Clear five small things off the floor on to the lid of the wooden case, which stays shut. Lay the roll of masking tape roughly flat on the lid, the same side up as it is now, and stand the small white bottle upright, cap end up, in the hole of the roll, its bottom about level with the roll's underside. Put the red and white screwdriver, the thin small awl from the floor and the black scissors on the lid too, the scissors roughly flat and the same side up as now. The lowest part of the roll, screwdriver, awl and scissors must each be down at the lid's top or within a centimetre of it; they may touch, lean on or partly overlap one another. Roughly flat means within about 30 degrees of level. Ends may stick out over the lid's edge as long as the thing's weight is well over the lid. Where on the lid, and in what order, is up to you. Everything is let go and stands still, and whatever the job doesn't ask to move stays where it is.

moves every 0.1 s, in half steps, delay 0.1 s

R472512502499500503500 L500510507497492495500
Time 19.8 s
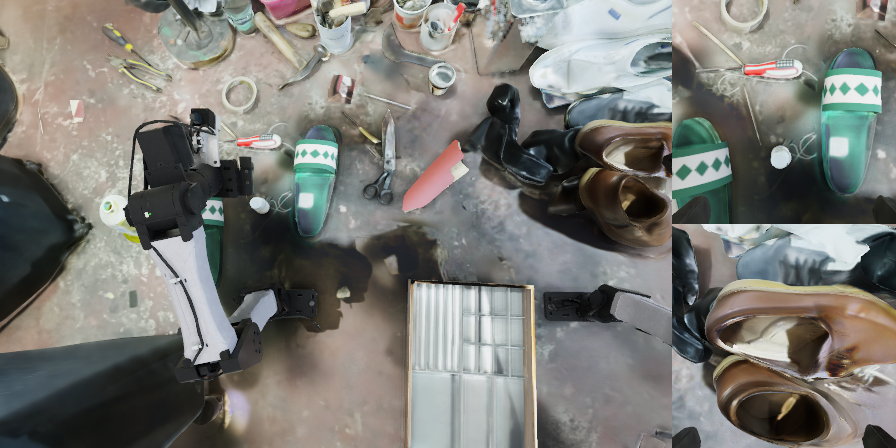C580 R645671306495590544600506500092 L438674309508591541600495492092

R445522504498498504500 L501518516494484492500
R422530507497498507500 L501526523492476488500
R446512505503504505500 L500524522493478490500
R450506508506510505500 L500524522493476490500
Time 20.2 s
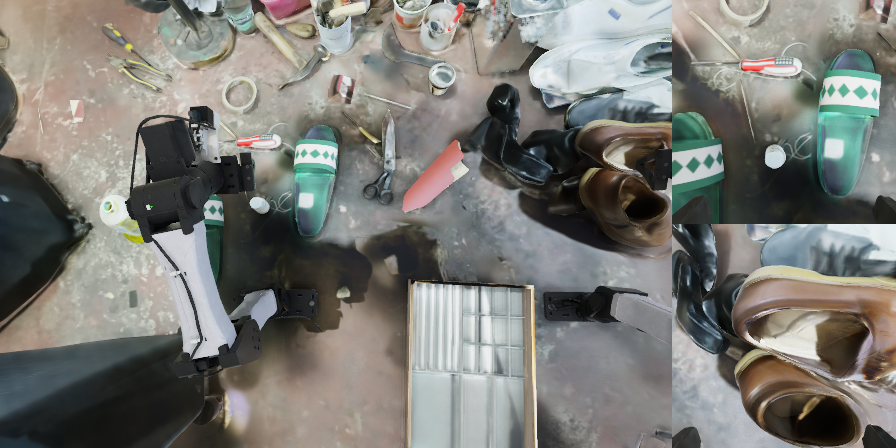C580 R635677306490592538599509506092 L438676311509592539600491498092

R444506507508510504500 L498524526495472489500
R426514504506508505500 L500528529494470487500
R447506504506510505500 L500524524496476491500
R452506508508512504500 L500524524494474492500
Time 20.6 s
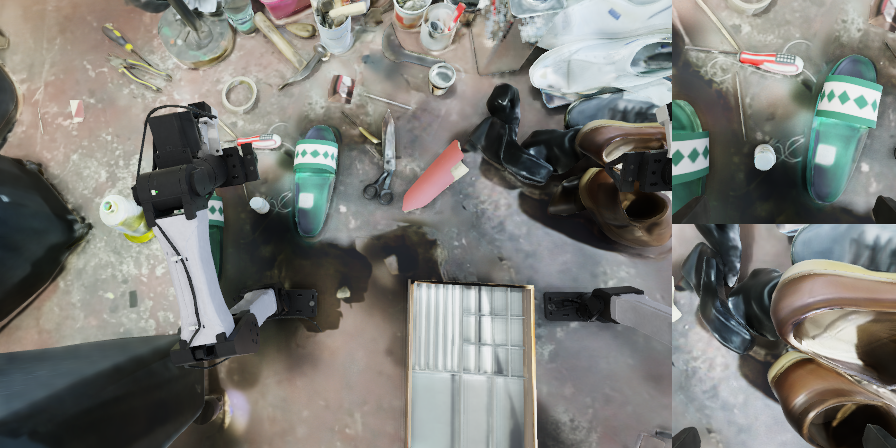C580 R624681306487592536599511507092 L438680314509593536598486510092

R446508510508512504500 L498524526494472492500
R428520508506508505500 L499530530493470490500
R448512509506510505500 L498524526496476493500
R450514512505512504494 L500524524496474493500
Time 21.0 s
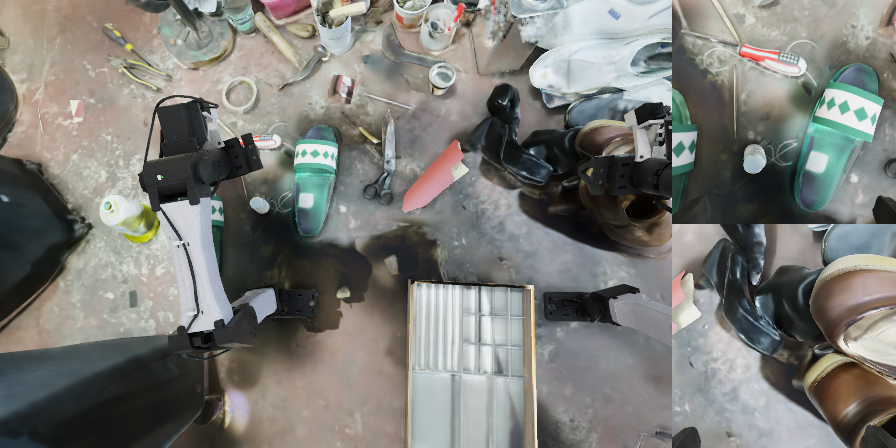C580 R614684306486592536599512507092 L438683317510594534596482522092

R442518515505512504494 L500524524496472493500
R425528514502508503500 L500530529494468492500
R445526515501510502500 L499526523496474493500
R447524519503512501494 L499528523496472493492
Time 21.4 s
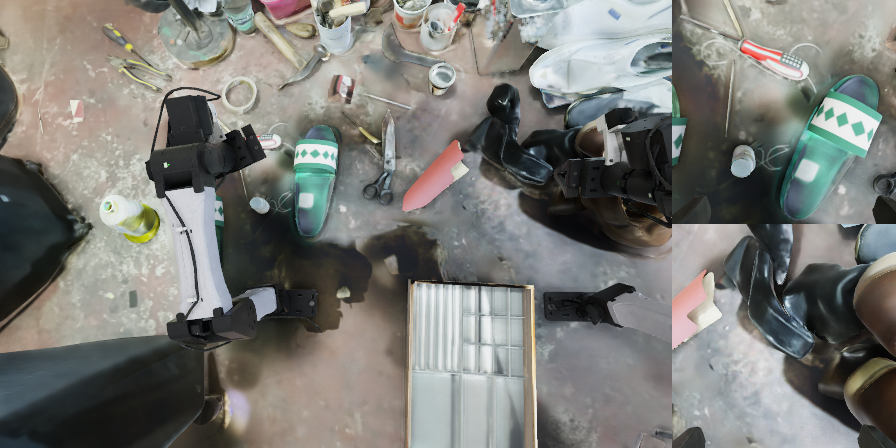C580 R603687306485592536599514507087 L438687321509594533592479534092

R441524516506512501494 L497528524496470493492
R425530514504508499500 L497532528496468493500
R444524514504508499500 L499530523494474495500
R446524517504510499494 L499530523495474496495
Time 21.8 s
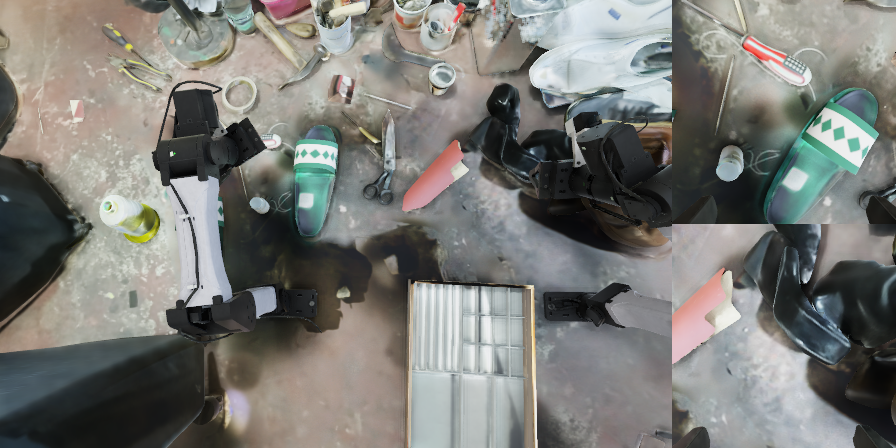C580 R593691306485592536599513507082 L438690324509594532586477546085

R439522517507510500493 L500530524495470496495
R424528516509508499500 L499532527494468495500
R441520516508508502500 L499528523495474496500
R443514519511510502494 L496528522497472495500
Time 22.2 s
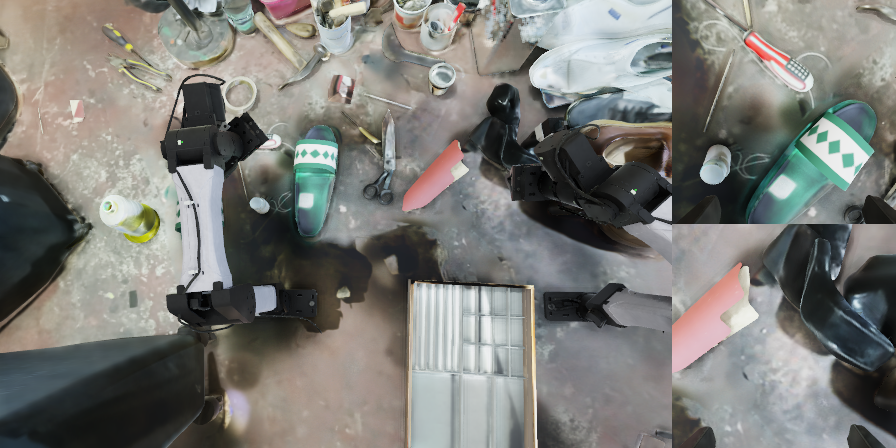C580 R582697306486593535599512507076 L438694328508595530578476557081

R437512521514510503494 L497526524498470497500
R423520521513510501500 L499532527497466495500
R434512520511508502500 L499530523496474498500
R435504525515510504494 L499530523496472498492
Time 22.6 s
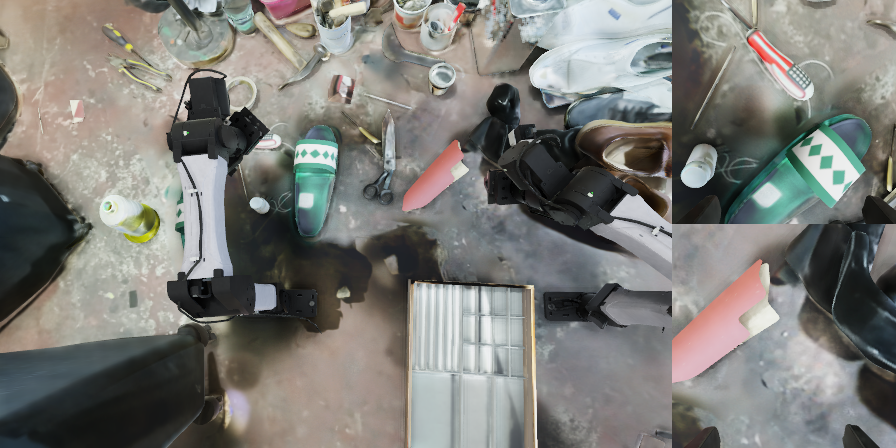C580 R574702306488592536599510507071 L437697331507595530571474566081

R430500526518510505494 L497528524496470498492
R415506524518508505500 L498534526496466498500
R431506520515506504500 L497526521497474499500
R434508520516508506500 L497522524499472498500
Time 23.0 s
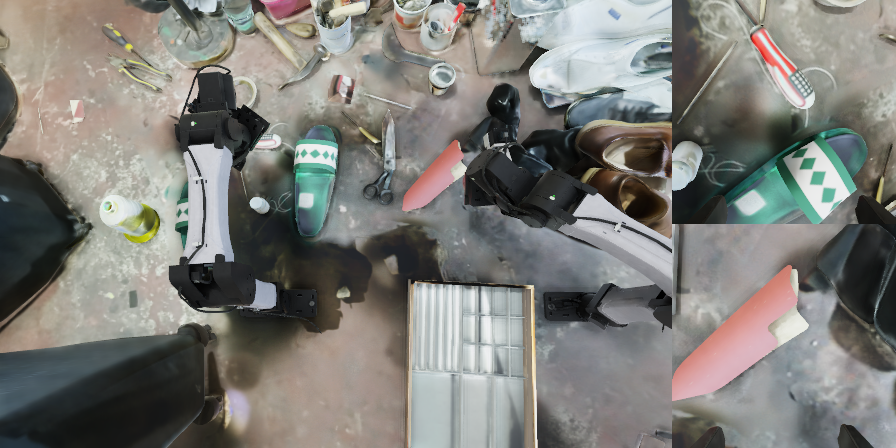C580 R563706307488591540599510507065 L437702334506596528561474575073

R431504523519508507500 L496524527499470498500
R414508522519508507500 L497530531499466498500
R430506521516506506500 L498522526500474500500
R431508520516508506500 L497516528503472501500
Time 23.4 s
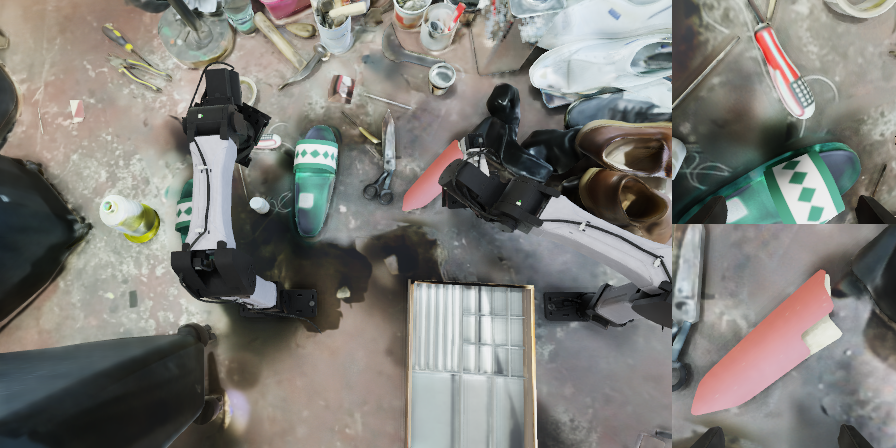C580 R553710307488589543599510507065 L437707337504596527550475583073

R430508521519508507500 L497516528503470501500
R411510522521508510500 L497524531500466500500
R430508518517506508500 L497518528500472500500
R432508517518508509500 L496516529503472501500
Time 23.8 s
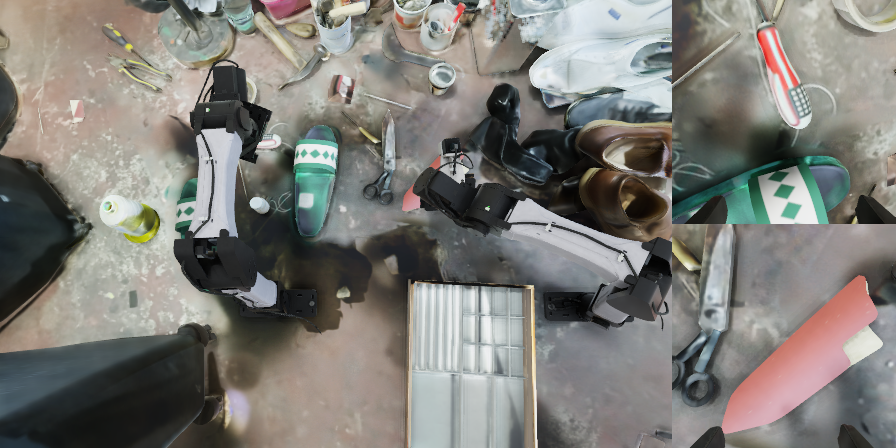C580 R540715308486587548599511508065 L437711340502596526537475590073

R431502520519508511500 L496514529504470502500
R423502521522508511500 L497516531504470502500
R429504517518506509500 L496516529503472501500
R446508520516508506500 L495516525503474501500
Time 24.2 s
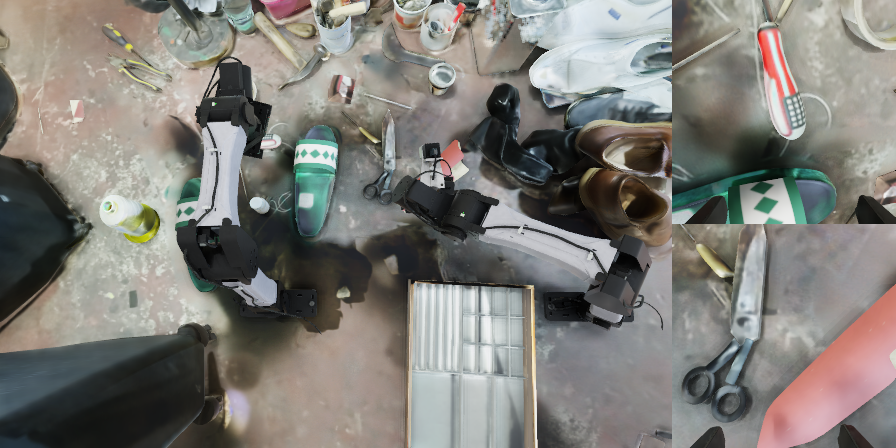C580 R531718308484583553599514509065 L436715343500596526525474593073

R460508523515508504500 L493512522504476502500
R468508524513508505500 L493510519502478503500
R470508520512506504500 L495510518501482504500
R472506516512506504500 L496510515499484503500
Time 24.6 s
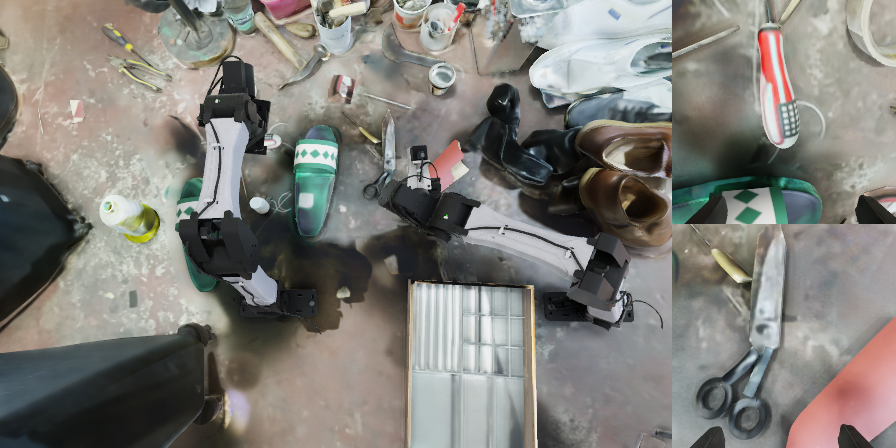C580 R526720310483581556599515508065 L436717345499596527515473595073

R472502516512506504500 L496508515499486503500
R474502515512506504500 L496506512501488504500
R474502515509506503500 L495506513501488504500
R476502514509504503500 L496508512501490504500
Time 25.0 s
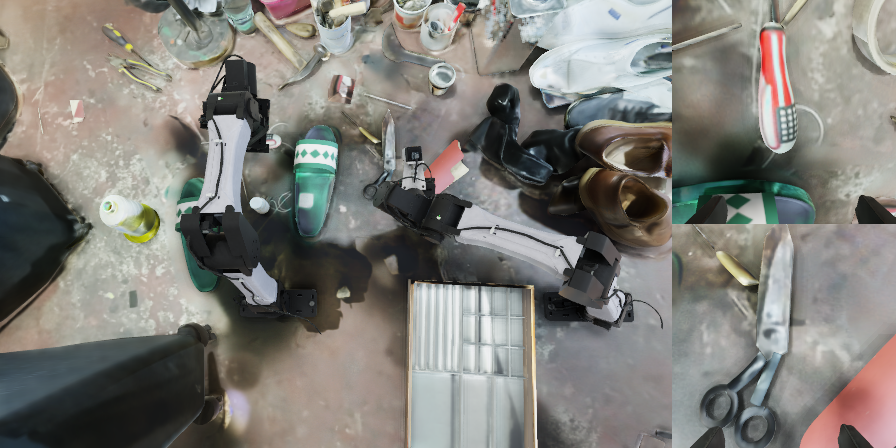C580 R523723311483580558599515508065 L435719346497596527509473596073

R482500512509504503500 L497506509499492503500
R487498509508504502500 L496504508501494504500
R490496510508504502500 L497502507
R491498508507504500500 L496502505
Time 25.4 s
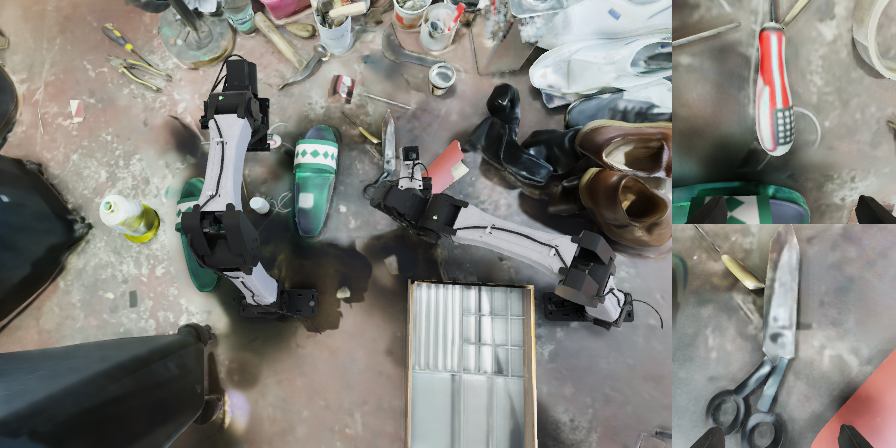C580 R521723311483579559598516508065 L435720347497596527506473596073

R491498508506504501500 L497502502
R491498508506504501500 L497502502
R492498506506504501500
R495498503
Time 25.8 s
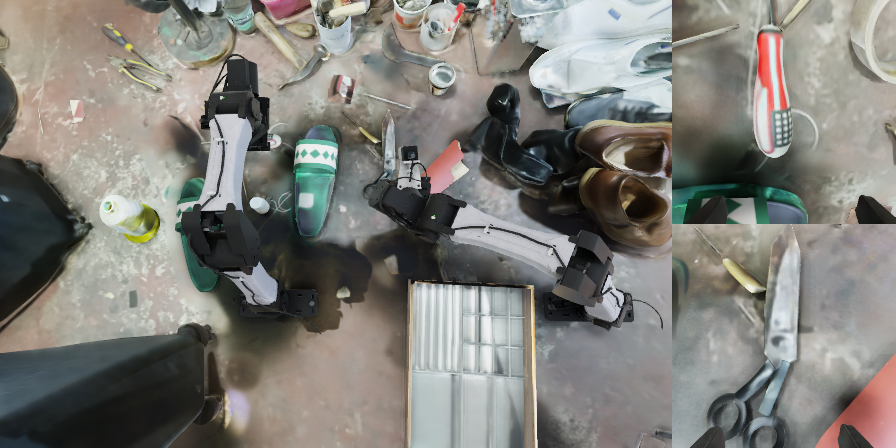C580 R521723312483578560599515507065 L435720347495596528505472596073

R497498502
R498498504
R499498503
hold
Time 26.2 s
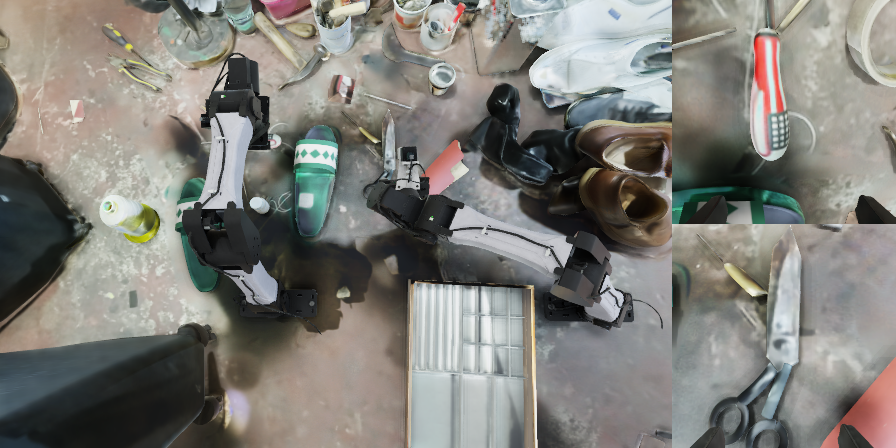C580 R520723312484577562599516507065 L434720348494596528505472596073

hold
hold
R492522520501500497500 L496528501492500498500
R485544539503502493500 L491554504486498500500
R480560552503502491500 L486574505482496498500
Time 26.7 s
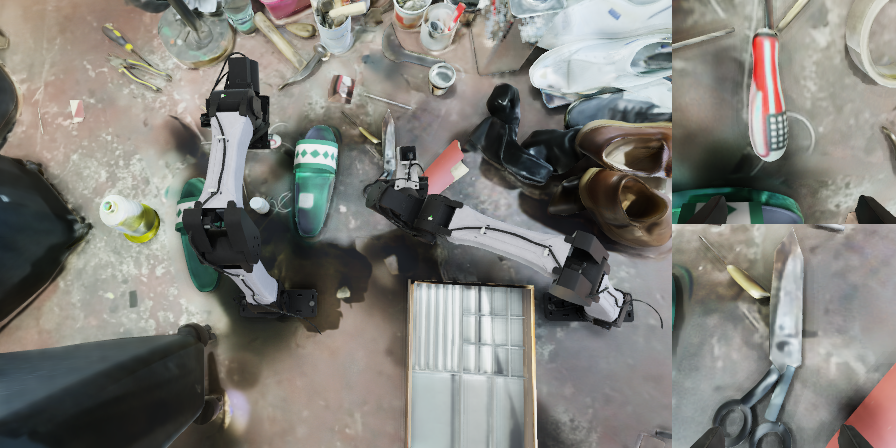C580 R518724313483577562598516506065 L434721349494596527505473596073

R492572559503502486500 L483582500480496499500
R503568565502502484500 L483578500482496498500
R507556568503500486500 L479570502484496498500
R506546559504500488500 L476562504487496499500
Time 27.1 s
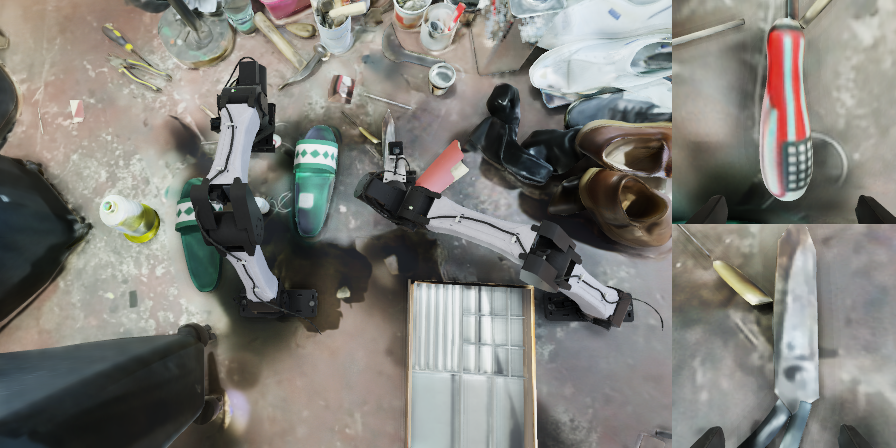C580 R515736321488577563599512504065 L434735348494599515505486599073

R508540550502498489500 L479556505487498499500
R506532537500496490500 L481542503492498498500
R507526532500496490500 L484534501493498500500
R507518524502496492500 L484526498
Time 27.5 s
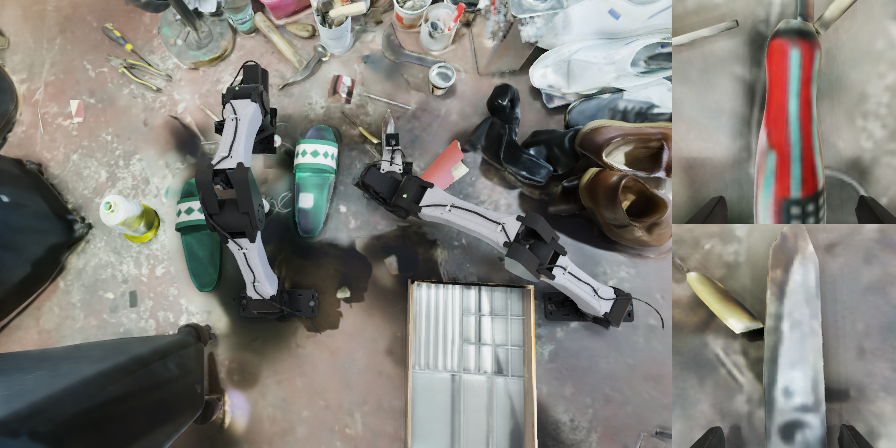C580 R515743328491576564600509503065 L433745348494600507503493600073

R509516520500496493500 L486520500497500499500
R510512515500498493500 L486516500
R507510514500498493500 L486512500497500499500
R509508513500498493500 L486510500
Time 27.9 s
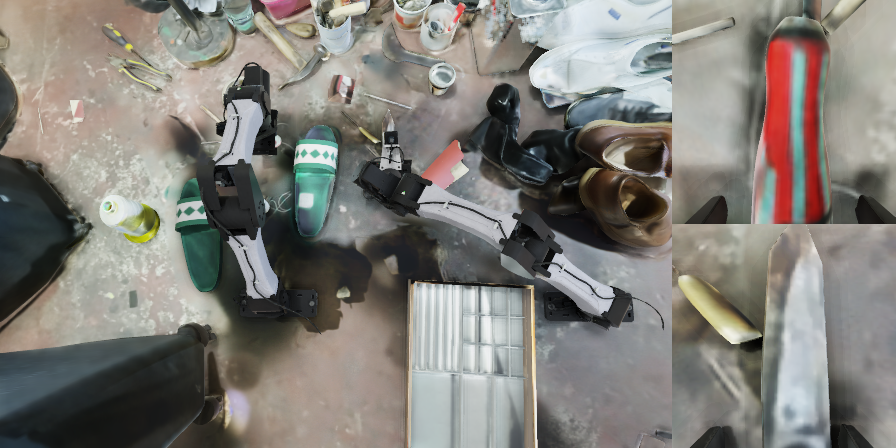C580 R514744330492576564600509503065 L432747348494600506503494600073

R513508508497498492500 L486508497
R516508506497498492500 L487506495
R516508506497496492500 L487506495
R516510506497496492460 L487506495497500499460
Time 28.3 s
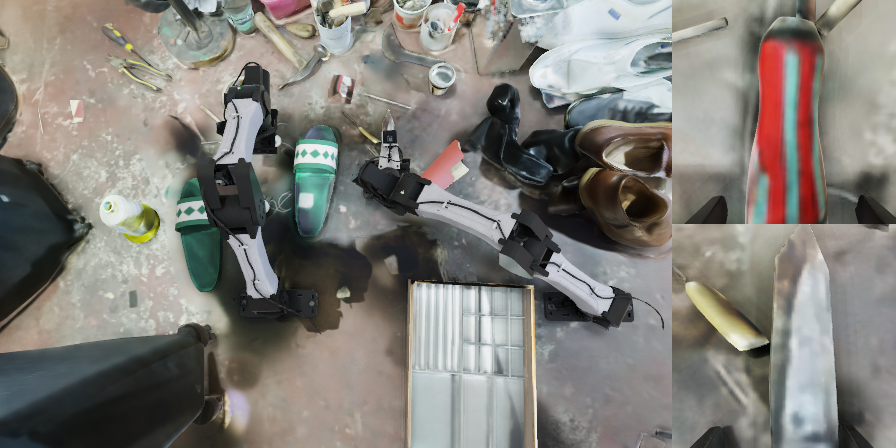C580 R514744331491576565600509503065 L432748349494600506503494600073

R515510504497498492460 L488506493497500499460
R512510499497498492460 L494504495497502499460
R507510496497498495472 L499504496497502499463
R505510494497498495473 L499504496497502499464
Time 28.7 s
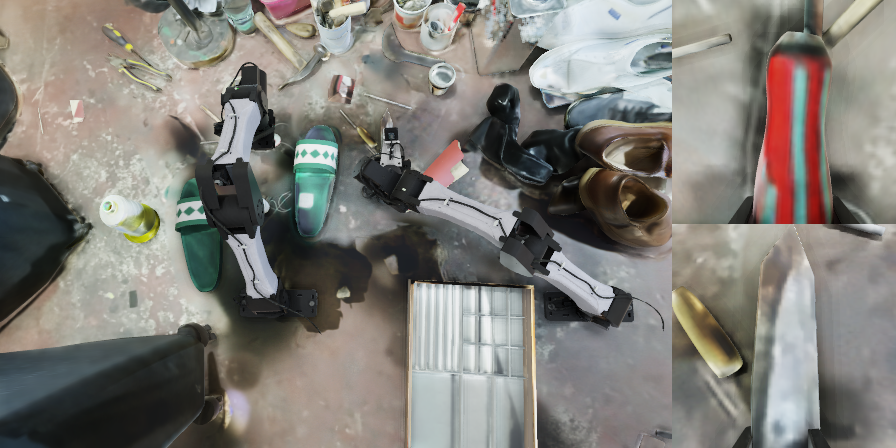C580 R515744332492576565600508503028 L431748349494600506502495600038

R505510494497498495473 L499504496497500499464
R504510492 L499504496
R505492494499498498490 L499490496502500499490
R505474494 L499476496504500499490
R509448492501498502490 L500448493512500499490
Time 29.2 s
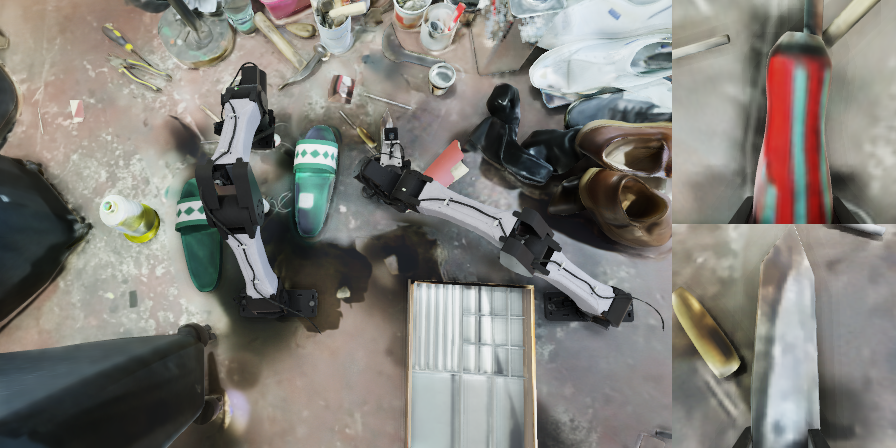C580 R515744332492576565600507503028 L431748349494600506503495600038

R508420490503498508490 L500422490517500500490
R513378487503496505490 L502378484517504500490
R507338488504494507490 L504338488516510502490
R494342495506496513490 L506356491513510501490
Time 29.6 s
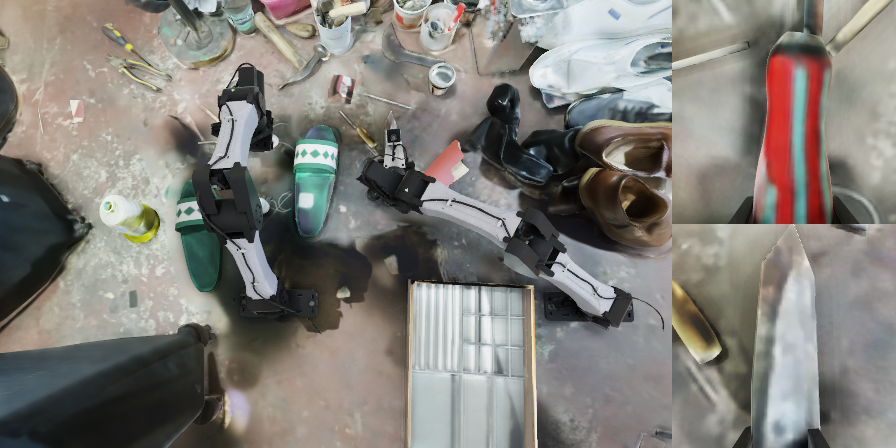C580 R519743330496578563600501505028 L430743347494600507504493600038

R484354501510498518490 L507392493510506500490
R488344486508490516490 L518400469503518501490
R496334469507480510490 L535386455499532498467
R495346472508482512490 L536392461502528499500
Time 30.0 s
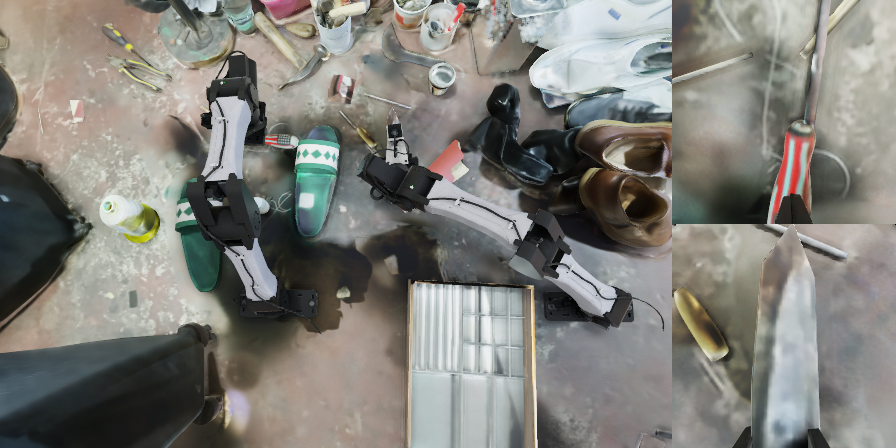C580 R520734329496578562600498509028 L430731347493599509509492599000

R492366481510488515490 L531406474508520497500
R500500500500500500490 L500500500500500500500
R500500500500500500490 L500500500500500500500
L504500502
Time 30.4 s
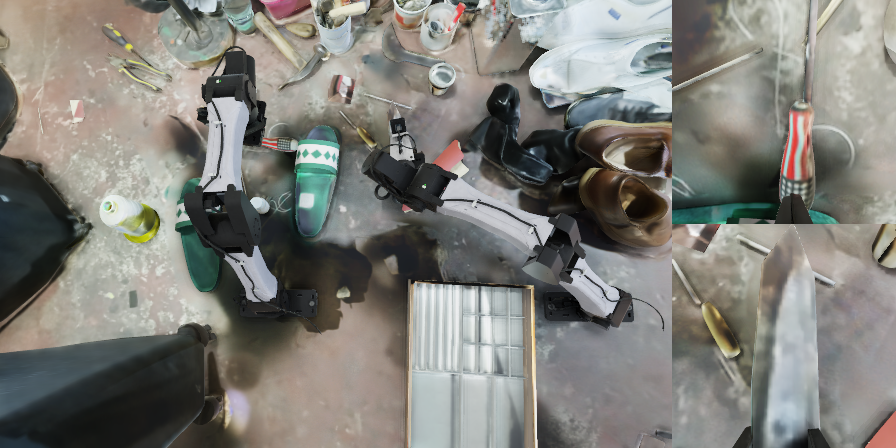C580 R520724328493578563599498514028 L431724345493599509517492598000

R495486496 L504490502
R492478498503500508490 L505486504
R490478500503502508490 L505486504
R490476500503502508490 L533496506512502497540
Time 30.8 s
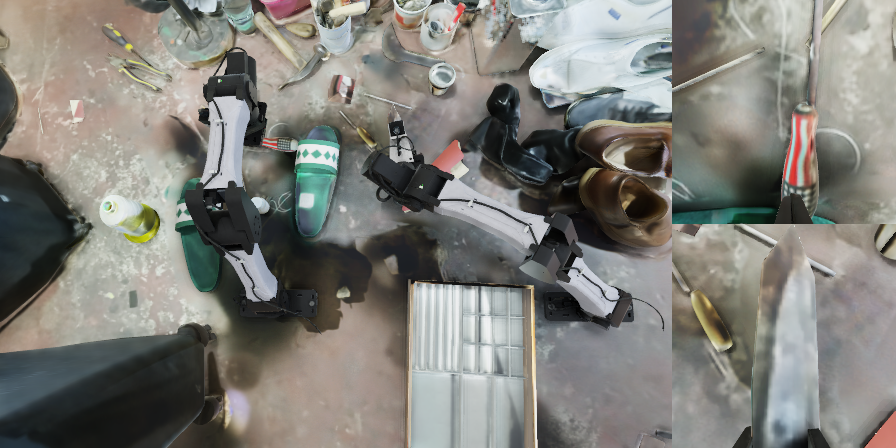C580 R521726328495579562599495515028 L431726345493599508517494598000

R490474500504502509490 L563506508517504493540
R489474502504502509490 L571510508519504492526
R491474504504502509490 L579502514524506489527
R491476504504502509490 L576494523529502485526
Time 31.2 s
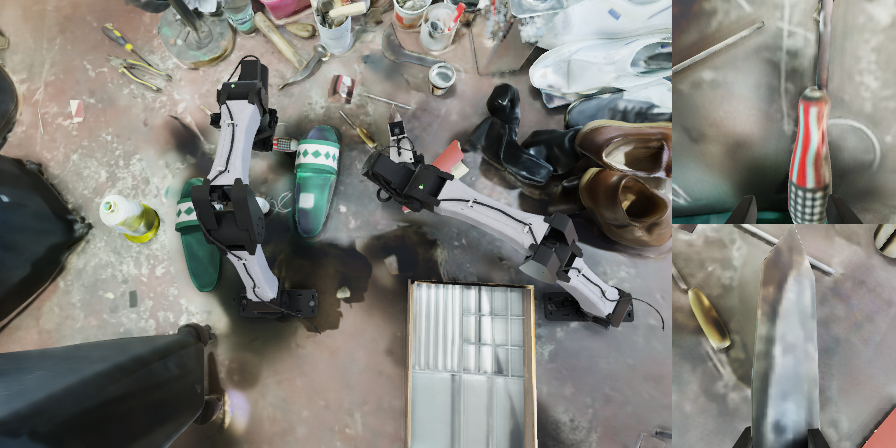C580 R521726328495579561599495515028 L437732343494600506521495598048

R491476504504502509490 L555512523523498487512
R491476504504502509490 L539534522514498488500
R491476504504502509490 L525542519506496491500
R493478504503502508490 L519550514499496491500
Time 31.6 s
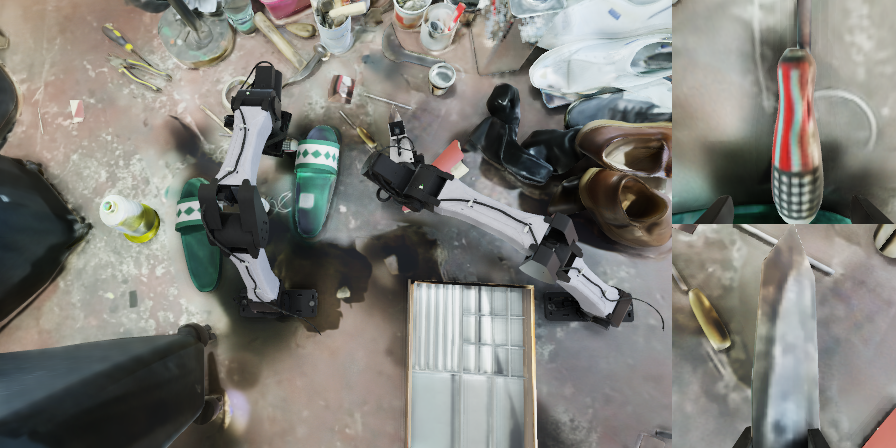C580 R521726328495579561599495514028 L443736345498599511523489597066

R493480504504500507490 L516554509494496495500
R495484503 L515546504494496495500
R497486502 L516528509498496494500
R500488500 L515514512503496493500
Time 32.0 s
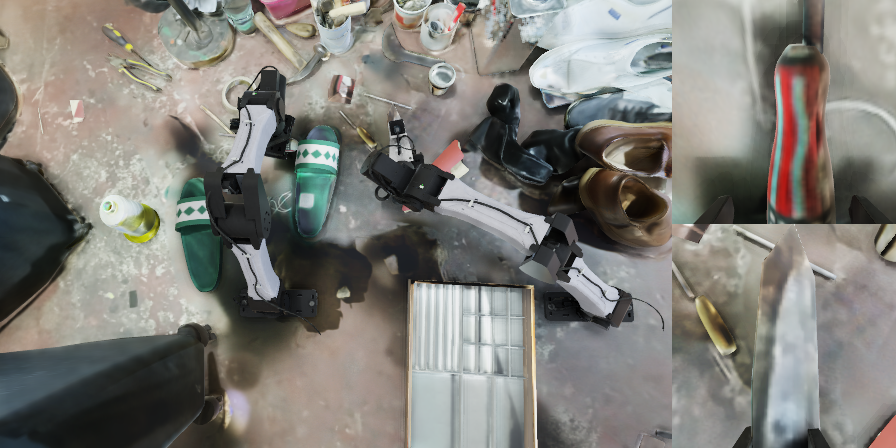C580 R520725328493578562599497514028 L443745345498600506523495597066

R502492499 L516506513504496495500
R503498498 L515504514504496495500
R503506498 L515500514507496496500
R505512497 L515498512507496496500
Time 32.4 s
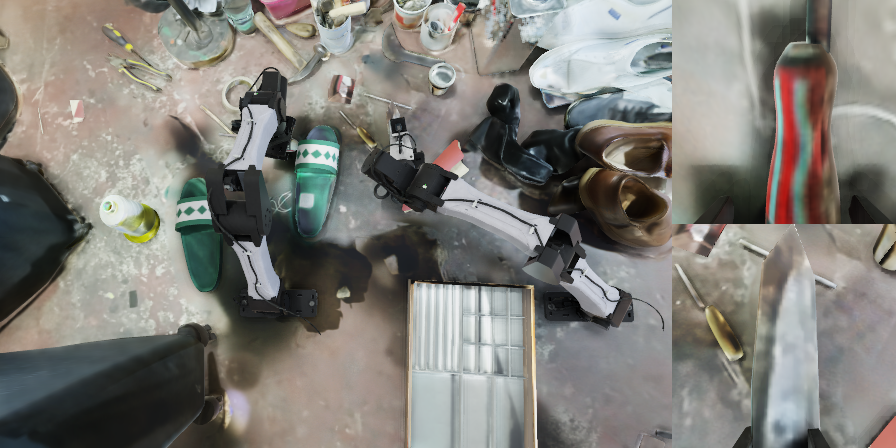C580 R520722328491577564599500514028 L443747345498600504523496597066

R503512498 L515496512507496496500
R503512498 L514496510507496496500
R502508499 L514496510507496496460
R502506499 L513496508504496495460
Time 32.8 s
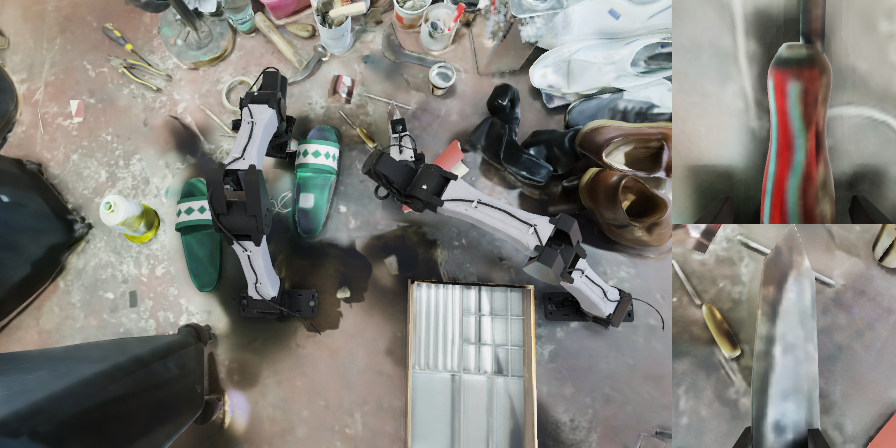C580 R520723328492577563599499514028 L443747345499600505523496597066

R500506500 L509496503502498496460
L507496503502498499460
L506496501502500499460
L506496501502500499460
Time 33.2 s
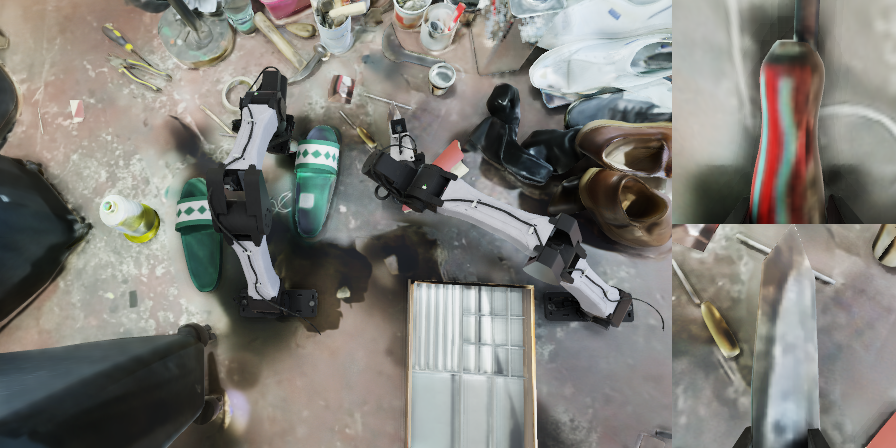C580 R520723328492577563599499514028 L444747346499600506521494598041

L506482501503502498490
L506468501508502497490
L500440500515502497490
L496414501521502498490
L488372496520508501490
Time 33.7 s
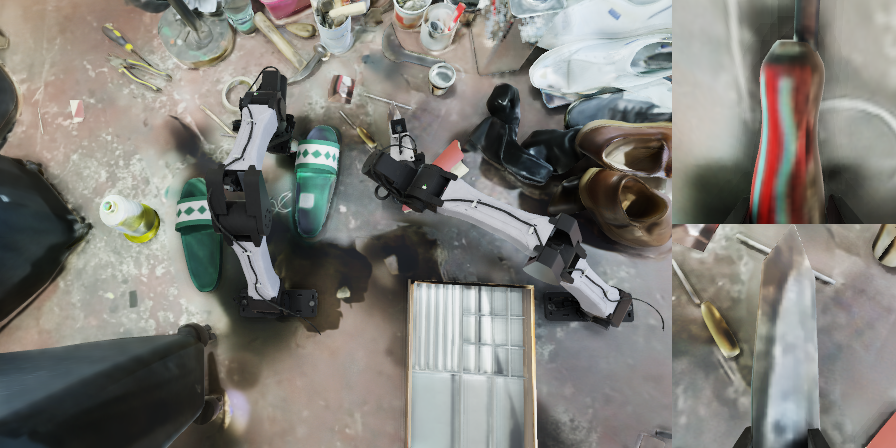C580 R520723328492577563599499514028 L444747346501600507520493598041

L480344492514512503490
L491344472503526505490
L502352453497538507490
L501398444493532507490
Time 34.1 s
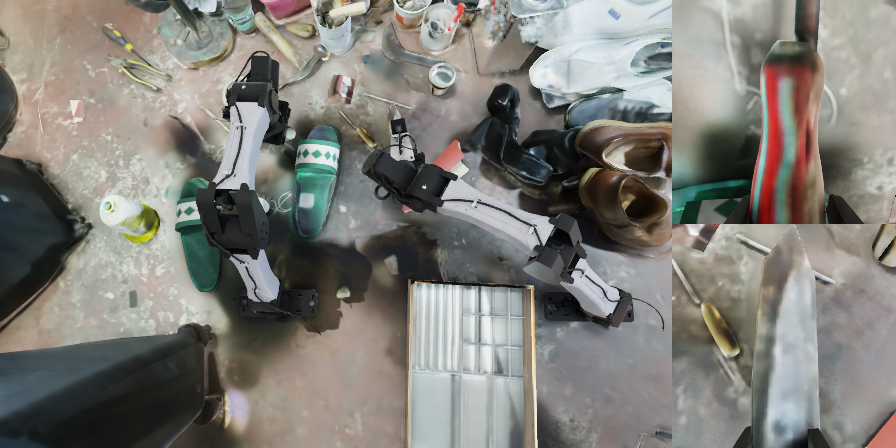C580 R520723328492577563599499514028 L445729349502599517523483596041

L497436449492522506490
L495464465493516504490
L495472475496512505490
L495472482499510506490
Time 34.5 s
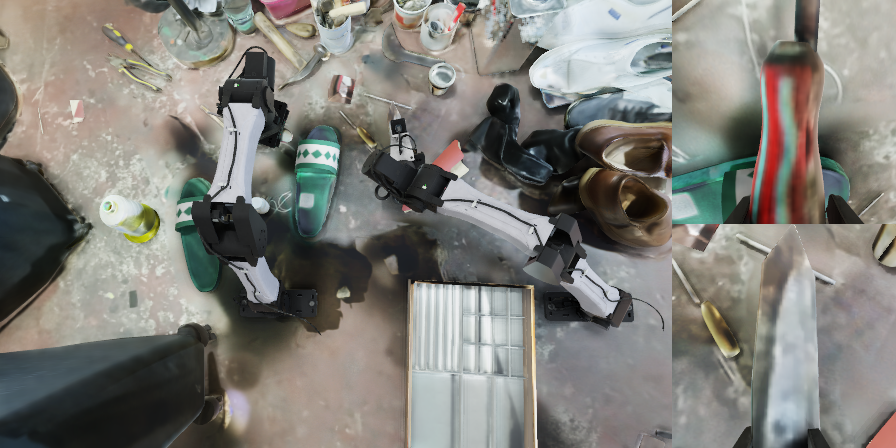C580 R520723328492577563599499514028 L446720344503599514533486593041

L493472483501508504490
L494472487502506503490
L494474492502504503490
L495486496
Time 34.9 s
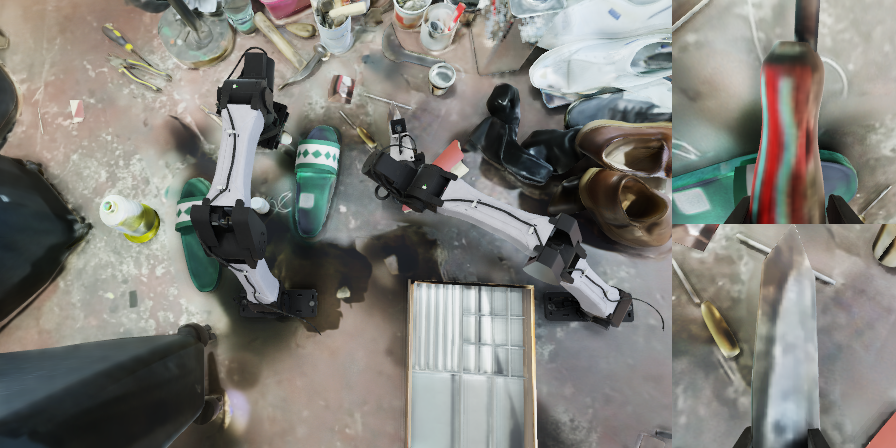C580 R520723328492577563599499514028 L446717342503599513536487592041

L496496501
L495502503
L495502503
L498502504
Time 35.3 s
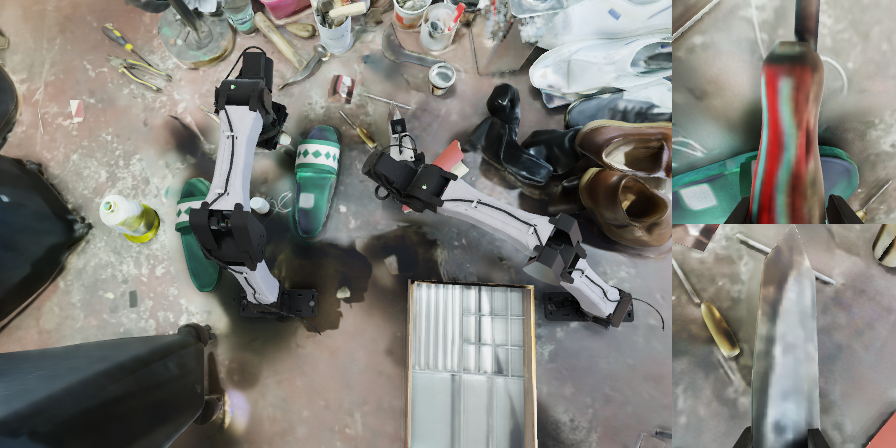C580 R520723328492577563599499514028 L446716342502599513537487592041

L498504504
L499504503
L499504503
L499504503
L499504503
L499504503
L501504502
L501504502
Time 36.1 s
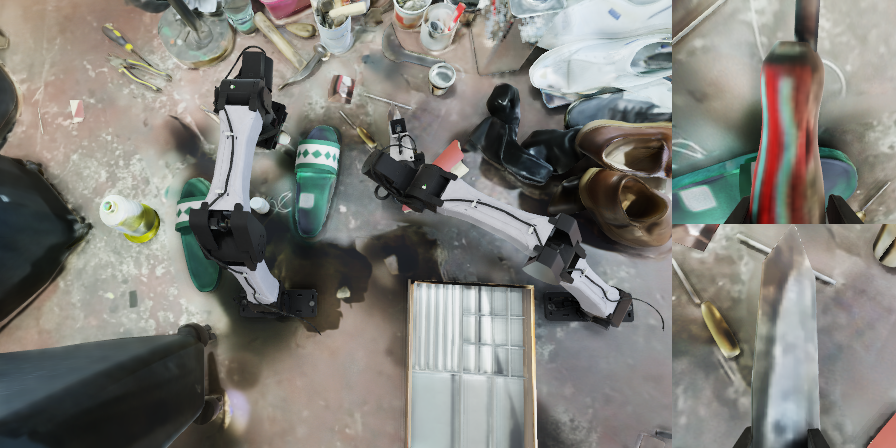C580 R520723328492577563599499514028 L445716342502599514537487592041

L501506502
L501506502
L500504500
R505476479498492497490 L507504493500504500490
R510454462498484494490 L515506483500508500490
R515436447497478492490 L521506474500512500490
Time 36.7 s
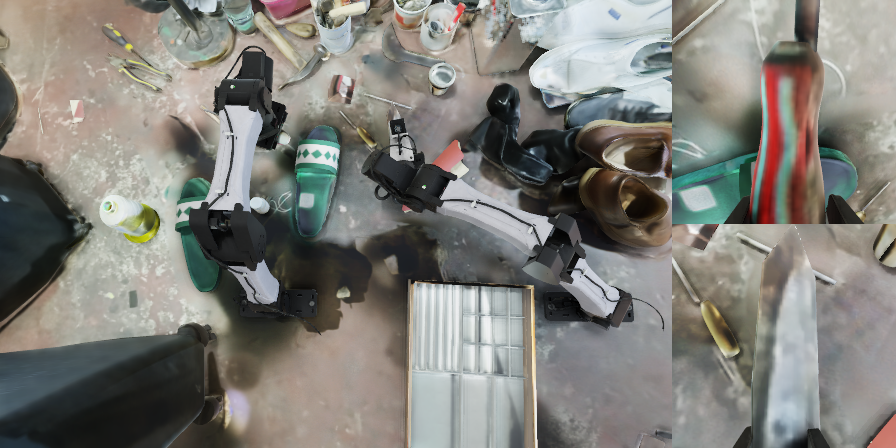C580 R520723328492577563599498514028 L445716342502599514537487592041

R523428424498474494490 L531504460500520500490
R524416411500472500490 L538490453504524499490
R520422423501476504490 L535482459507524500490
R512436424502474511490 L541482453507528500490
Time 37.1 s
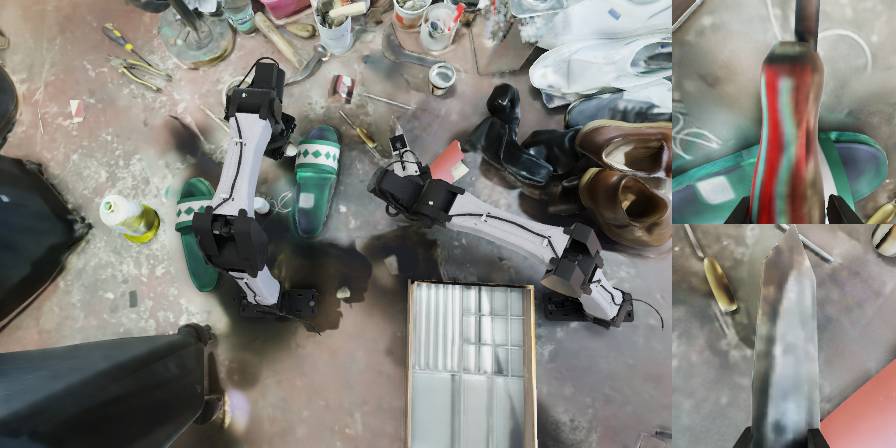C580 R524720317492579560596489527028 L451718335502600509544491589041

R510456423500472510490 L546490447507530500490
R519470410497470507490 L550496435504534499490
R506466431498476511490 L538496453504528499490
R505462429497476514490 L537494455504528499490
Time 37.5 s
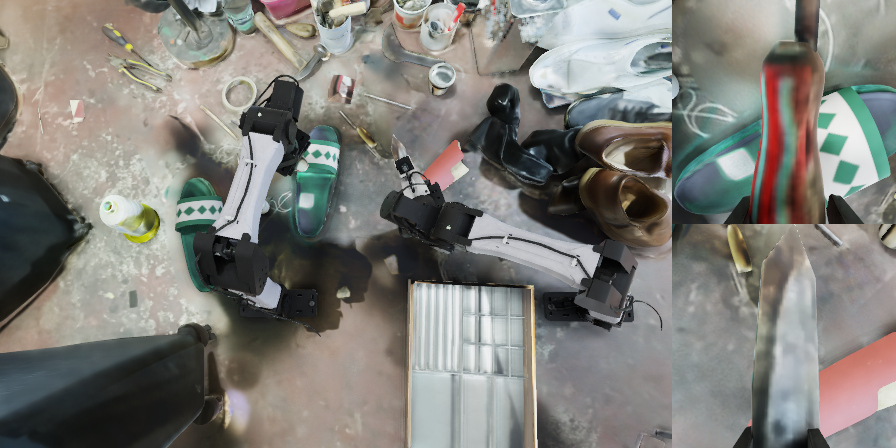C580 R528718305487580559591486539028 L459717326503600509557491582041

R508462427498474516490 L540496449504530499490
R519466410498470511490 L549500433503534501490
R510466426496476512490 L539496447504528499490
R506466426497474514490 L537494451506526498490
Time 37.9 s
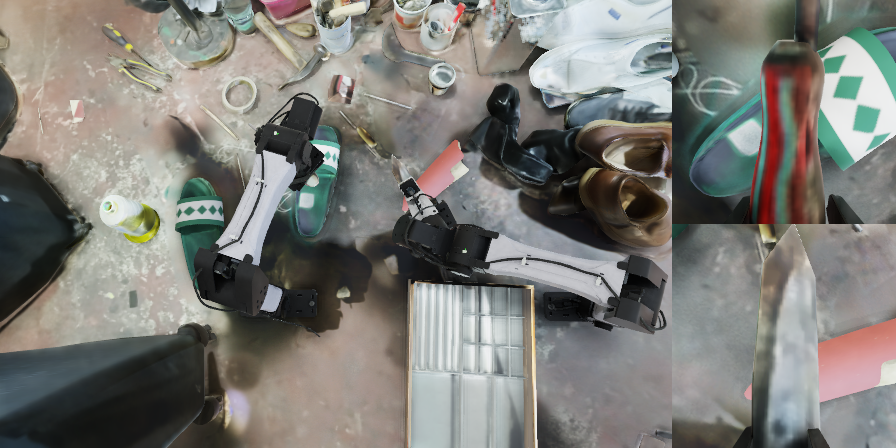C580 R530717294480580557586486549028 L467717317504600508569491572041

R512470424497474514490 L539498447503528498490
R524478411495470511490 L546502435502532499490
R514474425493476512490 L537500448502526499490
R510472426495474513490 L535500448502526499490
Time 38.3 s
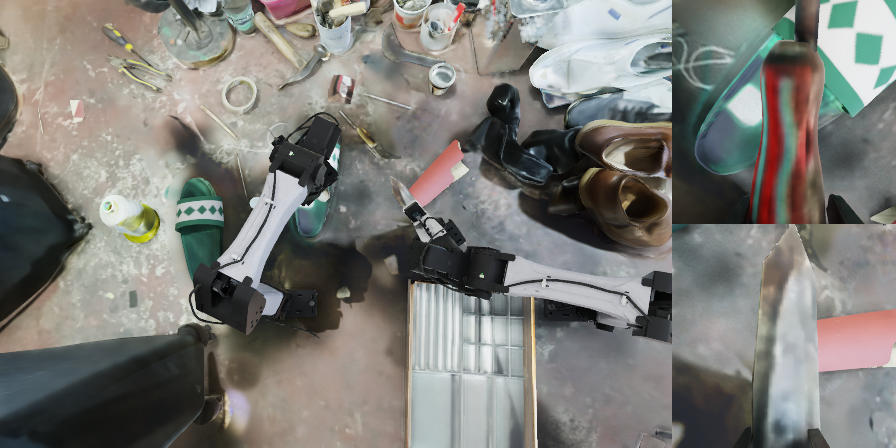C580 R533716282473580554579486560028 L474716309505600508579491561041

R513476423495474513490 L537502441502526499490
R524482407493470512490 L544504429499532498490
R516480424493474512490 L534504443501526497490
R514478425492474513490 L530504444499524498490
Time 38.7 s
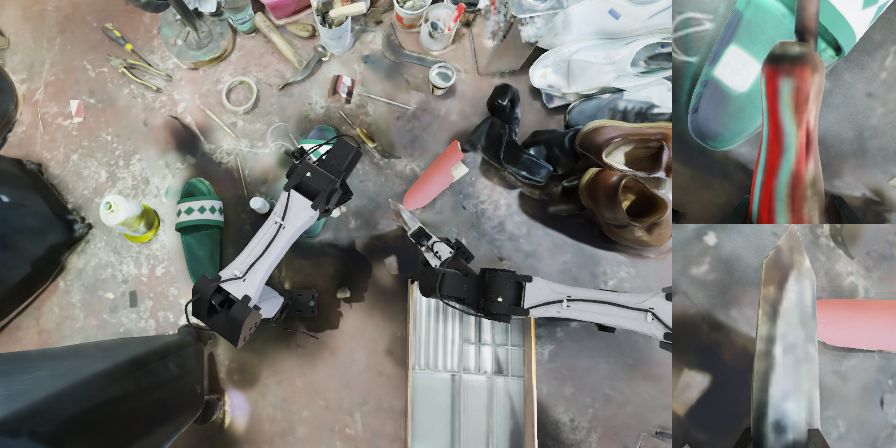C580 R535715271466580550571487569028 L482716300507599508587490548041

R518482423492474513490 L532506437499526498490
R526486410491470511490 L543506428497530499490
R518486423491474511490 L532504440499522498490
R516484424489474512490 L528504442497520499490
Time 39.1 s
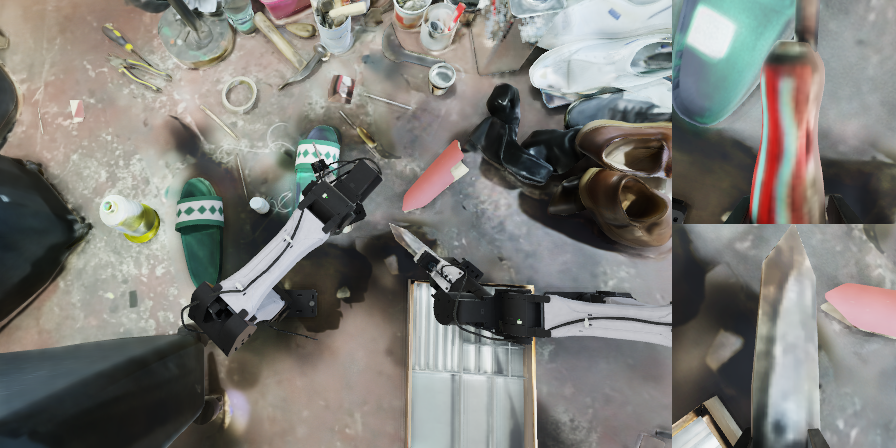C580 R538714259459580544561488578028 L490715291508599507594490534041

R519486422489474512490 L528506435497520499490
R528490409488468511490 L536506425496524501490
R520488423488474511490 L523506438496518501490
R520488426488474511490 L517506440496516501490
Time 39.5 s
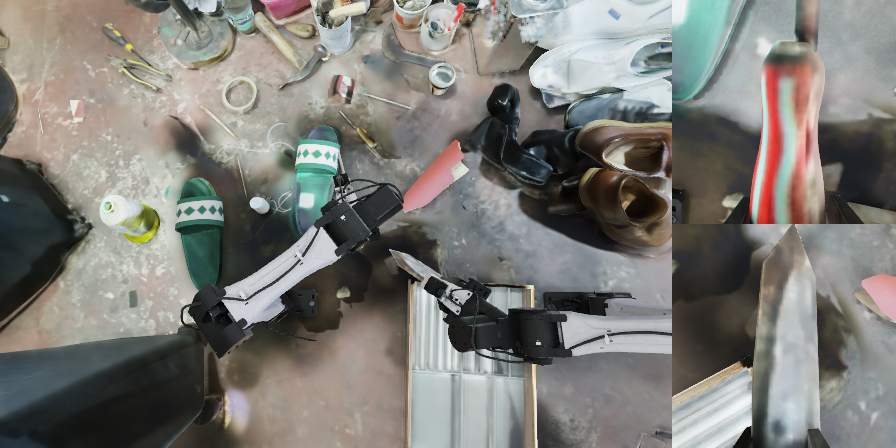C580 R540713248453580537551490586028 L499715281510599506598489519041

R521490421488472511490 L518506434496518501490
R528494406487468509490 L525506420496524501490
R523492424487474509490 L516506434497518502490
R523490427487474509490 L513506438497516502490
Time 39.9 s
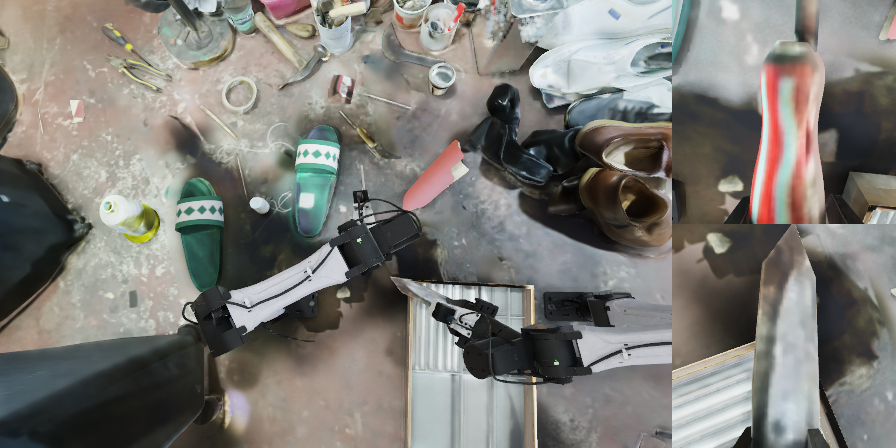C580 R543713238448580530540492591028 L505715273511599505599489507041

R525492423487472509490 L514506435495518503490
R529494408484468508490 L522506425495524503490
R523494424484474508490 L516506441495518503490
R523492427484474508490 L517506443496516505490
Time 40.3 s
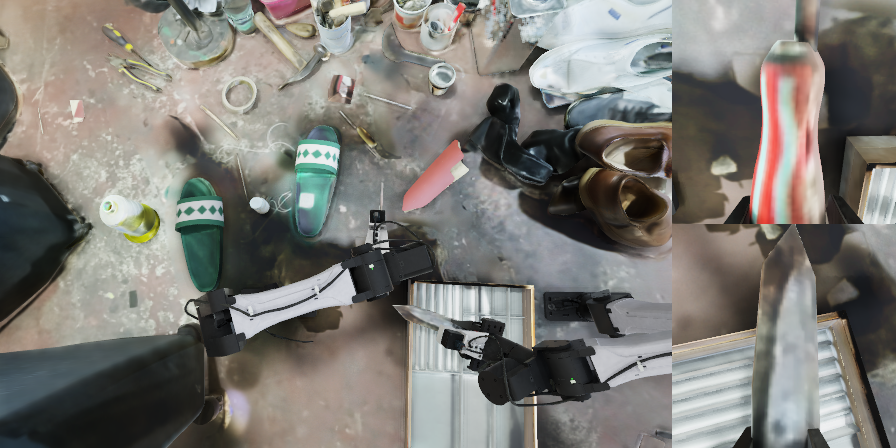C580 R546713225443580520526495596028 L510715261511599503599489490041

R524492421484474508490 L526506439496518505490
R530492405483468507490 L534506426496524505490
R526492424483474507490 L525506444496518505490
R526492427483476507490 L522506447496516505490
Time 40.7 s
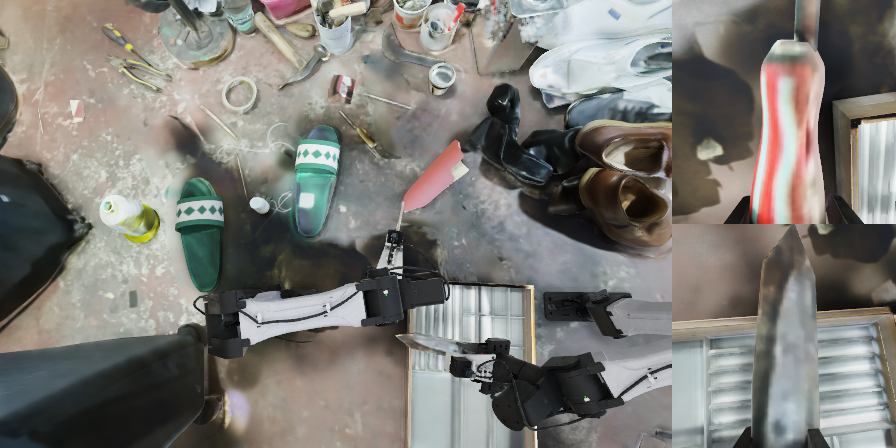C580 R548713213440580510512497599028 L516715250511599501597489476041

R528492423483474507490 L527504443496518505490
R529492408482470505490 L535506428496524505490
R526492427482476505490 L526506442497520507490
R524492428483476504490 L522508444497520507490
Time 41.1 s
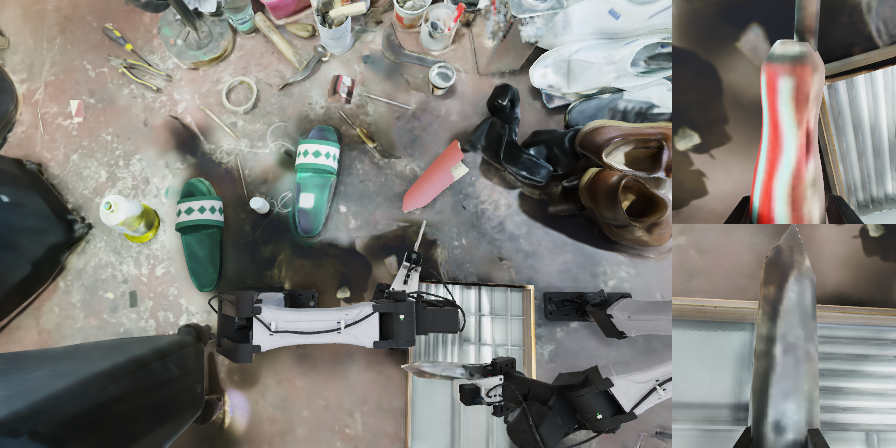C580 R552713202439579500499499600028 L522715240511599499593489464041

R524494421483474504490 L524506443497522507490
R530494405482468502490 L531506431498526508490
R522494422484474501490 L521508442498522508490
R519496422486474500490 L520510443498524508490
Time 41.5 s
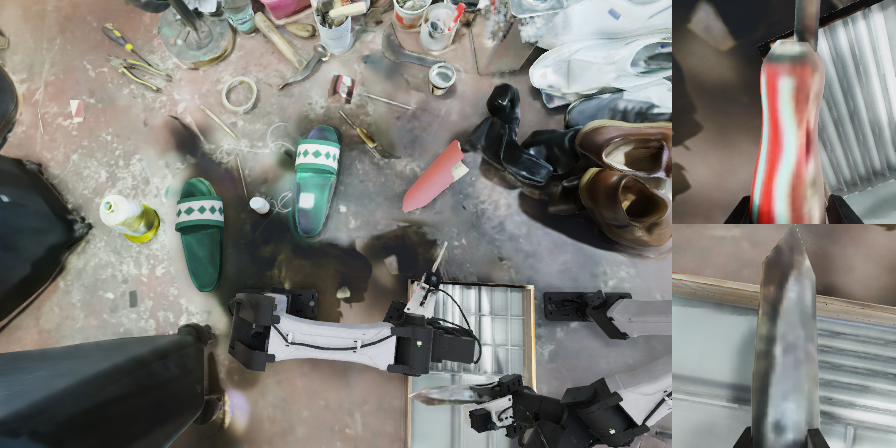C580 R555712191439579490486502599028 L528715230511599498588489453041

R519494414487472502490 L520510443500526510490
R521490396485468503490 L529508432500532510490
R514482413483474504490 L520510443500528510490
R510488418483476504490 L518510444500528510490
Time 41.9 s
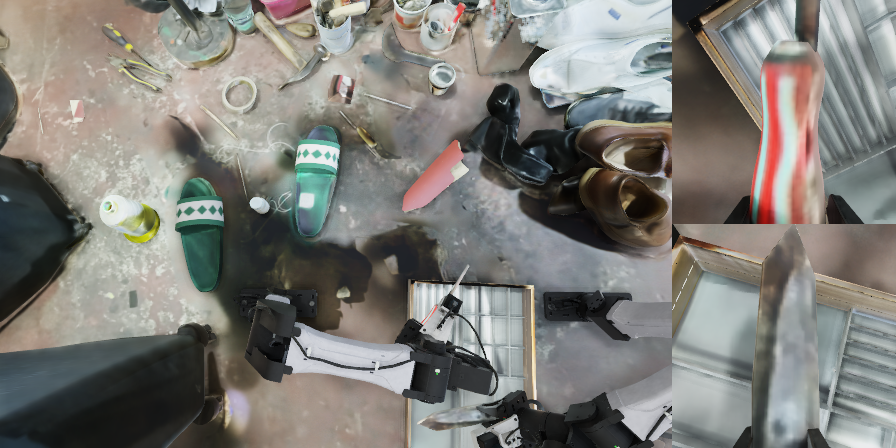C580 R559714180442580483474501597028 L534715219511599497581490442041

R511498420485474503490 L518510442501530512490
R516508409485470503490 L528510430502534511490
R513502426485476503490 L513514445502528511490
R509508438485480503490 L511522449502528513490
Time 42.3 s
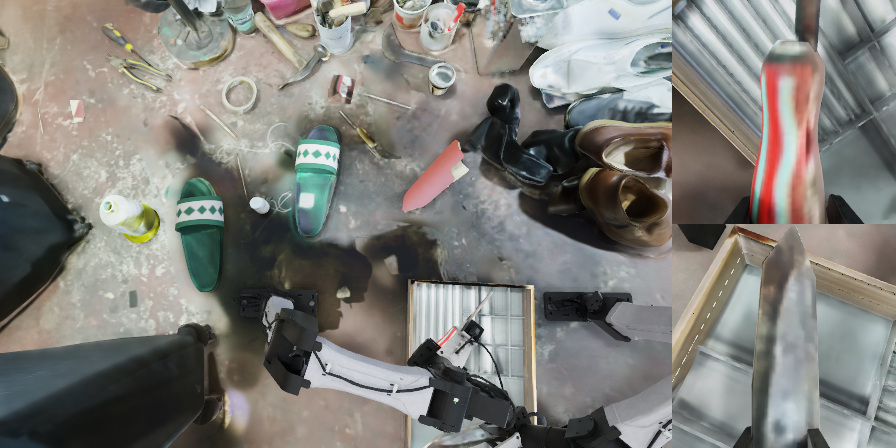C580 R561718171444580477464501593028 L540715208510599496572490431041

R506518448485484503490 L514528449503530512490
R508526451485484503490 L522530447502530511490
R511522463486486500490 L511548452502528511490
R511514478487490499490 L501554466503522512490
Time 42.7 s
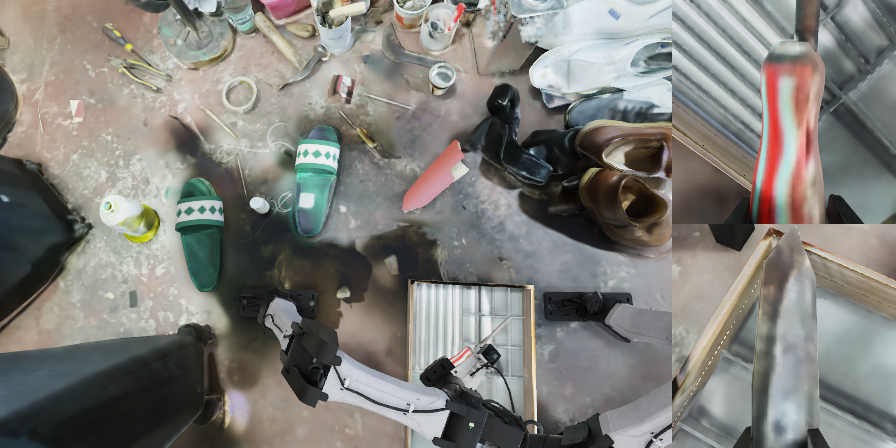C580 R561720165444578473459502591028 L545717201509600496564491423041

R510504483489492498490 L501556477502518511490
R510504486489492498490 L506544484500512507490
R513516487491492497490 L505544487498510504490
R513526487491492497490 L505542489497506502490
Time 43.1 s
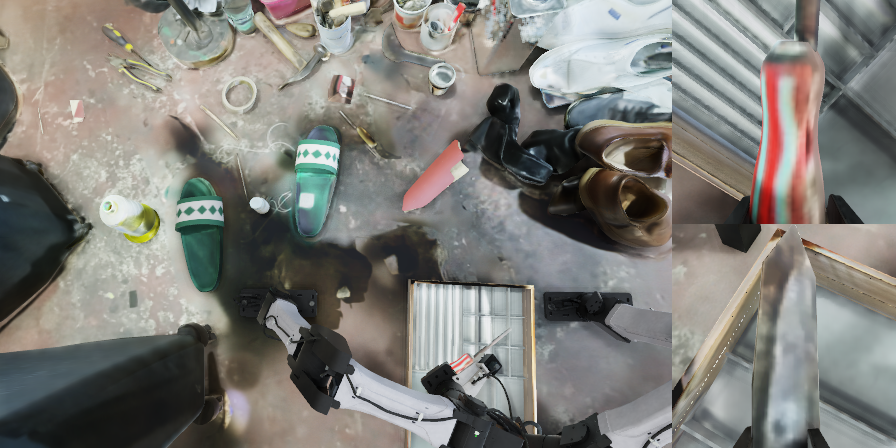C580 R561721163444577470457503590028 L545723197504600497557496418041

R512530489493494497490 L502546489497506502490
R509526489493494497490 L499546491498504504490
R508522490493496497490 L499544491498504504490
R508518490493496497490 L499544491498504504490
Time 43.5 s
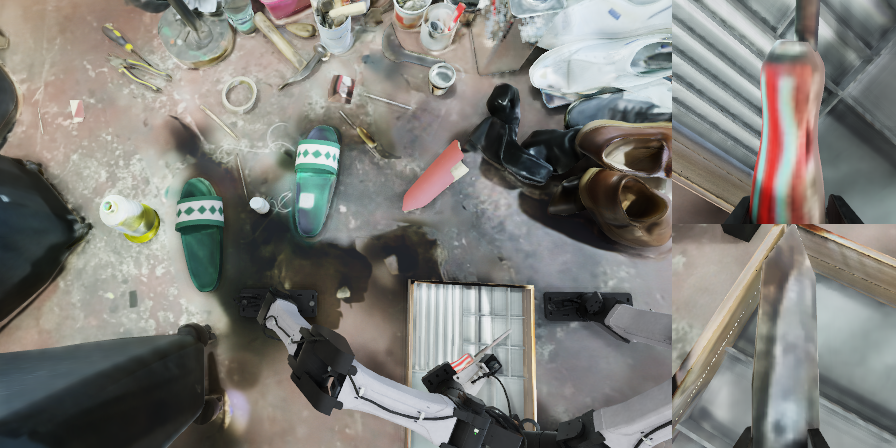C580 R562725163445578470457504590028 L546726196505600497556495418041

R509518492494496499490 L496546493499504506490
R510518493494496499490 L494544492499504506490
R510516493494496499490 L494542492499504506490
R508512494494496499490 L494538492499504506490
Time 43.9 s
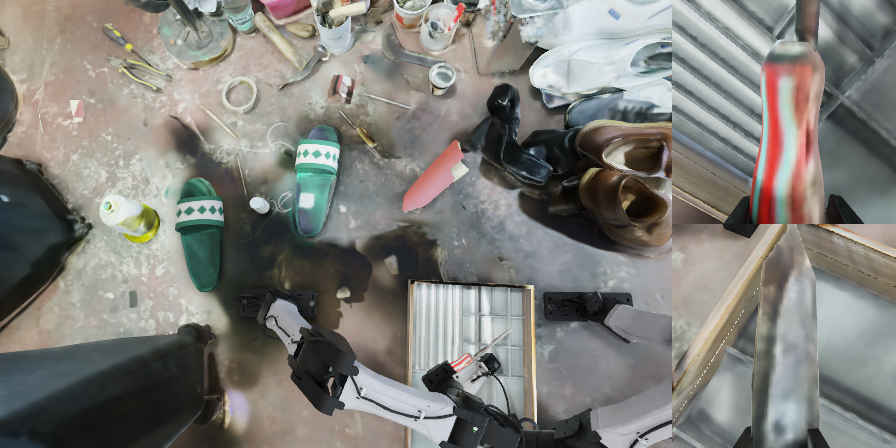C580 R562727163445577469456504590028 L546727196505600497556494418041

R507508496494496499490 L494536495499504506490
R508506494494496499490 L494534495499504506490
R508506494496496498490 L492532496500504507490
R509506496495496496525 L492530496500504507520
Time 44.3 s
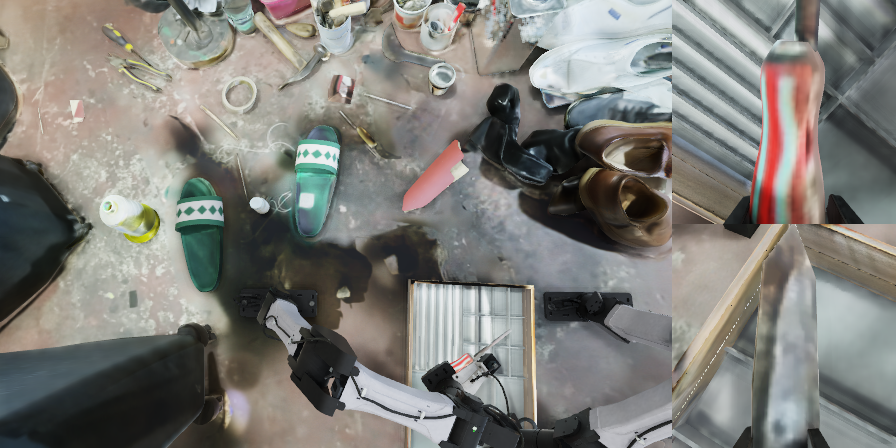C580 R561728162444577469456505590028 L546728196506600497556494417041

R509506496495496496525 L492530496500504507520
R508506497496496498521 L492528496499504506518
R508506502 L492522496
R507504503 L495512496
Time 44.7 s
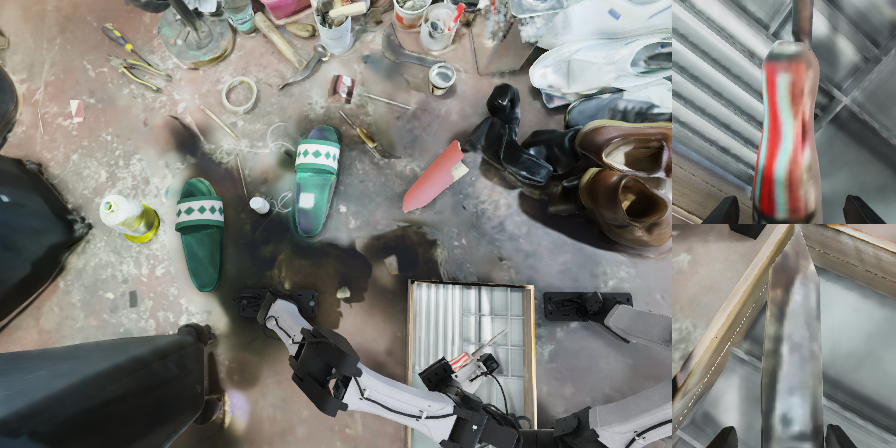C580 R562728162445576467455507589051 L546731196504600497555495417060

R504500502 L499504496
hold
hold
hold
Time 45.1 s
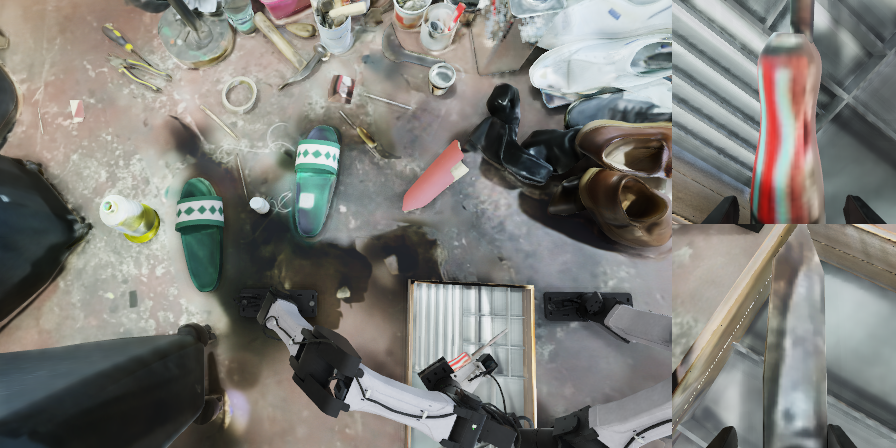C580 R562729162446577466455507589051 L545732195503600496555495416060

R499496503
R499496503
R499496503
hold
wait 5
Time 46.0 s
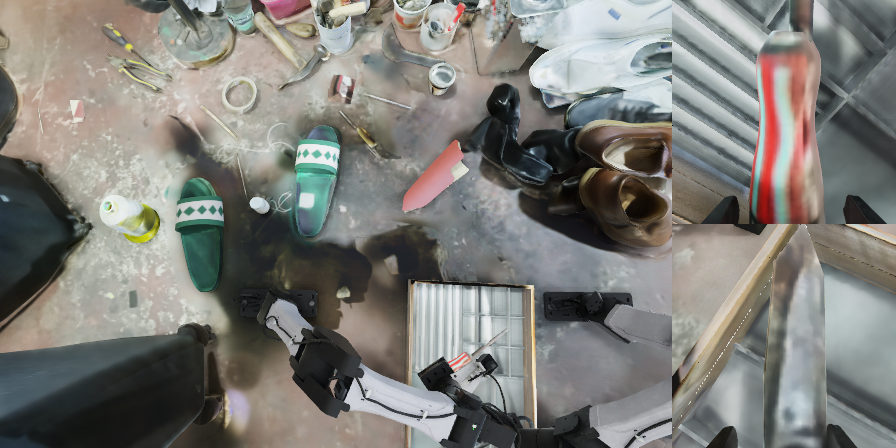C580 R563728162446576466454507589051 L545732195503600496555495416060

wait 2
R501462502492500506500 L501452502495500489500
R499420503482500512500 L501404502490500475500
R496408512480502516500 L496382512488498472500
R493420522483504514500 L490366524488496467500
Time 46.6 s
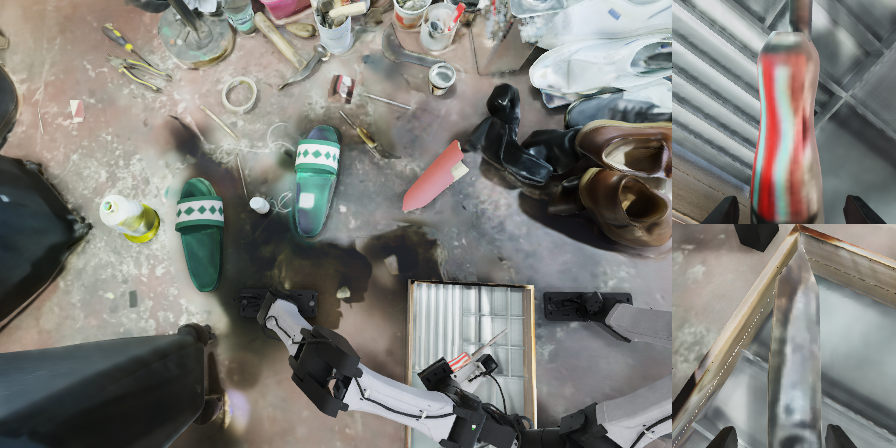C580 R563721162442572461454511588051 L545730195505600495554493416060

R487468545495508506500 L476396550491490477500
R482500563503512501500 L463440574497484488500
R481512571506514498500 L461470589502478496500
R481510571503514498500 L462478593502474496500
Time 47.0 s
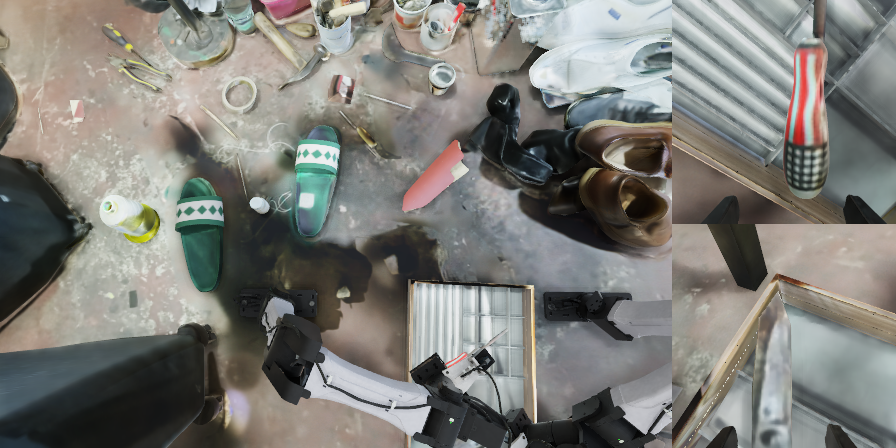C580 R561713167436566459457513589051 L542717199515599491555485418060

R481506571502514499500 L464472590502474492500
R482506573503514498500 L462468591502474489500
R489506551503510498500 L478464571500478486500
R489506551503510498500 L478468571503476486500
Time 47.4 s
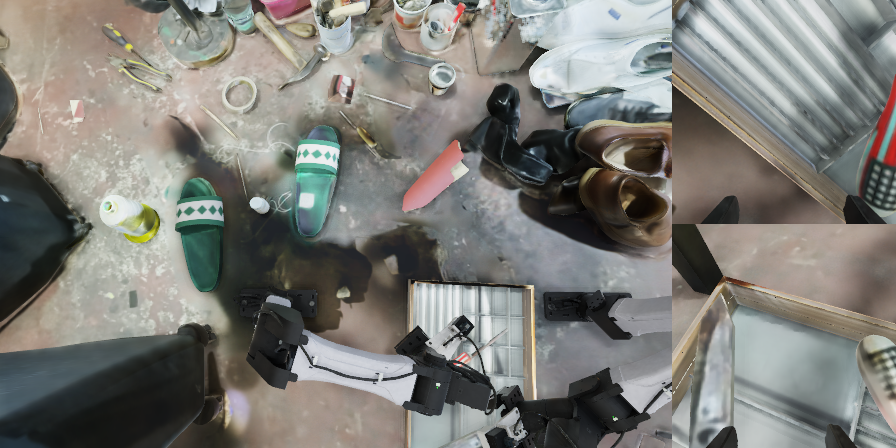C580 R557713181432565467467512594051 L534719215510599495565489425060

R488510557503510498500 L476472575503476486500
R483510572506514498500 L469476589504472488500
R488508554506510498500 L478472575504476485500
R487506552506510498500 L477472573506476484500
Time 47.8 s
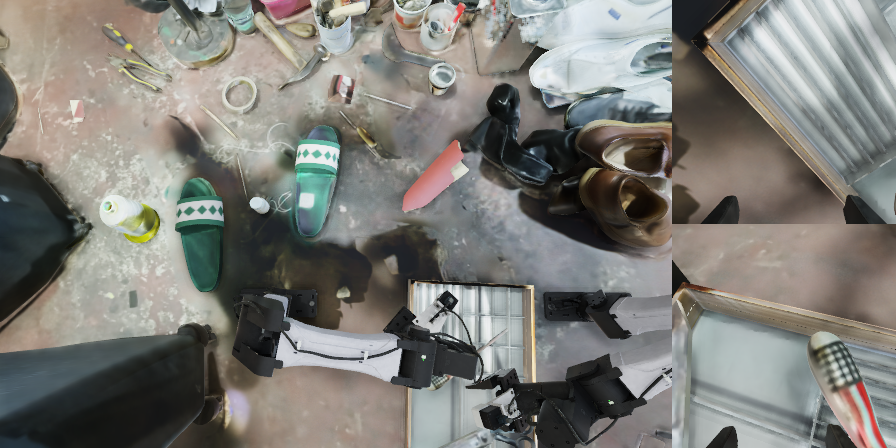C580 R554713191429565473474511596051 L528719225510599496573490432060

R486508558506512498500 L474474576506476484500
R483510572506516498500 L467478590507472486500
R488508554505510497500 L477476576507478486500
R489508551505510497500 L477476573509480484495
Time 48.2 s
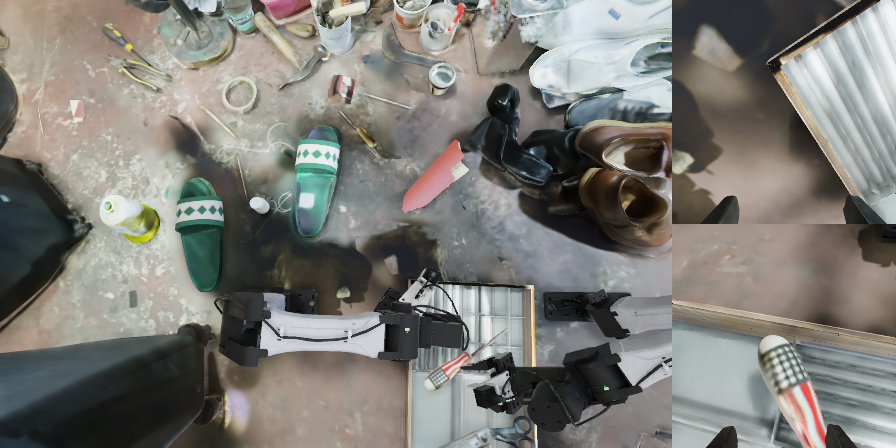C580 R552713200427565481482508598051 L523718237511599498581490442060

R488508557507512496500 L474478576509480484495
R484508569507514496500 L464480590510478486500
R490508553507510496500 L473478574510482486500
R489508551507510496500 L474478573513484487500
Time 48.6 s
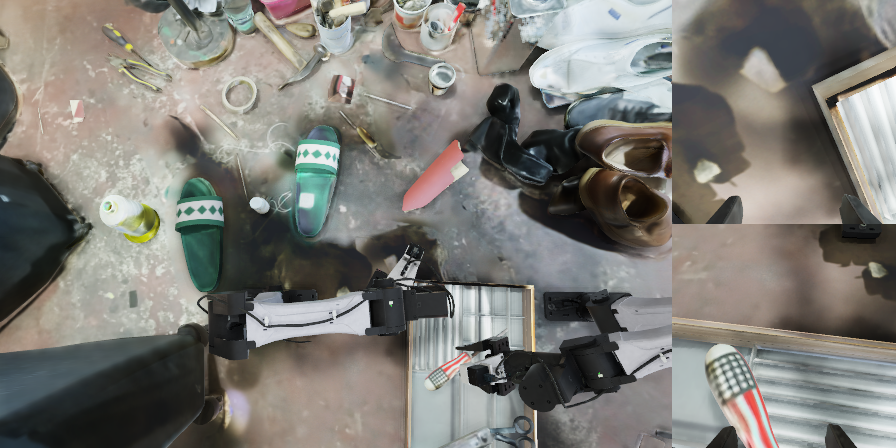C580 R549713210425566489490506599051 L518718248513599501587489452056

R488510554507510496500 L472480577514482488500
R484508569507514496500 L465482591514478488500
R488508554505512494500 L471480575512484489500
R486508551505510494500 L470480573513484491495
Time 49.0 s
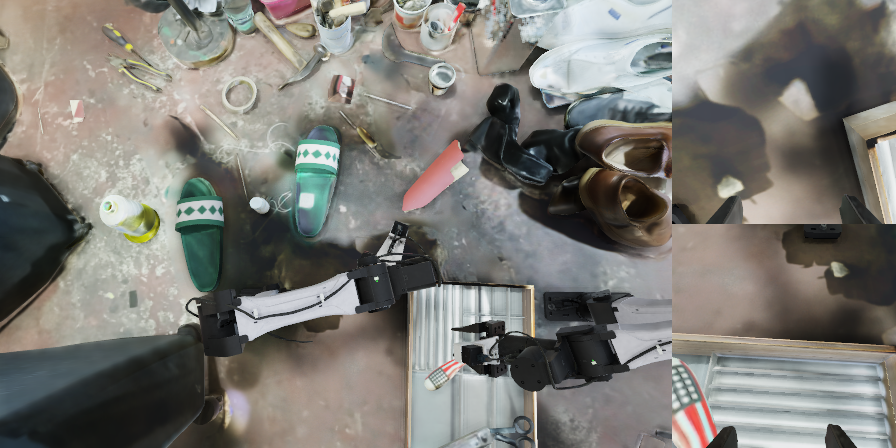C580 R547713220425566497498503600051 L513719259513599504592490461056

R484508554507510493500 L468482575515484490495
R478506568507514493500 L459484589516480492500
R478506549504510492500 L466482571516484492500
R474502547504510492500 L465480570516484492500
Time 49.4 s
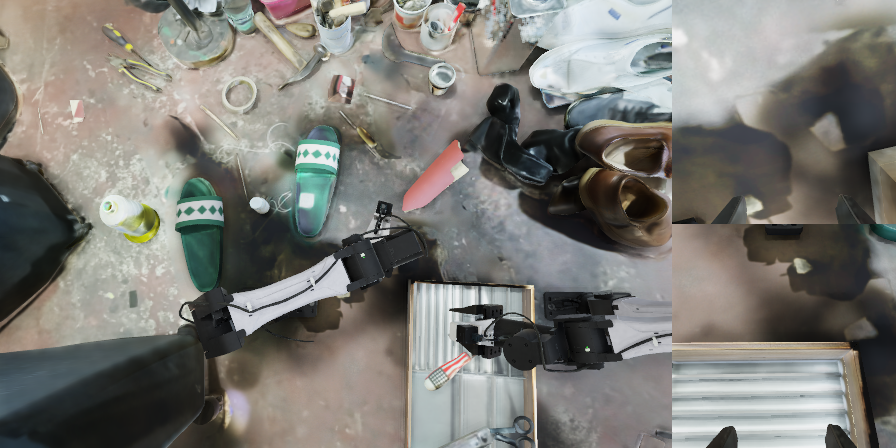C580 R546714230427568506507499600051 L508719270512599507595491471052

R470496552504510495500 L459480571514484493500
R467494566504514495500 L448480584515478494500
R472494551504510495500 L458480567515484494500
R470496549503510493496 L455482562517486496494
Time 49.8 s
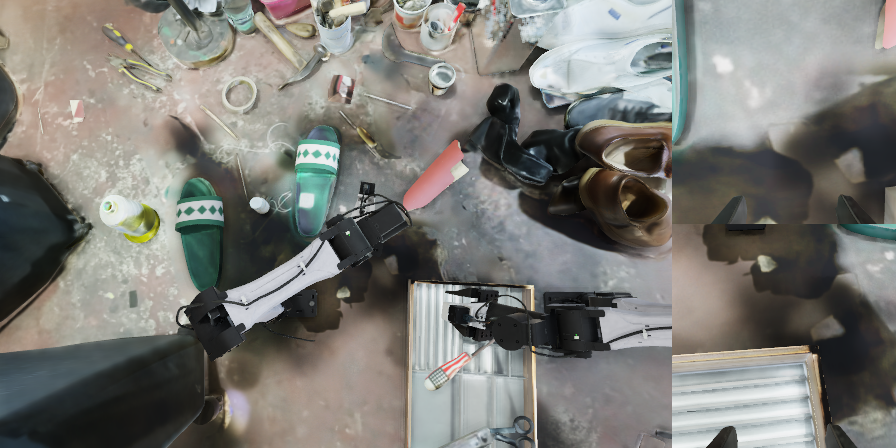C580 R543715240429569513514496599051 L501719280511599510598492481052

R469496555503510493500 L449482564517484496494
R467498568503514493500 L435482575518478498500
R473500552501510494500 L449480561517484496500
R473500550501510494500 L449480561518486498500
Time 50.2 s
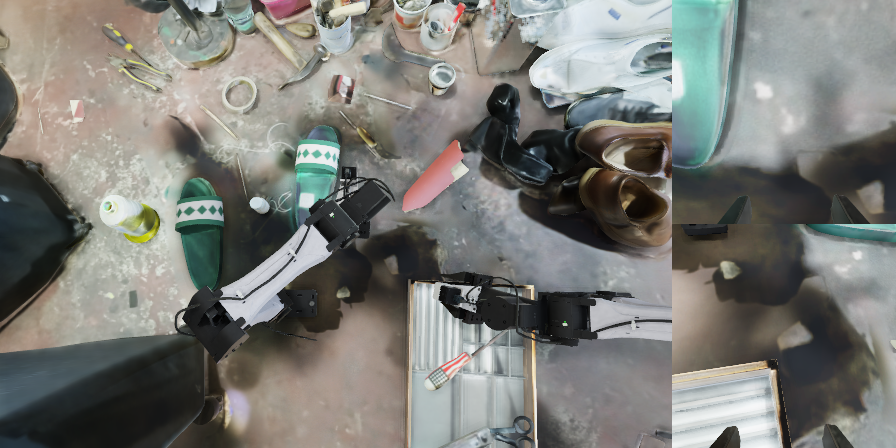C580 R541714249432571520522494597048 L493720289508599513599493491046

R470500556498510494500 L446480563516484499500
R467500568500514493500 L434482574517480500500
R471500553499510496500 L448482559516484502500
R473502552499510496500 L451482563516484502495
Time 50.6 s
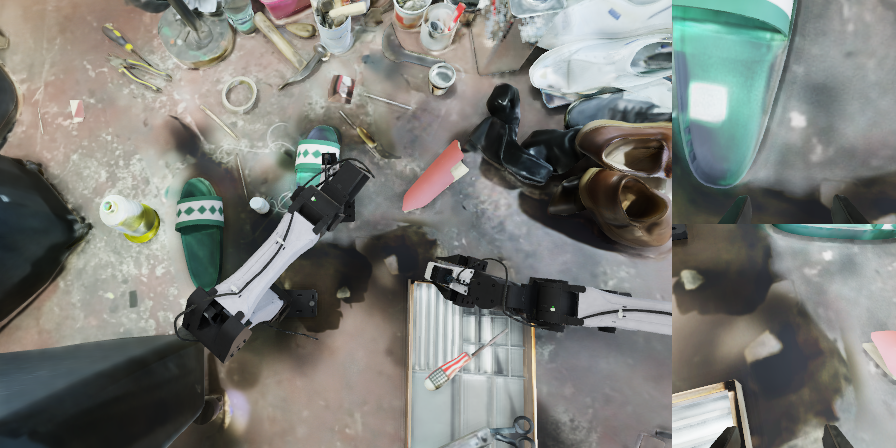C580 R538714259435572526529492595048 L484720298506599516600494501046

R472502558498510494500 L447484568514484503495
R466502571498514494500 L437484581514478503500
R472502555498510497500 L452480571516484502500
R474506554498508497500 L456474574518484502500
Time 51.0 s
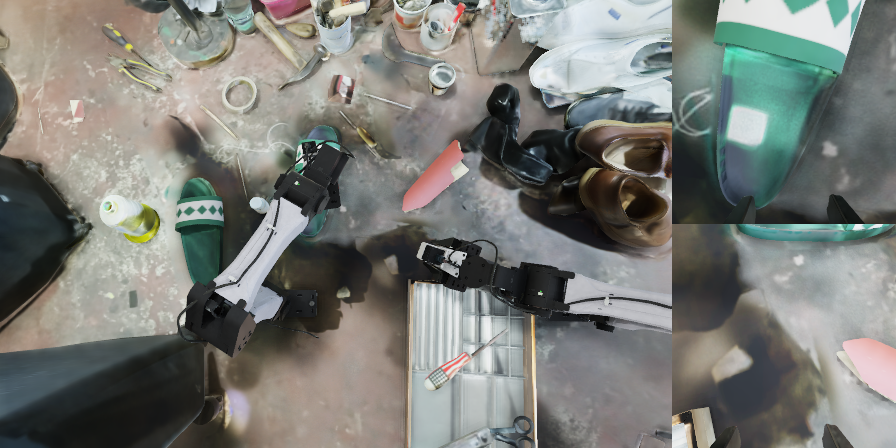C580 R535714267438573530535491593048 L476721304502599515599496510042

R473506560497510495500 L451472577518484502500
R465504572498512497500 L439472588518478505500
R470506556496510498500 L448474574518482505500
R474508554496510498500 L448474574518484505500
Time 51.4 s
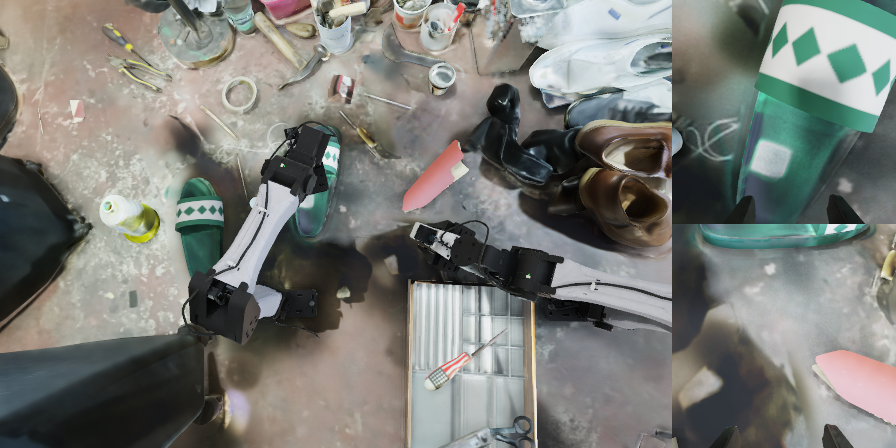C580 R532713278441573535542491590048 L467721314499599517598498521042

R473510560496510498500 L444474574517482503500
R467508573494512499500 L431472588518478505500
R473510560494510499500 L446474573518482505500
R474510558494510499500 L445474571518482505500
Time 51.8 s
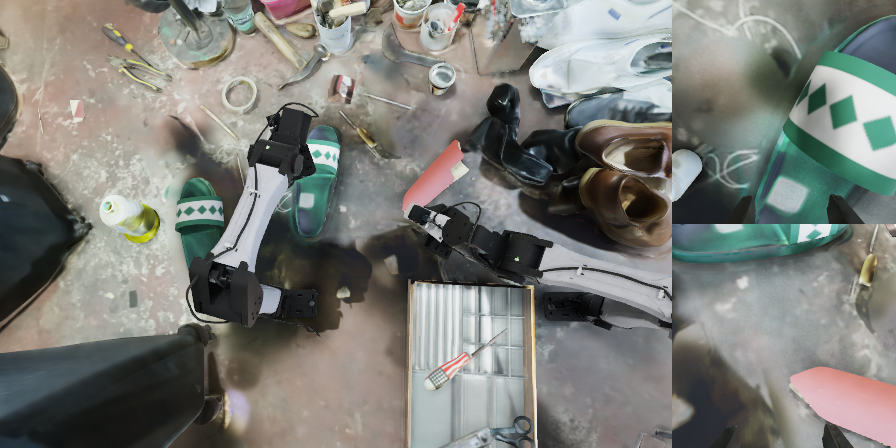C580 R530713287443573538548492587048 L459722323496598518595498531042

R473512560494510499500 L441472574519482504500
R469512572493512500500 L427472585521476505500
R476514560494510499500 L440472572518482505500
R476516560494510502500 L442474571519482507500
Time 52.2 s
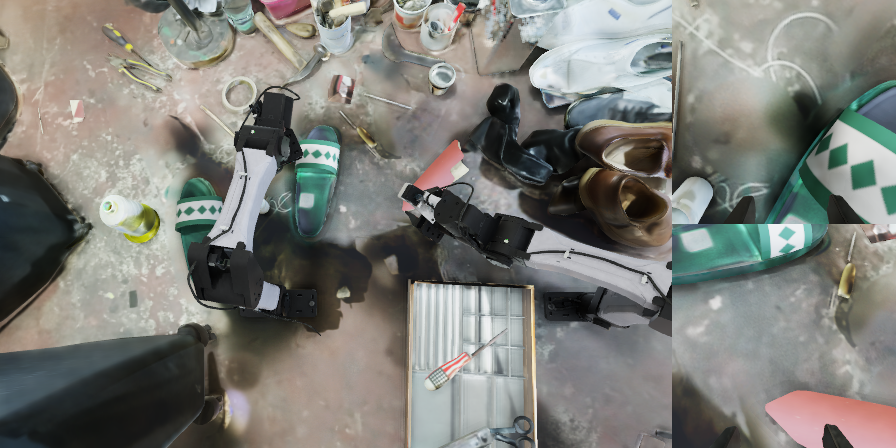C580 R527713295445573541552492585048 L451721330494598519592498539042

R474518561494510502500 L437472574521480505500
R468516575492514503500 L426472584521476505500
R476518560492512503500 L435472571521480505500
R476522557492512503500 L436474570521478505500
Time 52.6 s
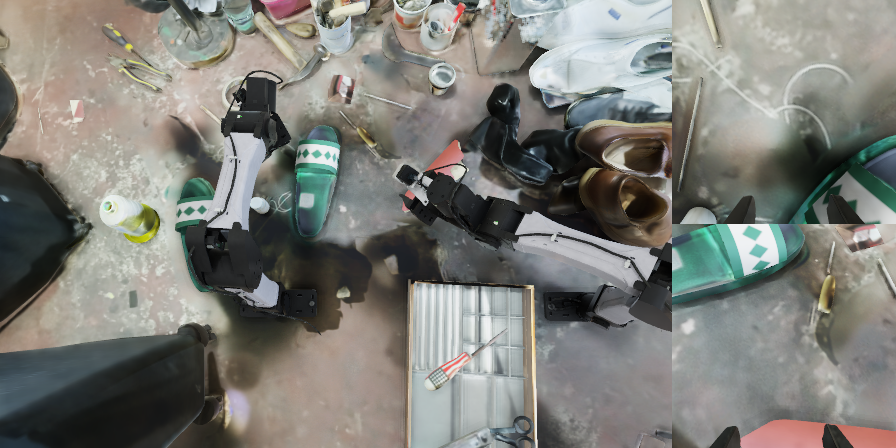C580 R524713305446572544557493582048 L443722339491597521588498547042

R476526557491512504500 L435474571521478505500
R472528570489514505500 L424472583523472506500
R478528556491512504500 L433474569523476506500
R480540557488512503500 L432474568523474506500
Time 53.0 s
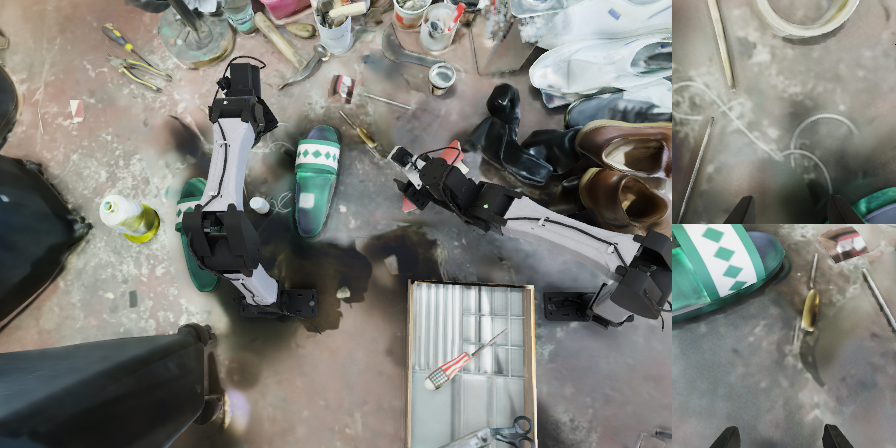C580 R521713315447571546562494578048 L434722349489596525584496555042

R478548556488514503500 L432474570525474505500
R474554561486514505500 L426472579525472505500
R480554552487514502500 L433476565522474504500
R481552544487512502500 L444482553519476504500
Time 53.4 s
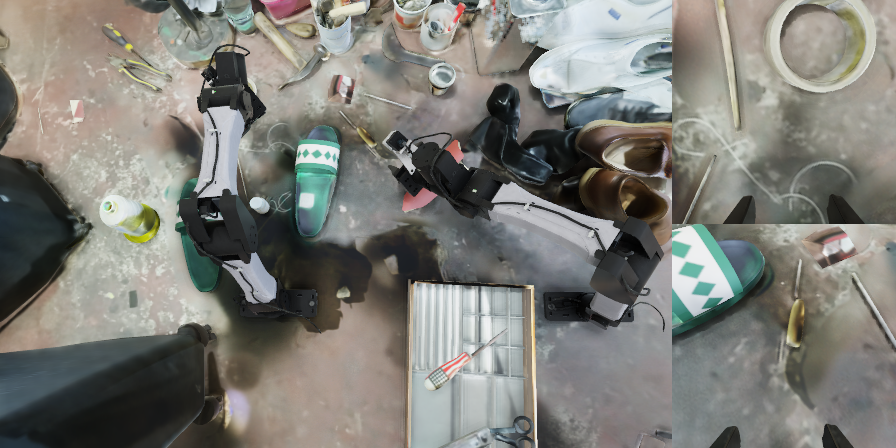C580 R519717324449571548566497575048 L426722358486595528579493562042

R481546540488510503500 L454488543518478505500
R480544535489510505500 L458488541515480504500
R485546532488510503500 L458488538515482504500
R487544528488508503500 L459484535515482504500
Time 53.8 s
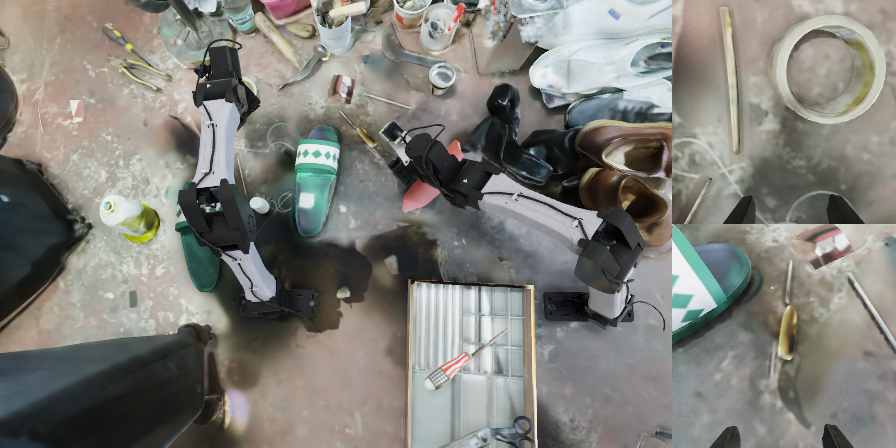C580 R517720329450572548569499573048 L422725362485595528575492566042

R486542526489508502500 L461482531515484504500
R488540525489508502500 L464482532516484506500
R489542522489508502500 L465482531516484506500
R489542522489508502500 L465482531516484506500
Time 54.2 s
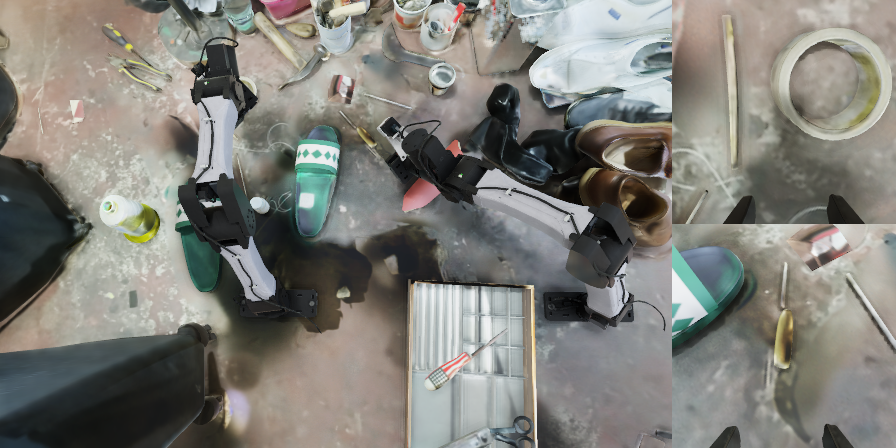C580 R516722331450572548570501571048 L420726364484595528573492568042

R492542520489506502500 L465480531515486504500
R492538517491506501500 L466476528515486504500
R495534513491506501500 L468474524513488505500
R493532512491504501500 L473474521513490505500
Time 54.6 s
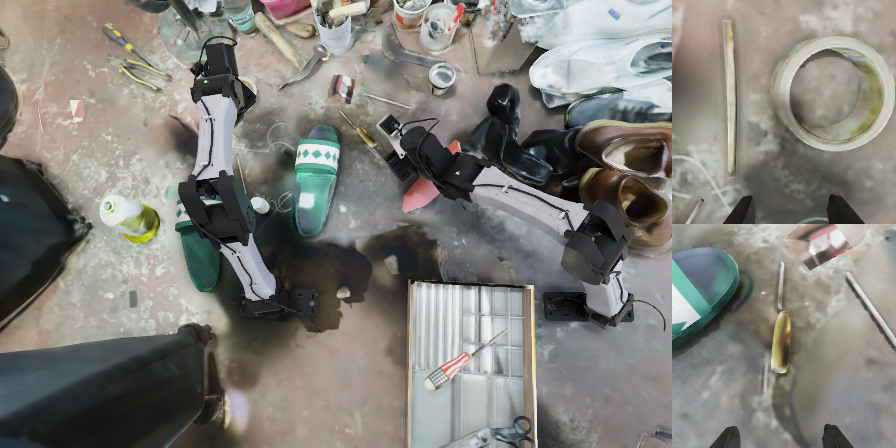C580 R515724333450572548571502571048 L418727365483594529571491570042

R494532509493504500500 L475474520513490505500
R495534511493504500500 L475476517513490505500
R498532508493504500500 L475476517513490505500
R501520504494502499500 L477478516511490505500
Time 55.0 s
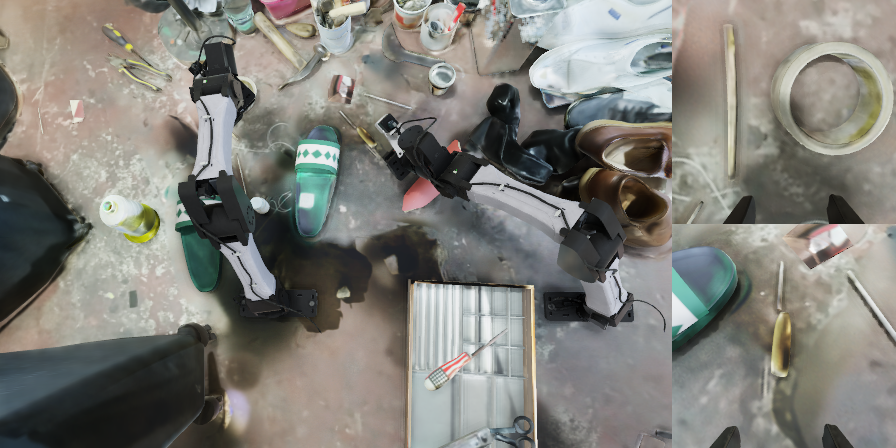C580 R515726334451573547572503570048 L417727366483594530571491570042

R498504501 L483480514509494503500
R496492501 L492484510507496503500
R496492501 L499496503
hold
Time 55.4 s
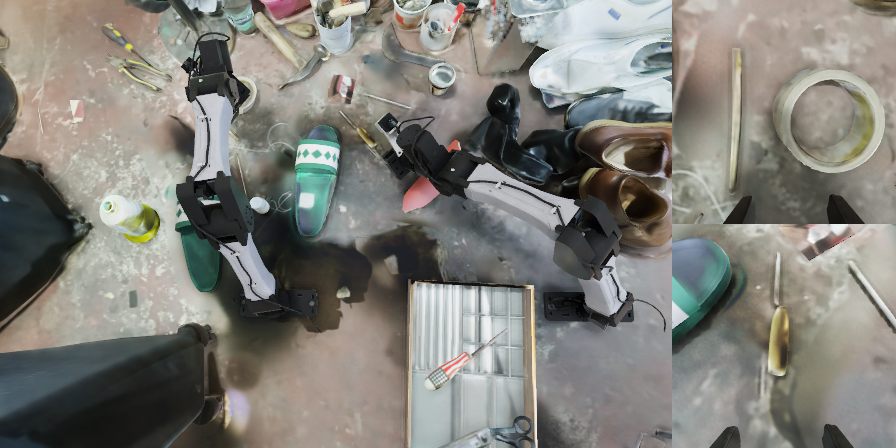C580 R515728335451574546572505569048 L414724368480592533568489572042

hold
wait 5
R484516508500504500500 L494514509498498511500
R466532518500508500500 L486528519494492523500
R460550530500510500500 L480542528494488533500
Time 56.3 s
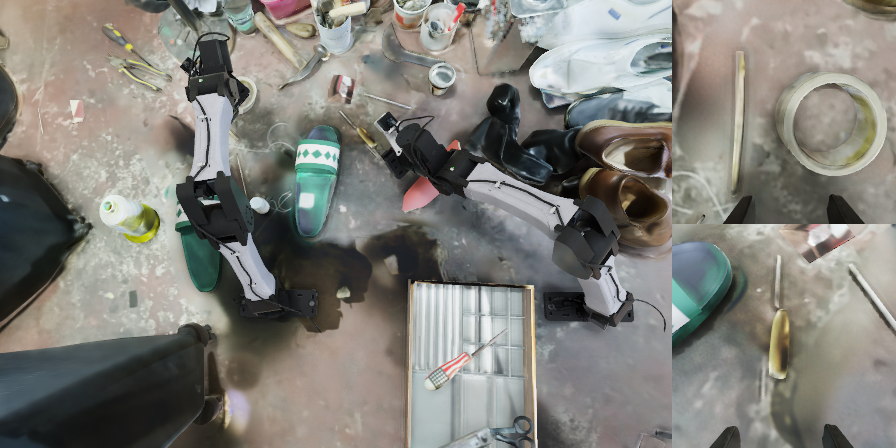C580 R514727335451574546572505569048 L414724368478592533568490573042

R465564531499512496500 L484552533491488537500
R471566532501512494500 L479566526489490537500
R471558536502512496500 L468570524488490535500
R484536526503510498500 L470550516491490526500
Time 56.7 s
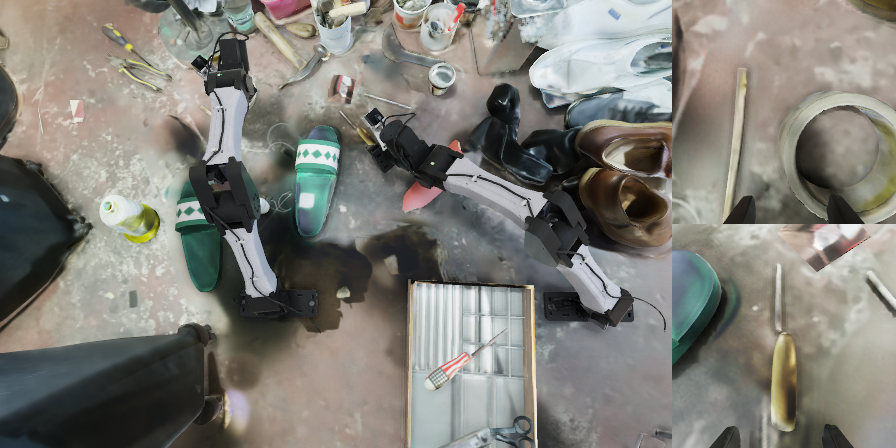C580 R506737342452573548575506566048 L411734373461588527565506576042

R489532522503508498500 L472544509491494516500
R490532524505506497500 L479538505492496510500
R486530526507506500500 L482534505495498506500
R491536523506506498500 L486540505493498504500
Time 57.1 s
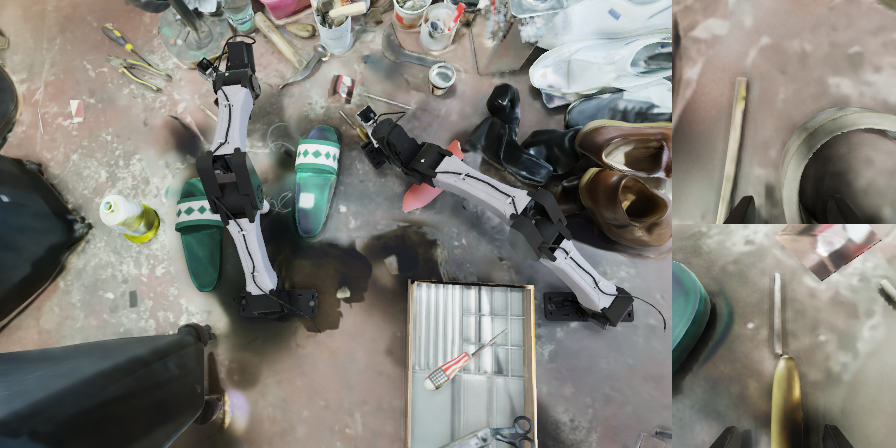C580 R502741346451572550576506565048 L408741375454586522562513577042

R500532517505506497500 L487538502492500503500
R498520518506504498500 L486530500492500503500
R501512516506504498500 L486522497494500502500
R502514513503504498500 L486516497495498503500
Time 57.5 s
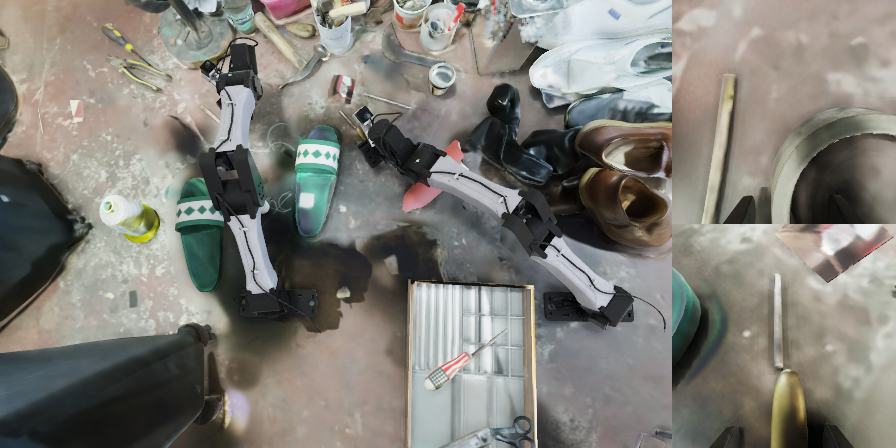C580 R500745347451571550576506565048 L407745375454586521562515577042

R504512509503504498500 L486514497495498503500
R504514507502504496500 L486514497495500503500
R507512503502504496500 L487516495494500502500
R508512504502504496500 L488516493494500502500
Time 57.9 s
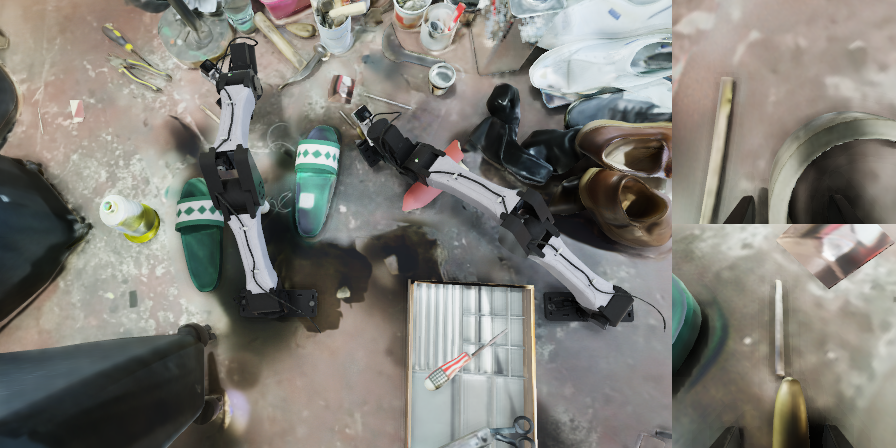C580 R500745348450570551576506565048 L407745376453586521562515577042

R507514503502504496460 L488516493494500502460
R508514504502504496460 L490514492494500502460
R507514503502502496474 L494508495494500502483
R505512504501502497479 L498512494494502499488
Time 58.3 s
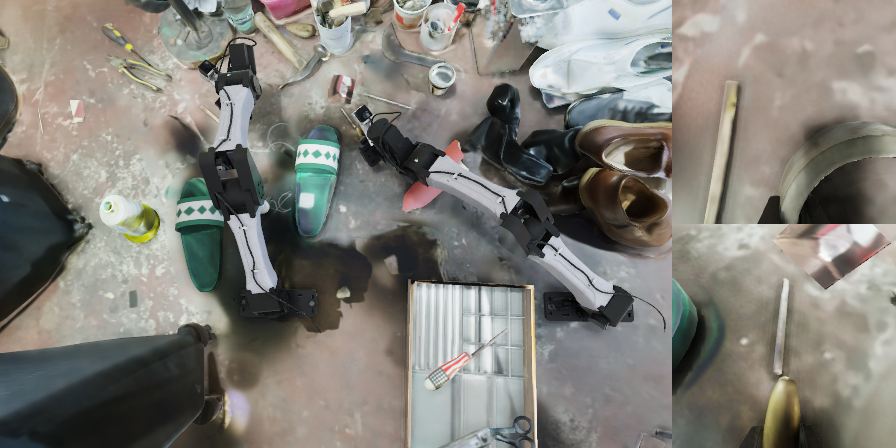C580 R500745348451570552576506564022 L406746376452586520561516578014

R503512501501502497479 L499510496496502501488
R502512499501500497479 L499510496496500501488
R502494499 L499496496500500500490
R503476501501500502490 L499480496
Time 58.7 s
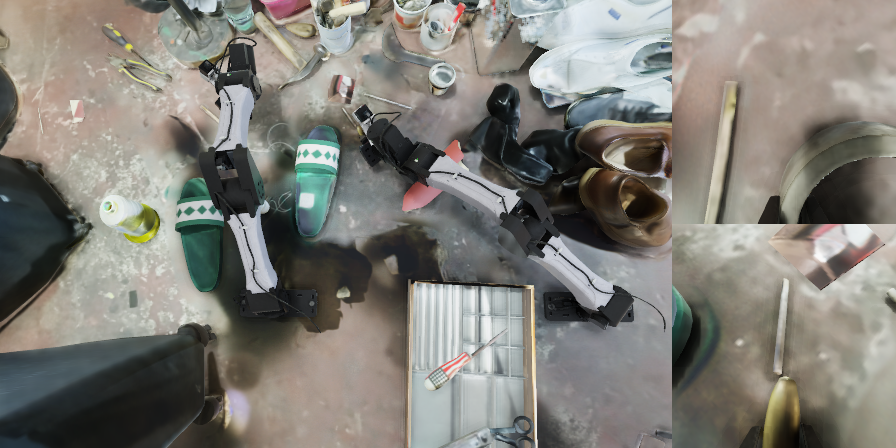C580 R500745349452570553577505564022 L406746376452586520561516577014

R505450497502500503490 L500454493507500500490
R507422496503500505490 L500426490510500500490
R509382489505498504490 L503386483508502502490
R513344487506496501490 L505348479507504503490
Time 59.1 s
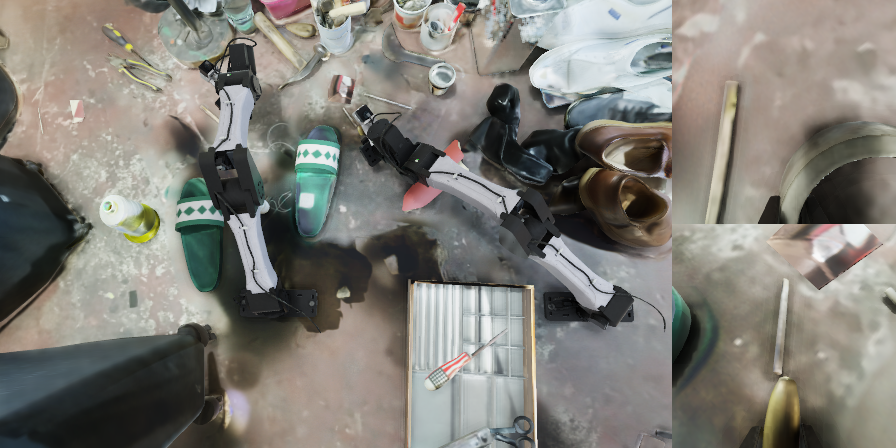C580 R501745349453570553577504563022 L406745375452586520561516577014

R508346490507494503490 L506352484508504502490
R499354496510496508490 L506368491511504502490
R500334486514490507490 L518366480505510504490
R500352486512490507490 L518390480502510503490
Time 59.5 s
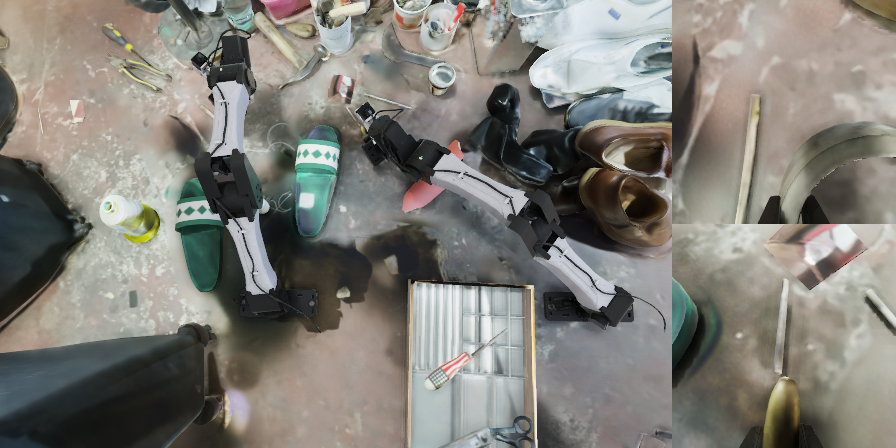C580 R503739347455573552577502563022 L406735375452585521562517576014

R505328475515484504490 L528368474499514503490
R504348478513486505490 L525376480504512502490
R503374479511488505490 L522386485507510503490
R498400482509490506490 L521406488508506502490
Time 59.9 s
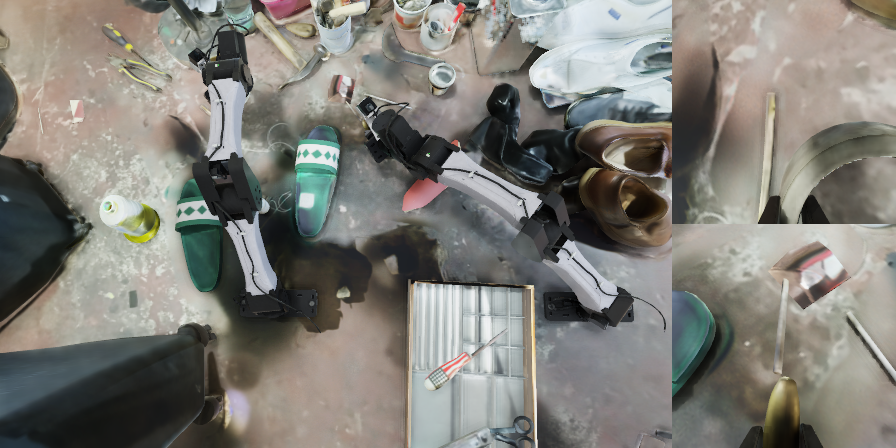C580 R504728346454571553575500566022 L406729372452586519565521573014

R498422482506492505490 L520420491510506500490
R498428482505492504490 L522426493510504500490
R496424483504492507490 L520426494510504500490
R494418487506494508490 L518430495510504500490
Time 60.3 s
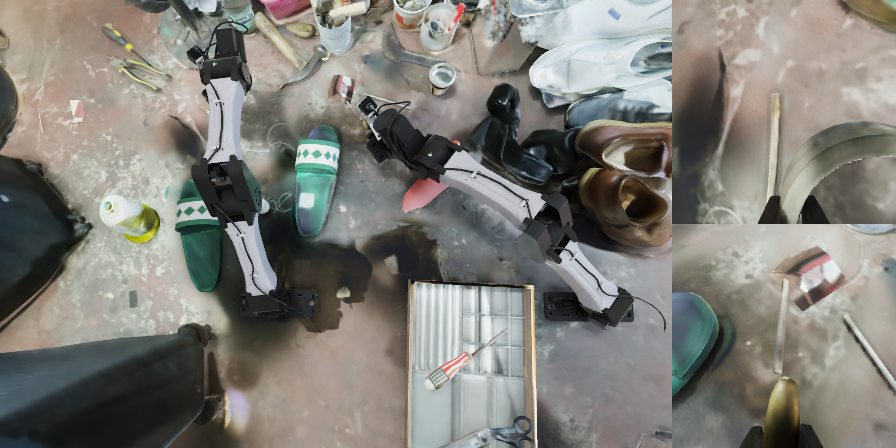C580 R504727346454572552574498567022 L407726371452586519566521572014

R493422490507494510490 L512442497510502500490
R494440495506496508490 L504462499508500502490
R496470498502498506490 L500484500
hold
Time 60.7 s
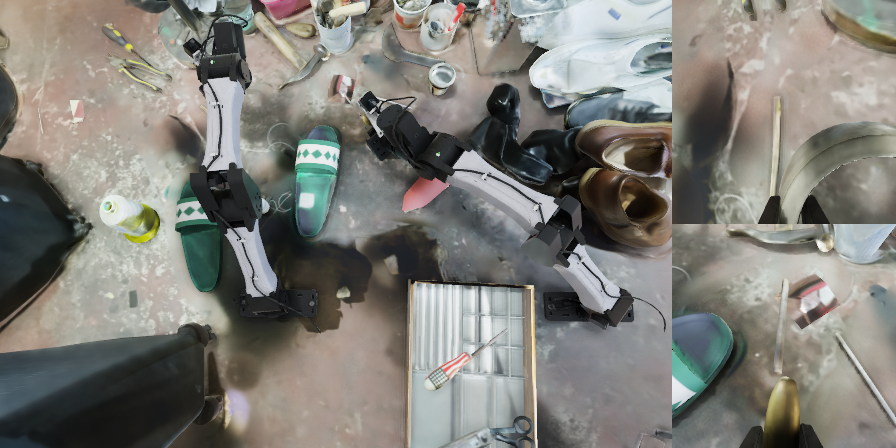C580 R504715345451568554573498568022 L409717371452585524567518572014

R497518499 L498508501
R498518501 L498508501
R498518501 L498508501
R499518503 L498508501
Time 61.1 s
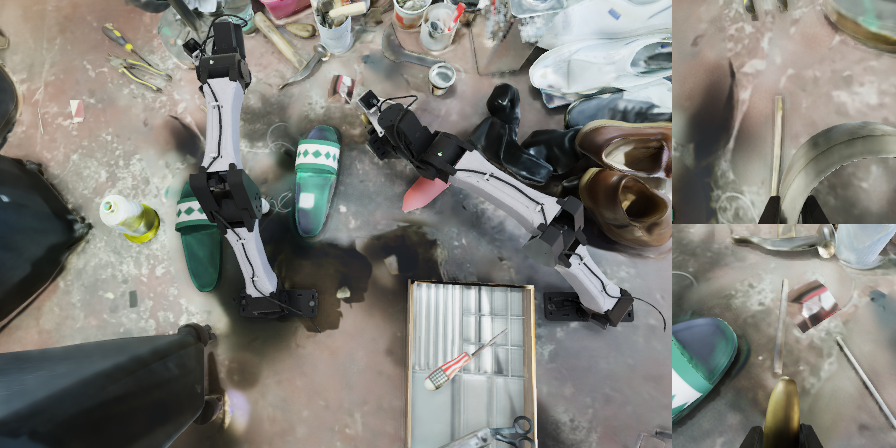C580 R504714344450568554573499569022 L409717371452585523567518572014

R499518503 L498508501
R499516503 L498508501
R499516503 L498508501
R499516503 L499508503
R499516503 L501508502
R507508478501496497490 L523502484497508499490
R516500456501490494490 L547494466496514501490
R520484440504488495490 L560486457496518501490
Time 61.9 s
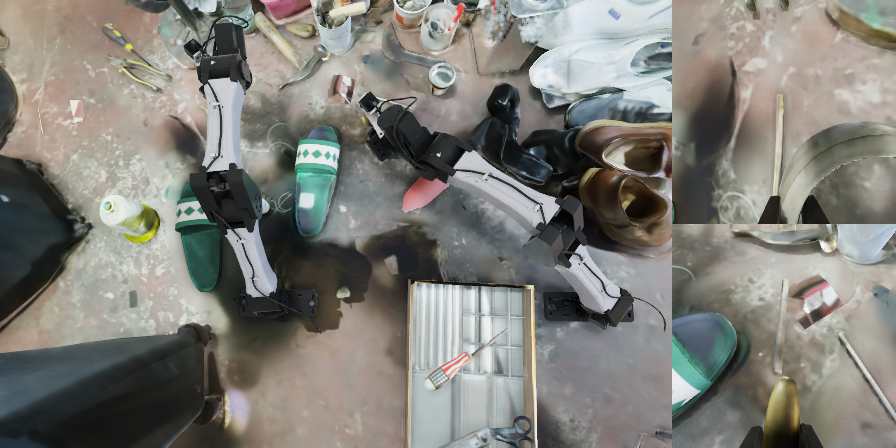C580 R505720343452571552572499569022 L410719369452585521568521571014

R511426434513484505490 L568464461504522502490
R499380435524480518490 L566454465510522500490
R499372435526480521490 L566464458508524502490
R495388457523484520490 L547474473508518502490
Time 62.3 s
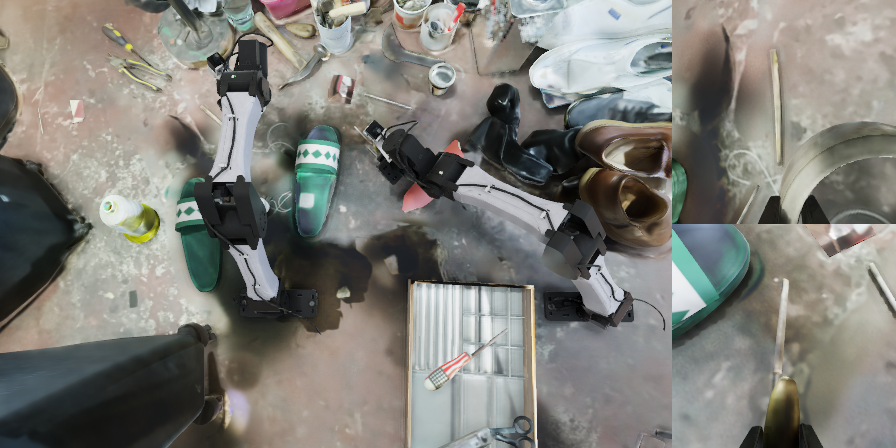C580 R511728332457578545568495573022 L420719361453586521574524563014

R498412458520484515490 L550482474507518500490
R504430449516482513490 L553486471507520500490
R516440431516480509490 L565486456504522499490
R506430445515484512490 L552482470507518500490
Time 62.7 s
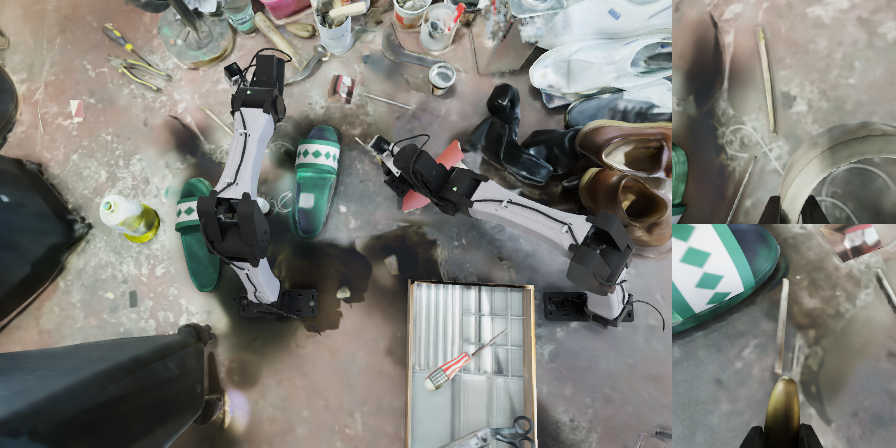C580 R514723321452575544561493579022 L431718352455586525580526554014

R500420447517482515490 L551478472509518499490
R502420446517482515490 L552484467507520500490
R514430432515480512490 L562488453504522499490
R507434447513484513490 L551486465504520499490
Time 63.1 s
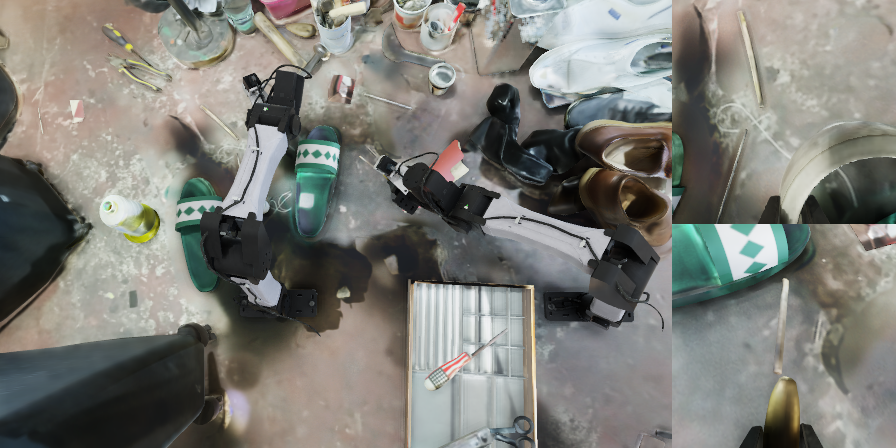C580 R517722311449575542555491583022 L441718346458586529585526546014

R506434445515484514490 L551484468506518498490
R510436443515482514490 L553488464506520498490
R517442428513480513490 L561494451506522498490
R507438447512484514490 L552492462506518498490
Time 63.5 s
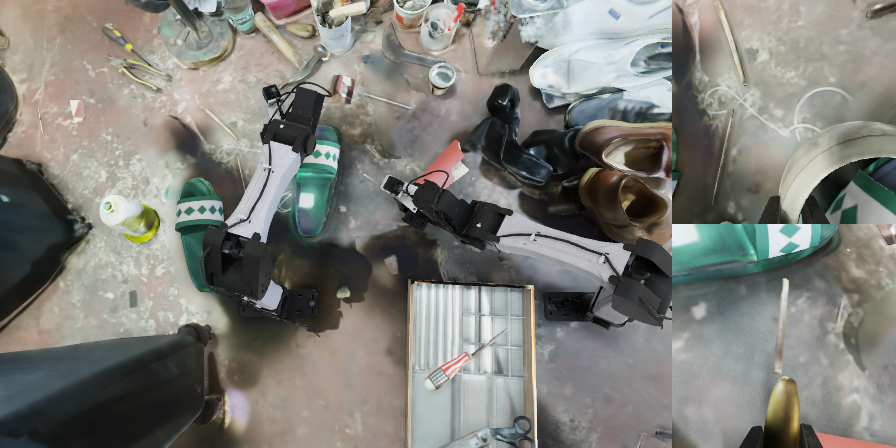C580 R520721301447575538548490587022 L450717339461586534589526536014

R505438446512484514490 L551488465508516497490
R510442443512482514490 L552490462507516496490
R519450429511480512490 L558494451507520496490
R512448443511482512490 L549494462507514496490
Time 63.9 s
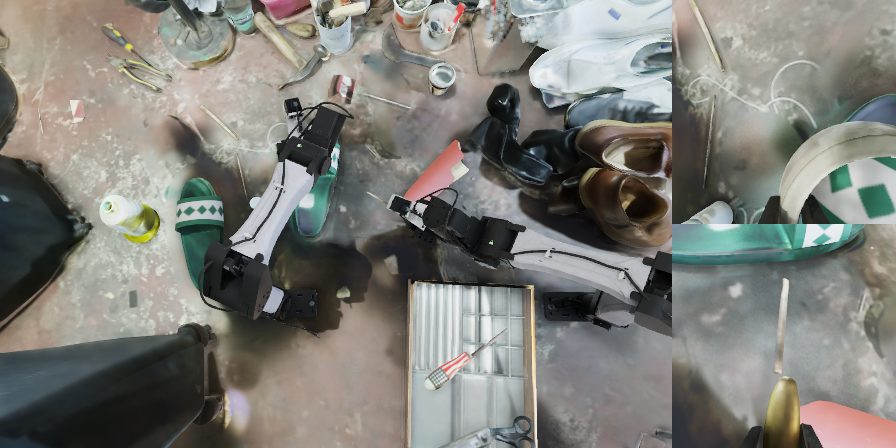C580 R523720291444575535541488591022 L461716332466586538593526525014

R508444444510482515490 L547494463507514493490
R511448442510482515490 L552496460507514493490
R518454427509480513490 L559498448505516494490
R512454443507482514490 L550494459507512493490
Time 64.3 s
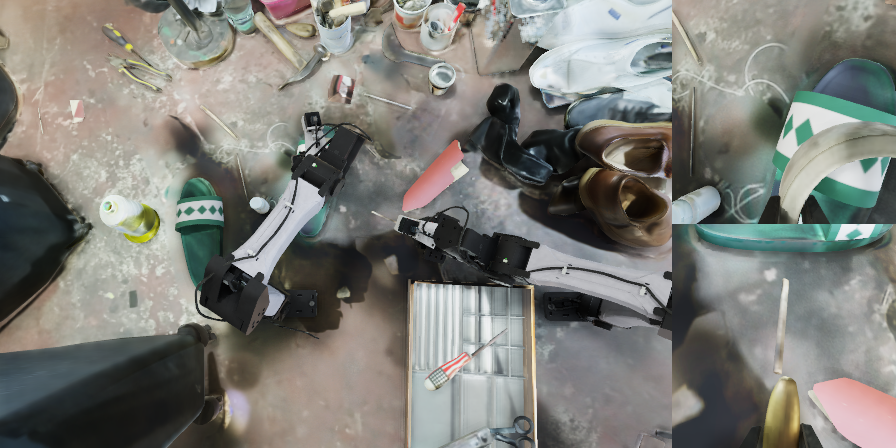C580 R526718282441575531534488593022 L469716326470586542595526516014

R511452444507482514490 L545496460504512492490
R513456441506482515490 L546498454504512492490
R519460424506480513490 L555500446503516493490
R513458441505482514490 L545500455503514493490
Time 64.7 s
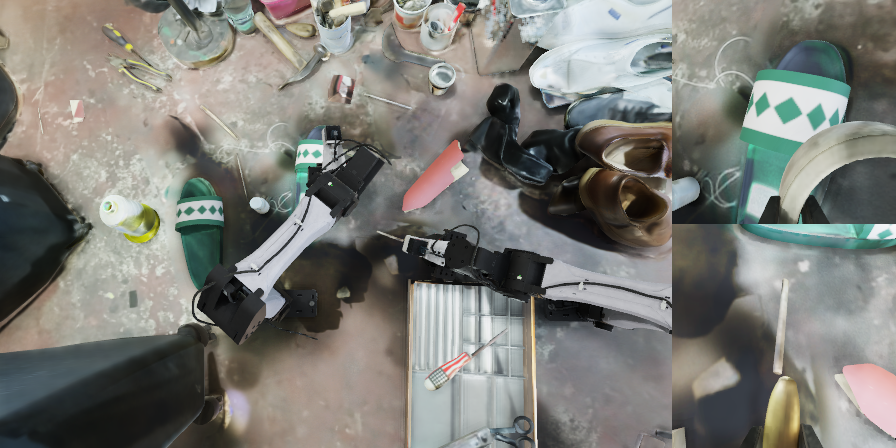C580 R530718270438575525525488596022 L481715318478585547597523504014

R514458442505482514490 L539500454501512494490
R519462439503482512490 L541500450501512494490
R524468425502480511490 L553500442501516494490
R517466440502482511490 L540502451499512496490
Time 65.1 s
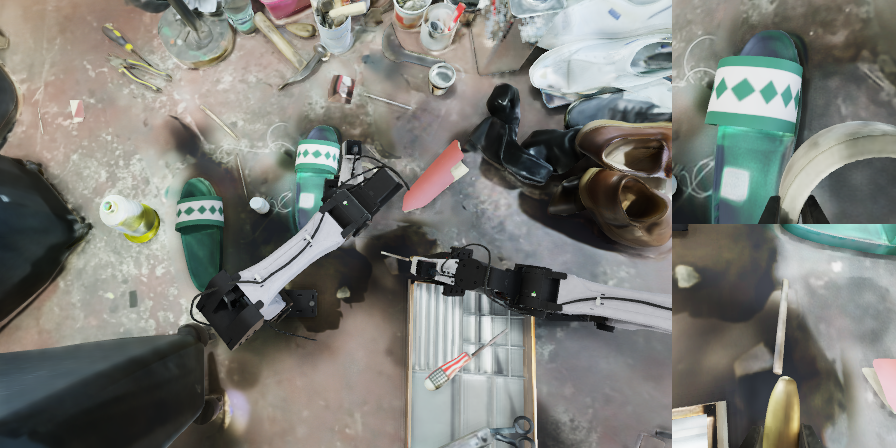C580 R533716260435573520516488598022 L491715311486585550598520493014

R521470442501482512490 L532502451499512496490
R528476438498482508490 L536502449499512496490
R532480423498478508490 L545502438499516496490
R524476440498482508490 L534502450499512496490
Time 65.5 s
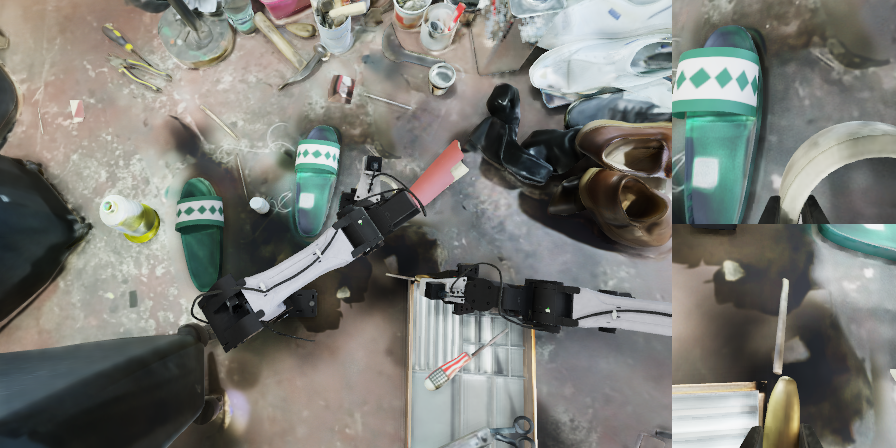C580 R535715250432572513507489599022 L501715303494585552597518483014

R527480440497484507490 L528502449499512498490
R532482437496484505490 L530502444499512498490
R538486421495480503490 L539502433498516497490
R533486442495486503490 L526502446499512498490
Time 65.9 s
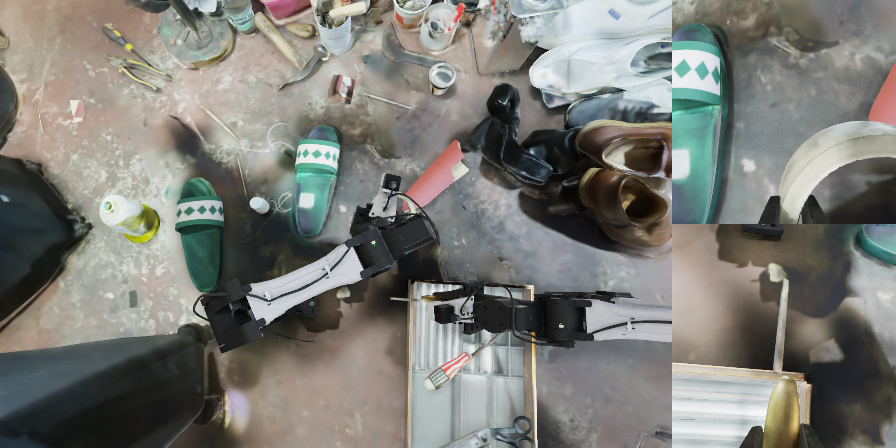C580 R538714239430571505496490599022 L510715294501585553595516472014

R532488444492486503490 L523502448499512498490
R534490440492486503490 L525502444497512499490
R540490424491482501490 L533504432497516499490
R533488442492486503490 L525502447497512499490
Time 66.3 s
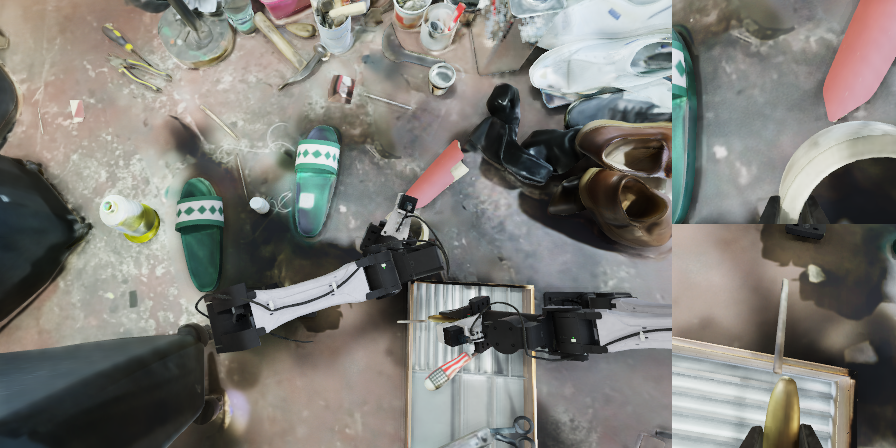C580 R542713229430571496486491599022 L517714284509585552591514462014

R533488446491486501490 L527502450497512499490
R536492442490486500490 L533502446497512499490
R542492426488480501490 L544502434497516499490
R536492442490486500490 L536504446498512501490
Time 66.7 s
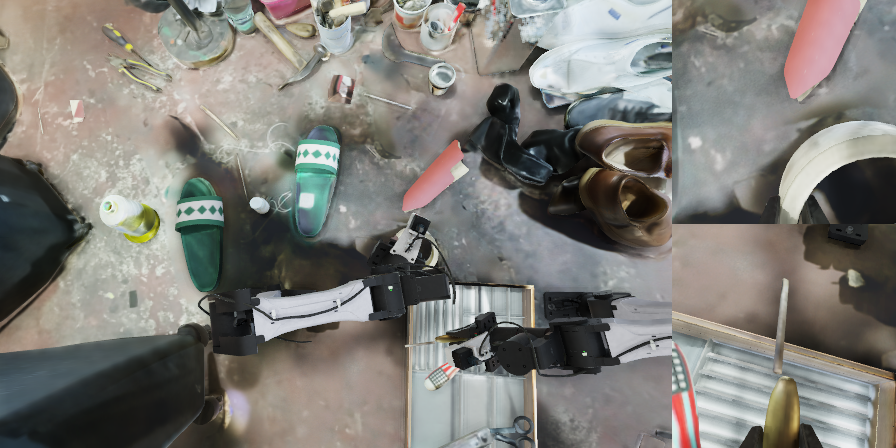C580 R545713219431571487476494597022 L523714273516585550587512453014

R536492446490486500490 L532506451498512504490
R536490442490486500490 L535506448498512504490
R541490429488482501490 L544504436499516503490
R535490448488486501490 L535506448499512503490
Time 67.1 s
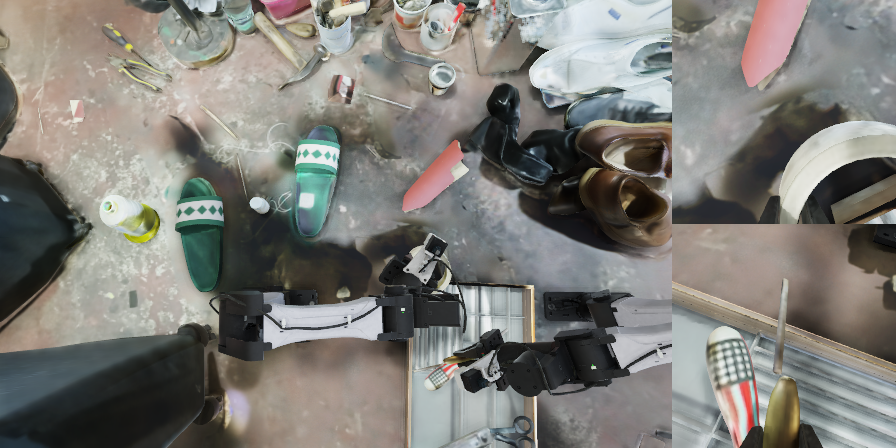C580 R549713208433571478466498594022 L531714263522585548582511444014

R537490451490486500490 L531506450501512504490
R538490445490486500490 L535506448500512507490
R547488430489482498490 L545506438502516506490
R538488450490486500490 L533508449500512507490
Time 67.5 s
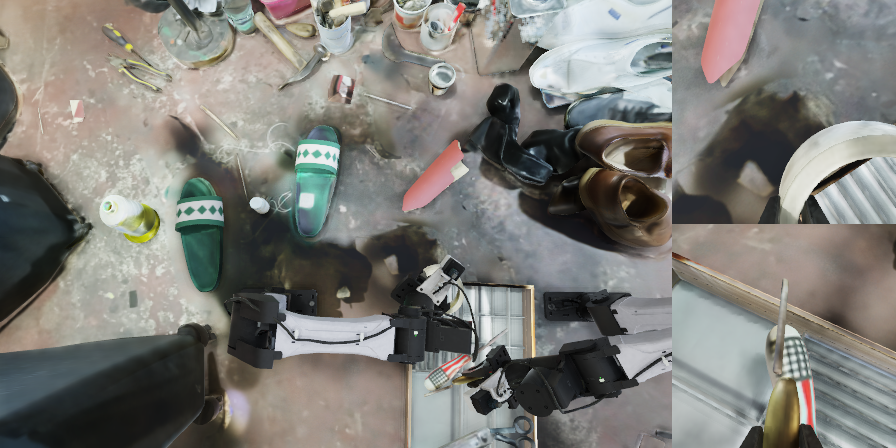C580 R553713198437571469457501590022 L538714253526585546576511436014

R535496459490488500490 L528514452501512509490
R536504461490488500490 L531518450501512509490
R535506462491488501490 L530520455503512508490
R523520473492490503490 L520542465504512509490
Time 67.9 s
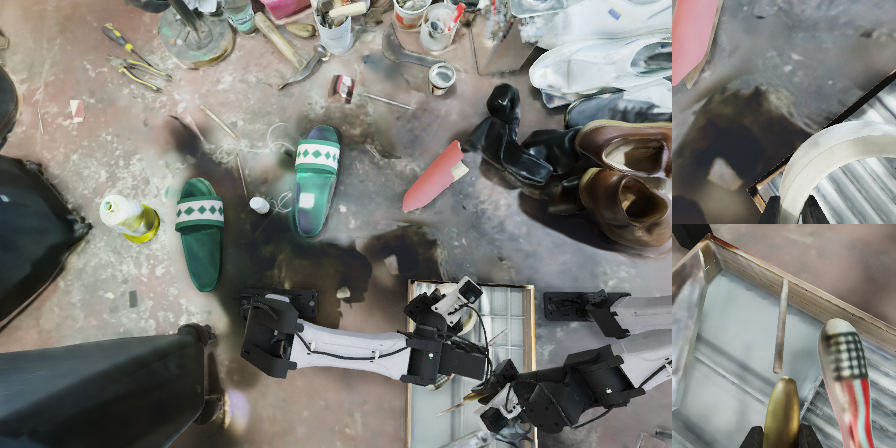C580 R559715190442573463449504586022 L544715243529585543570512429014

R508524483493494507490 L509556484504508509490
R503530486494496509490 L507562496504506509490
R499524484494496509490 L505562497504506509490
R494516487493496512490 L505560497503506508490
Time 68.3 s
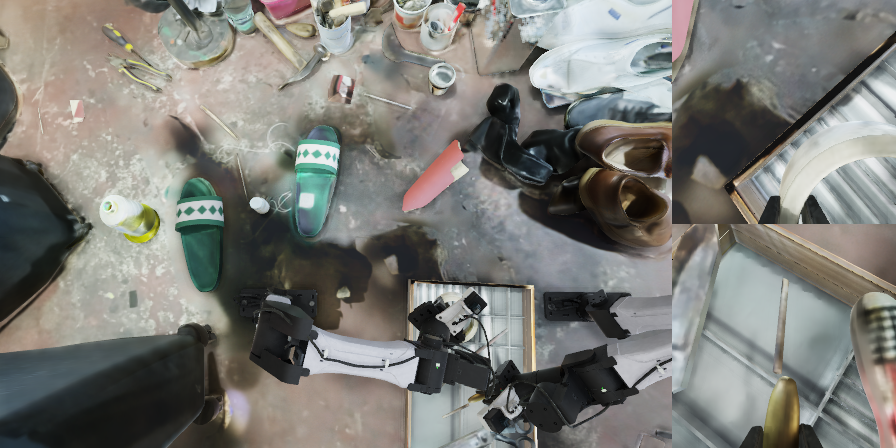C580 R562722189445574461447505584022 L546719240529586543567514427014

R489506488492498513490 L505552497503506505490
R490504490492498513490 L503548498
R492502491493498512490 L502544499
R492500491492498510490 L502542499
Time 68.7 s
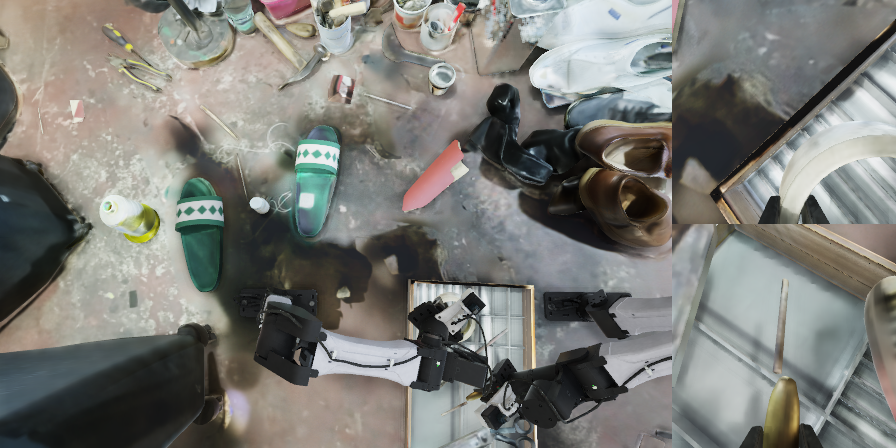C580 R562727188445574461446505584022 L546725240528586543566516426014

R493500490494498509490 L500542500
R494500492494498509490 L498542501
R496500493494498509490 L498538501
R496498493494498509490 L498536501502502506490
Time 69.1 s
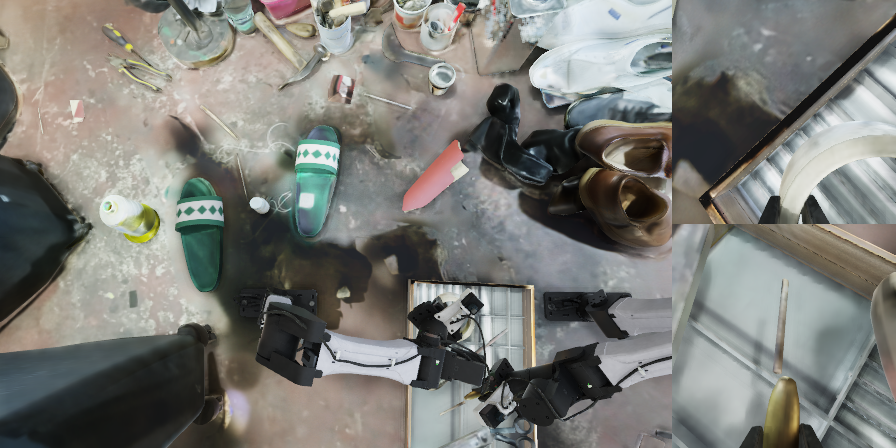C580 R562729188445573460446505584022 L546728239529586543566515426014

R496494493496498508490 L498530501
R496490493496498508490 L498530501502502506490
R497490495496498508490 L497528502502502506490
R497490495496498508490 L496528501502502506490
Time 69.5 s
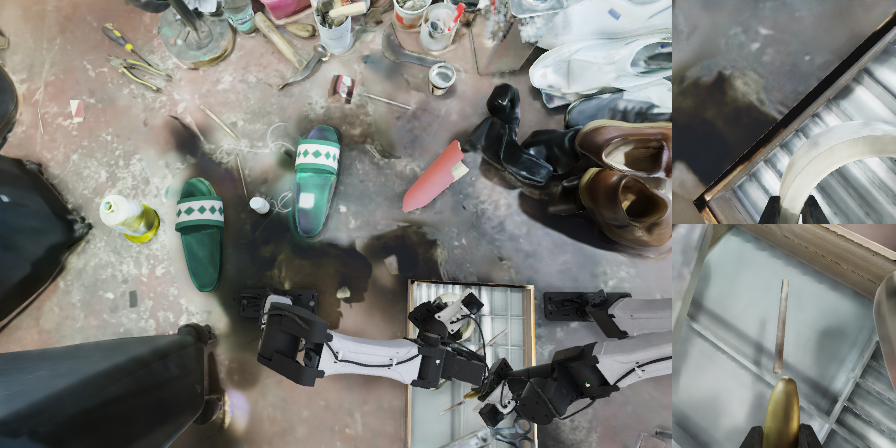C580 R561730188444572460446505584022 L547728239529585543566515426014

R499490496496498508516 L494526502502502506522
R499490496497498507516 L494526502502502506522
R498490497498498504513 L494524502502502506517
R498490497 L497514502
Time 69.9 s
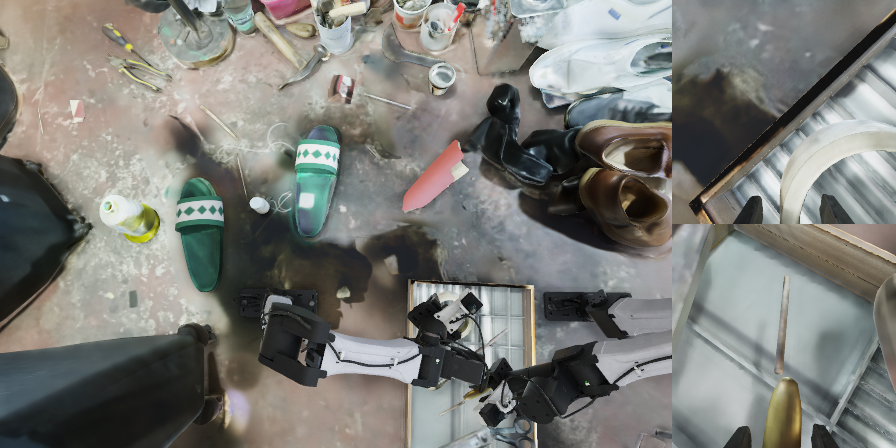C580 R561730187443571459446505584036 L546730239528586543565516426034

R499492498 L498506501
R499492498
R500492500
R500492500
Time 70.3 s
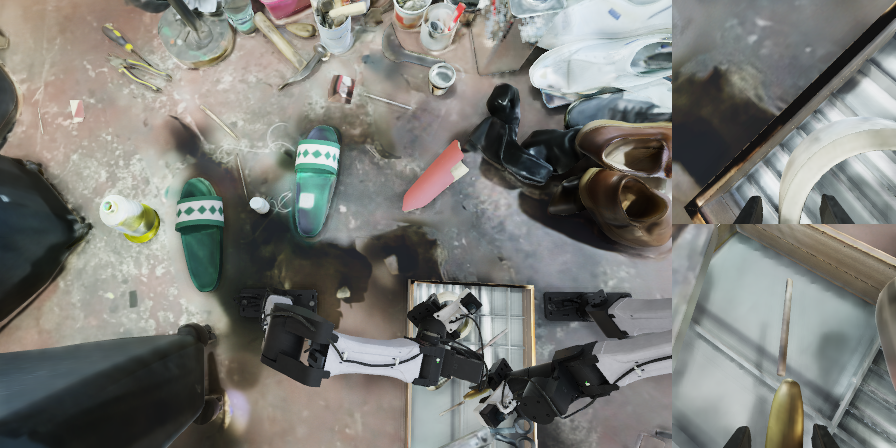C580 R561730187443571458445505584036 L546732239527586543565517426034

R500496500
hold
hold
hold
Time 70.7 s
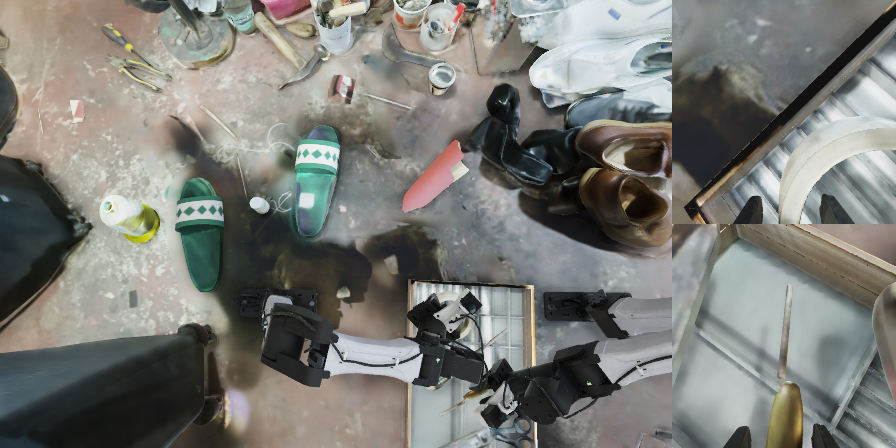C580 R561729187442570458445505583036 L546732239527586544564517426034

R498460501492502513500 L493460490497500488500
R499416503484502526500 L487420477492502474500
R496406519481506530500 L484402487490500468500
R494420538485510525500 L486390500488496465500
R493464565494520509500 L486420533488488475500
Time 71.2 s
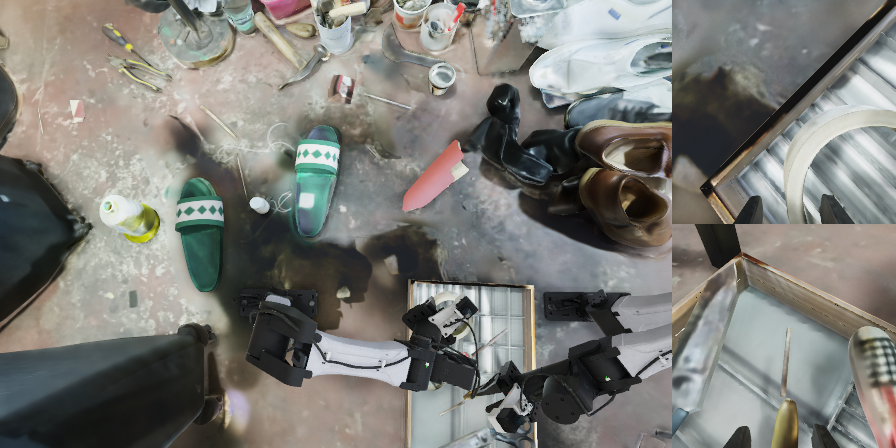C580 R561716188433557452445505583036 L544725237534584541564512424034

R491492586499528498500 L482456556491484487500
R495508595500530490500 L478478575489480495500
R499516598503532486500 L474484576488482496500
R503520597502532482500 L472478572488484496500
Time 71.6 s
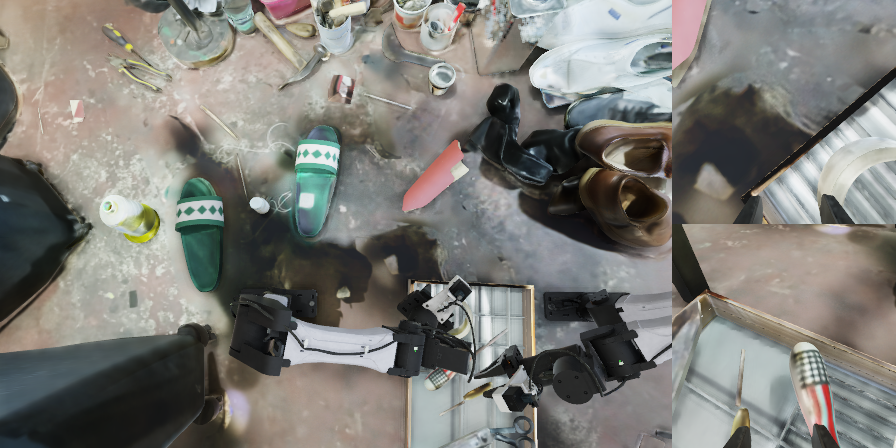C580 R558708200423550460457505590036 L542720247534584543571507430034

R507520592504532481500 L471474568487486495500
R505518593503534479500 L468474567487486495506
R502512593503534479500 L461478567487486495506
R500502589502534482500 L461480563487488495500
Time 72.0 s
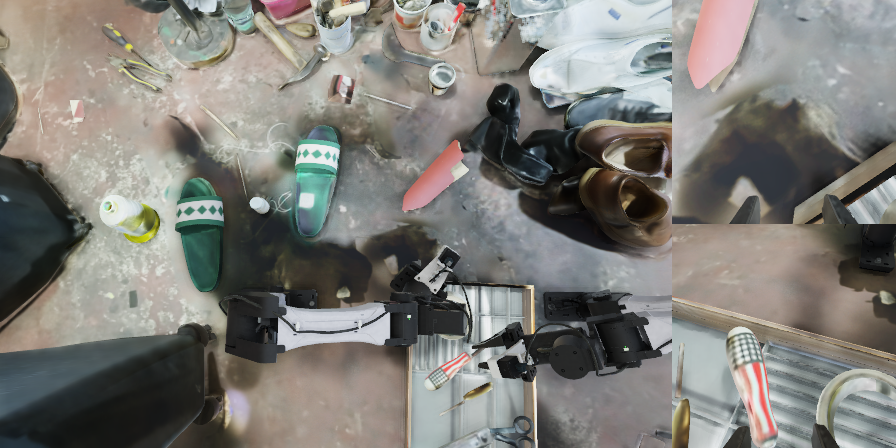C580 R558710214420555474473505596036 L537719261528585543578506438038

R498488586499534484500 L457478561487488495505
R498484586499534484500 L456478559488488493505
R500484585499532484500 L455478555488490493500
R504488584499532481500 L449480554488490493506
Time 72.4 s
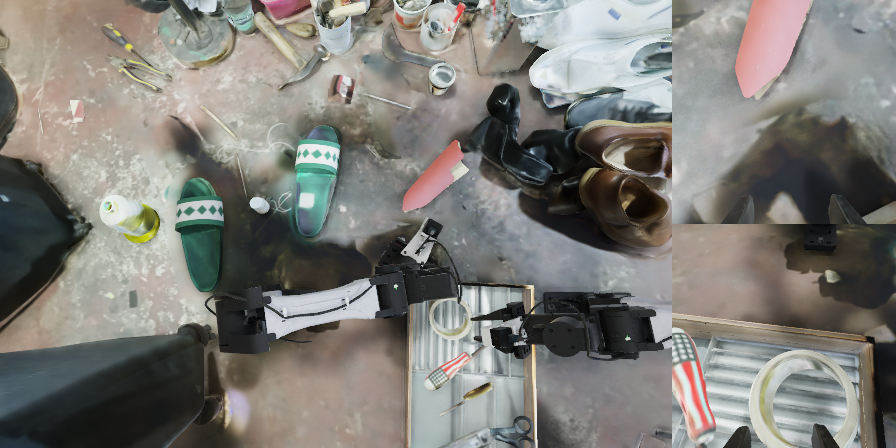C580 R556708228420560489490505599036 L529719273523587543584504446044

R508496584498532479500 L447480553488488493506
R509502578497532478500 L448480548490490492500
R515502579496532476500 L444480545490490492506
R519500581496532476500 L439482542490490492506
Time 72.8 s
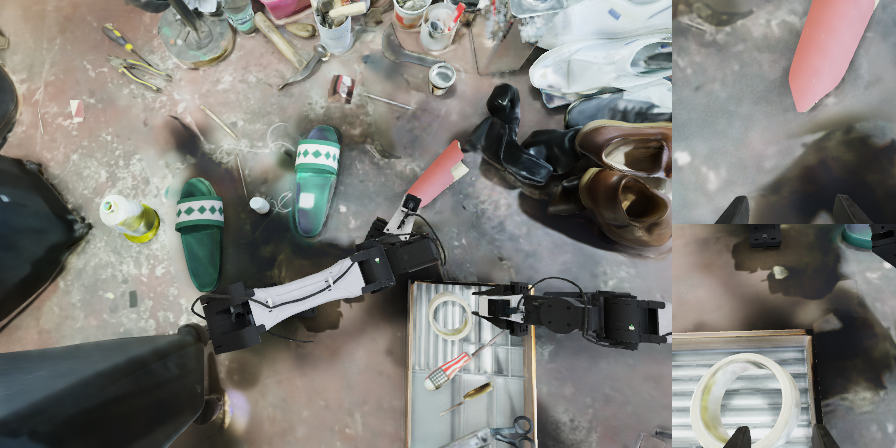C580 R556705241423564502507505600036 L520719284518589542589503454050

R522498582496532476500 L440482540492490491500
R526500581494532477500 L437482535492490491505
R531502578493532476500 L436482534492490488505
R533502574493532476500 L436482531492490488500
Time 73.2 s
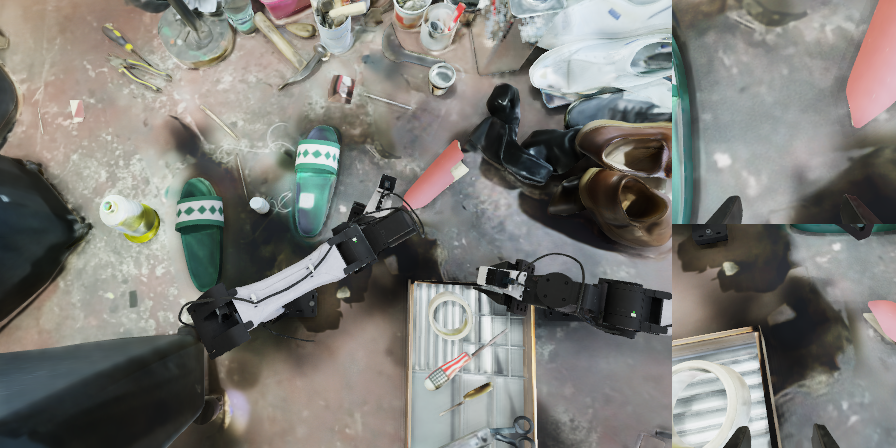C580 R558703255429569514525505597036 L508719293514590541593502463058

R538500573491532477500 L434482528495490489506
R542500576491532477500 L435482525495490489506
R545502573491532477500 L436482519495490489500
R549502568489532476500 L432482517497490488506
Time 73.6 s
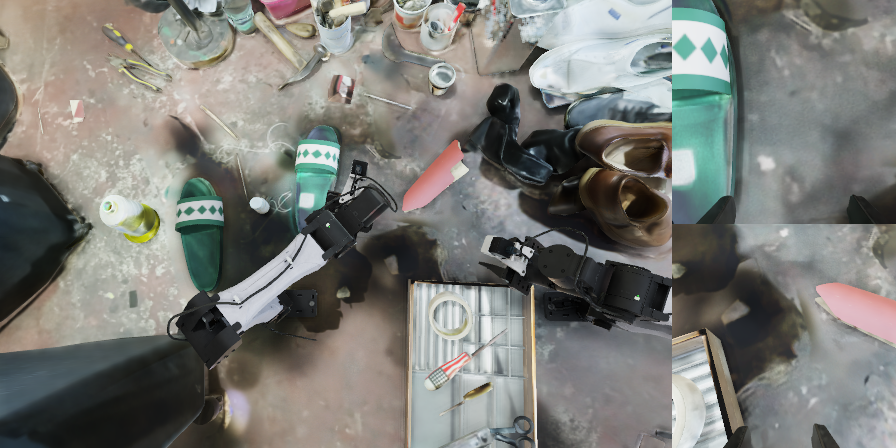C580 R562702265436573522539506592036 L497719299511591540596500472064

R553502568489532476500 L429482512497490488506
R554500565487532477500 L431484508498492489500
R559500562487532477500 L431482506499492488500
R565502560484532477500 L428486501499492488500
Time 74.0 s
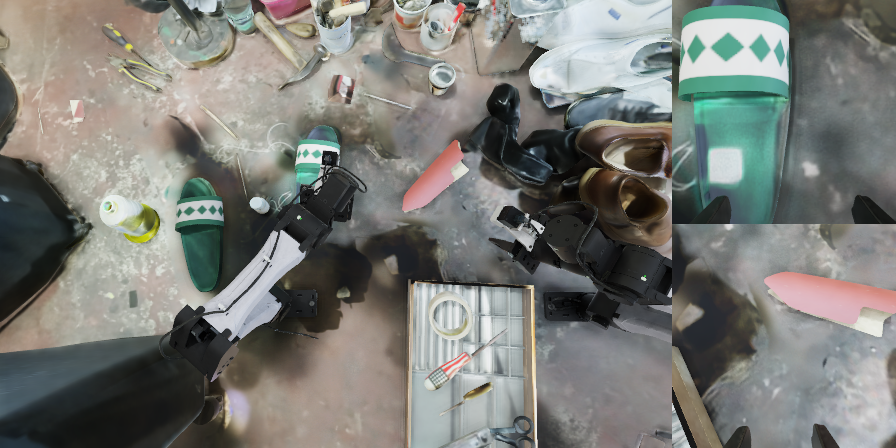C580 R568700278446579530555506583036 L482719305508591540599498483069

R564504556484532477500 L430486499500492490500
R569504552483532478500 L431484494502492489500
R571504548483532478500 L430486489503494491500
R573502547481532479500 L433486487503494491500
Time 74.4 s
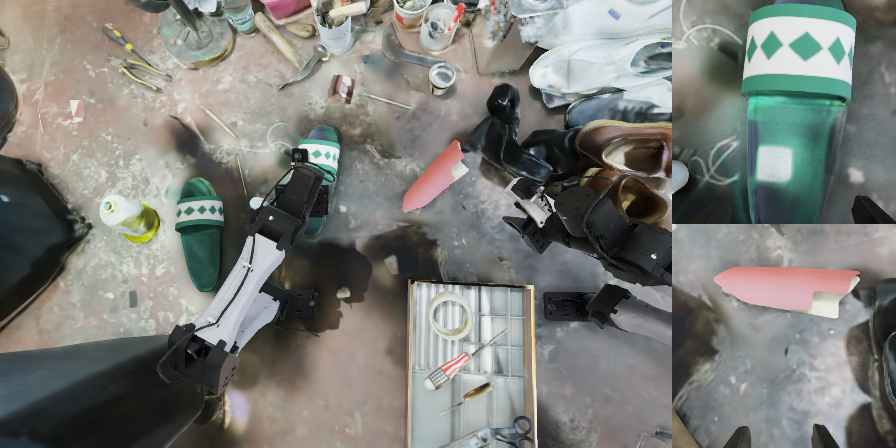C580 R575698287455583534567506574036 L469719306506591541600497492069

R575502543479532480500 L433486483506494491500
R580502540479532480500 L434486477507494493500
R578504534478530481500 L437488475509494492500
R581504530478530481500 L439486471510494493500
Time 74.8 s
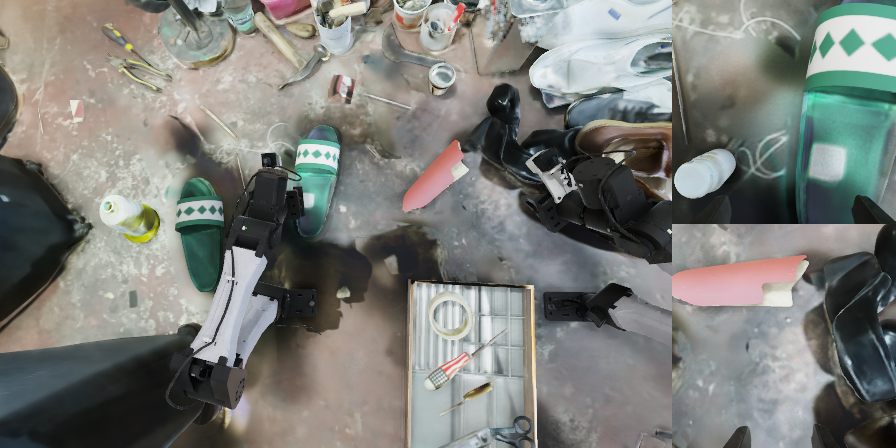C580 R585696297465586536579506561036 L454719305502590543600497501069

R580504525476530482500 L443488466511494495500
R578504519477528484500 L450488466512496497500
R561506507478520486500 L472488473511500495500
R554508502479518487500 L488492482507504496500
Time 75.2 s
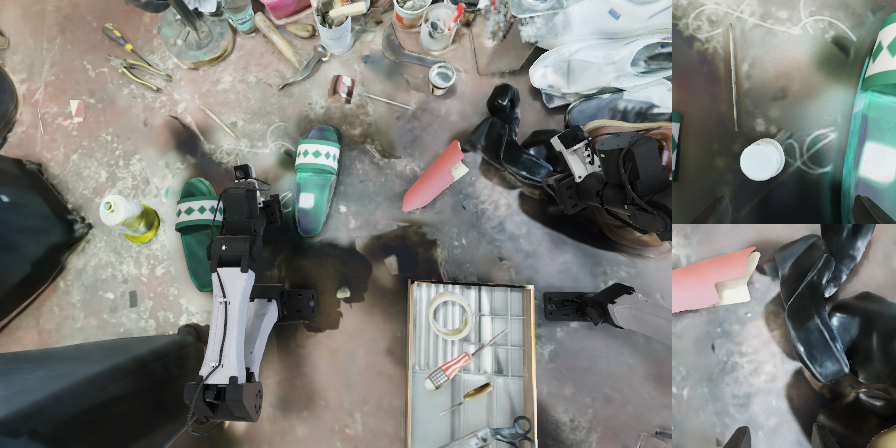C580 R595694304475590536588506548036 L441718301496588547599498511069

R549510498479516487500 L497496488503506493500
R550508500481516489500 L498500489503504493500
R545508499482514491500 L498498489503502493500
R538508496483512490500 L502496492503504493500
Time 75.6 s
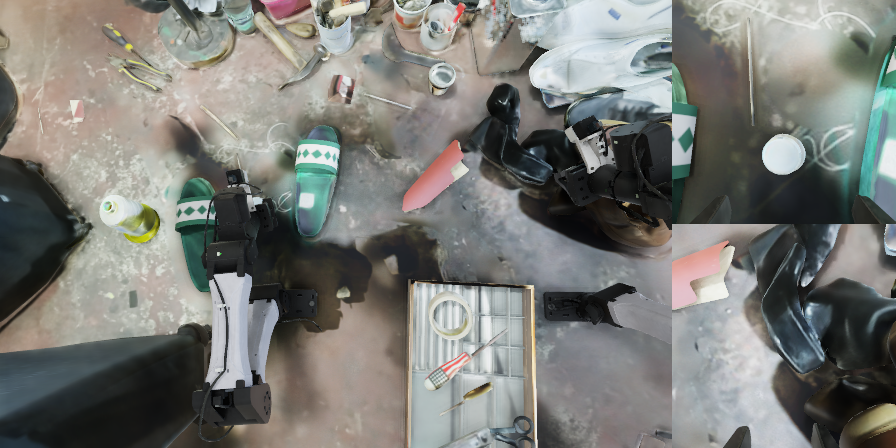C580 R602693307480592534592506539036 L436719299494588546599499514069

R533508495483510490500 L502492496504504492500
R533508495484510491500 L504492495504504492500
R534510496484510491500 L504494495504504492500
R535510495484510491500 L505494494504504492500
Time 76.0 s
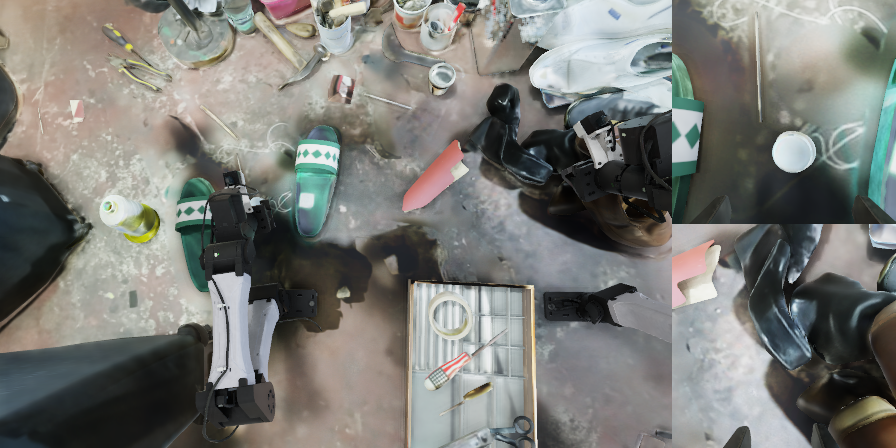C580 R605693308482593533593506535036 L434720298493589545599500515069

R527510494484508491500 L507494496504502492500
R522508493486506493500 L511492498504504492500
R518510490486504493500 L513490498507504493500
R517510489486504493500 L513490498507504493500
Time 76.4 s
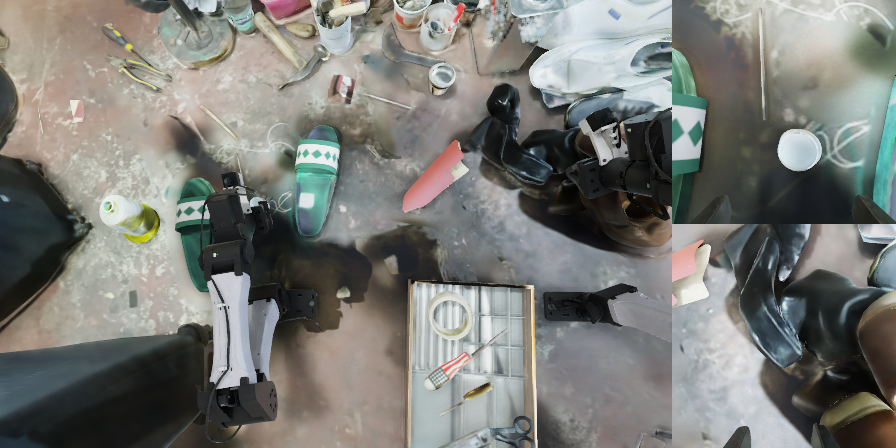C580 R607693309483593532594505533036 L433721297493589545599500515069

R517510489486504493500 L512490499507504493500
R515510490487504495500 L513486501507504493500
R515510490489504495500 L511488502505504494500
R510508490492502496500 L508492502504502495500
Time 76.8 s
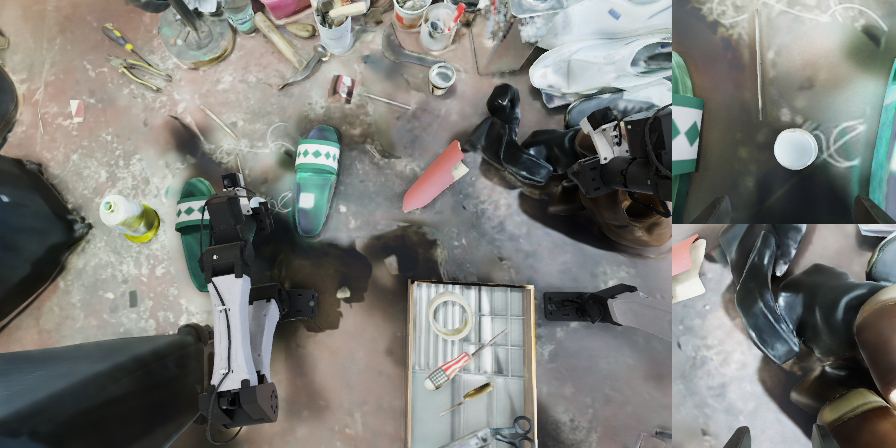C580 R608693308485594529595505532036 L434720297495588546599498514069

R505504494495502496500 L504494499
R503500498 L500496500
L500496500
hold
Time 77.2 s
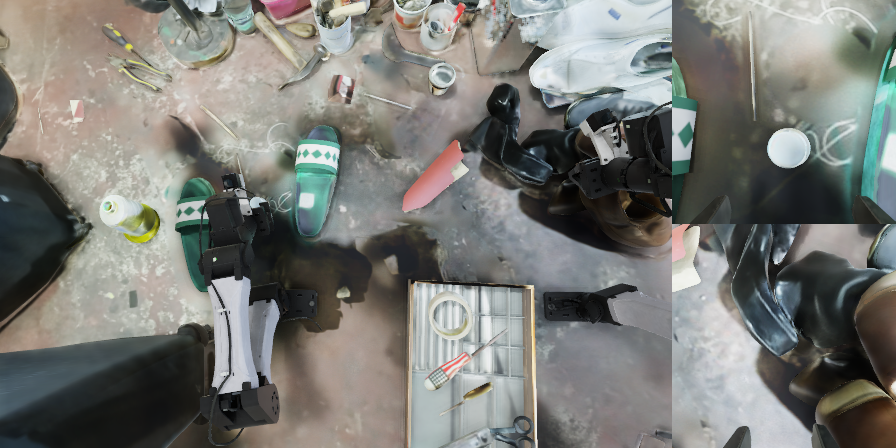C580 R609694307486595526595505531036 L435720297497588547599496513069

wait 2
L499496503
L499496503
L499496503
L499496503
L499496503
L495514521484500498500
L490532538468500495500
L489560541457500493500
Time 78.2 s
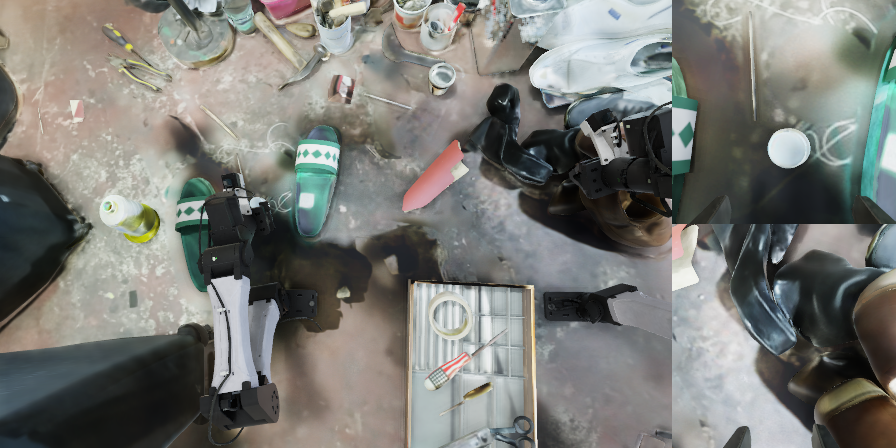C580 R609694307487596526595505531036 L435719297497588547599496513069

L493586529450502490500
L496578512459502494500
L496556512469500494500
L497542509478500496500
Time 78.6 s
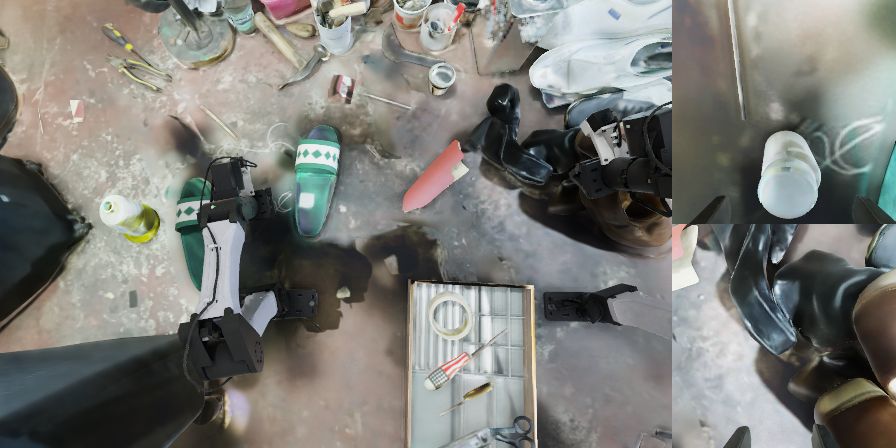C580 R609694307487596526595505531036 L434733302502598519599495515069

L497536507481500496500
L498530501486500497500
L498524501489500498500
L498520501492500498500
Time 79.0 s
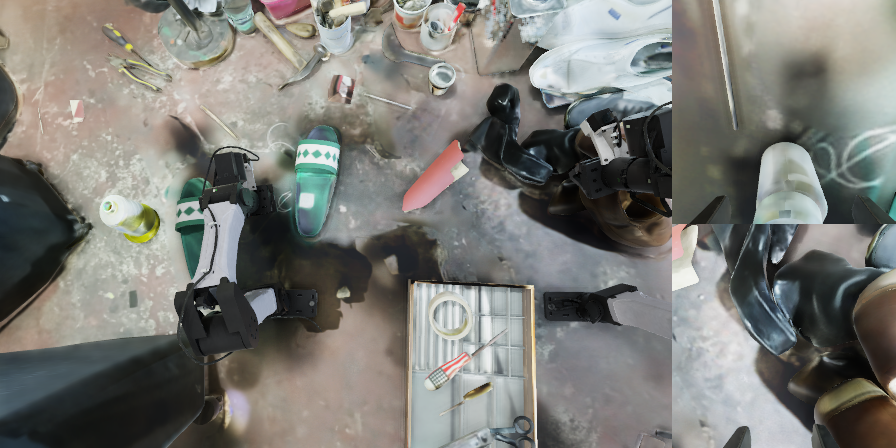C580 R609694307487596526595505531036 L434738303503599510599495515069

L498516501492500498500
L498512501
L498510501
L499510498
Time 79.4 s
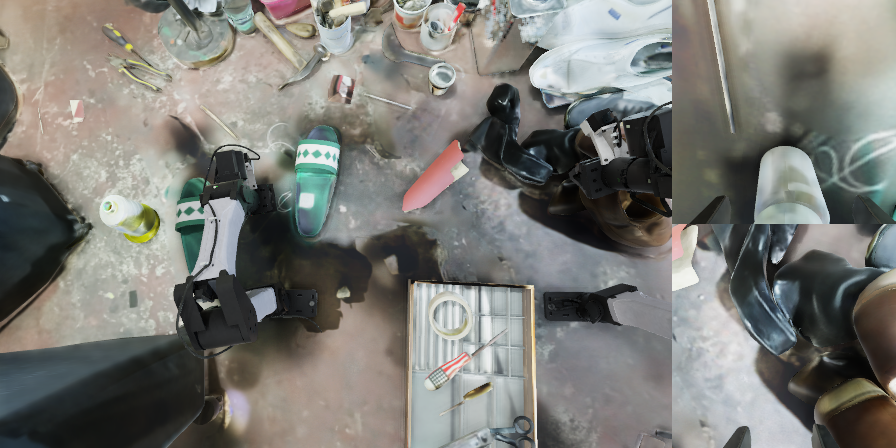C580 R609694307487596526595505531036 L434739303504600508599495515069

L498510497
L499508498497500499460
L499504498499500498460
L497502499500500500460
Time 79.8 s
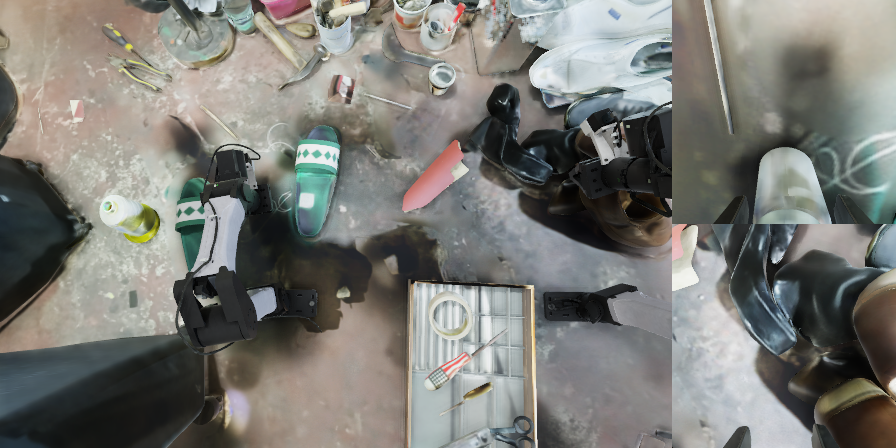C580 R609694307487596526595505531036 L434740303504600506599495515050

L500502500500500500464
L500502500500502500464
L500502500500502500464
L500486500507500500490
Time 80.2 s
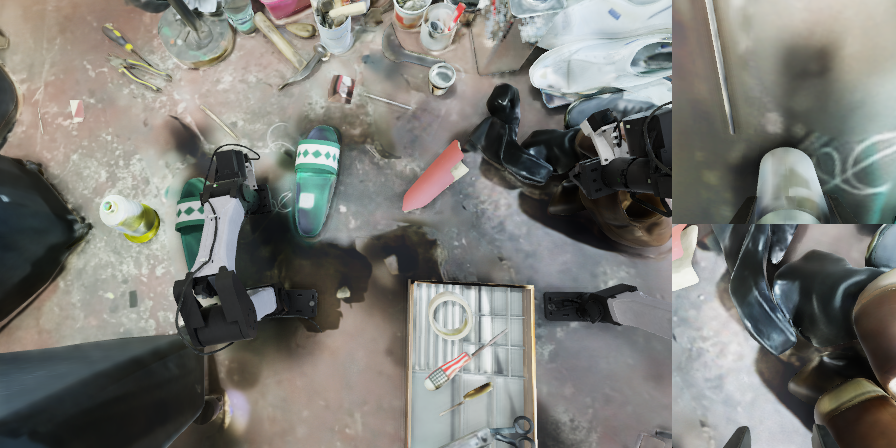C580 R609694307487596526595505531036 L434740303504600506599495515037

L500472500514500503490
L500446500528500505490
L502420496541500506490
L504394485531506506490
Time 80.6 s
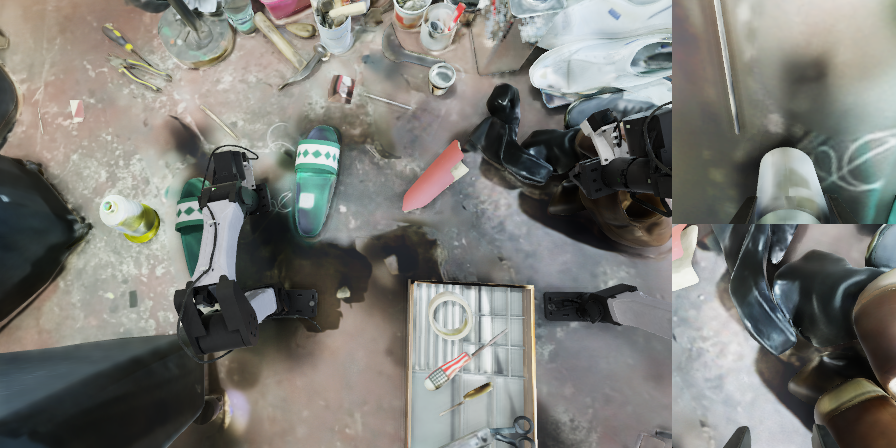C580 R609694307487596526595505531036 L434736304503599514599495515037

L507382478515510504490
L525384480498522504490
L543386481493532504490
L540428473491526501490
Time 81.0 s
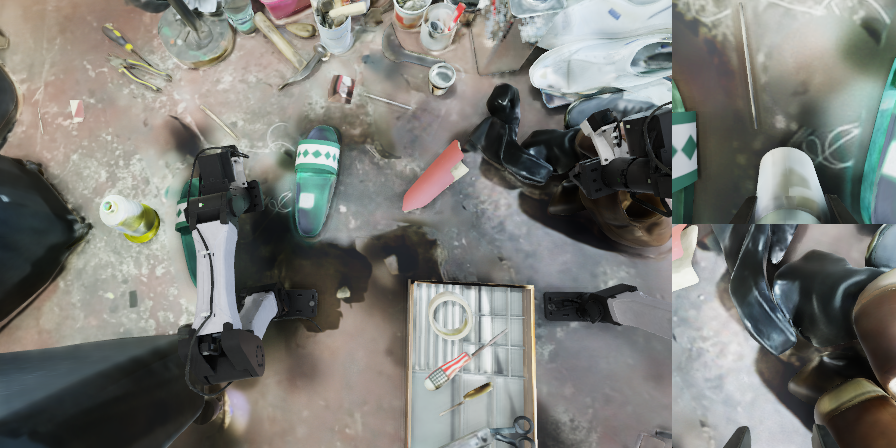C580 R609694307487596526595505531036 L434717306501596526600497509037

L528470467488518501490
L513500462487508499490
L510500472493504500490
L508496483
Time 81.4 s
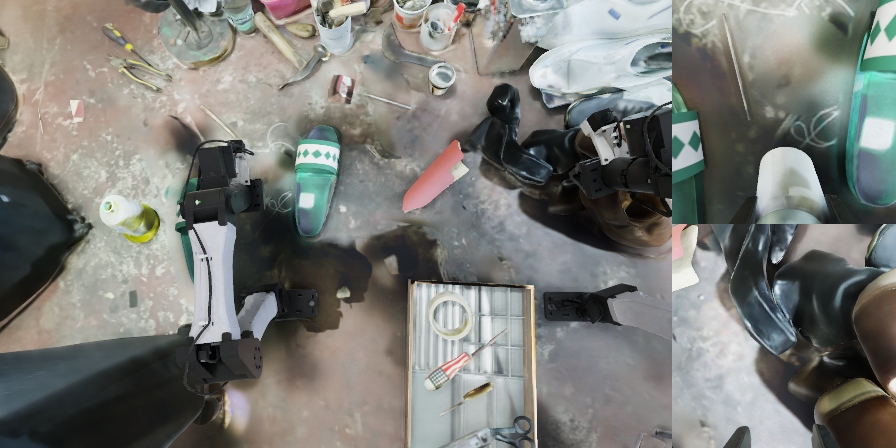C580 R609694307487596526595505531036 L438711304502597523600498500037

L507494486
L507494488
L504494492
L504498495
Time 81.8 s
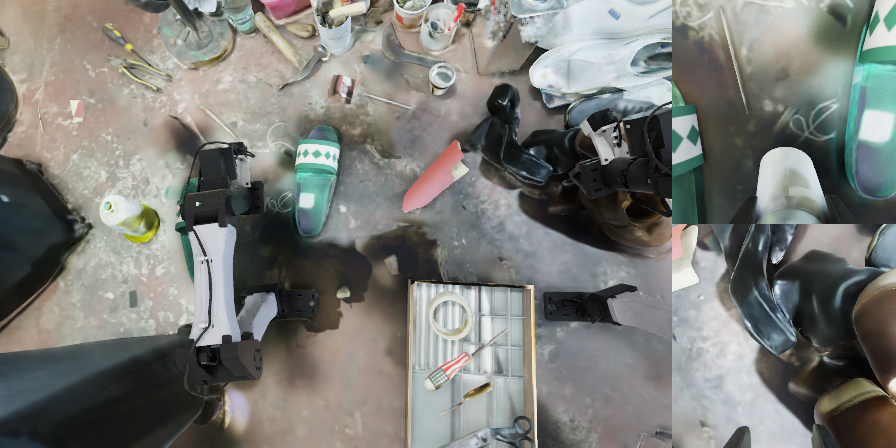C580 R609694307487596526595505531036 L438710302502598522600498499037

hold
hold
hold
hold
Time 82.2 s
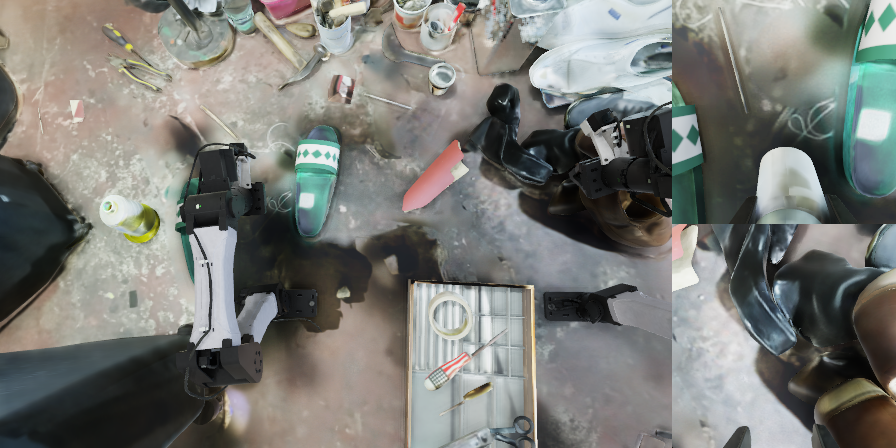C580 R609694307487596526595505531036 L439710302502597522600498499037

hold
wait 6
L502498503500502500490
L513496508500506500490
L529494514499512498490
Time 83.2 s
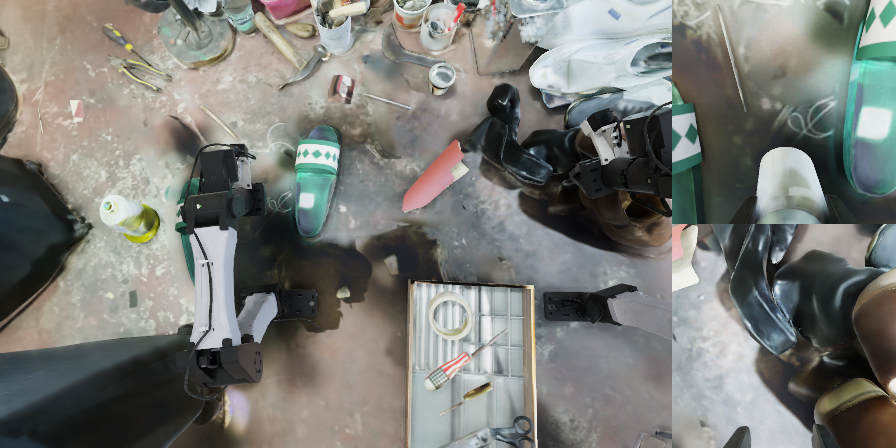C580 R609694307487596526595505531036 L439710301503598522600498498037

L546490522497520499490
L563486529497526499490
L581482537496532501490
L600482536494536499490
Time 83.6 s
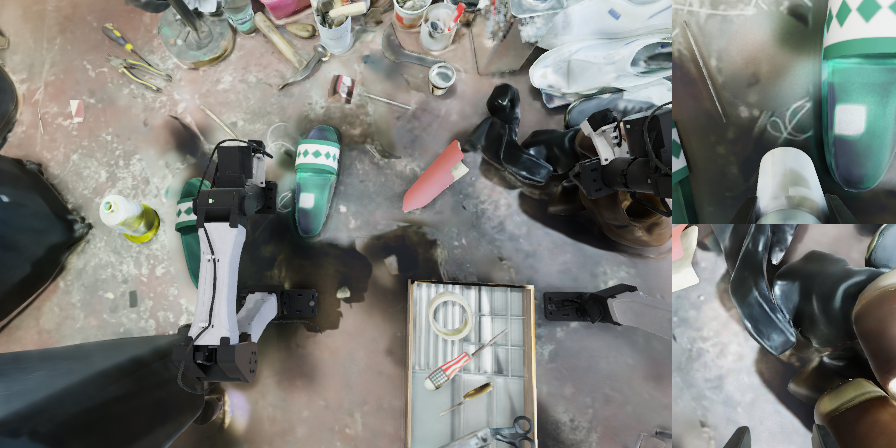C580 R609694307487596526595505531036 L448710303505598521599498485037

L614484529493540500490
L629486519493544500490
L643486507491546501490
L654488492491550501490
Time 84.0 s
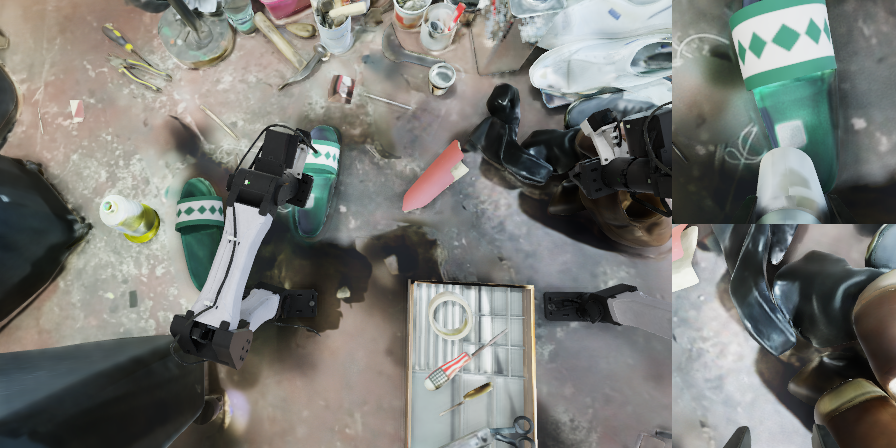C580 R609694307487596526595505531036 L469707306511598517591497458037

L663492477491550504490
L667496454491552504490
L669500436490554507490
L665502415490554507490
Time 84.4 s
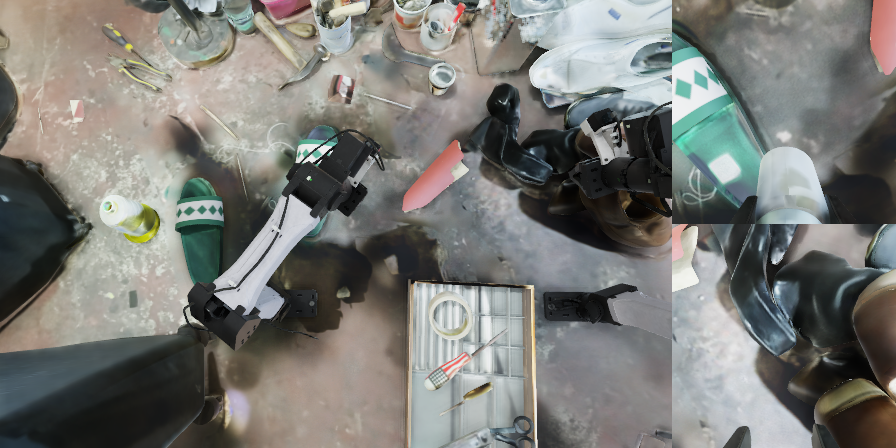C580 R609694307487596526595505531036 L498706299515598510571497430037

L658506398491552508490
L645510382492552510490
L630514368492550510490
L615518359493548512490
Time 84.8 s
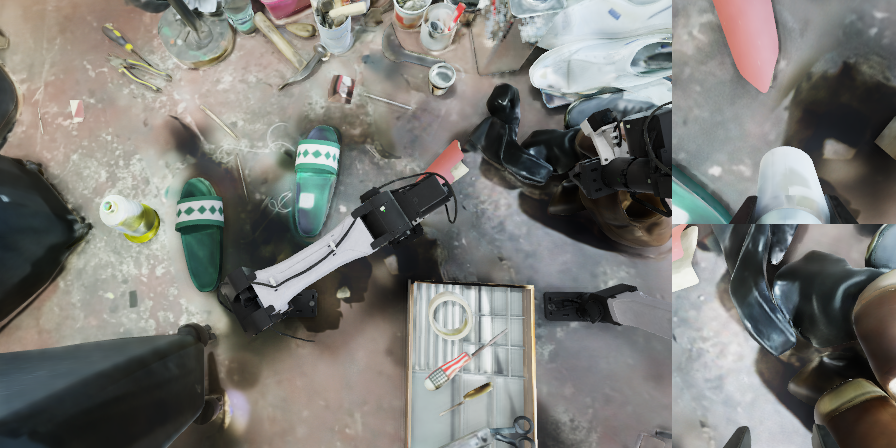C580 R609694307487596526595505531036 L525706279515599502542496409037

L598520356493544512490
L581522356496540512490
L564522362496536512490
L549522373498532511490
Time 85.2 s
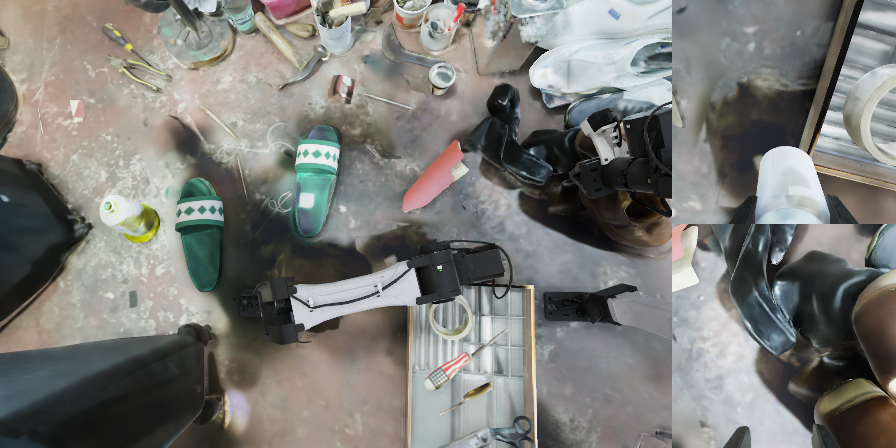C580 R609694307487596526595505531036 L542708252512599497514495401037

L536522389498528511490
L525522408500522510490
L514522432500514510490
L509518460500506510490
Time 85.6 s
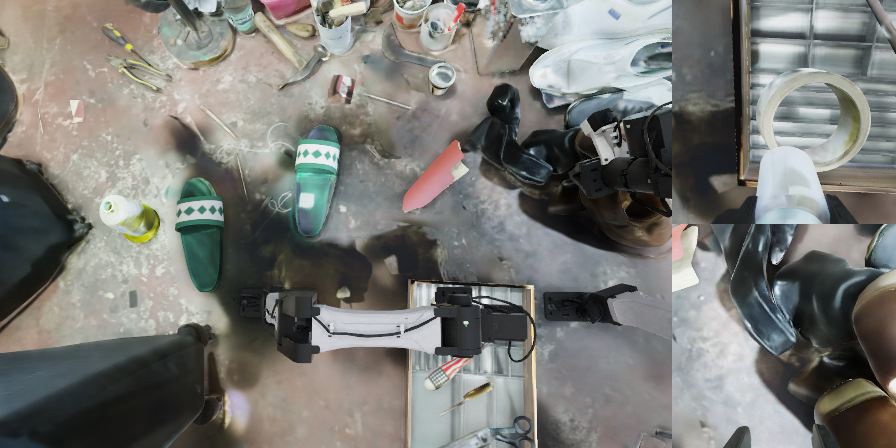C580 R609694307487596526595505531036 L547709233509599494496495400037

L506516484498500508490
L506514498500498507490
L504514502500496507490
L505514504500496507490
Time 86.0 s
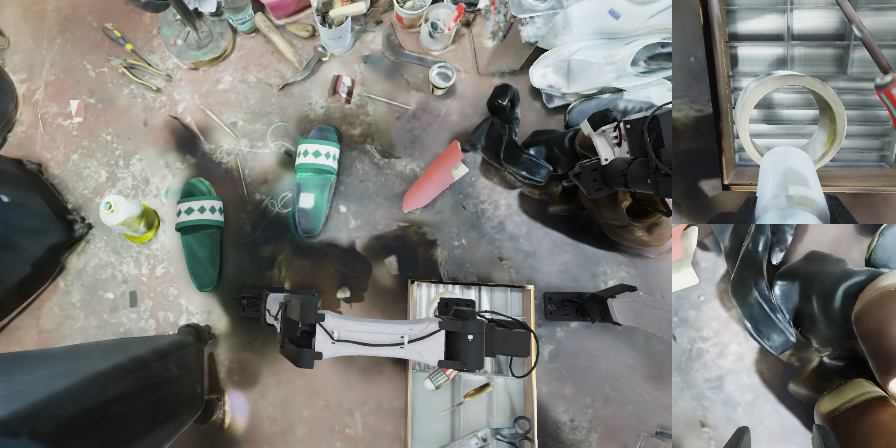C580 R609694307487596526595505531036 L547710228508599494492495400037

L504514502500496507490
L504514502500498507490
L504512502499498506490
L499508503
hold
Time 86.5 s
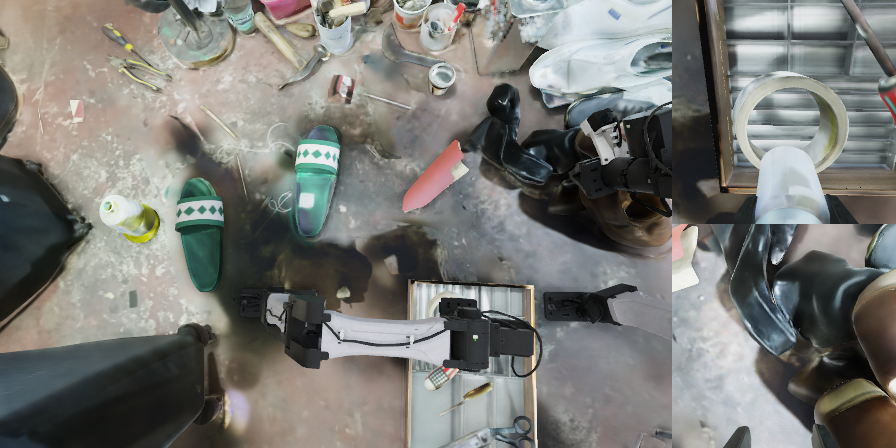C580 R609694307487596526595505531036 L548711228506600494492495400037

hold
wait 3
L516510502
L527520501
L528536503
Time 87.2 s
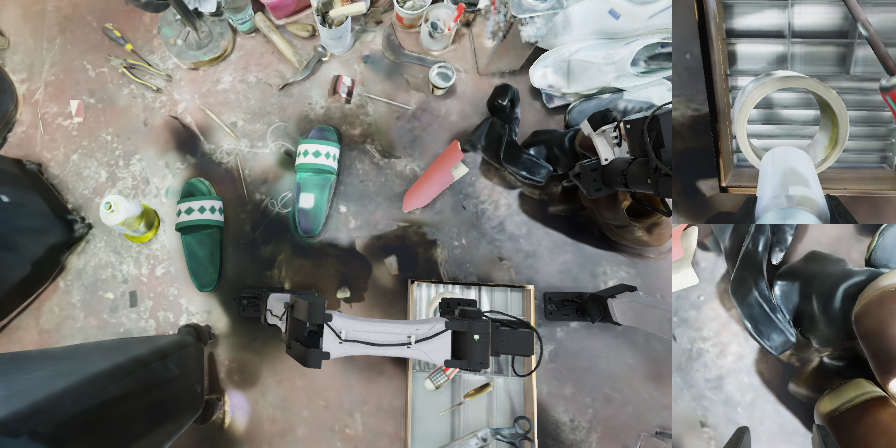C580 R609694307487596526595505531036 L548712227505600494493494400037

L521548503
L514552503
L509558503
L509556503
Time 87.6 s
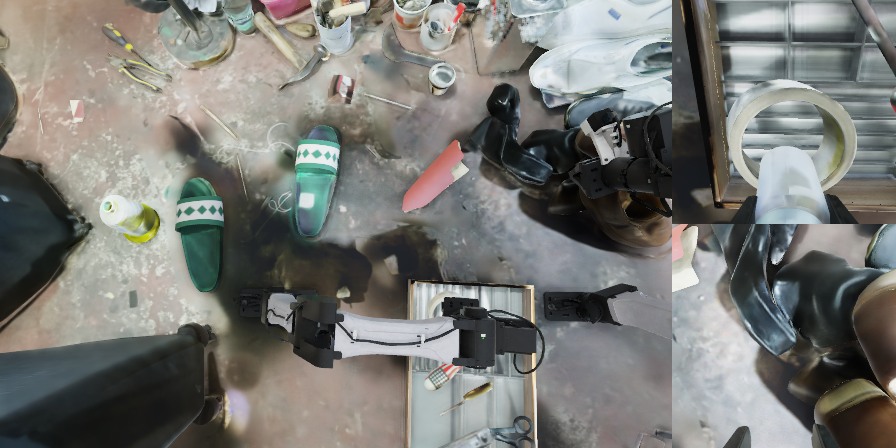C580 R609694307487596526595505531036 L549718227502600494493494400037

L513544501500500493490
L516530502500500490490
L514524503500500490490
L513518501500500493490
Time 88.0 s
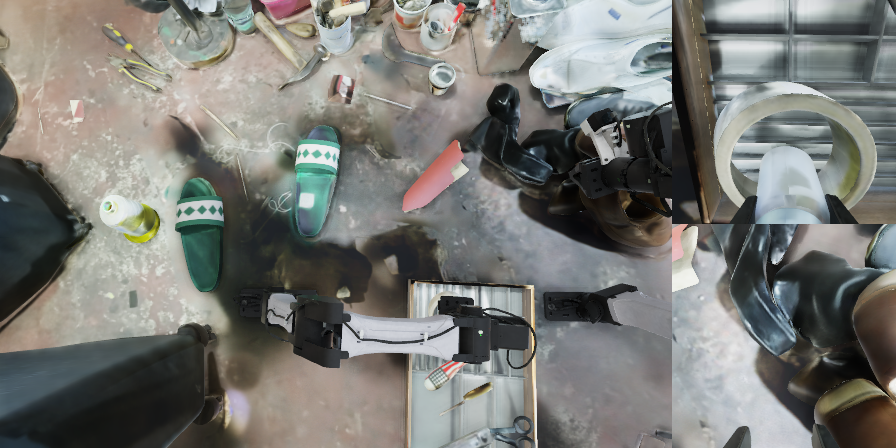C580 R609694307487596526595505531036 L549725228501600494493494400037

L510512500500500493490
L510508500500500493490
L508508502500500493490
L506508501
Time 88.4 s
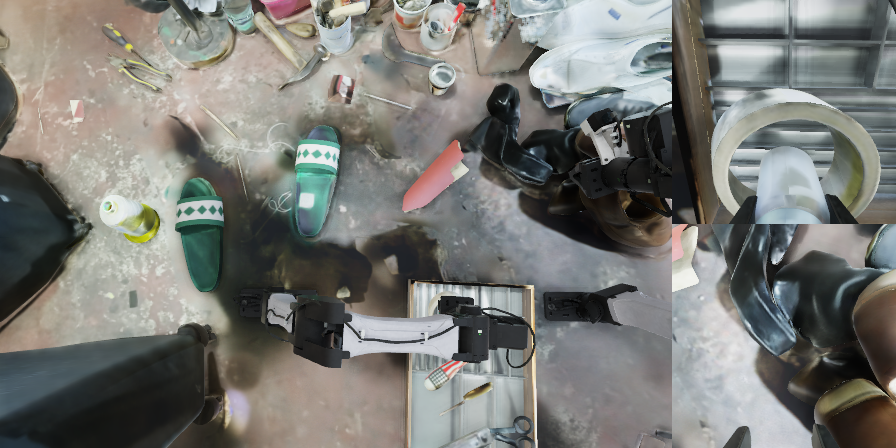C580 R609694307487596526595505531036 L549726228502600494493494400037

L506506501
L506504501499500496527
L506502501499500496526
L506502501499500496523
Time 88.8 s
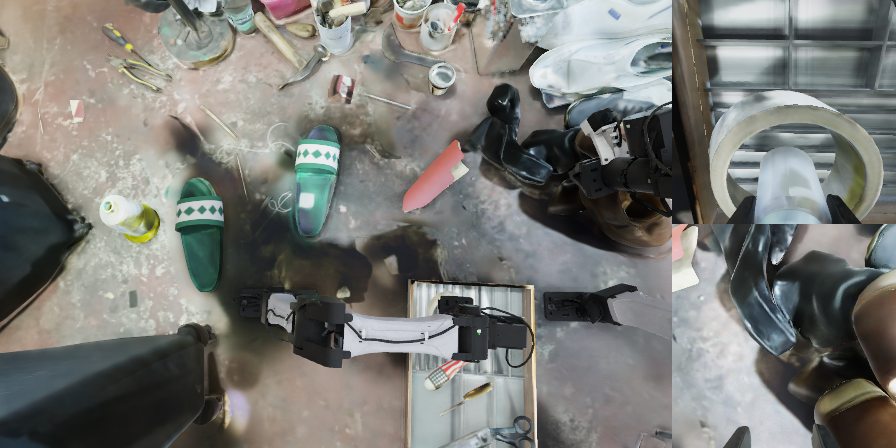C580 R609694307487596526595505531036 L549727228502600494493494400050

L503498501
L503492501
L501492502
L500452500498500487500
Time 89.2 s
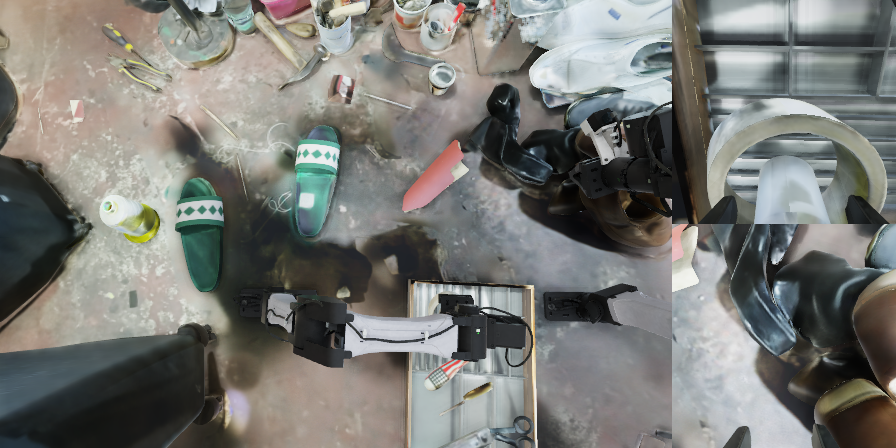C580 R609694307487596526595505531036 L550728228503600494493494400062

L500412500499500477500
L497382502499500467500
L492370503498500465500
L472382502499500470500
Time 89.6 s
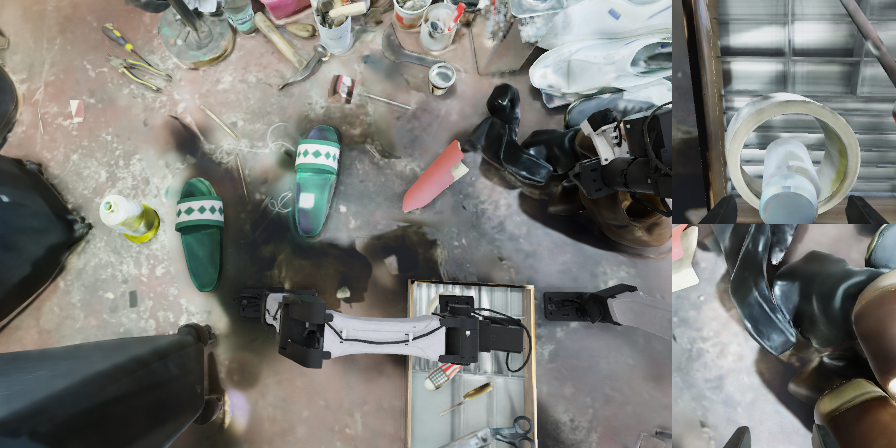C580 R609694307487596526595505531036 L550719227512599494492495400062

L456400503499500474500
L461440503500500486500
L477472501500500493500
L493498500
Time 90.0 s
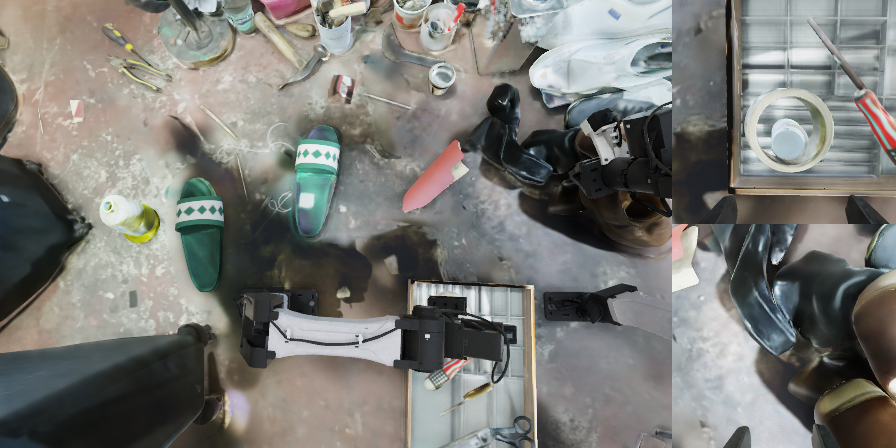C580 R609694307487596526595505531036 L546699228531595493491495401062

L497512499
L500508500
L500506500
L500506500
L500506500
L500506500
L500506500
L500506500
L500506500
L500506500
L500506500
L500506500
L500506500
L500504500
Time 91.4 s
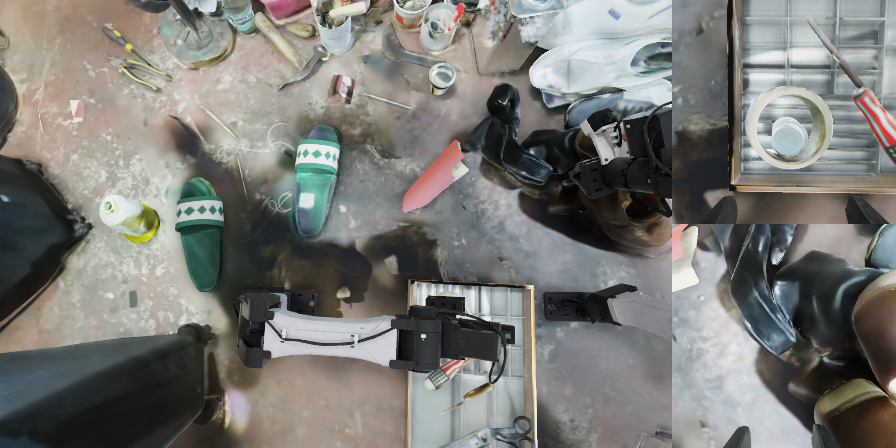C580 R609694307487596526595505531036 L545699228531595493491495401062

hold
hold
hold
hold
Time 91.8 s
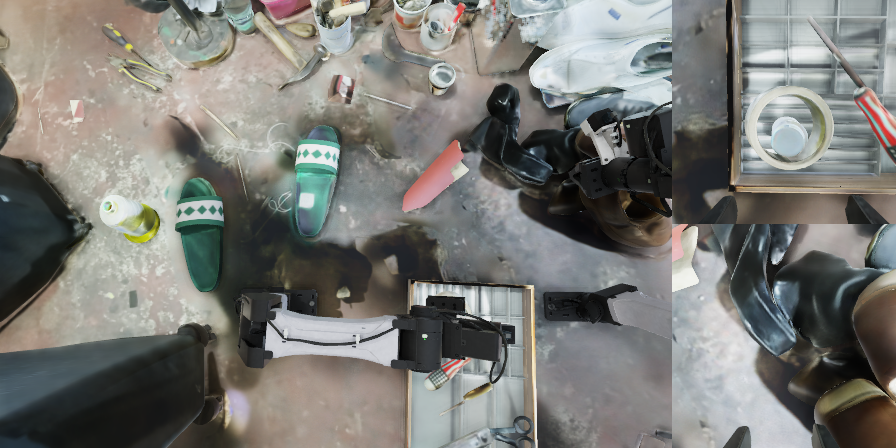C580 R609694307487596526595505531036 L545699228530595493491495401062

hold
hold
hold
hold
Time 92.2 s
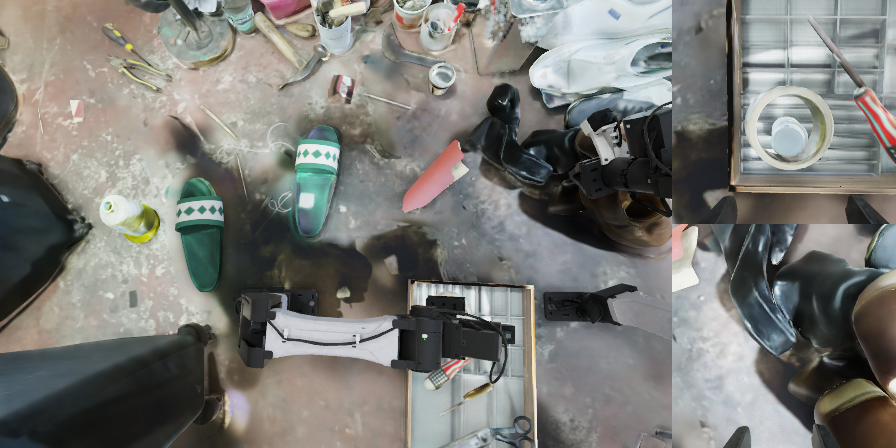C580 R609694307487596526595505531036 L545699228530595493491495401062

done
